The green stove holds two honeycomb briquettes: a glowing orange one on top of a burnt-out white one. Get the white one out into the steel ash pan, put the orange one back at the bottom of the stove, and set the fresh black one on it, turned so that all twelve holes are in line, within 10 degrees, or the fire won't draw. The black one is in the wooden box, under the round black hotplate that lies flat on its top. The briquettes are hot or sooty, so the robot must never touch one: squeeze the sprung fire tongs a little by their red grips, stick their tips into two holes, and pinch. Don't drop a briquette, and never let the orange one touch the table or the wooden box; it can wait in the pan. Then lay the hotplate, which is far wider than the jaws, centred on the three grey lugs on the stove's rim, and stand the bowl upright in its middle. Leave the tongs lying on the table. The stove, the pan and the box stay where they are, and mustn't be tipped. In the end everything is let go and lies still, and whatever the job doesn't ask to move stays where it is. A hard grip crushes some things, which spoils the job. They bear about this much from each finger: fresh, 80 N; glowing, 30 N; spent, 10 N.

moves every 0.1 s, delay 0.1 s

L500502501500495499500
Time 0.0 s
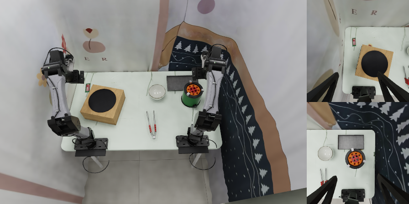C559 R567714423498588547600501502092 L390713418498588547600501502092

L499504502501489497500
L503515499500484495500
L509523497500482494500
L514529492500481494500
L515528491501480494500
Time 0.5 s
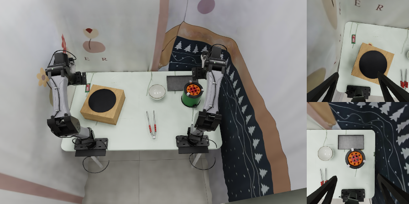C559 R567714423498588547600501502092 L393722416497591542599496516092

L511522493502482495500
L509523494502481495500
L510526493502481495500
L510527492501482495500
L511526492501483495500
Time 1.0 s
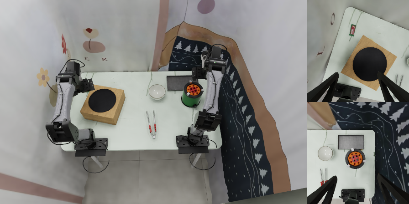C559 R567714423498588547600501502092 L400735411496593536593491535092

L510523495501484495500
L510520496501486496500
L507516497501488497500
L504513497502490498500
L503512497502492499500
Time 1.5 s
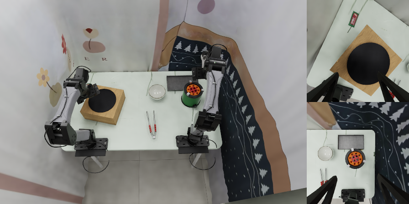C559 R567714423498588547600501502092 L404745409496594533587488547092

L502510497502494500500
L502507498502496500500
L500505498501496501500
L499505498501497501500
L499506497
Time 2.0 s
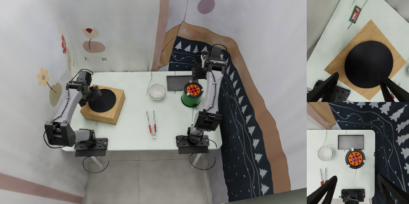C559 R567714423498588547600501502092 L405749408495595532585487551092

L498508496500498501500
L498504496
L499500498
L499498498
L499499498
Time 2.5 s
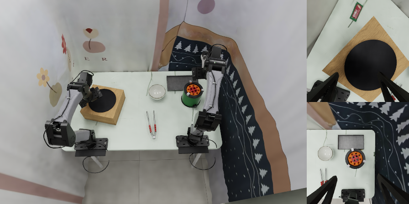C559 R567714423498588547600501502092 L405752408495595531584487552092

L498499498
L498499498
L499499498
hold
hold
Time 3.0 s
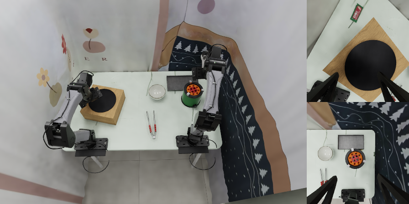C559 R567714423498588547600501502092 L405751407494595532584487552092

hold
hold
hold
L501505502
L501510504501500500500
L501509504
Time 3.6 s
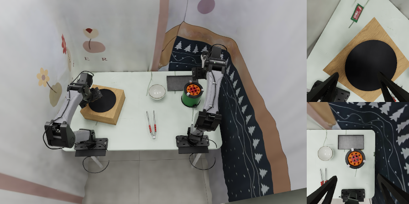C559 R567714423498588547600501502092 L405753407494595532584488553092

L501509504
L502506504
L502508503
L501507502
L501504503
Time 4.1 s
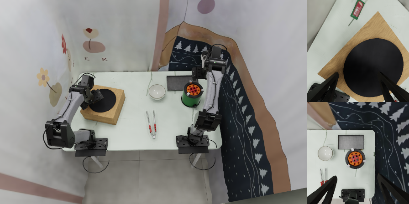C559 R567714423498588547600501502092 L405757407494595531584488553092

L500504502501500500500
L500505502
L500505501
L501503501
L501500502
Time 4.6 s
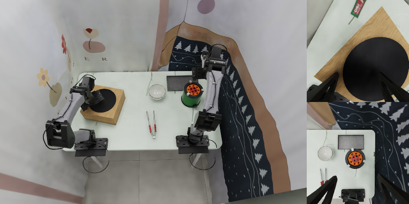C559 R567714423498588547600501502092 L405759407494595531584488553092

L501500502
L501500502
L501500502
L501500502
hold
hold
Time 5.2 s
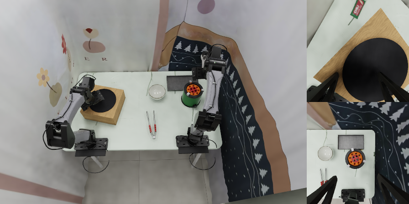C559 R567714423498588547600501502092 L405759407493594533584488553092

hold
hold
L503501501
L506502503
L509503505
L509504507
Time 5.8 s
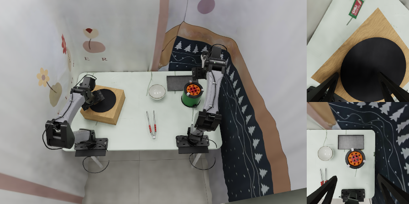C559 R567714423498588547600501502092 L406759408493594533585488552092

L513503510
L518502514
L522502516499499496500
L525501518500499495500
L529500519501500493500
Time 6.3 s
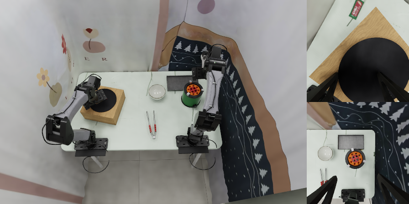C559 R567714423498588547600501502092 L408760409486594530584495553092

L532500521502500492500
L536500523502500491500
L538500524502500491500
L540500525502500491500
L539500525501500492500
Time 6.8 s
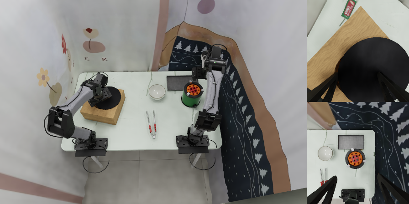C559 R567714423498588547600501502092 L417760415487594531585494553092

L537500523501500493500
L535499522501500494500
L533499520501500495500
L532499520500500496500
L527499518500499496500
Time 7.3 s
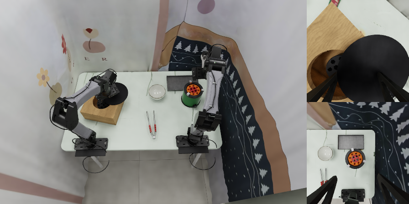C559 R567714423498588547600501502092 L427760421490594532585491552092

L522499515500499496500
L518499512500499497500
L517499511
L515499509
L511499507
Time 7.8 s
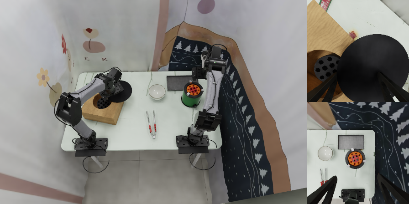C559 R567714423498588547600501502092 L433761425491594532584490553092

L508499506
L508498506
L505486504500501497500
L502475502501501497500
L498466497
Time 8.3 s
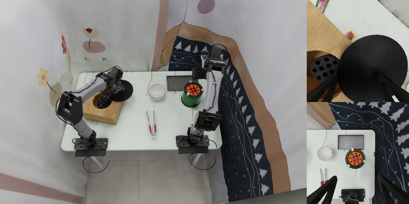C559 R567714423498588547600501502092 L435759427493594533584488553092

L493462493
L490467490498500500500
L489472488497500501500
L489483487496501502500
L489491487496501502500
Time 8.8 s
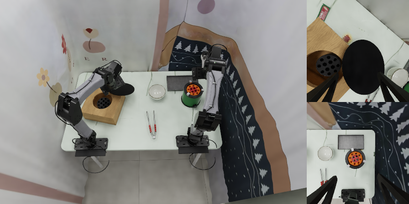C559 R567714423498588547600501502092 L436748428495593535584484553092

L489494489496501502500
L490494490497501502500
L491494492
L491493493
L492493494
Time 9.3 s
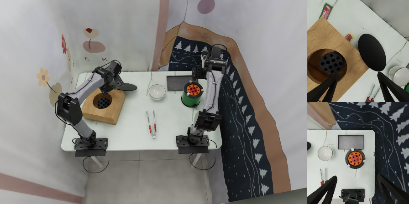C559 R567714423498588547600501502092 L435748426494594532584487553092

L494494496
L497497497
hold
hold
hold
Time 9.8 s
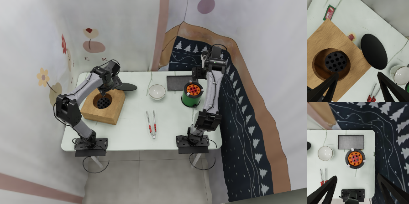C559 R567714423498588547600501502092 L434747425494595532585488552092

hold
R498499500500495500500 L496487500504501501500
R495498500500490500500 L491473498508503503500
R491500500501484499500 L480466493511506506500
R488501500502480499500 L470464489512507509500
R486506498502479500495 L463468487512506511500
R484511496502479500495 L461474487511505512500
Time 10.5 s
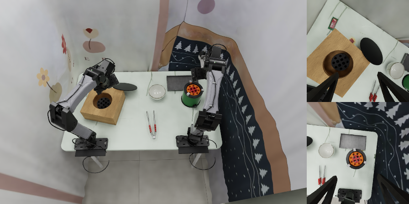C559 R564715423492588546599500517090 L428733421495589545588483545092

R484512495503480500500 L463480488509505512500
R483508494506480500500 L465481488509505512500
R481506494508480500500 L466480488510505512500
R481506495508480500500 L468480488510504512500
R480507496507480501500 L470476490512504511500
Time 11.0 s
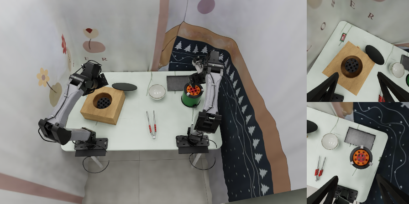C559 R559723419483589542593501537088 L415721415491580559591483537092

R480507497507481501500 L473473493513503511500
R479509495506480501500 L474470495514503510500
R482504496506484501500 L482477500511503508500
R481504496506483501494 L481474499512503509500
R480506495506482501494 L482469498514503509500
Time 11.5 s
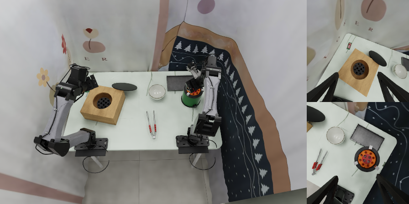C559 R555728417476589539585500553085 L405711410487571570594487531092

R478510492505480501500 L479462496517503509500
R477510491505480501500 L480455494519504508500
R477509491505479501500 L482451494520504508500
R478508492505480501500 L487452496520505508500
R478509491504479500500 L488452496520505510500
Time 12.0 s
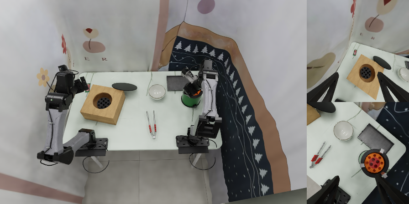C559 R549735413469589533572500569082 L395698402480556581595491530092

R477510490503478500500 L488451496520504510500
R479508490503480501500 L490455499518503510500
R478508489503479500495 L490458500517501510500
R477510487502477500495 L490460501517500510500
R475512485501474499495 L491469504514500508500
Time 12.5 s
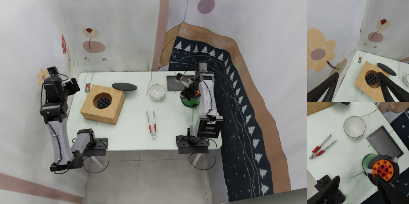C559 R542740410465590524554499584078 L388688396471541586594498533092

R476513484501473498500 L495476507512501506500
R476513484500473498500 L501481511510504504500
R477514484499473497500 L503484512509504503500
R479514484498474496500 L501486512508503502500
R481515483498474494500 L501488512507502502500
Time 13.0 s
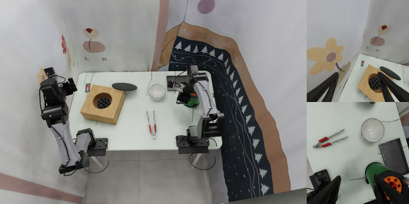C559 R533745404462592512524497597076 L386684394468536588594500534092

R483515483498475493495 L501489512507502502500
R484515482498475493495 L500489512506502502500
R486515482498475492500 L499489510506501501500
R486515482499475492500 L499489507505500501500
R487515482499475492500 L499492506504501501500
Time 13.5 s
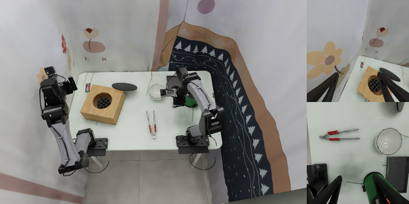C559 R526749399467594502495496600071 L387683396469533589595500533092

R487515483499475492500 L499496505
R487514483500475492495 L499499503
R487514483500475492495 L501501502
R488513483501475492500
R489514484501475491500 L500502501
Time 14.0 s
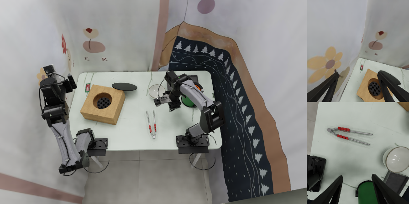C559 R519754393477597493460497592067 L387681397469529591595500532092

R489513484502475491500 L499502500
R490513484502475492500 L500502501
R490512485503476492500 L500502500
R490513485503476492500
R490513485504475492500
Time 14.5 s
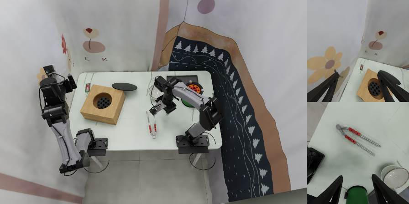C559 R513757388486599492436497577067 L387681397470529591595500532092

R490513485504475492500
R491513486505475492500
R490513486505475492500
R491513486505475493500
R491512487506475493500
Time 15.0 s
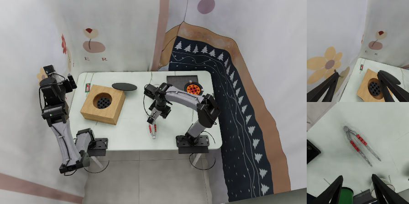C559 R505761382495600497413497550067 L387681397470529591595500532092

R491513487506475494500
R490513488507475494500
R491514488507475494500
R491514489507475495500
R496512493505482496500
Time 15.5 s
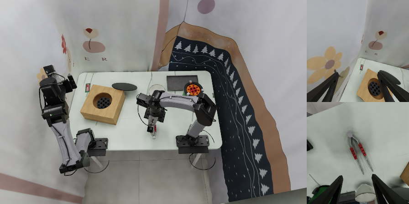C559 R499765377497600504402497521067 L387681397470529591595500532092

R498512494505483496500
R498512495505484496500
R499512493504484496500
R501513494503486496500
R503512496503487496500
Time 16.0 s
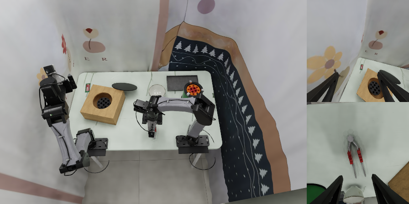C559 R496768374496600508400496502067 L387682397470530590595500532092

R503512496503488495500
R504510496502490495500
R506510497502492495500
R508511497501493495500
R509510497501494495500
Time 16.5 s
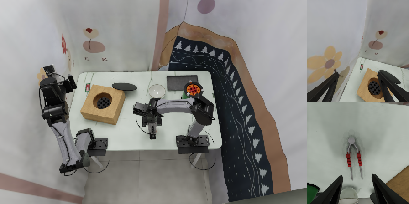C559 R496771373496599510400497493067 L387682397470530590595500532092

R508507498501495495500
R507505498501496496500
R507504498500497496500
R507504498500497496500
R507504498500498496500
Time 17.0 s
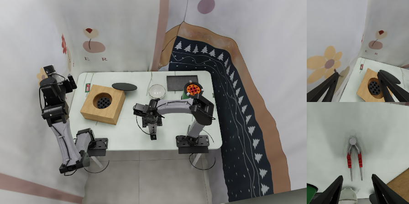C559 R496772373496599511400497491067 L387682397470530590595500532092

R507504498500498496500
R506503498500499496500
R505502499500499497500
R505501499
R505500499
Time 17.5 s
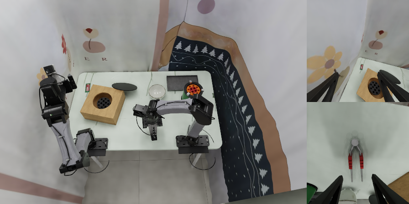C559 R497773373498599511401499489067 L387682397470530590595500532092

R504500499
R503499499
R502499499
hold
hold
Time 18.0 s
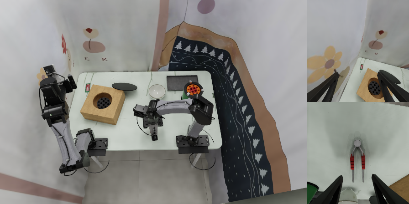C559 R498773373500599511401501489067 L387682397470530590595500532092

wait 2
R496505501500500502500
R493511502501500503500
R493519502501500503500
R490521503501500504500
R489519503501500504500
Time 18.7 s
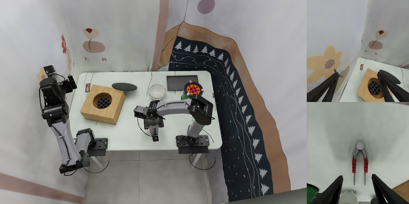C559 R500777372502599510401503489067 L387682397470530590595500532092

R488515504501500504500
R488513504501500504500
R490512503501500504500
R492512503501500504500
R492510503501500504500
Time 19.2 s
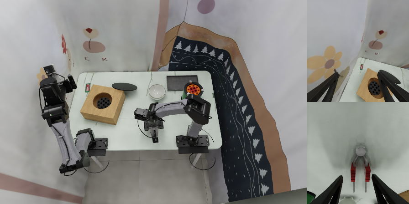C559 R499782372502599510401503489067 L387682397470530590595500532092

R491509503501500503500
R492510503
R493509503
R493507502
R492504503
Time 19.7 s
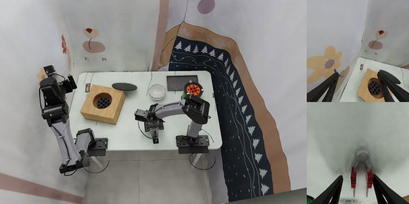C559 R500785372502599510401503489067 L387682397470530590595500532092

R492503503
R492503503
R493503503
R494502502
R496501502
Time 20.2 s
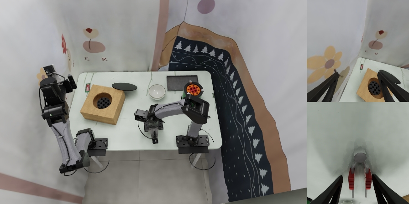C559 R498785372500599511401501489067 L387682397470530590595500532092

R498501501
hold
hold
hold
hold
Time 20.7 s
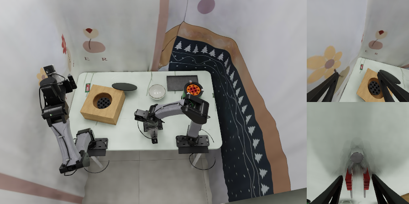C559 R498785373499599511401500488067 L387682397470530590595500532092

R501499500499501499480
R501499500499501499480
R500499500499500499479
R500499499500500500489
R500498499500500500494
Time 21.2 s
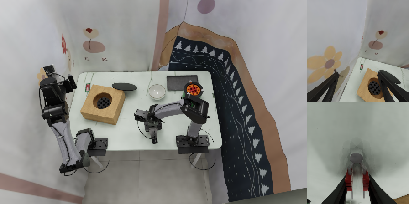C559 R498786373499599511401501488038 L387682397470530590595500532092

hold
R497486501500501502500
R494474502501500503500
R498464499498504502500
R502457496496507501500
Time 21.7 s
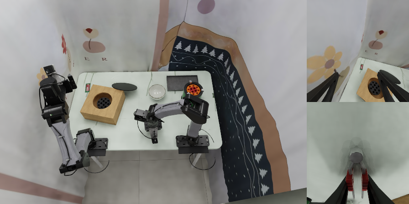C559 R497783373500599511401501488038 L387682397470530590595500532092

R507459496493513500500
R511464497490519500500
R513468499488523500500
R513468501487525502500
R511467501487525504500
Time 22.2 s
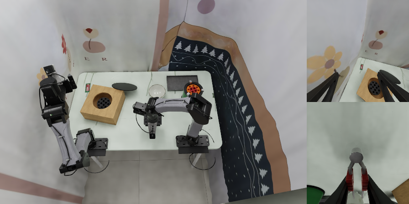C559 R499771375503600503400502507038 L387682397470530590595500532092

R511467501487525506500
R511467502488525507500
R511467502488525509500
R510467502489525510500
R509468502489525511500
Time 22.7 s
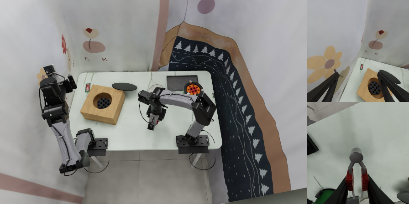C559 R504763379496600492407500537038 L387682397470530590595500532092

R508468503490524512500
R508468504491524513500
R507468504492524514500
R507467504493524515500
R506467504494524516500
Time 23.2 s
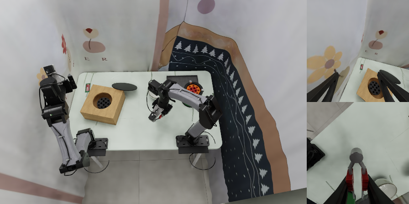C559 R509755383482598487423494564038 L387682397470530590595500532092

R505467505494524516500
R505468506495524516500
R504468507496524517500
R504471507498524517500
R504473508499524517500
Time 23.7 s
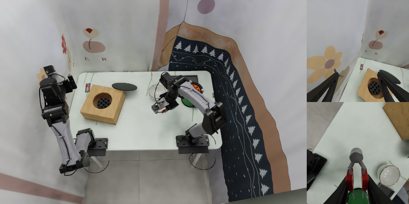C559 R513748388468594491445489583038 L387682397470530590595500532092

R504474508500524517500
R504475509500524517500
R504475510501524517500
R504476511501524517500
R505477511502524517500
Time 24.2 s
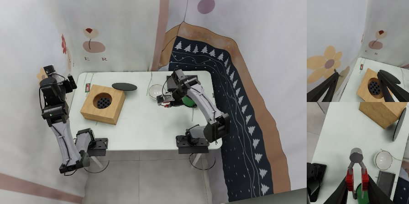C559 R519740393454589506478482596038 L387682397470530590595500532092

R505476513504524518500
R504475515506524518500
R504473517507524518500
R504473519508523517500
R505473520509523517500
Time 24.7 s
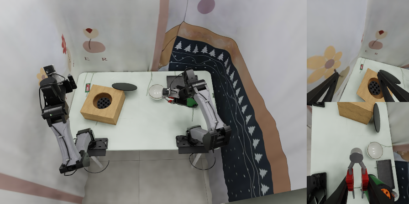C559 R525734397449582525512478597038 L387682397470530590595500532092

R506473521510524517500
R507472521511524517500
R508470522512524517500
R510470524512524516500
R512469524513524515500
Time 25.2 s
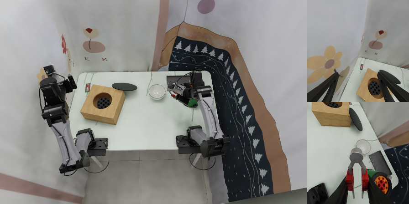C559 R530728402450573545543476587038 L387682397470530590595500532092

R513469525514525514500
R515469525515526513500
R518468526516527513500
R520467527517528513500
R522466527518528512500
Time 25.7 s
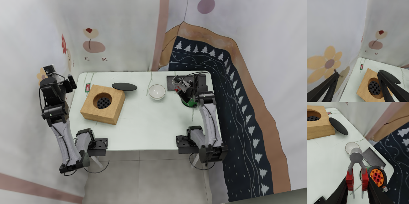C559 R536723407459565564569477568038 L387682397470530590595500532092

R522465527519528512500
R523463526519528512500
R523461526520527512500
R523460525521527513500
R522461524522526512500
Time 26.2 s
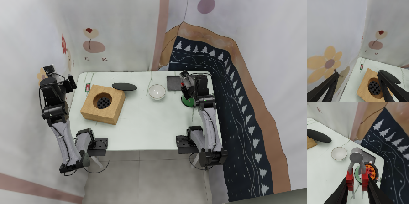C559 R544719413477555580589478541038 L387682397470530590595500532092

R521463523521525512500
R517464519520520510500
R516466518519518509500
R514468517518516508500
R512469516517515507500
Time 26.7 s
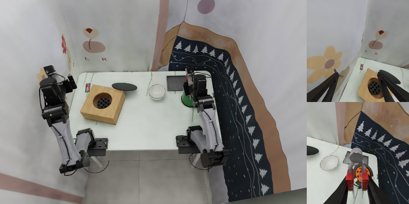C559 R550717418493548587597481517038 L387682397470530590595500532092

R511469515517513507500
R509469512517511507500
R508474513516511506500
R506477513515511506500
R504478513515510506500
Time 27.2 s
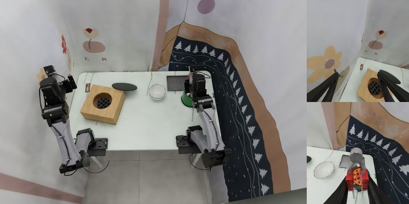C559 R553715420503544590598483505038 L387682397470530590595500532092

R504477512514508506500
R504475510514506505500
R503474509514504505500
R501475508514503505500
R501476507513503505500
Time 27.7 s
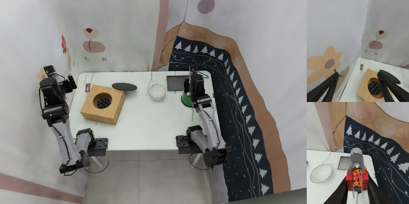C559 R553715422506542590599484501038 L387682397470530590595500532092

R501476507513503504500
R501476506512502504500
R500480506510501503500
R499485505508500502500
R499489503506500501500
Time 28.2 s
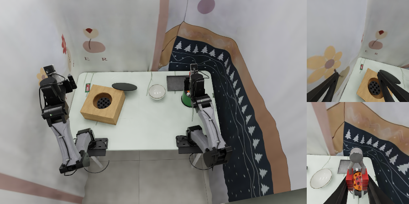C559 R554712423507536593599487497038 L387682397470530590595500532092

R499493501503500501500
R500495500
R499497499
R499497499
R499498499
R499497499
R500498499
R500498499
R500497499
R500498499
R500498499
R500498499
R500498499
hold
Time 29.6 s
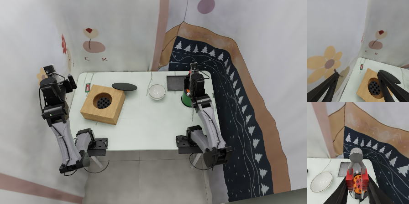C559 R554710424507533594599488497038 L387682397470530590595500532092

hold
hold
R507496503504507502500
R515491506508514504500
R521489510512520505500
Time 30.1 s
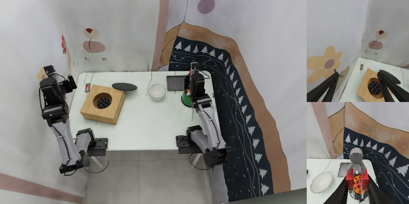C559 R555709424510532594599489493038 L387682397470530590595500532092

R524489513515524506500
R525497514515527506500
R525505514515528505500
R519517514512526503500
R513524512509523502500
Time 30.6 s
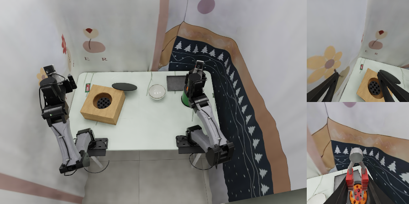C559 R561706428534516593594498466038 L387682397470530590595500532092

R509526507506516501500
R508523503505512501500
R507522501503508500500
R504519500502505500500
R502519500500504500500
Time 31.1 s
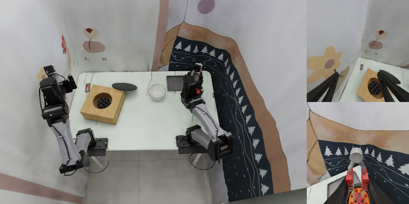C559 R563713430545512588589501454038 L387682397470530590595500532092

R502520500498503499500
R501522500498502499500
R502524500497502498500
R501525500496502498500
R501520500497502498500
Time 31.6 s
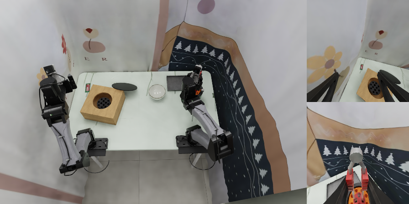C559 R563716430546512588588501453038 L387682397470530590595500532092

R501517500497502499500
R501516500497501499500
R501516500497501498500
R501516500497501498500
R501516501497501498500
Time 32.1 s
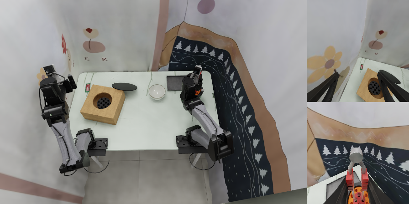C559 R563717430546511588588501453038 L387682397470530590595500532092

R501513500497501498500
R501507501
R501503500
hold
hold
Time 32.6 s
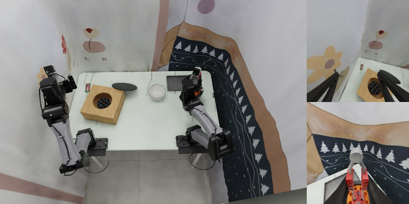C559 R563720430547513587588500452038 L387682397470530590595500532092

hold
hold
R500502501500500499500
R500504501502501499500
R500506501
R500506500
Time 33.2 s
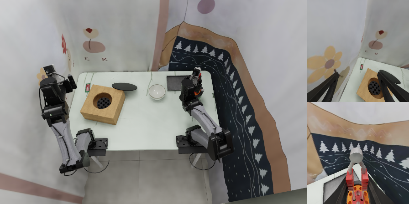C559 R564722430548512587587499452038 L387682397470530590595500532092

R499504500
R499504500
R499505500
R499506501
R499506501
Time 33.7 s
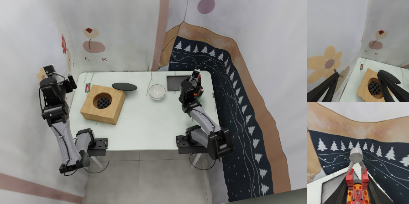C559 R564725430549511587587499451038 L387682397470530590595500532092

R499506501
R499503500
hold
hold
hold
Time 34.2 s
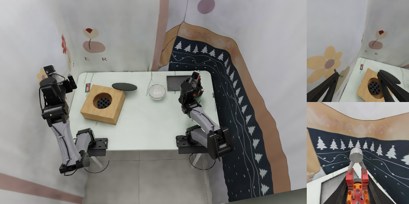C559 R564727430549511587587499451038 L387682397470530590595500532092

hold
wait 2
R499505500
R500510501
R500514501
R500514502
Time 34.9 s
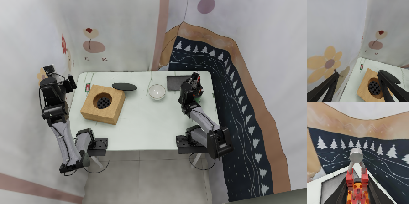C559 R563729430548511587587499451038 L387682397470530590595500532092

R500507502
hold
R500497501502500500490
R500498501501500500490
R500500501500500500494
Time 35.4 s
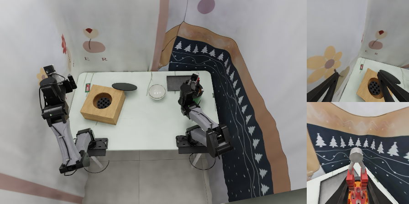C559 R563731430548510587587500451035 L387682397470530590595500532092

R500500501500500499494
R501492502501500500494
R501483504503500501504
R501474502504500502500
R501464500505499502500
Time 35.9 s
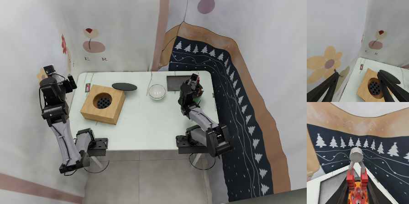C559 R563731431549510587587499451035 L387682397470530590595500532092

R501457499505499502500
R501453498506499502500
R501454498505499502500
R501457499504499502500
R501460499503499502500
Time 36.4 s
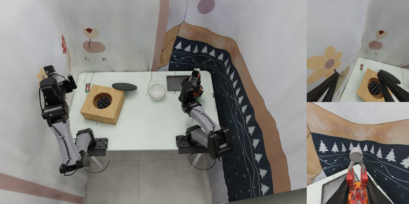C559 R563721431549509587587499451035 L387682397470530590595500532092

R501463499
R500467499501499501500
R500470500500499501500
R500473500
R500476500499499501500
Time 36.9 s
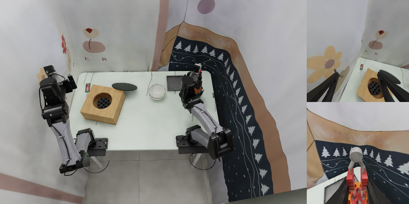C559 R563712431548509587587499451035 L387682397470530590595500532092

R500483500
R500487499
R500489499
R500488499
R500486500
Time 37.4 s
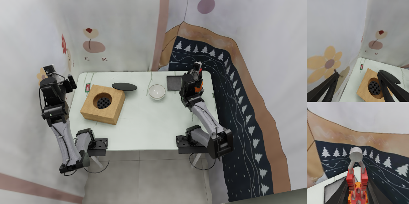C559 R563711431549511587587496452035 L387682397470530590595500532092

R500486500503499502500
R500487500503499502500
R500492500
R501496499
R501498499
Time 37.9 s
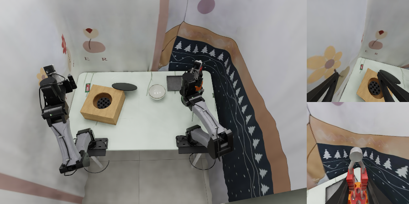C559 R563708431548510587588498452035 L387682397470530590595500532092

R501498499
R501498499
R501498499
R501498499
R500498499
R500498499
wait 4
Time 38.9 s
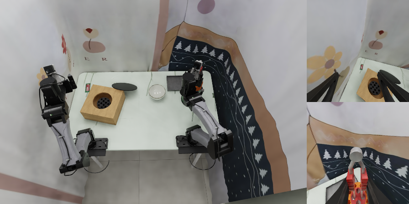C559 R563708431548510587588498452035 L387682397470530590595500532092

hold
R496489505501499501500
R492478510503498501500
R483476521503496501500
R475485531502494501500
R474496531501494500500
R470499533502493500500
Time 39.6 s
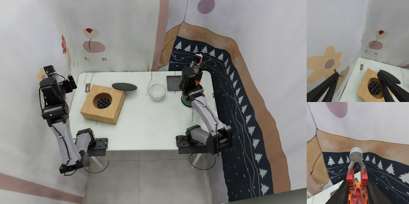C559 R559700438546509588589501454035 L387682397470530590595500532092

R469497535503493501500
R467493539504493502500
R466499539505493502500
R467505538506493502500
R469510535505494501500
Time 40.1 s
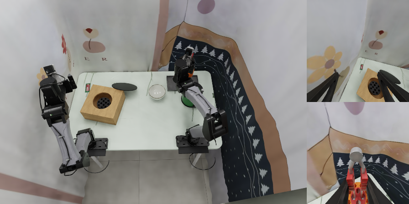C559 R549701451540508591592503460035 L387682397470530590595500532092

R473519530504495501500
R477525525504495501500
R480531521504495501500
R484532516502496500500
R486543513500496498500
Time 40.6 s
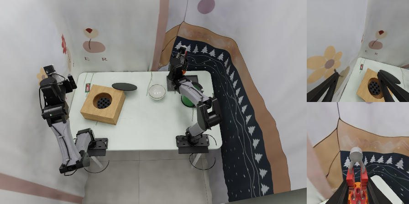C559 R543709461536506593593505464035 L387682397470530590595500532092

R488548511499497498500
R488554510499497498500
R490544507498497498500
R492543504498497498500
R493543503499497498500
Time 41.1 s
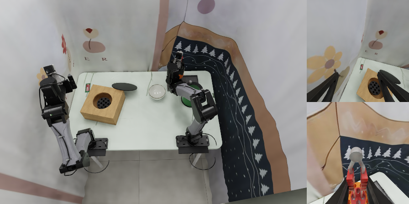C559 R540724465534508594594504466035 L387682397470530590595500532092

R494543502499498498500
R495548501497498497500
R497542499498498497500
R498532498499498498500
R498529497499498498500
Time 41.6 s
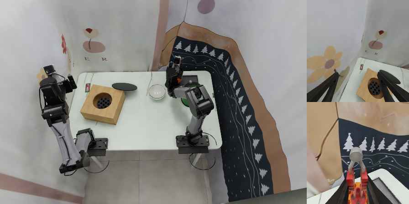C559 R539736466533509594594503467035 L387682397470530590595500532092

R498527496499498497500
R498529496498499497500
R498527496497499497500
R499526495497499497500
R500524495497499497500
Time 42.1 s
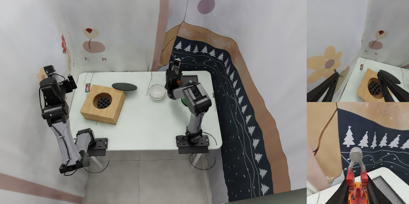C559 R539740466533509594594503467035 L387682397470530590595500532092

R500526494496499496500
R499528495496499496500
R499528494496499496500
R499526494496499496500
R500522494496499496500
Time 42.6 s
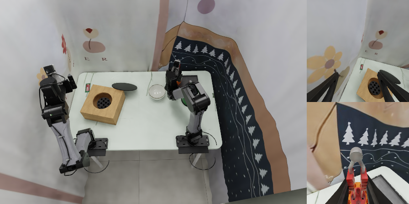C559 R539743466533509594594503467035 L387682397470530590595500532092

R500519494497499497500
R500518494497499497500
R500519494496499497500
R500519494496499496500
R500517495496499496500
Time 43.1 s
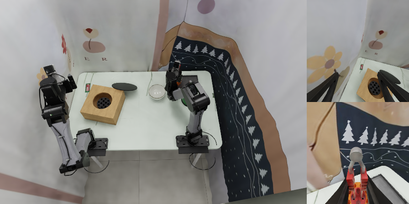C559 R539745466533510594594501467035 L387682397470530590595500532092

R499510498498499498500
R499502499
hold
hold
hold
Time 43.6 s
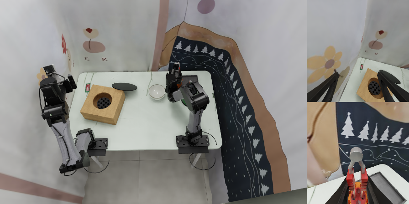C559 R539748465532511594595499468035 L387682397470530590595500532092

hold
R499504500
R499507500
R500509500
R500511499
R500511499
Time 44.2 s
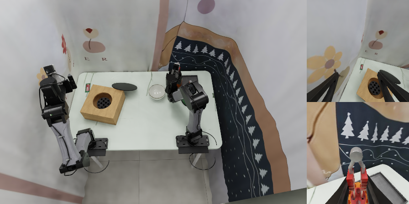C559 R539748465532509594595501468035 L387682397470530590595500532092

R500511499
R499511499497500499514
R500511499496500499500
R500510499496500499496
R500510499496500499490
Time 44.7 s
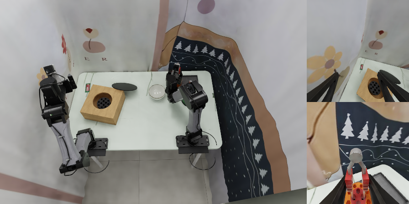C559 R539748465532508594595501468042 L387682397470530590595500532092

R500510499496500499495
R500510499496500499500
R500509499496500499500
R500506499
R499493501500500500500
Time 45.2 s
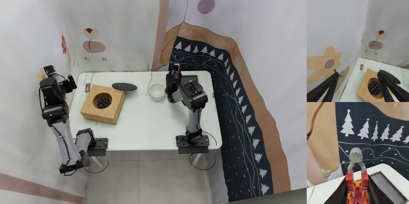C559 R539750465532510594595499468038 L387682397470530590595500532092

R499481502502500501500
R499475502
R499469502504500501500
R500462502505501502500
R500457503506501502500
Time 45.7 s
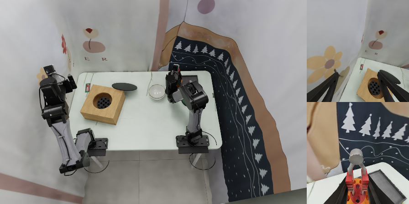C559 R539751464531514594595497469038 L387682397470530590595500532092

R500448503507501503500
R500442503507501503500
R501446500504501501500
R502453498501501500500
R507453490499501499500
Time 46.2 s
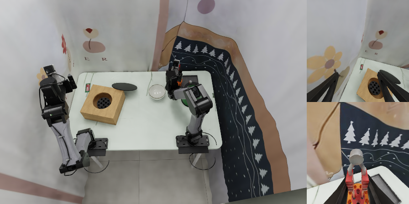C559 R539739465531514594595497470038 L387682397470530590595500532092

R511449483
R518436474502500500500
R523427469504500501500
R527428463505499501500
R531434459504499501500
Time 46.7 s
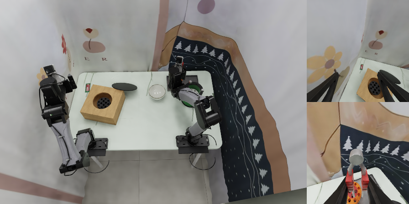C559 R543722454529514595596496471038 L387682397470530590595500532092

R533453459
R531468460
R527478464
R528485464501500499500
R530490463503501500500
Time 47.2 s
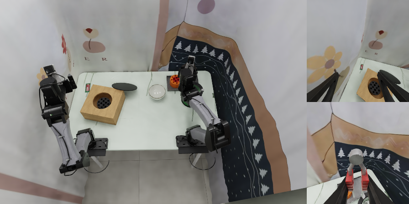C559 R555709440530512595595500470038 L387682397470530590595500532092

R528491466505502500500
R520501476505501500500
R511512485505500500500
R506521493503500499500
R504516497506500500500
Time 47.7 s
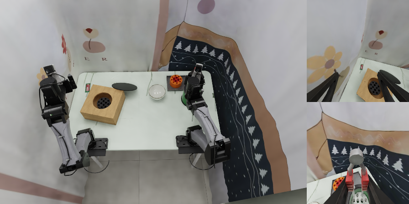C559 R562718431531515594595499469038 L387682397470530590595500532092

R504506499509500501500
R504501499511501501500
R504490499512501501500
R504489500511501501500
R504488501511501501500
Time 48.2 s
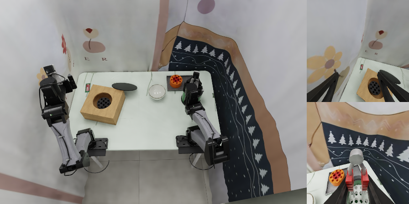C559 R561729431531516594595498469038 L387682397470530590595500532092

R504493501509501500500
R504495501508501500500
R504488501508501500500
R504486501508501500500
R504486500508501500500
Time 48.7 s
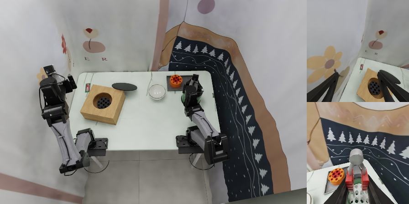C559 R561733431530516594595498470038 L387682397470530590595500532092

R504489500508501500500
R504491500507501500500
R504490500507502500500
R504487501507502500500
R504485501507501500500
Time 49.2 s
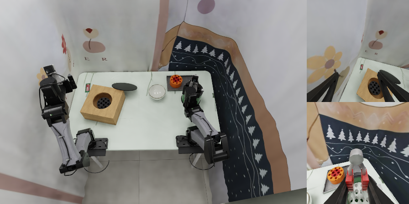C559 R561737431530517594595497470038 L387682397470530590595500532092

R504484500507501500500
R504484500507501500500
R504483500507501500500
R504484500507501500500
R505483500507501500500
R504485500507501500500
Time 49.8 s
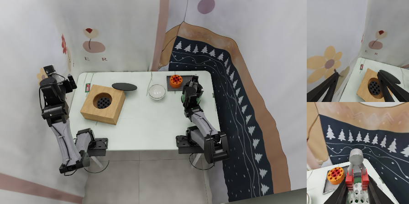C559 R562736431531515594595498469038 L387682397470530590595500532092

R503487499505501500500
R500491499504500500500
R500495499
R500498500
hold
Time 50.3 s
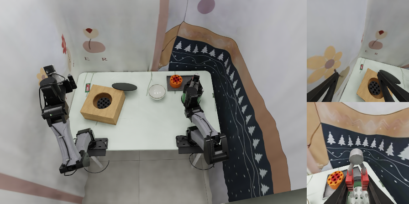C559 R562732431531510594595500469038 L387682397470530590595500532092

hold
hold
R500501500499497500500
R500501500499495500500
R500502500499489500500
R497505500497485500500
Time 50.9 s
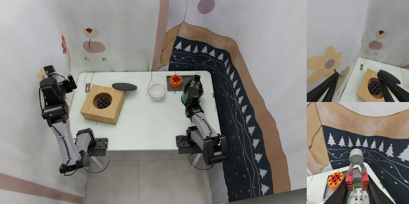C559 R564730431529508595596501471038 L387682397470530590595500532092

R494509501495479499500
R488511502494475499500
R485513502493472499500
R481513502494469500500
R480511501494468500500
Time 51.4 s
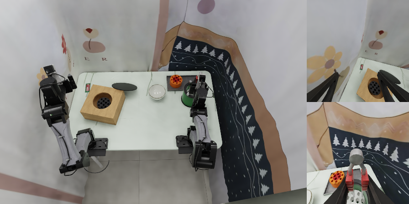C559 R567731431510509599599500490038 L387682397470530590595500532092

R479509501495467500500
R478507500496465501500
R479504500496465501500
R480495500500467500500
R480487500503469499500
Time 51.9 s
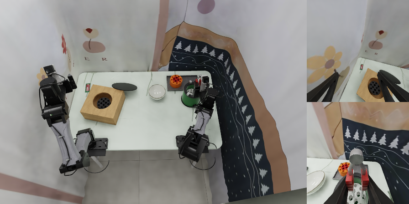C559 R566737431479516596598504521038 L387682397470530590595500532092

R482491499503475499500
R485492498503480499500
R489492498503486499500
R492491500502491500500
R495490501502494500500
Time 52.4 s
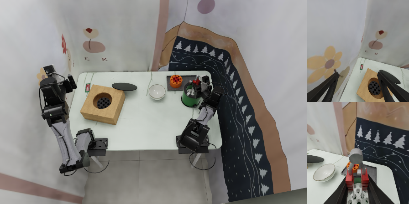C559 R562737430460515590592503540038 L387682397470530590595500532092

R498490502501496500500
R499491503501497500500
R500493502
hold
R500502500
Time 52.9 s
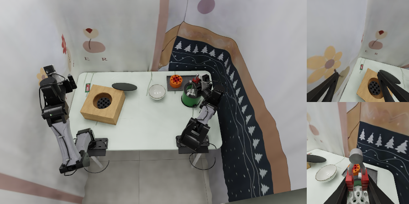C559 R561734430457513589590501543038 L387682397470530590595500532092

R500503500
R500503500
R500503500
R500502500
hold
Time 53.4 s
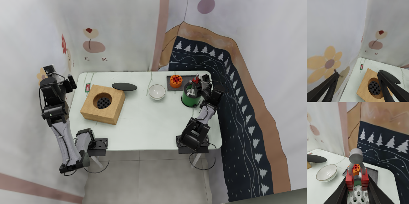C559 R561734430456513589590502544038 L387682397470530590595500532092

hold
hold
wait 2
R503502499
R504505498501501500500
R504508498
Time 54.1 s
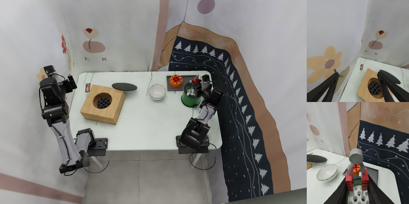C559 R562735430457514589590503543038 L387682397470530590595500532092

R502511498
R500512498
R499514497
R498515497
R498513496
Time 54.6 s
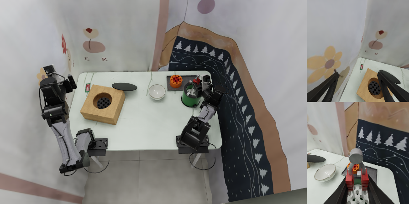C559 R563737431458514590591503542038 L387682397470530590595500532092

R498511496
R498508497
R498507497
R497508496
R497508496
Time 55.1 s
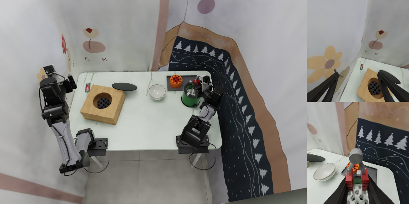C559 R563738431458513590591502542038 L387682397470530590595500532092

R497506497
R499502498
hold
hold
hold
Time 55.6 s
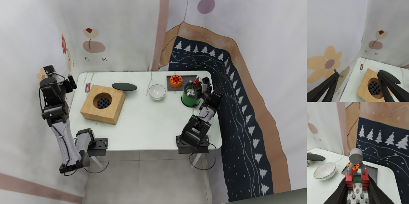C559 R562739430457512590590502543038 L387682397470530590595500532092

hold
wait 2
R500504501
R499507501
R499510501
R499509502
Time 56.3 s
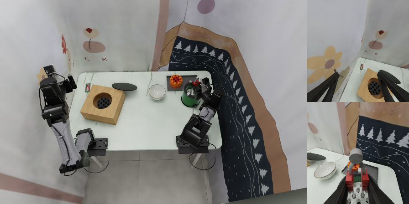C559 R562742430457513589590503543038 L387682397470530590595500532092

R500507502
R500505503
R500502502
R499499502
R499497502501501499492
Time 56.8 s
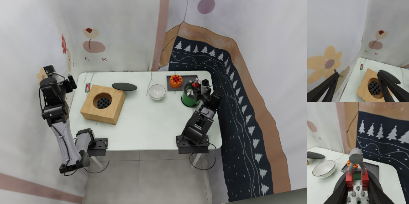C559 R562745430457513589590503543038 L387682397470530590595500532092

R499497502501501499492
R500498501501501499494
R500498501
R500489503503501498500
R500479505504501497500
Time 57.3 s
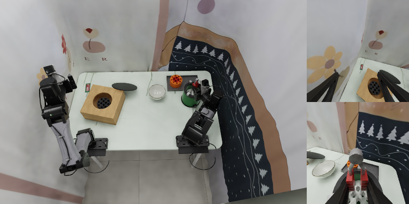C559 R562744430457513589590503543035 L387682397470530590595500532092

R500473504504501497506
R501468503504500498500
R502462503503500498500
R501461503
R501459502503500499500
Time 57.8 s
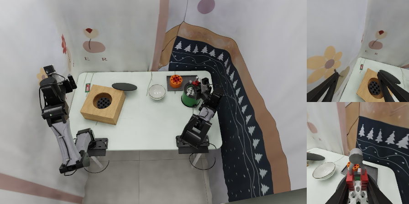C559 R562738430458512590591501542035 L387682397470530590595500532092

R500459501503500499500
R500460501
R500459501
R500458500502500498500
R499458500502500498500
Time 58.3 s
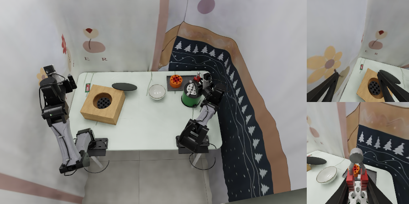C559 R562728430458512590591502542035 L387682397470530590595500532092

R499458499503500498500
R498460498503500498500
R499463499502500498500
R499464499
R499467500500500499500
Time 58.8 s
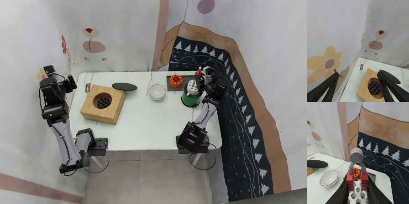C559 R563718431458512590591502542035 L387682397470530590595500532092

R500470501
R500473500499500500500
R500477501
R499483500
R499487500
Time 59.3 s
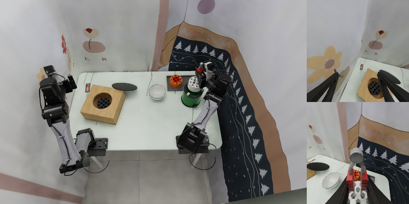C559 R563711431458513590591503542035 L387682397470530590595500532092

R499489500
R500488500
R500487501
R500488501
R499493500
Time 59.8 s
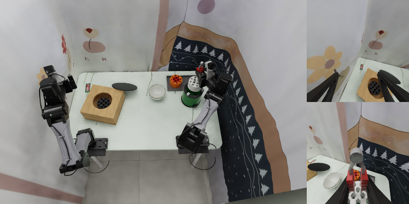C559 R563709431458513590591503542035 L387682397470530590595500532092

hold
hold
hold
hold
hold
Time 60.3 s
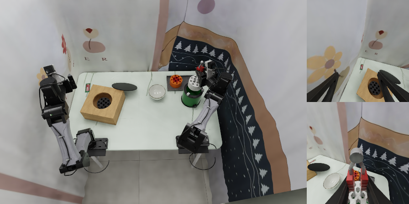C559 R563709431458513590591503542035 L387682397470530590595500532092

R505490501501507499500
R510480503502513498500
R516478511503519499500
R521478517504523500500
R524483523504526501500
R527483527505529501500
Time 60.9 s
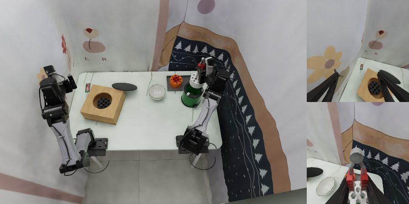C559 R565706435474515595596501526035 L387682397470530590595500532092

R529481531506530501500
R531481532507531501500
R533481531508532501500
R532480529510533500500
R531480526511533500500
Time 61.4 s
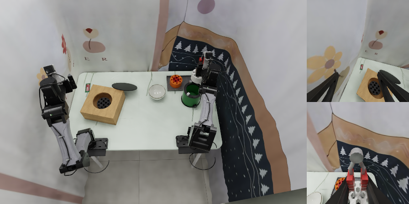C559 R570708448502519598600500498035 L387682397470530590595500532092

R530480524512533501500
R529481522513533501500
R528482520513533501500
R526485518513533502500
R524487515514533502500
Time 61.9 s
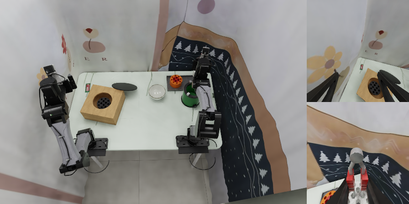C559 R574713459533520592594496467035 L387682397470530590595500532092

R521491512514534502500
R519495509513534502500
R516500506513534503500
R514504502513534503500
R509511497512534503500
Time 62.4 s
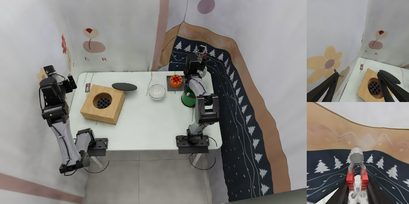C559 R576719466562516577578494438035 L387682397470530590595500532092

R504517494510534503500
R498522490508531502500
R494526488506529501500
R496523485504524500500
R496525485503521499500
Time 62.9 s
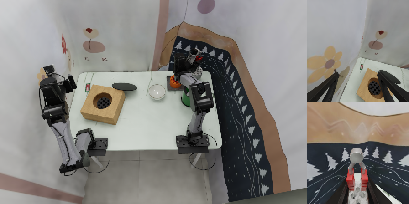C559 R571728467581514557558497418035 L387682397470530590595500532092

R495527485502520498500
R495526487501518498500
R496525488500516497500
R501522486500513497500
R505521486499512495500
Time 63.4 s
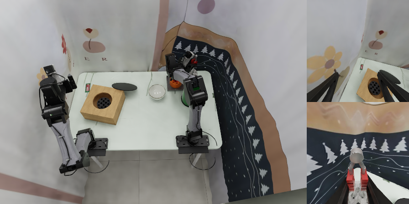C559 R566736467588515545546501411035 L387682397470530590595500532092

R505519488499511495500
R504516492500509495500
R504516490500507494500
R506516486499506493500
R507516486497506492500
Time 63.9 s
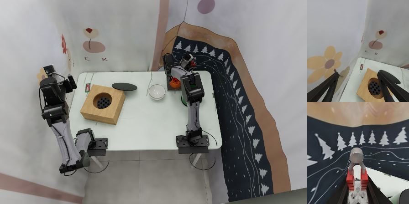C559 R566741468589517541541505409035 L387682397470530590595500532092

R508518485496506492500
R507518485495505492500
R508516485495505491500
R508516485495505491500
R507517486495505491500
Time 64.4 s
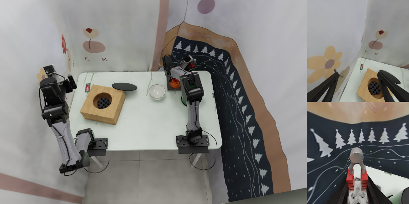C559 R566745467590517541540505409035 L387682397470530590595500532092

R507516487495505491500
R507514487496505492500
R507511486496505492500
R508508486497505492500
R507508486496505491500
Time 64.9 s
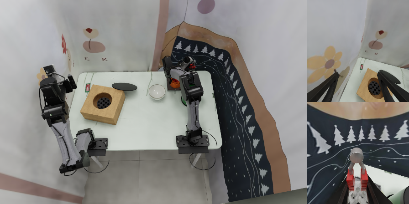C559 R566747467590517540540505408035 L387682397470530590595500532092

R507508486495505491500
R507508486495505491500
R507507487495504492500
R506504490496503494500
R504500494498502496500
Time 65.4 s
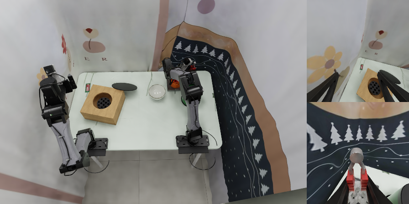C559 R567749465592513537537500407035 L387682397470530590595500532092

R502498498
R501499499
hold
hold
hold
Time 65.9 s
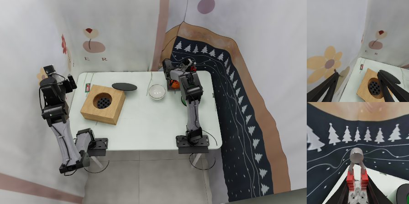C559 R568749464592512536537498407035 L387682397470530590595500532092

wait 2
R500503501
R500505501
R500507501
R500508501
R500509500
R500508500
R500508501499499501514
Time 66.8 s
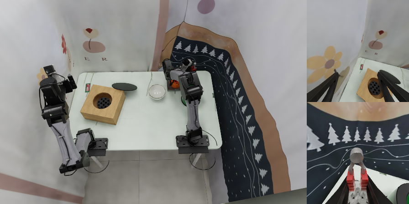C559 R568749464593511536536499407035 L387682397470530590595500532092

R500508501
R499508501499499501496
R499507502499499501489
R499507502499499501494
R499505502
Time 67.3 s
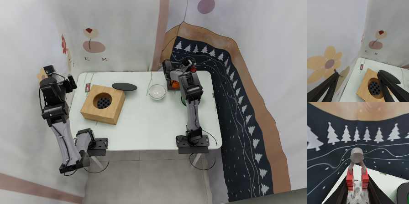C559 R568750464593510535536498407038 L387682397470530590595500532092

R499503501
R499501501
R499491502501499502500
R498480502503499503500
R498476502503499502500
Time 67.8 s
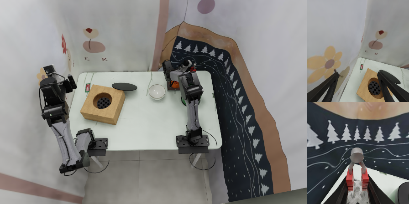C559 R568751464593511536536498407038 L387682397470530590595500532092

R498472502503499502500
R499466502504500502500
R499461501504500503500
R499452500505500503500
R500447497505500503500
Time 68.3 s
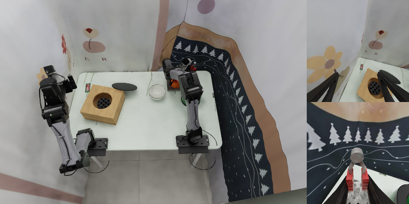C559 R567747465593511535536496407038 L387682397470530590595500532092

R498449499504497503500
R496453503504495504500
R489457501503489505500
R482461499503485506500
R471465499502479506500
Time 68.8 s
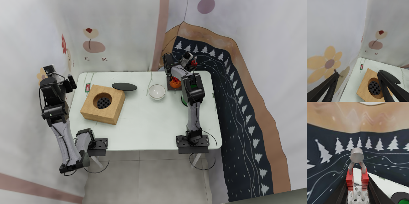C559 R566736464590514541542495409038 L387682397470530590595500532092

R462463503504476507500
R461465504505474507500
R463467505505473506500
R466469505506472505500
R467468506507472504500
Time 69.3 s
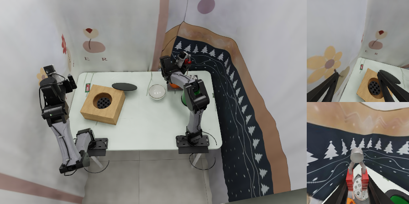C559 R554731464574519564566495425038 L387682397470530590595500532092

R467467507509471503500
R466465507510471503500
R467463506512471503500
R468461505514470504500
R473471503515473504500
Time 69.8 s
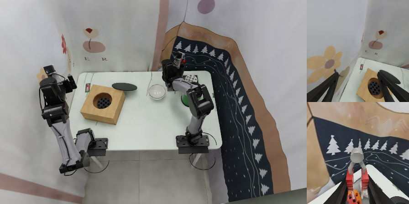C559 R545729465552519583585494448038 L387682397470530590595500532092

R477481502514476504500
R483491503511482503500
R486492504510487504500
R490489505510491504500
R493491505509493505500
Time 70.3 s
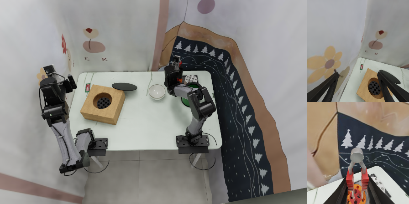C559 R539734464536516592593495465038 L387682397470530590595500532092

R495495505507495504500
R496494505506496504500
R497492505506496504500
R497491504506496504500
R497493504505496504500
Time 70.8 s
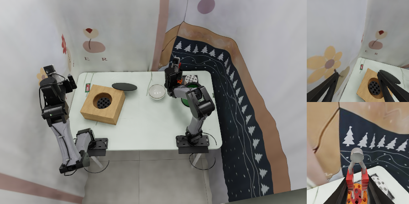C559 R539737464534516593594495466038 L387682397470530590595500532092

R497495504505497503500
R497496505505497503500
R497493505505497503500
R497489504506497504500
R497486504507497504500
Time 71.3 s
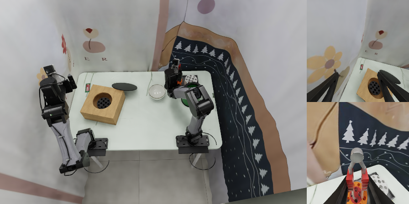C559 R539740464534517592594493466038 L387682397470530590595500532092

R497486504507497504500
R497486504506497504500
R497486504506497504500
R498488504505497504500
R498489503504498503500
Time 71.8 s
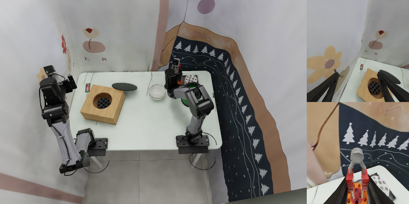C559 R539739465533515593594496467038 L387682397470530590595500532092

R499492502503499502500
R499493501502499502500
R500494500
R500495500
R500495500
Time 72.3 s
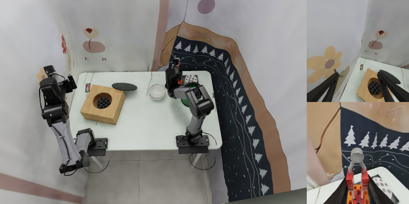C559 R538738465531514594595498469038 L387682397470530590595500532092

R500495500
R501495500
R500495500
R500495500
R500496500
R500498500
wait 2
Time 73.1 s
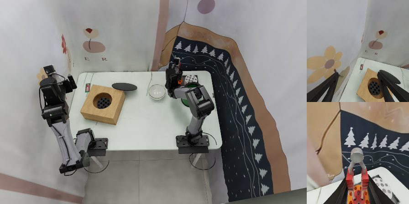C559 R538737465531513594595499469038 L387682397470530590595500532092

hold
R501501500501501499500
R502504500
R502507500502501499500
R502509500
R502513500
R502520499
R503526499498501497500
R503531498497501496500
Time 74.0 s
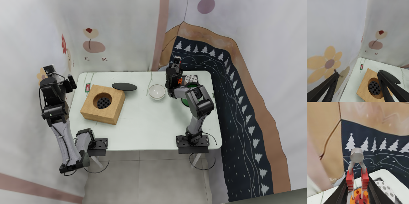C559 R538734466531508595595504469038 L387682397470530590595500532092

R503532498496501496500
R503531498496501496500
R503526498496501496500
R503524497496501496500
R503523497496501496500
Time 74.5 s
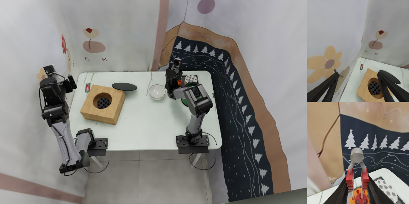C559 R538737466531508595595504469038 L387682397470530590595500532092

R503523497495501496500
R503524497495501495500
R503524497495501495500
R503521497495501496500
R503511498497501498500
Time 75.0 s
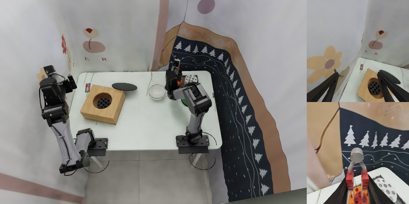C559 R538741466531509595595501469038 L387682397470530590595500532092

R502506498
R502506498
R502506499
R502506499
R502506499
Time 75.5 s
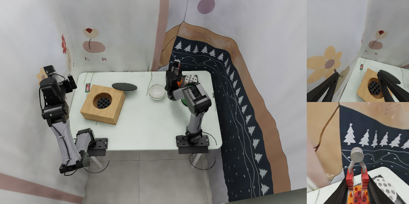C559 R538741465532509594595501468038 L387682397470530590595500532092

R502506499
R502506499
R502505499
R502506499
R502505499
R501505499
R501505499
R501505499
R501505499
R501505499
R501505499
R501505499
R500494500499500499500
R500484501500500500500
R501480500
R501478500500499499500
R500480500
R500483501503498501500
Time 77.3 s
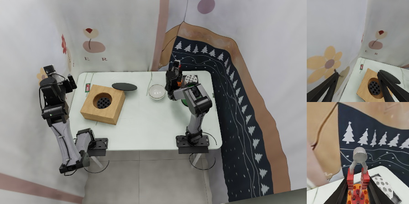C559 R539742464532512594595498468038 L387682397470530590595500532092

R500487502503498501500
R501489501503497501500
R500491501503497501500
R499491501503497501500
R497491501503496501500
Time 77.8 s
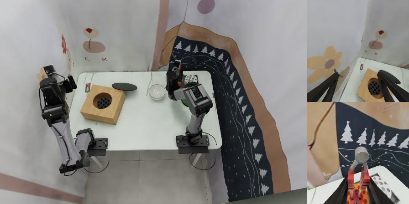C559 R540742464533512594594498467038 L387682397470530590595500532092

R497491501503496501500
R497491501503496501500
R496491501502496501500
R496491501502496500500
R496491501502496500500
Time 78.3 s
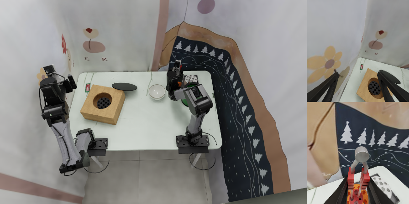C559 R541742464533512594595498467038 L387682397470530590595500532092

R496491501502497501500
R497491501502498501500
R497491500
R498491500503499501500
R498491501503500501500
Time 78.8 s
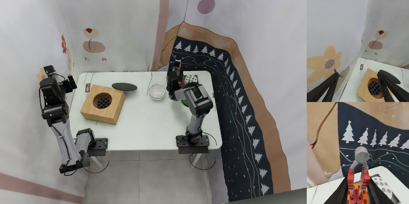C559 R540742464530513594595497470038 L387682397470530590595500532092

R499492501503500501500
R499492501503500502500
R499492501503500502500
R499492501503500502500
R499492501503500502500
R499492501503500502500
R499492501503500502500
R499493501503500502500
R499494501503500502500
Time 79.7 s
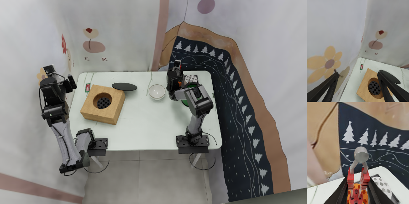C559 R540741464530512595595497470038 L387682397470530590595500532092

R499495501
R499495501
R499495501
R499495501
R499495501
R499496501
R499498501
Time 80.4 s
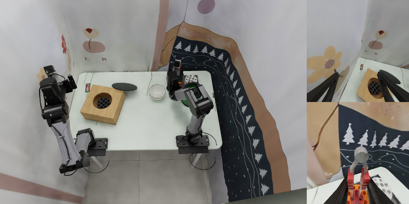C559 R540740464530511595595498470038 L387682397470530590595500532092

hold
hold
hold
hold
R500488501501500500500
R500476502502500501500
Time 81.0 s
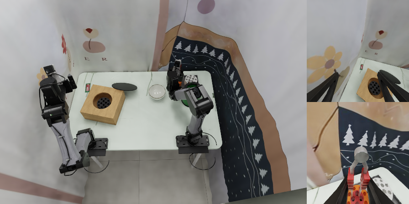C559 R540740465530510595595499470038 L387682397470530590595500532092

R500475501
R500482499
R501503499495500498500
R501519500491500497500
R500523501490500497500
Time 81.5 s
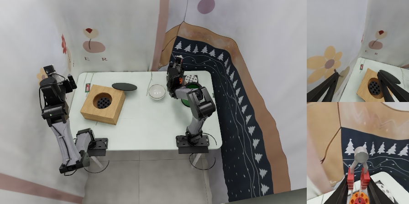C559 R540731465530506595595504470038 L387682397470530590595500532092

R500523501491500497500
R501523501492500497500
R501524501492500498500
R501526500492500498500
R501528500492500497500
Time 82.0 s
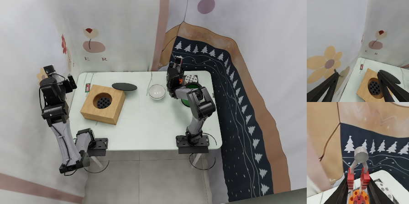C559 R540732465530508595595504470038 L387682397470530590595500532092

R501527500492500497500
R501527500492500496500
R501527500492500496500
R501527500492500496500
R501526500492500496500
R501526500492500497500
R502523499493500497500
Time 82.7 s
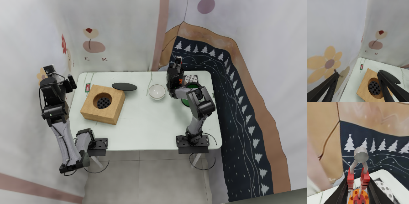C559 R540735465530510595595502470038 L387682397470530590595500532092

R502518498494500497500
R502512498496500498500
R502507499
R501503500
hold
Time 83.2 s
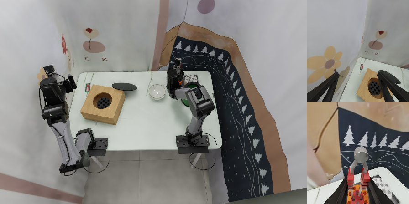C559 R540739465530513594595499470038 L387682397470530590595500532092

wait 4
R502501499
R504502498499501500500
R504504498
R503504498
R502505498
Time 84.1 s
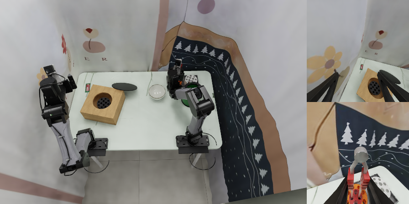C559 R541740464531515594595498469038 L387682397470530590595500532092

R501506499
R500506500
R500505500
R500507500
R500510499
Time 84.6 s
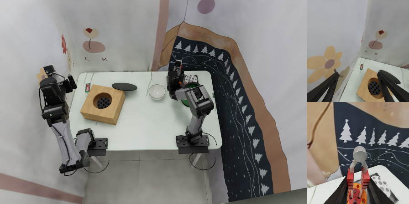C559 R542742464531514594595498468038 L387682397470530590595500532092

R500510499
R500510499
R500510499
R500510498
R499510498
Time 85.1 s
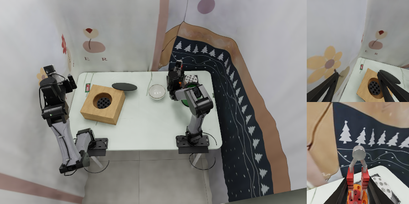C559 R542742464532512594595500468038 L387682397470530590595500532092

R500510498
R500510498497500500500
R499509498497500499500
R499509499497500499500
R499509499497500499500
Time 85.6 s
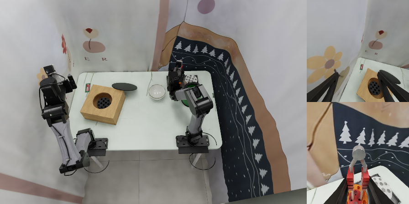C559 R542742464532512594595501468038 L387682397470530590595500532092

R499509499497500499500
R499509498496500499500
R499509498496500499500
R498497499497499500500
R498484500499500500500
R499480500
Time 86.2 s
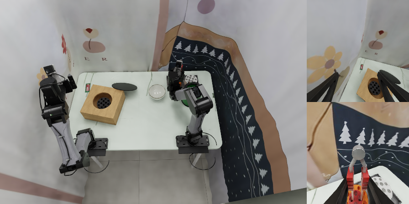C559 R542742464532512594595501468038 L387682397470530590595500532092

R499478500
R498480501501499499500
R497483502503499498500
R495485502505499498500
R495489502505499497500
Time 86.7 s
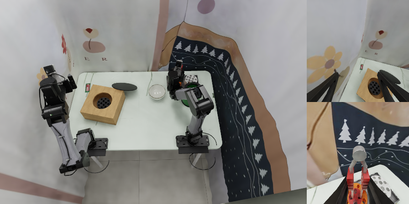C559 R542742464532515594595500468038 L387682397470530590595500532092

R496491503506499497500
R496492502505499498500
R496492501504499499500
R497492500503499499500
R496492500503499499500
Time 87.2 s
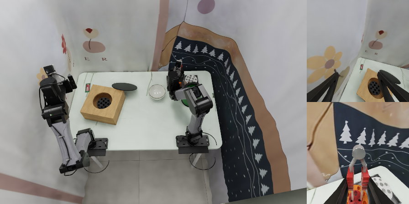C559 R542742465532512594595500468038 L387682397470530590595500532092

R496492500503499499500
R496492500503499499500
R497492500
R497492500
R498493501
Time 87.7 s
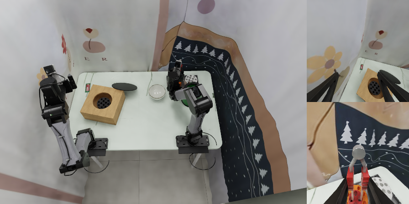C559 R541742465531511594595498469038 L387682397470530590595500532092

R499493501
R499493501
R500493501
R500493501
R500493501
R500493501
R500494501
R500494501
R500494501
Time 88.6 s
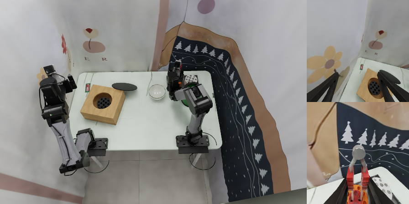C559 R541742465531510595595498469038 L387682397470530590595500532092

R500495501
R500496501
R500497500
R500497500
R500498500
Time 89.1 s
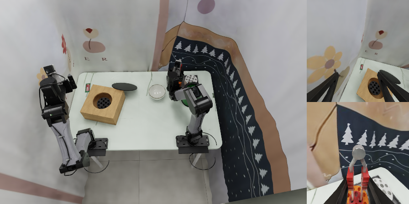C559 R541741465531509595595499469038 L387682397470530590595500532092

R500498500
R500498500
R500498500
R498500500
R497503500
R497506500
R499509500
R501512500
R502512499
R502511498
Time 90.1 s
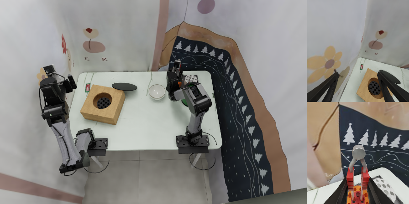C559 R539742465530508595595500470038 L387682397470530590595500532092

R502510498
R502508498
R502508498
R502508498
R502508498
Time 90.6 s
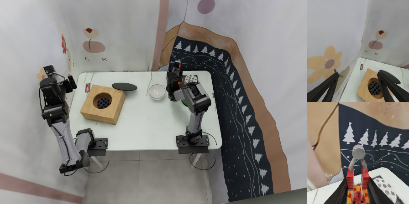C559 R539743465530508595595500470038 L387682397470530590595500532092

R502507498
R502505498
R501503499
R501501499
hold
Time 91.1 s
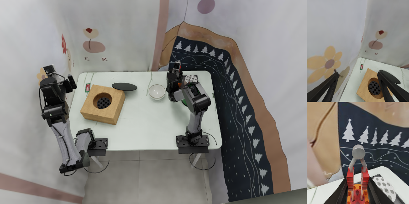C559 R540744465530509595595499470038 L387682397470530590595500532092

hold
hold
R500503500
R500506500501499499500
R499509501
R498511501
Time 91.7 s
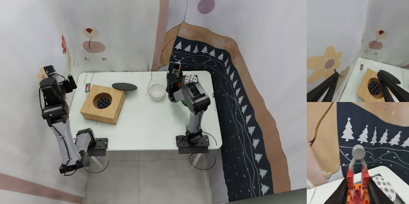C559 R540746465531509595595499469038 L387682397470530590595500532092

R498507502
R498505502
R498501502
R498500501
R498498501502499499490
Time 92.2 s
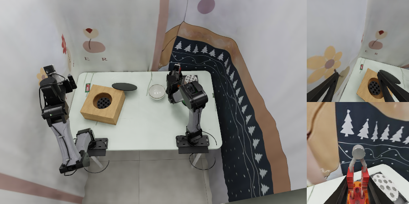C559 R540750465531509595595499469038 L387682397470530590595500532092

R498498501501499499490
R498499501501499499494
R498500501500499499494
R497489502502499500494
R497479503504499501504
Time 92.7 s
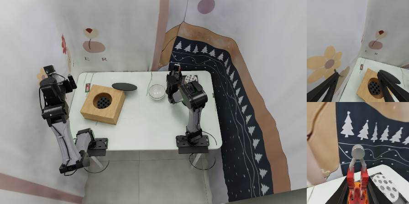C559 R540749465531508595595499469035 L387682397470530590595500532092

R498475502503499501500
R498470502502499500500
R498468501501499500500
R498466502501499500500
R498468503
R497471504504499501500
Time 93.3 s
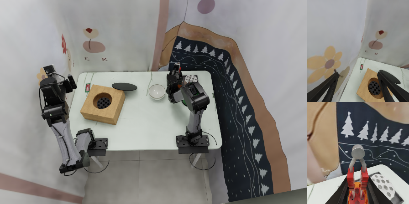C559 R540747464531511594595496469035 L387682397470530590595500532092

R498474504504499501500
R498474504505499502500
R498472504506499502500
R498472504506499502500
R498473504506499502500
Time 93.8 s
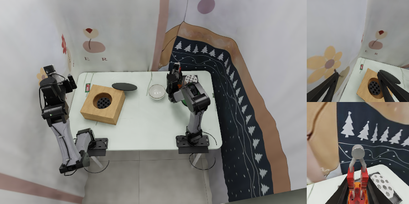C559 R540746464531511594595496469035 L387682397470530590595500532092

R498481503504500502500
R499492502
hold
R500505500
R500503500
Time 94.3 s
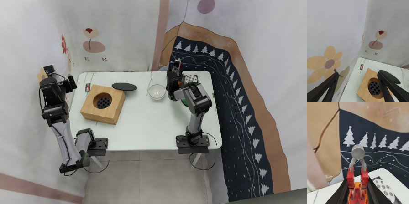C559 R540740465531508595595499469035 L387682397470530590595500532092

R500502500
hold
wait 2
R494493501498495500500
R488486502496490499500
R481476499494484499500
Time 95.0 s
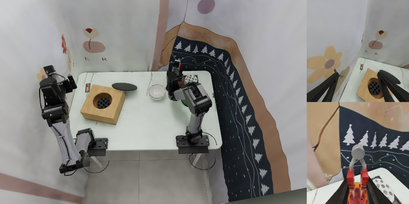C559 R539741465529510595596497472035 L387682397470530590595500532092

R477468497493479500500
R483459492493476500500
R490457489492474500500
R506455484493475500500
R518454481493477500500
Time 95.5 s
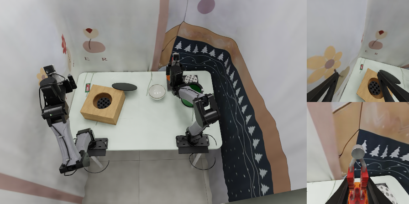C559 R534720462502513599600500498035 L387682397470530590595500532092

R522462475493478499500
R519470470493478499500
R515482466493479498500
R513490465493481498500
R510492468495483498500
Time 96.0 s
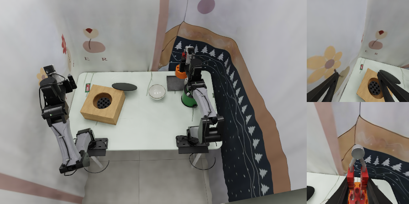C559 R547705451483517597599501517035 L387682397470530590595500532092

R513491468497486498500
R516488468500488498500
R518486468502490498500
R519496472502492498500
R516506478501493499500
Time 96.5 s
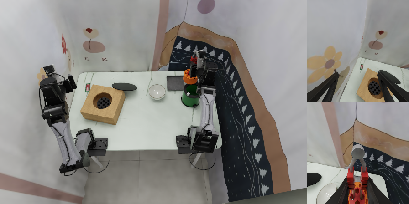C559 R557701439477518595597501524035 L387682397470530590595500532092

R514515484499494499500
R507520490498494500500
R502527495496495500500
R500528497497496500500
R501526498497497500500
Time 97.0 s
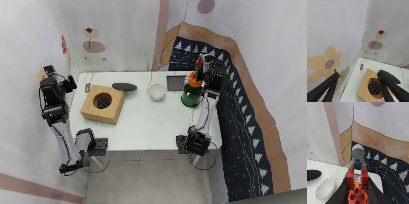C559 R561704435474519595596501527035 L387682397470530590595500532092

R504521499
R503515500
R502514501
R502514501500498500500
R502513501
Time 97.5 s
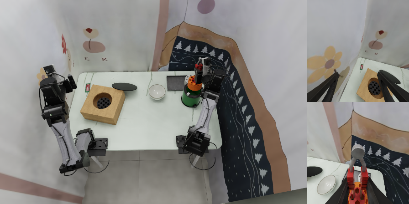C559 R562710435473522594596502527035 L387682397470530590595500532092

R502512501
R502511501
R502508501
R502504501
R502503501
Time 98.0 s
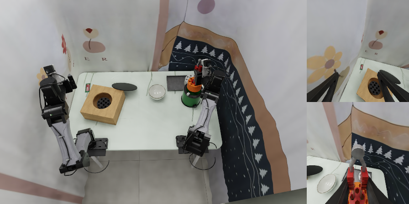C559 R562713435472522594596503528035 L387682397470530590595500532092

R502503501
R501502501
hold
hold
R500502500
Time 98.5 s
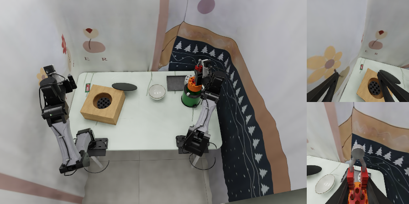C559 R562713435472520594596501529035 L387682397470530590595500532092

R500503500
R501503500
R501506500
R501508500498501500500
R501507500
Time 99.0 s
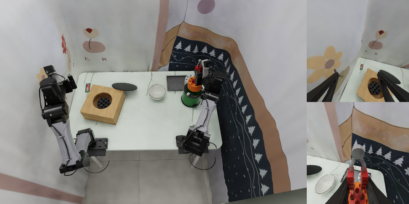C559 R562714435472521594596502529035 L387682397470530590595500532092

R501506500
R501507500
R501508500
R501507501
R501505501
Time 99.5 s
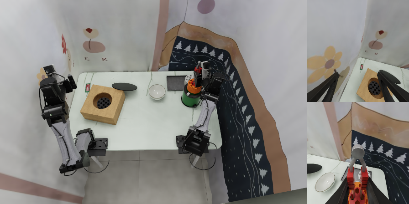C559 R562717435471522593596503529035 L387682397470530590595500532092

R501503501
R501504501
R501505500
R501504500
R501504500
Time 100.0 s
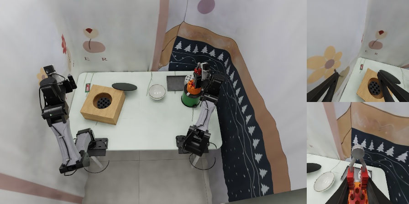C559 R562721435471523593596503529035 L387682397470530590595500532092

R501503499
R502503498504501500500
R502503496505501500500
R503502494506501501500
R503500493506501502500
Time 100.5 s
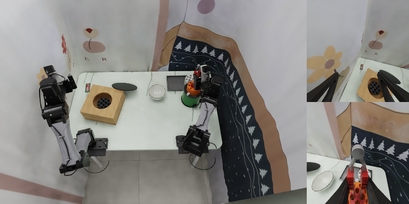C559 R562724434471520594596502529035 L387682397470530590595500532092

R503499493507501502500
R503499493507501502500
R503500493506501502500
R503499494506501502500
R503501495505501502500
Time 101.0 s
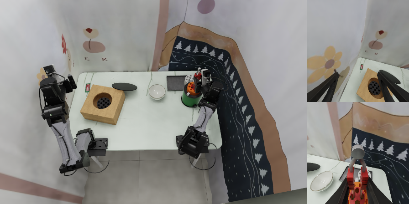C559 R563725431470512595595501530035 L387682397470530590595500532092

R503503497504502502500
R502503498502502502500
R502502499
R502501500
R502502500
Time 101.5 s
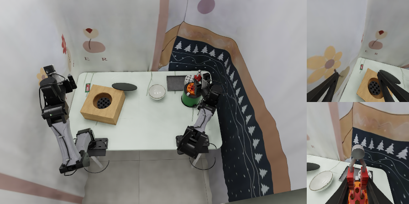C559 R563728431470510595595501530035 L387682397470530590595500532092

R502505500
R502505500
R503506501
R503506501
R503506501
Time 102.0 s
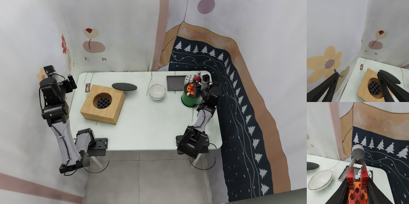C559 R563731430470509595595500530035 L387682397470530590595500532092

R503508501
R503508502
R503508502
R503508502
R503507501
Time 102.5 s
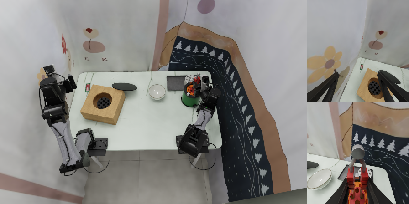C559 R563734430470509595595501530035 L387682397470530590595500532092

R503507501
R502507501
R503508502
R503508502
R503508502
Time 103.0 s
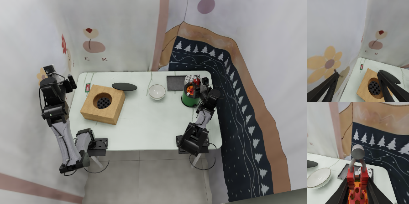C559 R563737430470509595595501530035 L387682397470530590595500532092

R502508501
R502507501
R502507502
R503508502
R503508502
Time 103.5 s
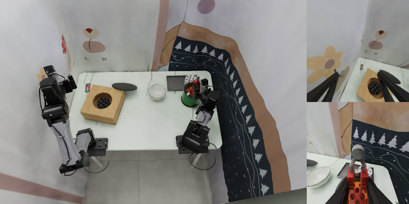C559 R563740430470509595595501530035 L387682397470530590595500532092

R502508501
R502507501
R502507501
R502507502
R502508502
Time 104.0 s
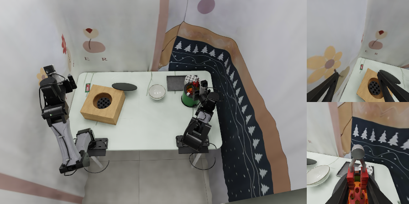C559 R563743430470509595595501530035 L387682397470530590595500532092

R502506502
R502505502
R502505502
R502505501
R502505501
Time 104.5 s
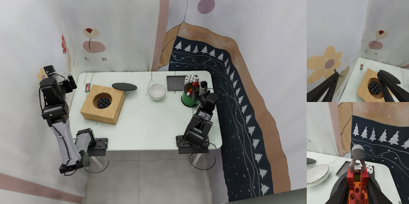C559 R563744430470508595595500530035 L387682397470530590595500532092

R500500500500500500500
hold
hold
hold
hold
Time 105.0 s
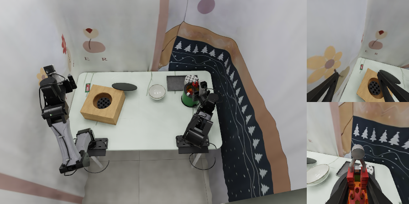C559 R563744430470508595595500531035 L387682397470530590595500532092

R501503500
R501505500
R501507500
R500509500
R501509500
R502509500
R502509500498502501514
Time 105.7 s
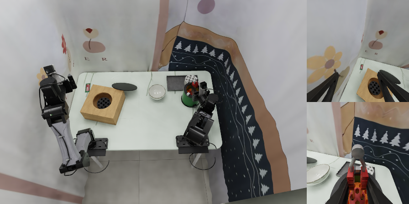C559 R562745430468506595595498532035 L387682397470530590595500532092

R502509500497502501500
R503509500497502501496
R502510500496502502489
R502510500496502502494
R502509500497502502500
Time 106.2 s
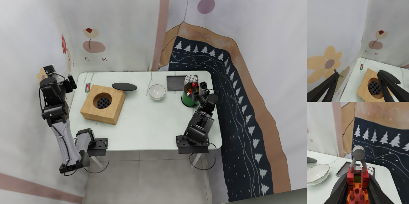C559 R562745430468506595595498532038 L387682397470530590595500532092

R502507500497502502500
R501504500
R501492500500500500500
R501483501502500499500
R501478500
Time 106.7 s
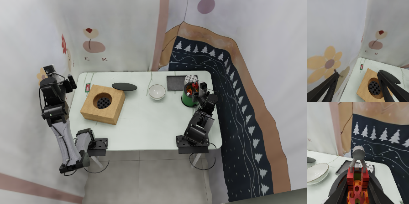C559 R563747430470508595595500530038 L387682397470530590595500532092

R501475501503500499500
R502473502
R501472502
R501466501
R501460501
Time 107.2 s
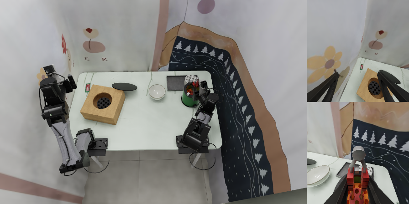C559 R563740429470506595595498530038 L387682397470530590595500532092

R500456500
R500457500
R500460499
R499460498
R499460497
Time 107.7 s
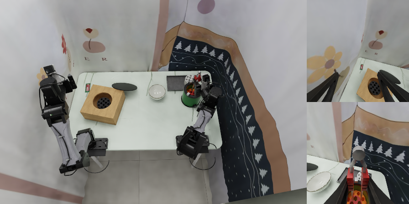C559 R563725430470505595595497530038 L387682397470530590595500532092

R498458497
R494467498497496502500
R491475500495493503500
R477479500495489503500
R464478500497486502500
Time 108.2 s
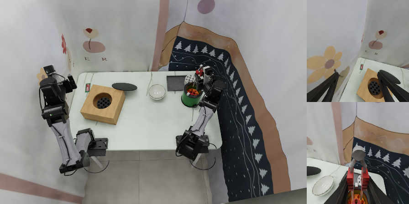C559 R563713430469507595595499531038 L387682397470530590595500532092

R466481499499487501500
R464482499500487500500
R463480498501488499500
R456478499502487499500
R454478498503487499500
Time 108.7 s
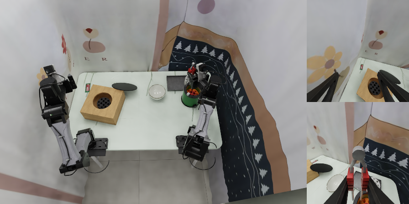C559 R549711430454510588589502546038 L387682397470530590595500532092

R456480499503489499500
R457480500503489500500
R472481500503493500500
R472479500504493501500
R468476499505492501500
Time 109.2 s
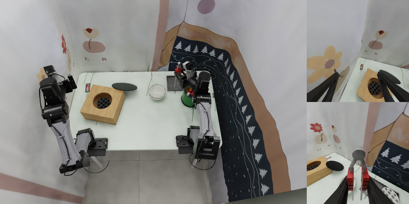C559 R532710429439511579579501561038 L387682397470530590595500532092

R457473498506489501500
R468472499507492502500
R470472500508493502500
R466472500508492503500
R457471499507490503500
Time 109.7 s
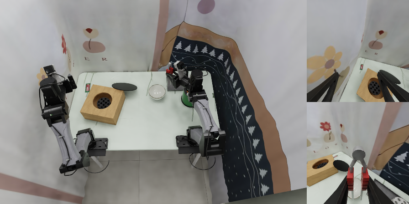C559 R517710429429513569570501571038 L387682397470530590595500532092

R467470498507492504500
R469470499508493504500
R466470499508492504500
R456472497507489504500
R467472497507492505500
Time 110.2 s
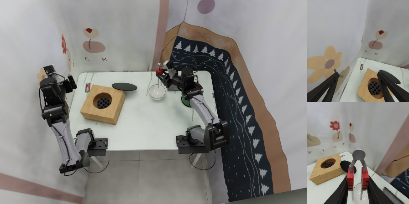C559 R502711427420515558559501581038 L387682397470530590595500532092

R468471498507493505500
R465471498507492506500
R454471496507489506500
R466473497506492506500
R467472497506493506500
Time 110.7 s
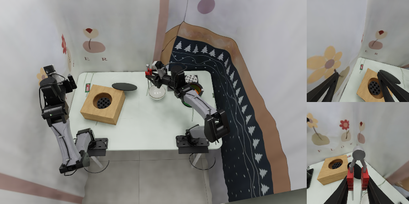C559 R487712426413515547548502588038 L387682397470530590595500532092

R464471497506492506500
R454471495506489506500
R466473496506492506500
R466475496506492506500
R463474495506492507500
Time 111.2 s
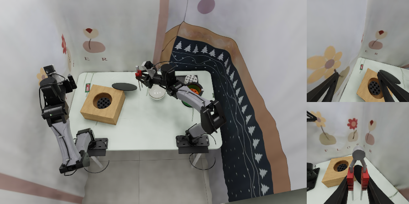C559 R475712424409516539540502592038 L387682397470530590595500532092

R453474494505489507500
R465475495505492506500
R465475495505492506500
R462474494505491507500
R452476492504489507500
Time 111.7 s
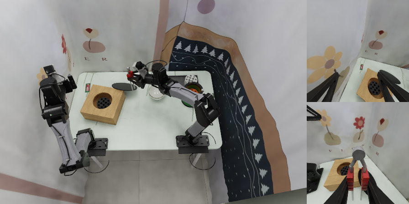C559 R461712423406515529530502595038 L387682397470530590595500532092

R449479490504488506500
R450480489503488506500
R451479489503487507500
R451481487503486507500
R450484485502485506500
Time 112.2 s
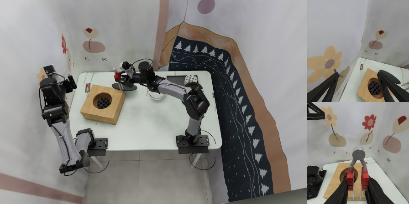C559 R443713422403516518518502598038 L387682397470530590595500532092

R450486483501485505500
R450486482502484506500
R451489482502484506500
R453492482501484506500
R456499484502484506500
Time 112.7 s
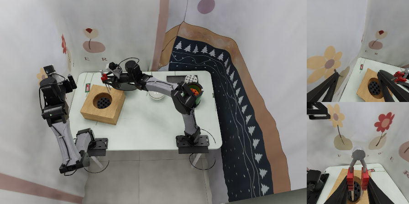C559 R425714419401513504504502600038 L387682397470530590595500532092

R458502485503484508500
R470511487502487506500
R482515488502490505500
R491512488501492504500
R494509488502494505500
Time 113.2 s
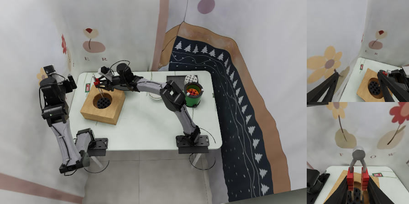C559 R415723418401512494494503600038 L387682397470530590595500532092

R494513489501494504500
R494517490501495503500
R494516490500495503500
R495512490500495503500
R495509490501495503500
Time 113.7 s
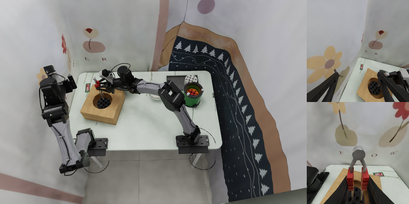C559 R415729417401512493494503600038 L387682397470530590595500532092

R494508490501495502500
R495509490500495502500
R495511490500495502500
R495509490500495502500
R495507490500495502500
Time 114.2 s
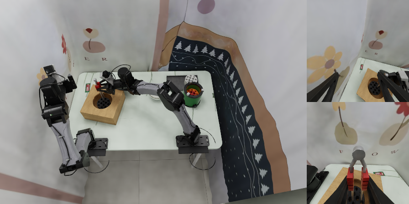C559 R415731417401512493493503600038 L387682397470530590595500532092

R495503490500495502500
R495502490500495502500
R495502490500495502500
R495502490500496502500
R495502492500496502500
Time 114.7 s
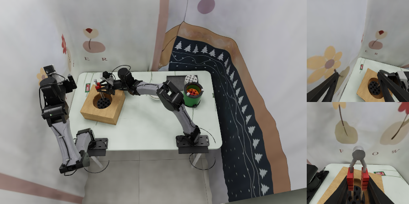C559 R415732417401511492492502600038 L387682397470530590595500532092

R496501493500497501500
R498499496
R500498499
R500497501
R500497501
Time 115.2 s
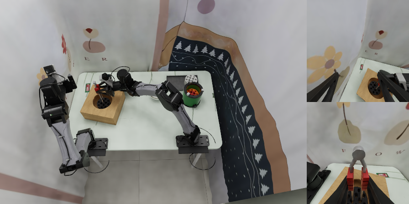C559 R414733415401510488489503599038 L387682397470530590595500532092

R500497501
R500497501
R500498501
R500498501
R500498501
R500498501
R500498501
R500498501
R500498501
R500498501
R500498501
R500498501
R500498501
R501499500500500502500
R503500500
R503503499500500503500
R504507499
R504512499
R504516499
R503517499
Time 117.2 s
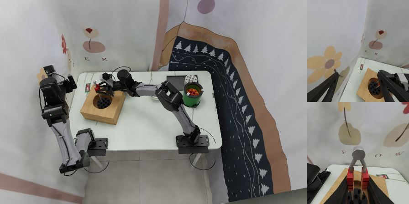C559 R414732414401507489489502599038 L387682397470530590595500532092

R503519499
R503522499
R502524500
R502523500
R502521500
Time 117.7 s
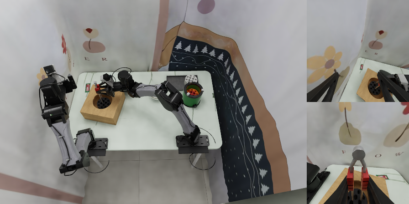C559 R414733414401506489489501599038 L387682397470530590595500532092

R503518499
R503517499
R503518499
R502515500
R501509500
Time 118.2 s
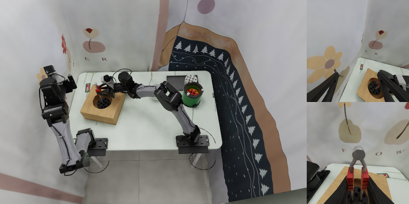C559 R415737414401507489489502599038 L387682397470530590595500532092

R500503499
hold
hold
hold
hold
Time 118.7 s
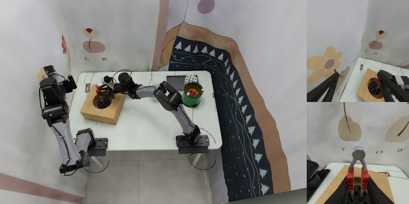C559 R415738414401507488488502599038 L387682397470530590595500532092

hold
R501503500
R501506499
R500506499
R499507499
R499508500
R500508500
R500509500
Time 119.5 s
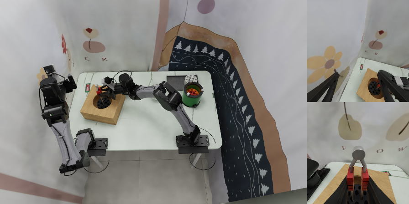C559 R415740414401508488488502599038 L387682397470530590595500532092

R500509500500500501500
R499506500
R499504500
hold
hold
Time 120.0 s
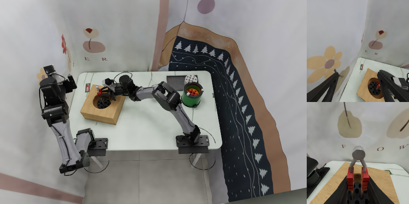C559 R415743414401507488488502599038 L387682397470530590595500532092

hold
hold
hold
R500501500500500500491
R500501500500500500491
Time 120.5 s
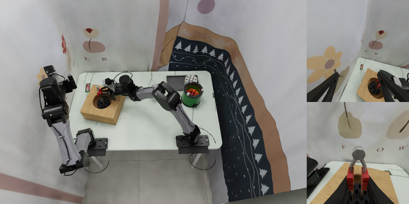C559 R415742413401506488488502599035 L387682397470530590595500532092

R500500500500500500493
R500501500500500500494
R500493501501500501494
R499486501501500502504
R500490501501500501500
R500493501500500500500
R500494500
R500494500
R500494500
R500494501
R500494500
R500494501
R500494501
R500494500
R500494501
R500494500
R500494500
R500495500
R500495500
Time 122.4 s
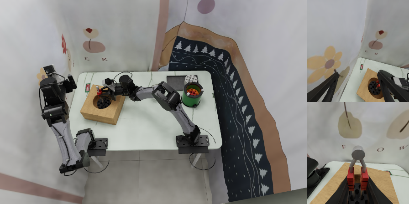C559 R415742414401507488488502599035 L387682397470530590595500532092

R500495500
R500495500
R500495500
R500495500
R501495500
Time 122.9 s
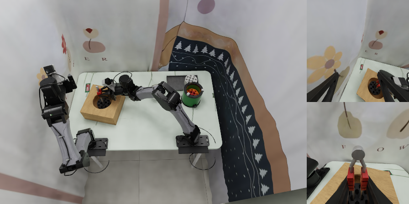C559 R415742414401507488488503599035 L387682397470530590595500532092

R501495500
R501495500
R500496499
R500496500
R500496500
R500496500
R500496500
R500496500
R500482500502500502500
R500468500502500503500
R500465500502500503500
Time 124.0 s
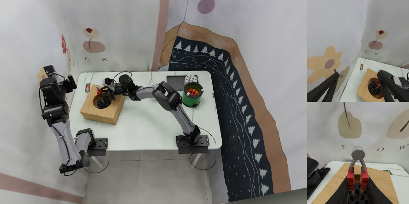C559 R415741413401508488488504599035 L387682397470530590595500532092

R499464501503500504500
R499469501503500504500
R499476501
R500480501
R500479500
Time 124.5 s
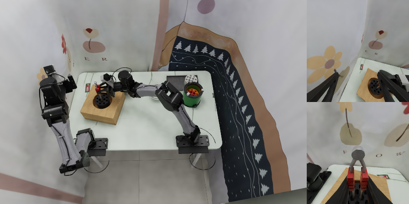C559 R415732413401507488488502599035 L387682397470530590595500532092

R500473500
R500467500502500503500
R500466500502500502500
R500468500
R500472501
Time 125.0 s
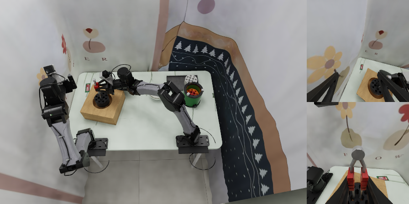C559 R415723413401507488488503599035 L387682397470530590595500532092

R499476501501501500500
R499480501
R499482501500500500500
R499486502
R499489502
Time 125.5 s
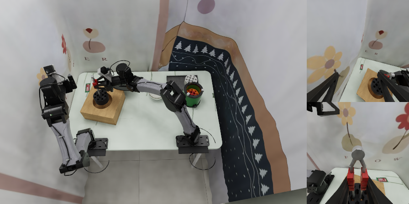C559 R415718414401508488488504599035 L387682397470530590595500532092

R499491501
R499492500
R499490500502500503500
R499491501502501503500
R499492501502501502500
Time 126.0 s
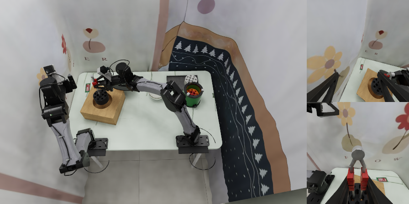C559 R415718414401509488488504599035 L387682397470530590595500532092

R500494501
R500494501
R500496501
R500497501
R500497501
R500497501
R500497500
hold
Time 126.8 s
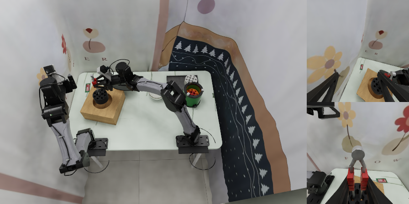C559 R415716414401508488488504599035 L387682397470530590595500532092

hold
hold
hold
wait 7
R506493502500503500500
R512485503500508500500
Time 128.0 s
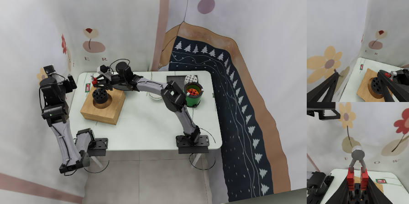C559 R415715414401507489489503599035 L387682397470530590595500532092

R526483505500511499500
R538488506499513497500
R532502508497510495500
R533514512496510494500
R537524519495512492500
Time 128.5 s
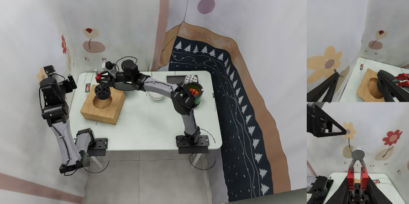C559 R425701412400502499499497600035 L387682397470530590595500532092

R542530521493513490500
R545522520494513492500
R546517517495513493500
R545518515495512493500
R545521515494512492500
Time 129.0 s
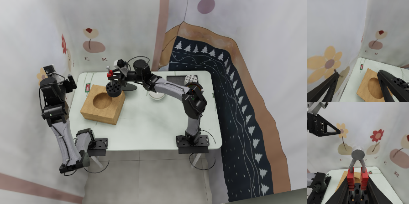C559 R441701416401505512512499599035 L387682397470530590595500532092

R544525516494512492500
R543529515493512491500
R544530515493512491500
R545530514493512491500
R544530514493512492500
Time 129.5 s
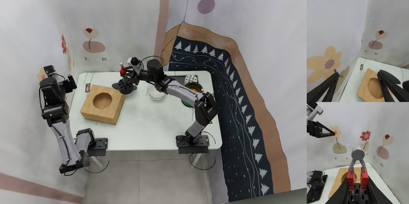C559 R460698419404506527527499596035 L387682397470530590595500532092

R544530514492512492500
R544530513492512492500
R543531513491512492500
R544531512491512492500
R544532512491512492500
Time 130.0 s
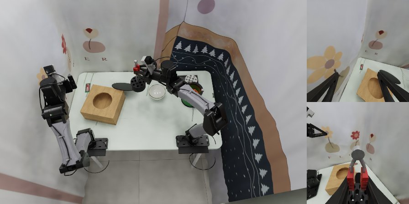C559 R478696422409506542542499591035 L387682397470530590595500532092

R542533512490511492500
R542534512490512493500
R542534511490511493500
R541534510489510493500
R541532510489510494500
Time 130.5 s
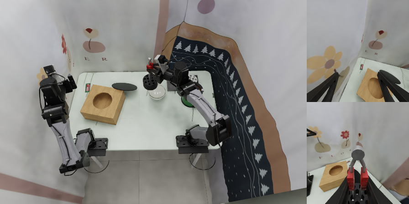C559 R497695425418508557557499582035 L387682397470530590595500532092

R541532509489510494500
R538533507489508495500
R538533506489508495500
R538532506488508496500
R536532506488507496500
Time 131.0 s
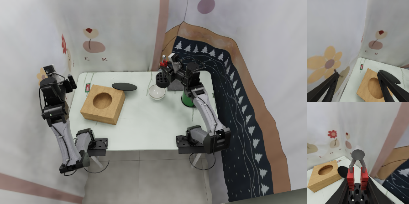C559 R515694428430509571571498570035 L387682397470530590595500532092

R536528506489507497500
R536523506490507498500
R537518506491507498500
R538516506491507499500
R539514506492507499500
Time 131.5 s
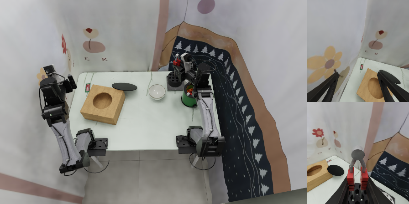C559 R532695430443512581582498557035 L387682397470530590595500532092

R538511505493507500500
R538513507493508500500
R538515509492508501500
R539517511492508501500
R527518510492505502500
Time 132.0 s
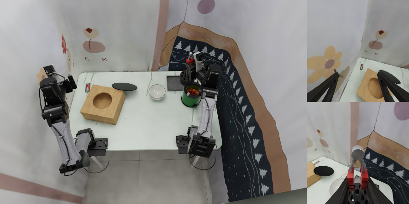C559 R550694432459513590591496542035 L387682397470530590595500532092

R526525511491505503500
R526529511491505503500
R530533512491507503500
R523533512491505503500
R514538510491503504500
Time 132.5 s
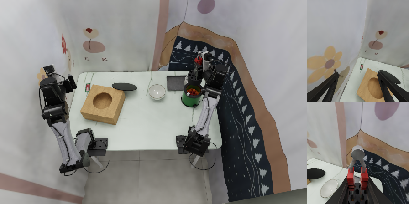C559 R560695433469514594595496532035 L387682397470530590595500532092

R510541509492502504500
R510542507492503504500
R510535506493503503500
R509527505494502503500
R508524505495502502500
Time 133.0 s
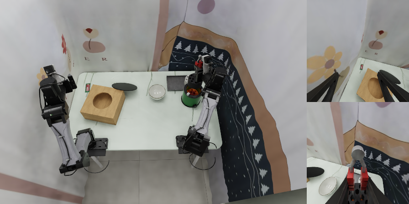C559 R560702434470517594595498531035 L387682397470530590595500532092

R508527505494501503500
R507531505493501503500
R507531505493501503500
R506528505494501503500
R506525505494501503500
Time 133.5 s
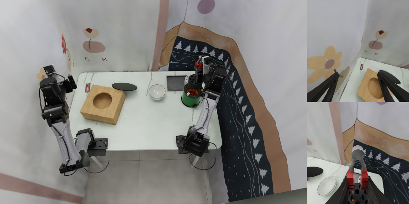C559 R561705434470517594595499530035 L387682397470530590595500532092

R506522505495501503500
R506521504495501503500
R505521504494501503500
R505522504494501503500
R505519504494501503500
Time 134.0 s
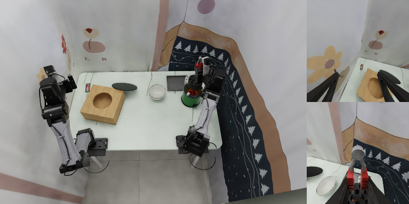C559 R561707434471518594595499530035 L387682397470530590595500532092

R504515504495500503500
R503510503497500502500
R500506501
R499503500
hold
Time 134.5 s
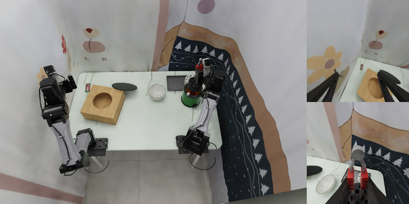C559 R563711435471521594596502529035 L387682397470530590595500532092

hold
hold
hold
hold
hold
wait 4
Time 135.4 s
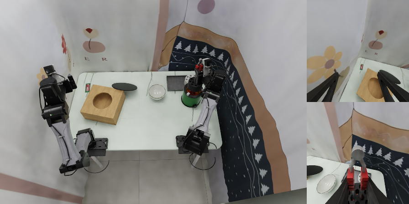C559 R563711435471521593596502529035 L387682397470530590595500532092

hold
R498501499
R497503499499500499500
R497503499
R497502499
R498502498
R499503498
R499502498
R498502498
R499502499
R499502499
R499503498
R499502498
R499502499
hold
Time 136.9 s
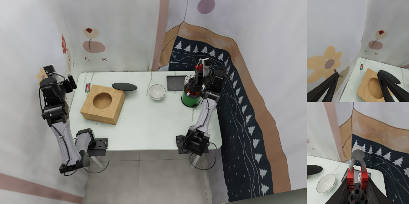C559 R562711435471521593596502529035 L387682397470530590595500532092

hold
hold
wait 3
R500502500
R500505500
R500505500
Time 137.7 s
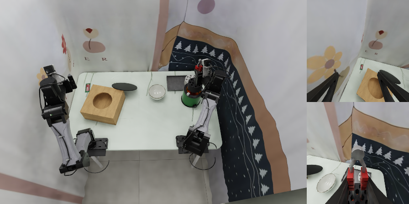C559 R562713435471523593596503529035 L387682397470530590595500532092

R500504500
R500502500503500499500
R500499500504500499500
R500501501503500499500
R500504501
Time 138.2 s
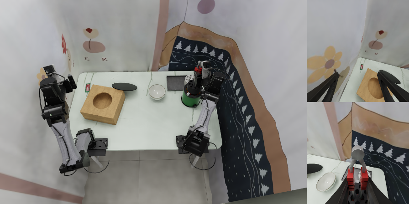C559 R562716434472523593596503529035 L387682397470530590595500532092

R500504501
R500504501
R500502501503499500500
R500502499504499500500
R500502498505499501500
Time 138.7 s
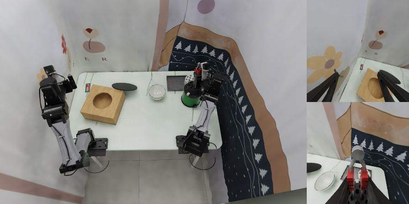C559 R562719434472523593596502529035 L387682397470530590595500532092

R502502496506499501500
R502504495506499503500
R503504494505499503500
R504505493505500504500
R504502493506500504500
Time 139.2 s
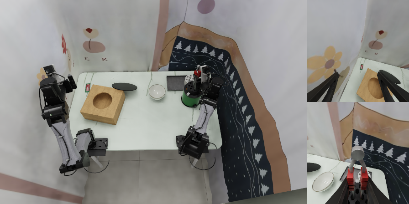C559 R562721432471517594596500529035 L387682397470530590595500532092

R503500493507499504500
R503499494506499504500
R502498495506499503500
R501498497505499502500
R500499498505498502500
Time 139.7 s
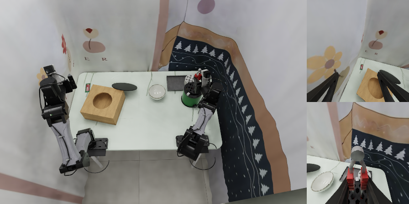C559 R563725430472512595596502528035 L387682397470530590595500532092

R501497499504498501500
R501498499503498501500
R501499500503499501500
R501500500503499501500
R501502500503499501500
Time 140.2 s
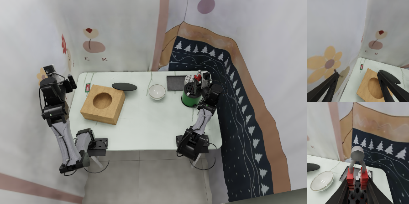C559 R563727430471511595596501529035 L387682397470530590595500532092

R501502501503499501500
R501502501502499501500
R501502501
R501503501
R501502502
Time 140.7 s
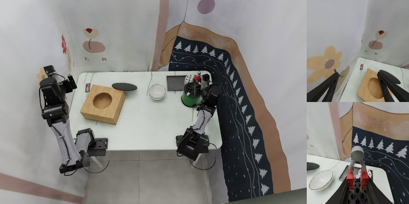C559 R563730429471510595596501529035 L387682397470530590595500532092

R501503502
R501503502
R501502502
R501502501
R501502501
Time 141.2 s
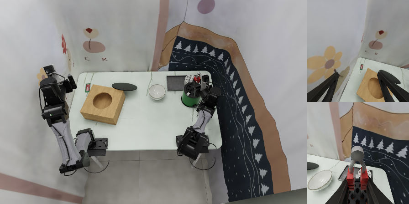C559 R563730430471509595596500529035 L387682397470530590595500532092

R501502501
R501502501
R501502501
R501502501
R501502500
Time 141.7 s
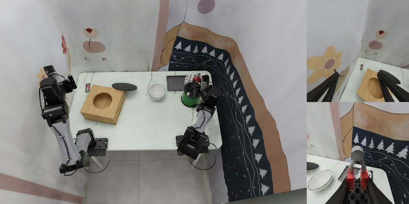C559 R563730430470508595596500530035 L387682397470530590595500532092

R501502500
R501502500
R501502500
R501502500
R501502500
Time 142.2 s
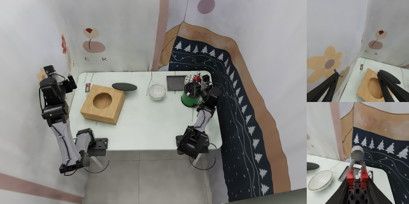C559 R563730430470508595595501530035 L387682397470530590595500532092

R501502500
R500502500
R500502500
hold
R500502500
R500502500
R500502500
R500502500
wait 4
R500502500500500501514
hold
R500500500500500500496
R501497500501500499490
R501496500501500499495
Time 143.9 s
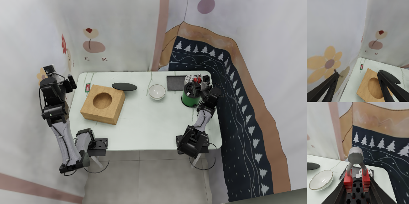C559 R563732430470509595595503530040 L387682397470530590595500532092

R501496500
R501496501
R501496501
R500486500503500498500
R500476499504500497500
R500468499504500497500
R500461498505500497500
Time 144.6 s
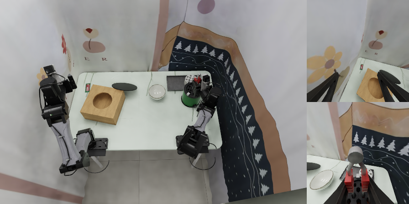C559 R563730430470509595595503530038 L387682397470530590595500532092

R500458498504500498500
R499460497
R499472496495500500500
R498485494488501500500
R495493491483502499500
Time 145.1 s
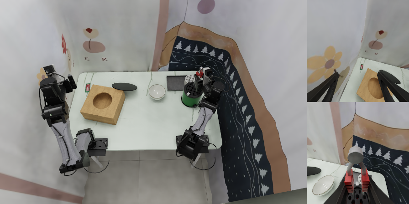C559 R563716430470509595596502530038 L387682397470530590595500532092

R492497489481503497500
R486502488478502495500
R480507487476501493500
R475512484475500492500
R474517481474501491500
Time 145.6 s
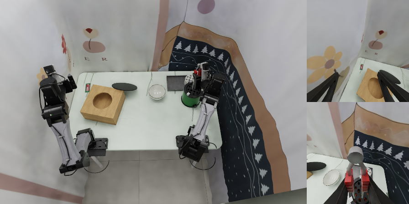C559 R557712426472531591596503529038 L387682397470530590595500532092

R474522479474501490500
R475524479474501490500
R477526479475501489500
R478527479477501490500
R479529479478501490500
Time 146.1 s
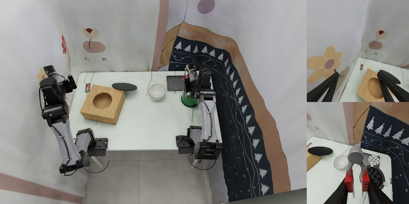C559 R542720419471560574593502535038 L387682397470530590595500532092

R480530479479502490500
R489519486486503493500
R491520487487503493500
R490522486488503493500
R485526485487501493500
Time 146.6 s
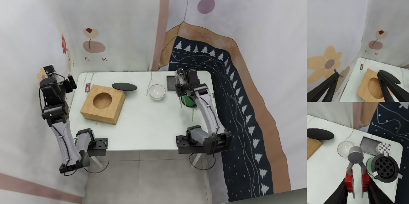C559 R534732413475578557592502538038 L387682397470530590595500532092

R481530483485499493500
R482533483484500492500
R484532483485500492500
R484534481485500492500
R485536480485500492500
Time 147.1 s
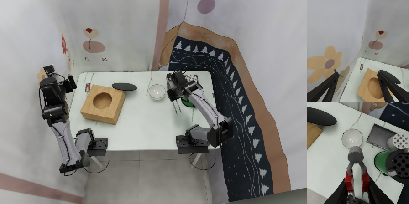C559 R524742408478588541590503543038 L387682397470530590595500532092

R485537479485499491500
R485539478485499490500
R484539478485499490500
R486537478485499490500
R482536481486498490500
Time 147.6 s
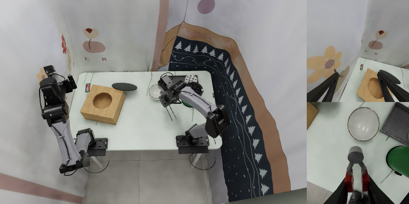C559 R515755401484596523588503548038 L387682397470530590595500532092

R478534483487497492500
R477530485489497493500
R477530486489497494500
R477531485488497494500
R480526487489497495500
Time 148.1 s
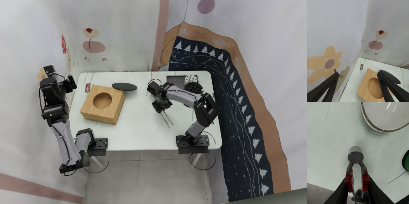C559 R509768396495600508586500551038 L387682397470530590595500532092

R482525489490497495500
R484524492491497496500
R492525490492498495500
R501526487492498494500
R503521487494499496500
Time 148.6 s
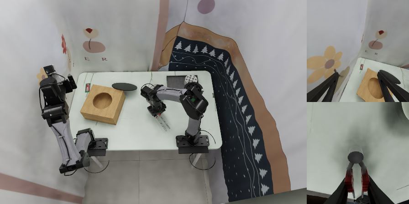C559 R503780394502600497584500554038 L387682397470530590595500532092

R505521487495499496500
R506517487495499496500
R505512488496499496500
R505508488496499497508
R505507488496499496508
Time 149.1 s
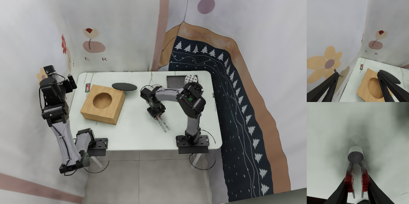C559 R503783394502600496584501554042 L387682397470530590595500532092

R507507487495499496524
R507506487495499496520
R504500491496499496511
R500492495497500497500
R497485500497500497500
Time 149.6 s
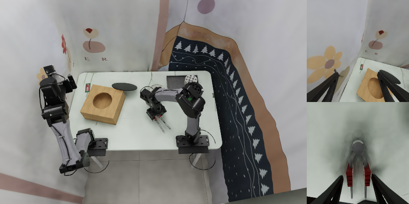C559 R503785392504600494584500554065 L387682397470530590595500532092

R494479504
R493480505
R497484501
R501489498498500497500
R502493498498500497500
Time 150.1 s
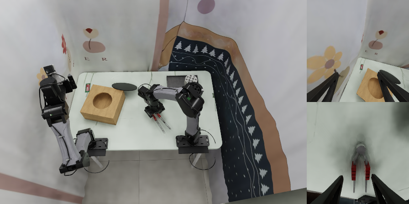C559 R501780394504600494584500554065 L387682397470530590595500532092

R502494498
R501494499
R500493500
R500494500
R500495500
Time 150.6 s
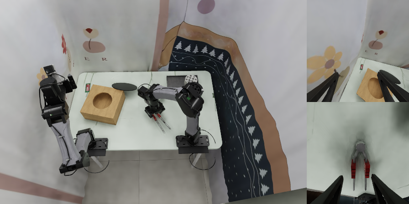C559 R501779394505600493584500554065 L387682397470530590595500532092

R501497500
hold
hold
hold
hold
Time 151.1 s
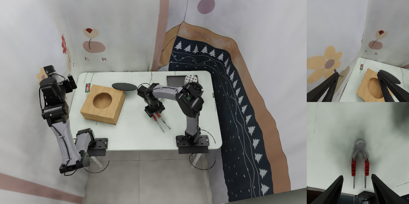C559 R501778393506600492584500554065 L387682397470530590595500532092

R497494504504497503500
R495487506507494506500
R491482509511491509500
R488477512515487512500
R485476516519485514500
R484480518522484515500
R485485518523483514495
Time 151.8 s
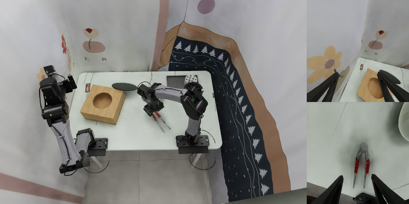C559 R497772395495600503577502564065 L387682397470530590595500532092

R483486519523483514495
R480485522524482515495
R478483524525483516500
R477481523526483516500
R476479523527483516500
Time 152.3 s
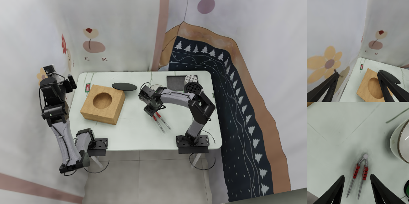C559 R494770398481596520563497577060 L387682397470530590595500532092

R474476524528483516500
R474475524528483517500
R473472524528483517495
R473470524528483517495
R473467525529483518500
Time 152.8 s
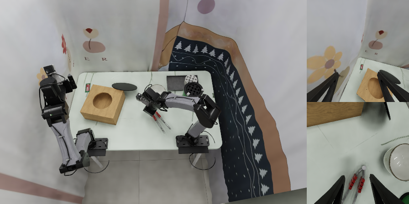C559 R489767401465588533549487586056 L387682397470530590595500532092

R473465524529483518500
R473463523529483519500
R472460523529483520500
R472462523528483519495
R473463523527483519495
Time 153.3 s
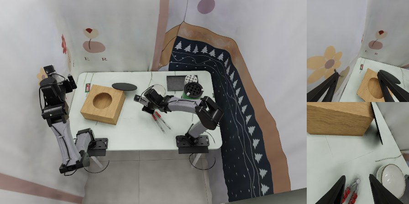C559 R482763406446572543532470590053 L387682397470530590595500532092

R473461521527483519500
R474461520527482519500
R475461519527482519500
R476462517527482518500
R477460516528482518500
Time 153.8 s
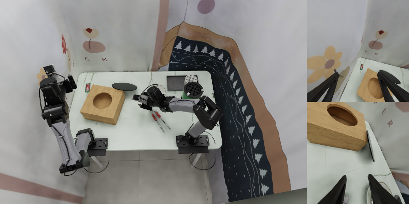C559 R474757412429554544520455587051 L387682397470530590595500532092

R477458515529482518500
R477451517530482520500
R477446517531482521500
R479449517530483521500
R480451517530484521500
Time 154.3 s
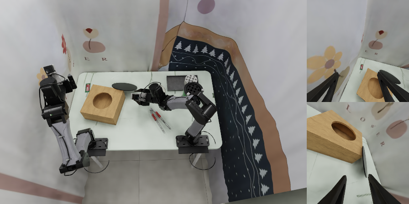C559 R467752417415535538510440579051 L387682397470530590595500532092

R483458516527487519500
R487463514524491517500
R491467511521493515500
R494467510518495513500
R497469509516497512500
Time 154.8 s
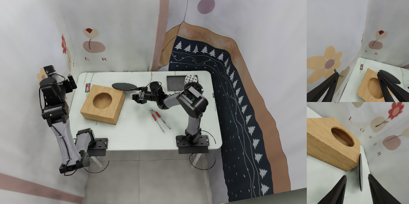C559 R462753420408523532507431572051 L387682397470530590595500532092

R499471509514498510500
R500475508513499509500
R500479508511499508500
R500481509511499508500
R501479508511499508500
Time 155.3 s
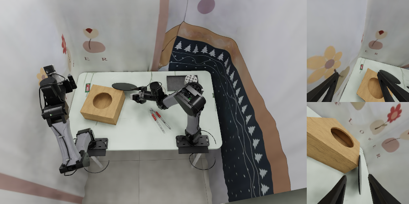C559 R462754421407521531507430571051 L387682397470530590595500532092

R501476508511500508500
R501472507511500509500
R501472507511500509500
R501473506511500508500
R501474506511500508500
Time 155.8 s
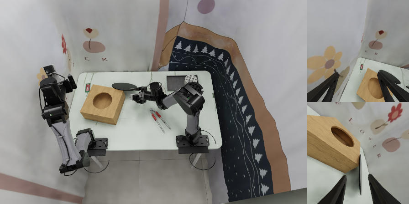C559 R462754421407520531508429570051 L387682397470530590595500532092

R501476506510500507500
R501479504508500506500
R500483502506500505500
R499487501504500504500
R499491500503500503500
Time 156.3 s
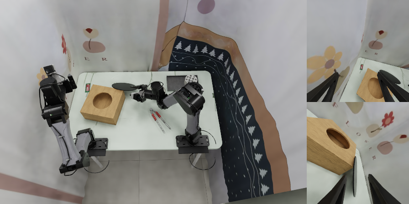C559 R462749423406514532511425565051 L387682397470530590595500532092

R500495500
hold
hold
hold
hold
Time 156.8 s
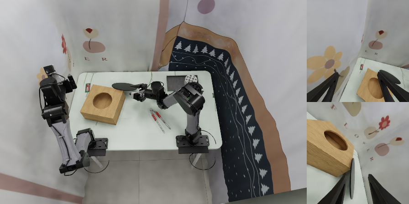C559 R462747423406511532513424563051 L387682397470530590595500532092

hold
R499505502500500500500
R499508505501500502500
R497514507
R497522510
R496522511
R495519513499501501500
R492515513
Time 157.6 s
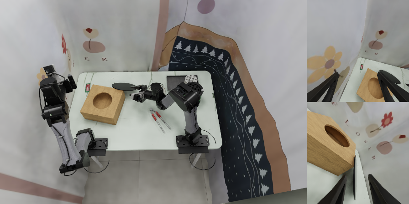C559 R461755426406510532513424563051 L387682397470530590595500532092

R491514513
R494511510
R494511509
R495511509
R494512510
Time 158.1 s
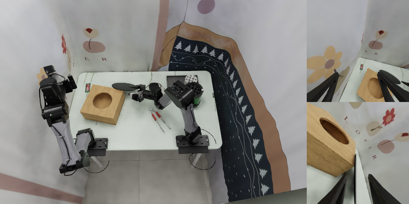C559 R458757429406509533514423562051 L387682397470530590595500532092

R496512508
R496512507
R496513507
R496514507
R497513506
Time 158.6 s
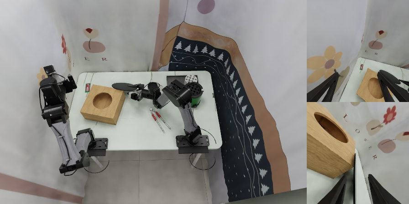C559 R456759432406508533515423562051 L387682397470530590595500532092

R499510504
R499508503
R500508502
R500508502
R500509502
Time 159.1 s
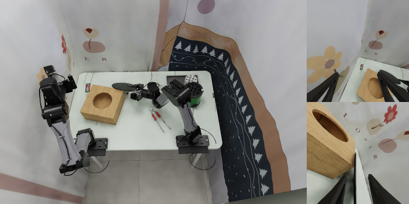C559 R455760432406508533515423562051 L387682397470530590595500532092

R500508502
R500504501
hold
hold
hold
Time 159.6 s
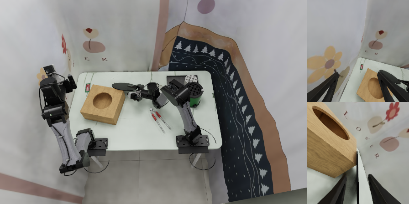C559 R455762433406509533515424563051 L387682397470530590595500532092

R500500500500500500469
R500500500500500500469
R500500500500500500474
R500500500500500500490
R500500500500500500485
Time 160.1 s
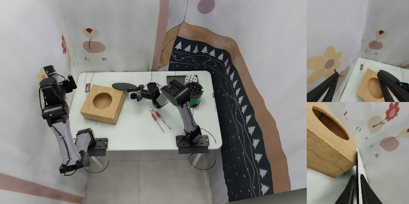C559 R455762433406509533515424564011 L387682397470530590595500532092

R500500500500500500489
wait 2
R498477503505500503500
R496454506510500507496
R497452506508500506496
R499451504506500504496
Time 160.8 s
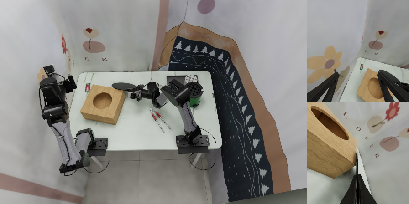C559 R455762434406510533514425564005 L387682397470530590595500532092

R501448502505499504496
R502446502505499503496
R501449502505499503496
R501455501504500503496
R500460500505499503496
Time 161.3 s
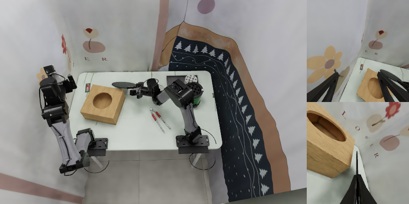C559 R456757434407515532512427567005 L387682397470530590595500532092

R500462500506499504496
R499461501508499505496
R499457501510499507496
R498455501510499508496
R499458501510499507496
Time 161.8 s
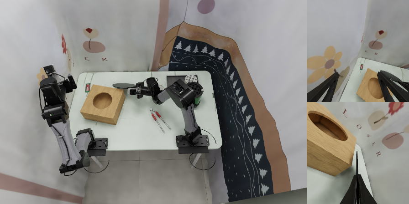C559 R456756434407517532510429569005 L387682397470530590595500532092

R499467501509500506496
R500480501506500504496
R500493500503500502496
hold
hold
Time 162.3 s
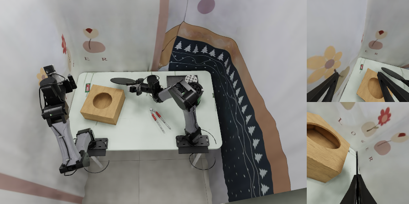C559 R455748434406510532514425565005 L387682397470530590595500532092

hold
R500502500
R500503500
R500504500
R500504500
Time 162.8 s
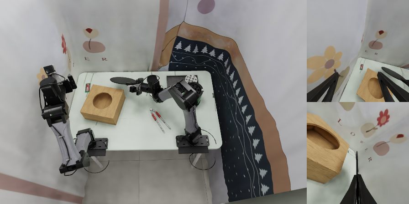C559 R455747434406509532515424564005 L387682397470530590595500532092

R500505500
R500505500
R504498503501506498496
R508492507503511498496
R517488506506516497496
R525485504507520496496
R537487500507523495496
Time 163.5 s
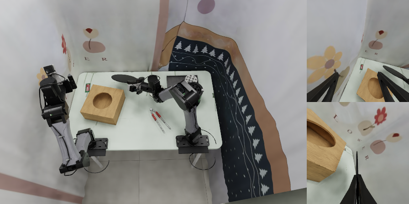C559 R459743437410508542520421558005 L387682397470530590595500532092

R543490498507525494496
R547495497507526492496
R548497497506527492496
R535501499504520493496
R537503499503521492496
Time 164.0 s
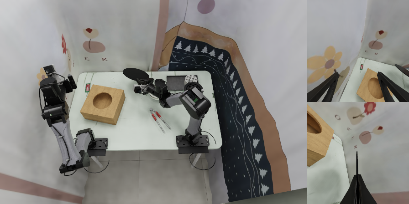C559 R475737436425505566530414541005 L387682397470530590595500532092

R540505498503522491496
R534508496501518492496
R537506496502520491496
R541505496502522491496
R534509494500518491496
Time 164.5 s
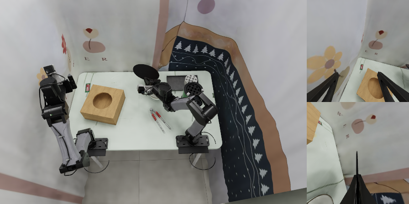C559 R487734436441504581532409528005 L387682397470530590595500532092

R538508495500520491496
R542508495500522490496
R548510492500525489496
R552510492500527488496
R552511493500528488496
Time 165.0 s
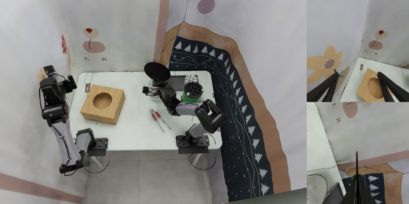C559 R502731434463501593531406514005 L387682397470530590595500532092

R552514493499529487496
R552517492498529487496
R551517490497529487496
R550516489497529488496
R549514489498529489496
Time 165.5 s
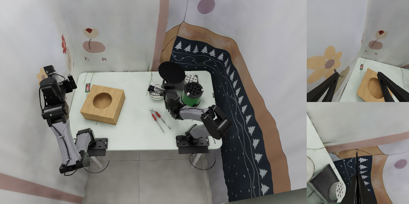C559 R519730432494499600525403501005 L387682397470530590595500532092

R547519489496528488496
R545522489495528488496
R543523488495528489496
R542524487495528489496
R539529487493528489496
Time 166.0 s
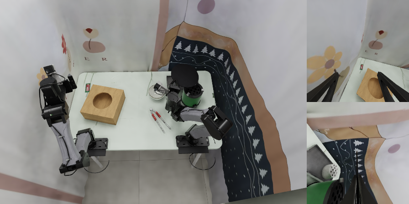C559 R534732430526498597516402493005 L387682397470530590595500532092

R535530487493526490496
R526526489493520492496
R520527491493515492496
R515527492492511491496
R511530494491509490496
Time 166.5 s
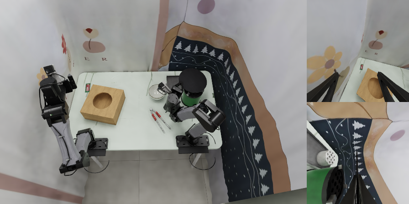C559 R542736428547497588511401491005 L387682397470530590595500532092

R510529494490508490496
R509525494491507491496
R507525495490505491496
R506527496489504490496
R504529496488504489496
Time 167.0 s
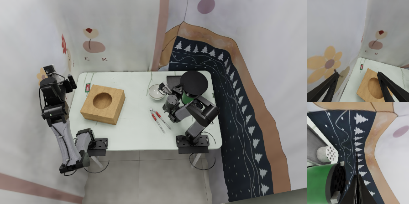C559 R544739427552497585509401491005 L387682397470530590595500532092

R504530497488503488496
R504527496489503489496
R504522496490502490496
R505520495491502491496
R504520495490502491496
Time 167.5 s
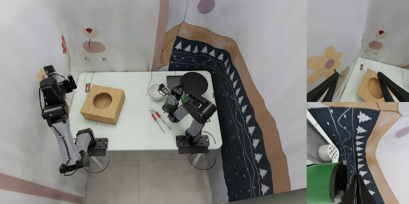C559 R544741428554498584507401493005 L387682397470530590595500532092

R504521496490501490496
R503521496489501490496
R503520497490501490496
R501515498492501492496
R500511499494500494496
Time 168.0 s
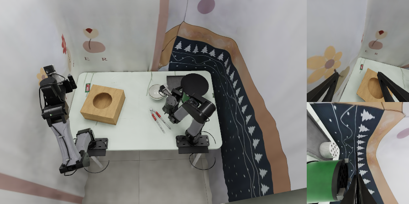C559 R545745427554499584502400498005 L387682397470530590595500532092

R500506499496500496496
R500503499498500498496
R500501500
hold
hold
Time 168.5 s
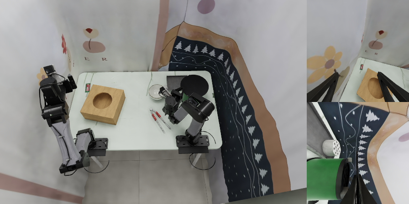C559 R545746427554500584499400501005 L387682397470530590595500532092

hold
R499503499
R499507499
R500507499
R501505498
R501502498503500503496
R501504499503500503496
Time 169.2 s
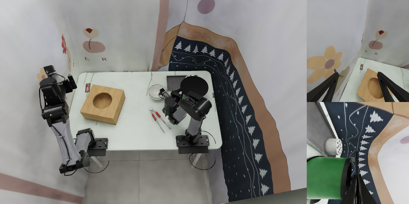C559 R545750426554501584496400504005 L387682397470530590595500532092

R500502499503500503496
R500502499504500504496
R500502499504500504496
R500502499503500504496
R500501499502500502496
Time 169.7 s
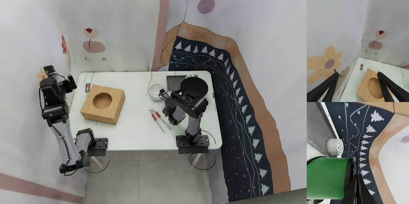C559 R545751426555501584497400503005 L387682397470530590595500532092

hold
hold
hold
hold
R500501499501500501514
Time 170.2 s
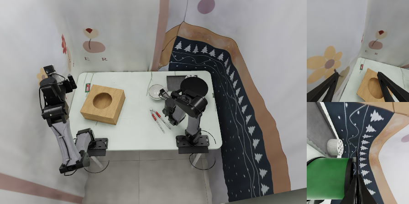C559 R545751426555501584498400502005 L387682397470530590595500532092

hold
R500501499500500501511
hold
hold
hold
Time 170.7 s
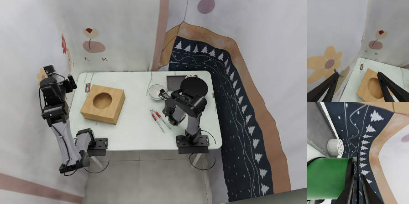C559 R545752426554501584498400502017 L387682397470530590595500532092

R495500504
R489499508
R483498512
R478497516
R477500517
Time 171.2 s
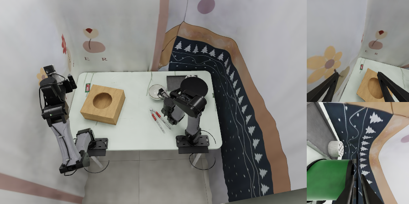C559 R541751428554501584500400501017 L387682397470530590595500532092

R478501516
R479504516498501498500
R479505515497500498500
R483503511497499500500
R487500507498498502500
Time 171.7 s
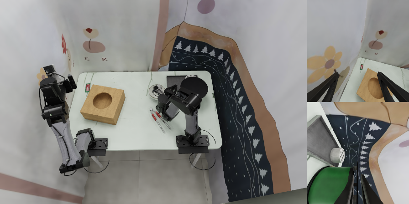C559 R534752433554502584499400503017 L387682397470530590595500532092

R488499505498497505500
R487495506499495509500
R482496508498492514506
R480501509496489516506
R479508508492488517507
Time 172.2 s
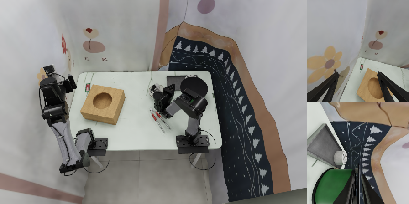C559 R530751434549509587509401505023 L387682397470530590595500532092

R480514506489488519500
R481514504486489520505
R482513502485490521500
R483510500483493522505
R482508499482495522500
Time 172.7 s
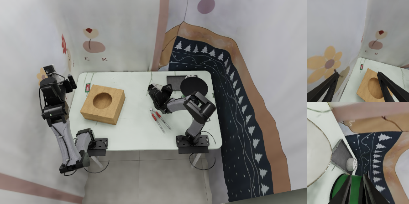C559 R523756435533531589529407521030 L387682397470530590595500532092

R481508497480497520506
R482510495478499519500
R482509493477500518505
R482507492477502518500
R482507491476503516500
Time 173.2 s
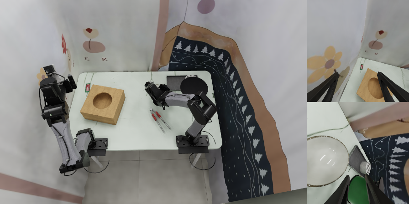C559 R514757434519556580549424542038 L387682397470530590595500532092

R482508489475503515500
R482509487474504513500
R482508485474504513500
R480506485474505512500
R479505484473505512500
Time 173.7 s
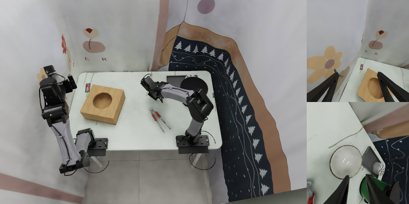C559 R504758430508578562563448558038 L387682397470530590595500532092

R478506487474505511500
R480506488477505509500
R487507490482504506500
R491509493484504504500
R493510495487503503500
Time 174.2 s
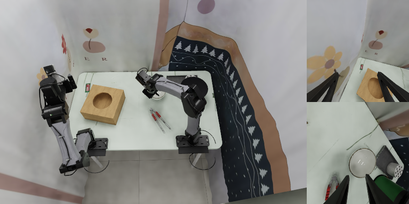C559 R496759427501590543570469565038 L387682397470530590595500532092

R493509499489503503500
R496507500491502502500
R499506501493502502500
R501506502494502501500
R502508502494502501500
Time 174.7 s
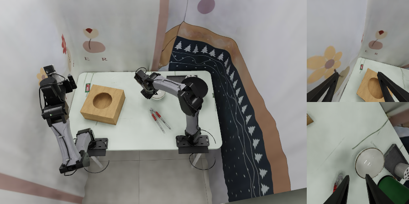C559 R493762426499593536571476566038 L387682397470530590595500532092

R502510502494502500500
R502509502495502500500
R502506503496502500500
R502504503497502500500
R502503503497501500500
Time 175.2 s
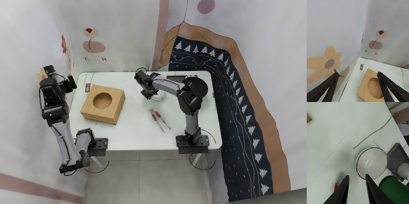C559 R493764426500594533572477566038 L387682397470530590595500532092

R502503503497501500500
R502503503497501500500
R502502503
R501499502
R499497501
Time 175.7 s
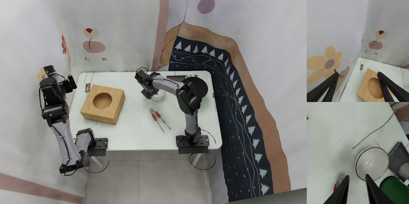C559 R494765427500595531573479565038 L387682397470530590595500532092

R499498500
hold
hold
hold
hold
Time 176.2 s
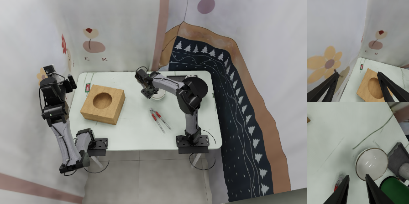C559 R493765427499595531573479565038 L387682397470530590595500532092

hold
R499505501
R497510502501500501500
R497516503
R497521503
R498520502
R499519503
R499516504
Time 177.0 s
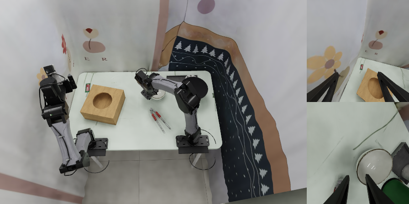C559 R493769427500595530573479565038 L387682397470530590595500532092

R499516504
R500517504
R501517503500499500500
R501516502
R501515502
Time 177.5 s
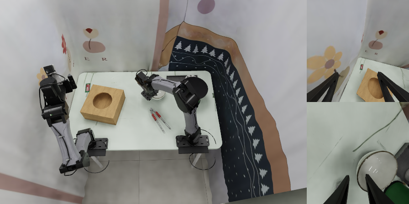C559 R493773428500595530573479565038 L387682397470530590595500532092

R501513501
R501510501
R501508500
R501508500
R501508500
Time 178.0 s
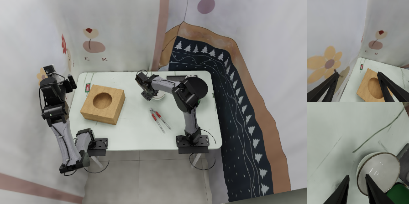C559 R493774429500595530573479565038 L387682397470530590595500532092

R502508499
R501506500
R500502501
hold
hold
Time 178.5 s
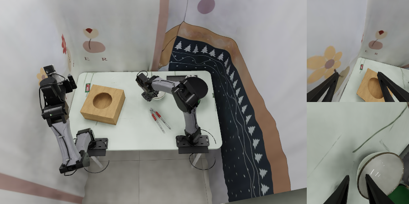C559 R493776429499595531573479565038 L387682397470530590595500532092

hold
hold
hold
R501500499500500499479
R501500499500500499479
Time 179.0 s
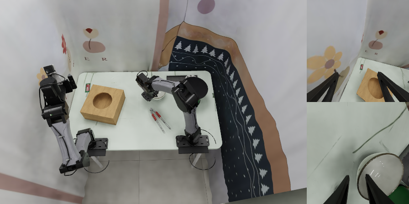C559 R493776429499595531573479565029 L387682397470530590595500532092

R501500499500500499480
R501500499500500499491
R501500499500500499486
R501500499500500499490
R500500499500500499494
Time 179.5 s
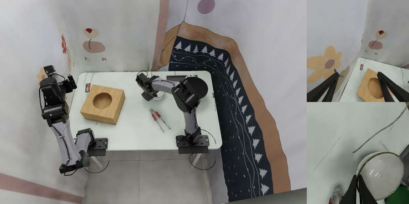C559 R493776429499595531572479566006 L387682397470530590595500532092

R500500499500501499494
R498486502502501501494
R496473505504501503494
R501464501502500501494
R504456498500500499494
R508443498
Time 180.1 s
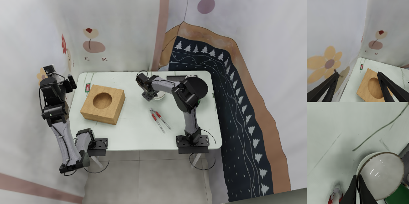C559 R495774427502596528572479566006 L387682397470530590595500532092

R512433498502499501494
R522424497504499502494
R531419497504499503494
R538419496504498503494
R541423494503498503494
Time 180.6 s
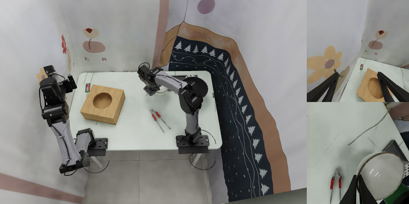C559 R501754428502596529572479566006 L387682397470530590595500532092

R543429491503497503494
R544432490504496503494
R545441489504495503494
R543448489505495503494
R537457490505495503494
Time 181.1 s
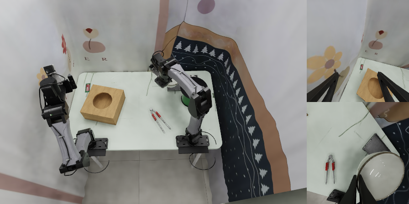C559 R518736427501596529572480566006 L387682397470530590595500532092

R536467488505494503494
R538473488505494503494
R538477488505495503494
R540483488504496502494
R539488491505496502494
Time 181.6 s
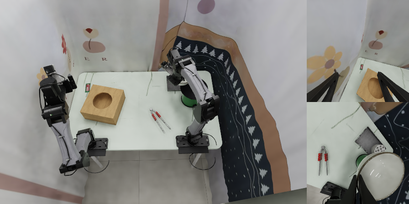C559 R535730424500595530572479566006 L387682397470530590595500532092

R535490494505496502494
R529492494506497502494
R520492497507497502494
R515493497507498503494
R512492501508498503494
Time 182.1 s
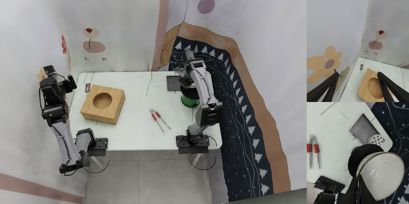C559 R548733421502597526573481566006 L387682397470530590595500532092

R508489504509499503494
R504490504509498502494
R500491504509498502494
R500492502508498503494
R501492503508499503494
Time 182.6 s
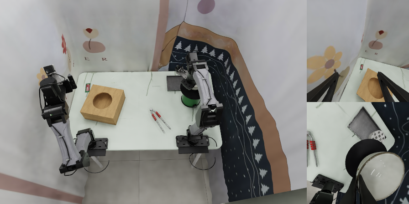C559 R551736420502597524573482566006 L387682397470530590595500532092

R501492503508500503494
R500491504508499502494
R499489504509499502494
R499486505510499502494
R498485505510499503494
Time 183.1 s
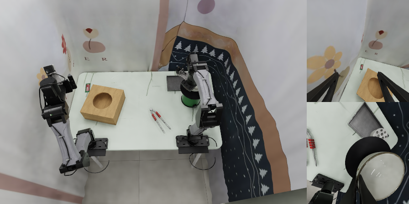C559 R552738419502597523573483566006 L387682397470530590595500532092

R499485506509499503494
R498485506509500502494
R498485505509500502494
R498486505508499502494
R498490504506499502494
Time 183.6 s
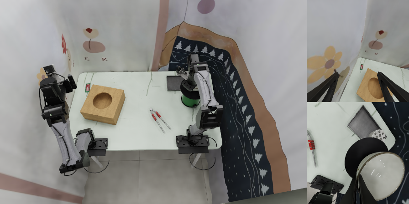C559 R552735419500596528573481565006 L387682397470530590595500532092

R498495504503500501494
R499498504
R500498503
R500498502
hold
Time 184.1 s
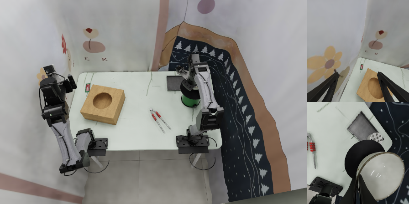C559 R552734420499595530573480565006 L387682397470530590595500532092

R500499502
R500499502
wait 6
R501505501500500501494
R502508501500499502494
R502512500
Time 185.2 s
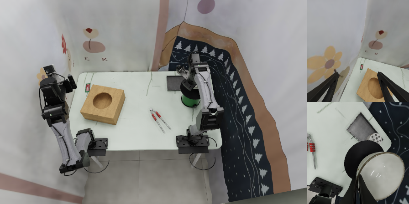C559 R552734421499595532573479565006 L387682397470530590595500532092

R502516498
R500518495498498501494
R500516494498498501494
R500514493
R500511493
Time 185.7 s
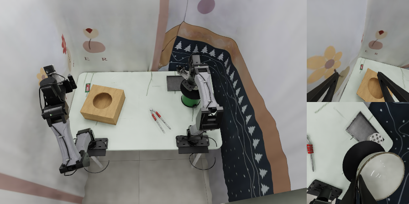C559 R552738422498595531574480564006 L387682397470530590595500532092

R500510493
R500509493
R500507493
R500506492
R500503493
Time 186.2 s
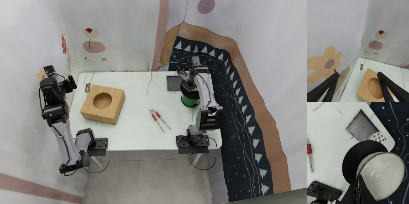C559 R552740422498595530574481564006 L387682397470530590595500532092

R500503492
R500504492
R500504492
R500503493
R500502496
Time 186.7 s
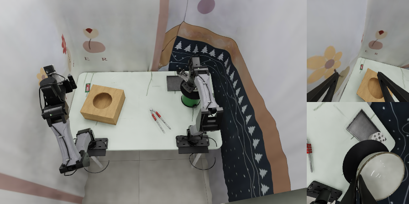C559 R552740421498595531573481565006 L387682397470530590595500532092

R500502498
R500502498
R500502498
R500502499
R500502499
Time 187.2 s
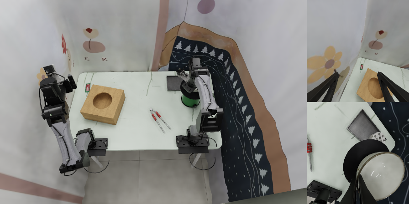C559 R552741420497595531573480566006 L387682397470530590595500532092

R500502499
R500502499
hold
R500502499
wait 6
R500501499498500500514
hold
R500501499498500500508
hold
R500501499498500500508
R500500499499500500509
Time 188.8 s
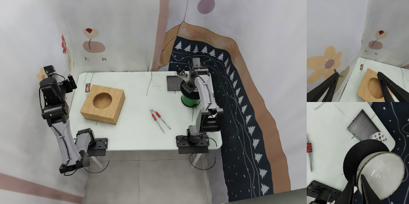C559 R552741420497595531573481566020 L387682397470530590595500532092

R500487495501500500505
R500475492504500500500
R500466490505500500500
R501460489507500500500
R501459487507500500535
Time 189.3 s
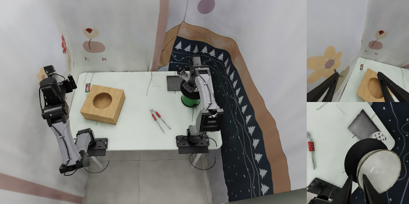C559 R553735419497595532573480566025 L387682397470530590595500532092

R501459486506500500535
R500462489505500500528
R500465492505500500510
R500472494504500500505
R500478495503500500500
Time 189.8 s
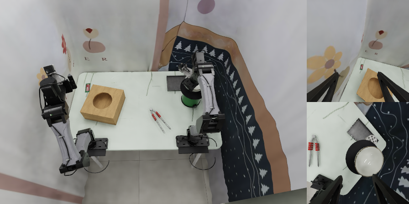C559 R553722417497593538573476564069 L387682397470530590595500532092

R500486496
R500492498
R499495499
R499495501
R499495501
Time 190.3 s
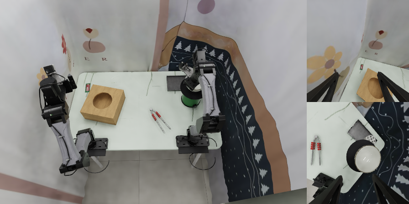C559 R553720415497593537573477564069 L387682397470530590595500532092

R499494502
R499495501
R499496501
hold
hold
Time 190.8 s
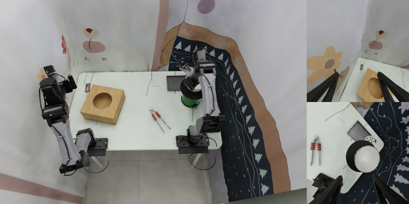C559 R553719416497592539573476564069 L387682397470530590595500532092

hold
hold
hold
hold
hold
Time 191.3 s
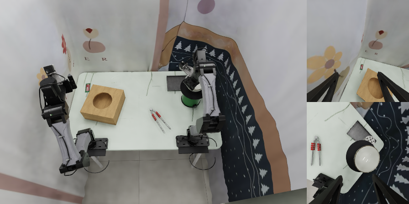C559 R553719416497592539573476564069 L387682397470530590595500532092

hold
hold
hold
hold
hold
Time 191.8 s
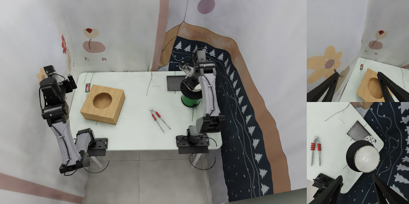C559 R553719416497592539573476563069 L387682397470530590595500532092

done
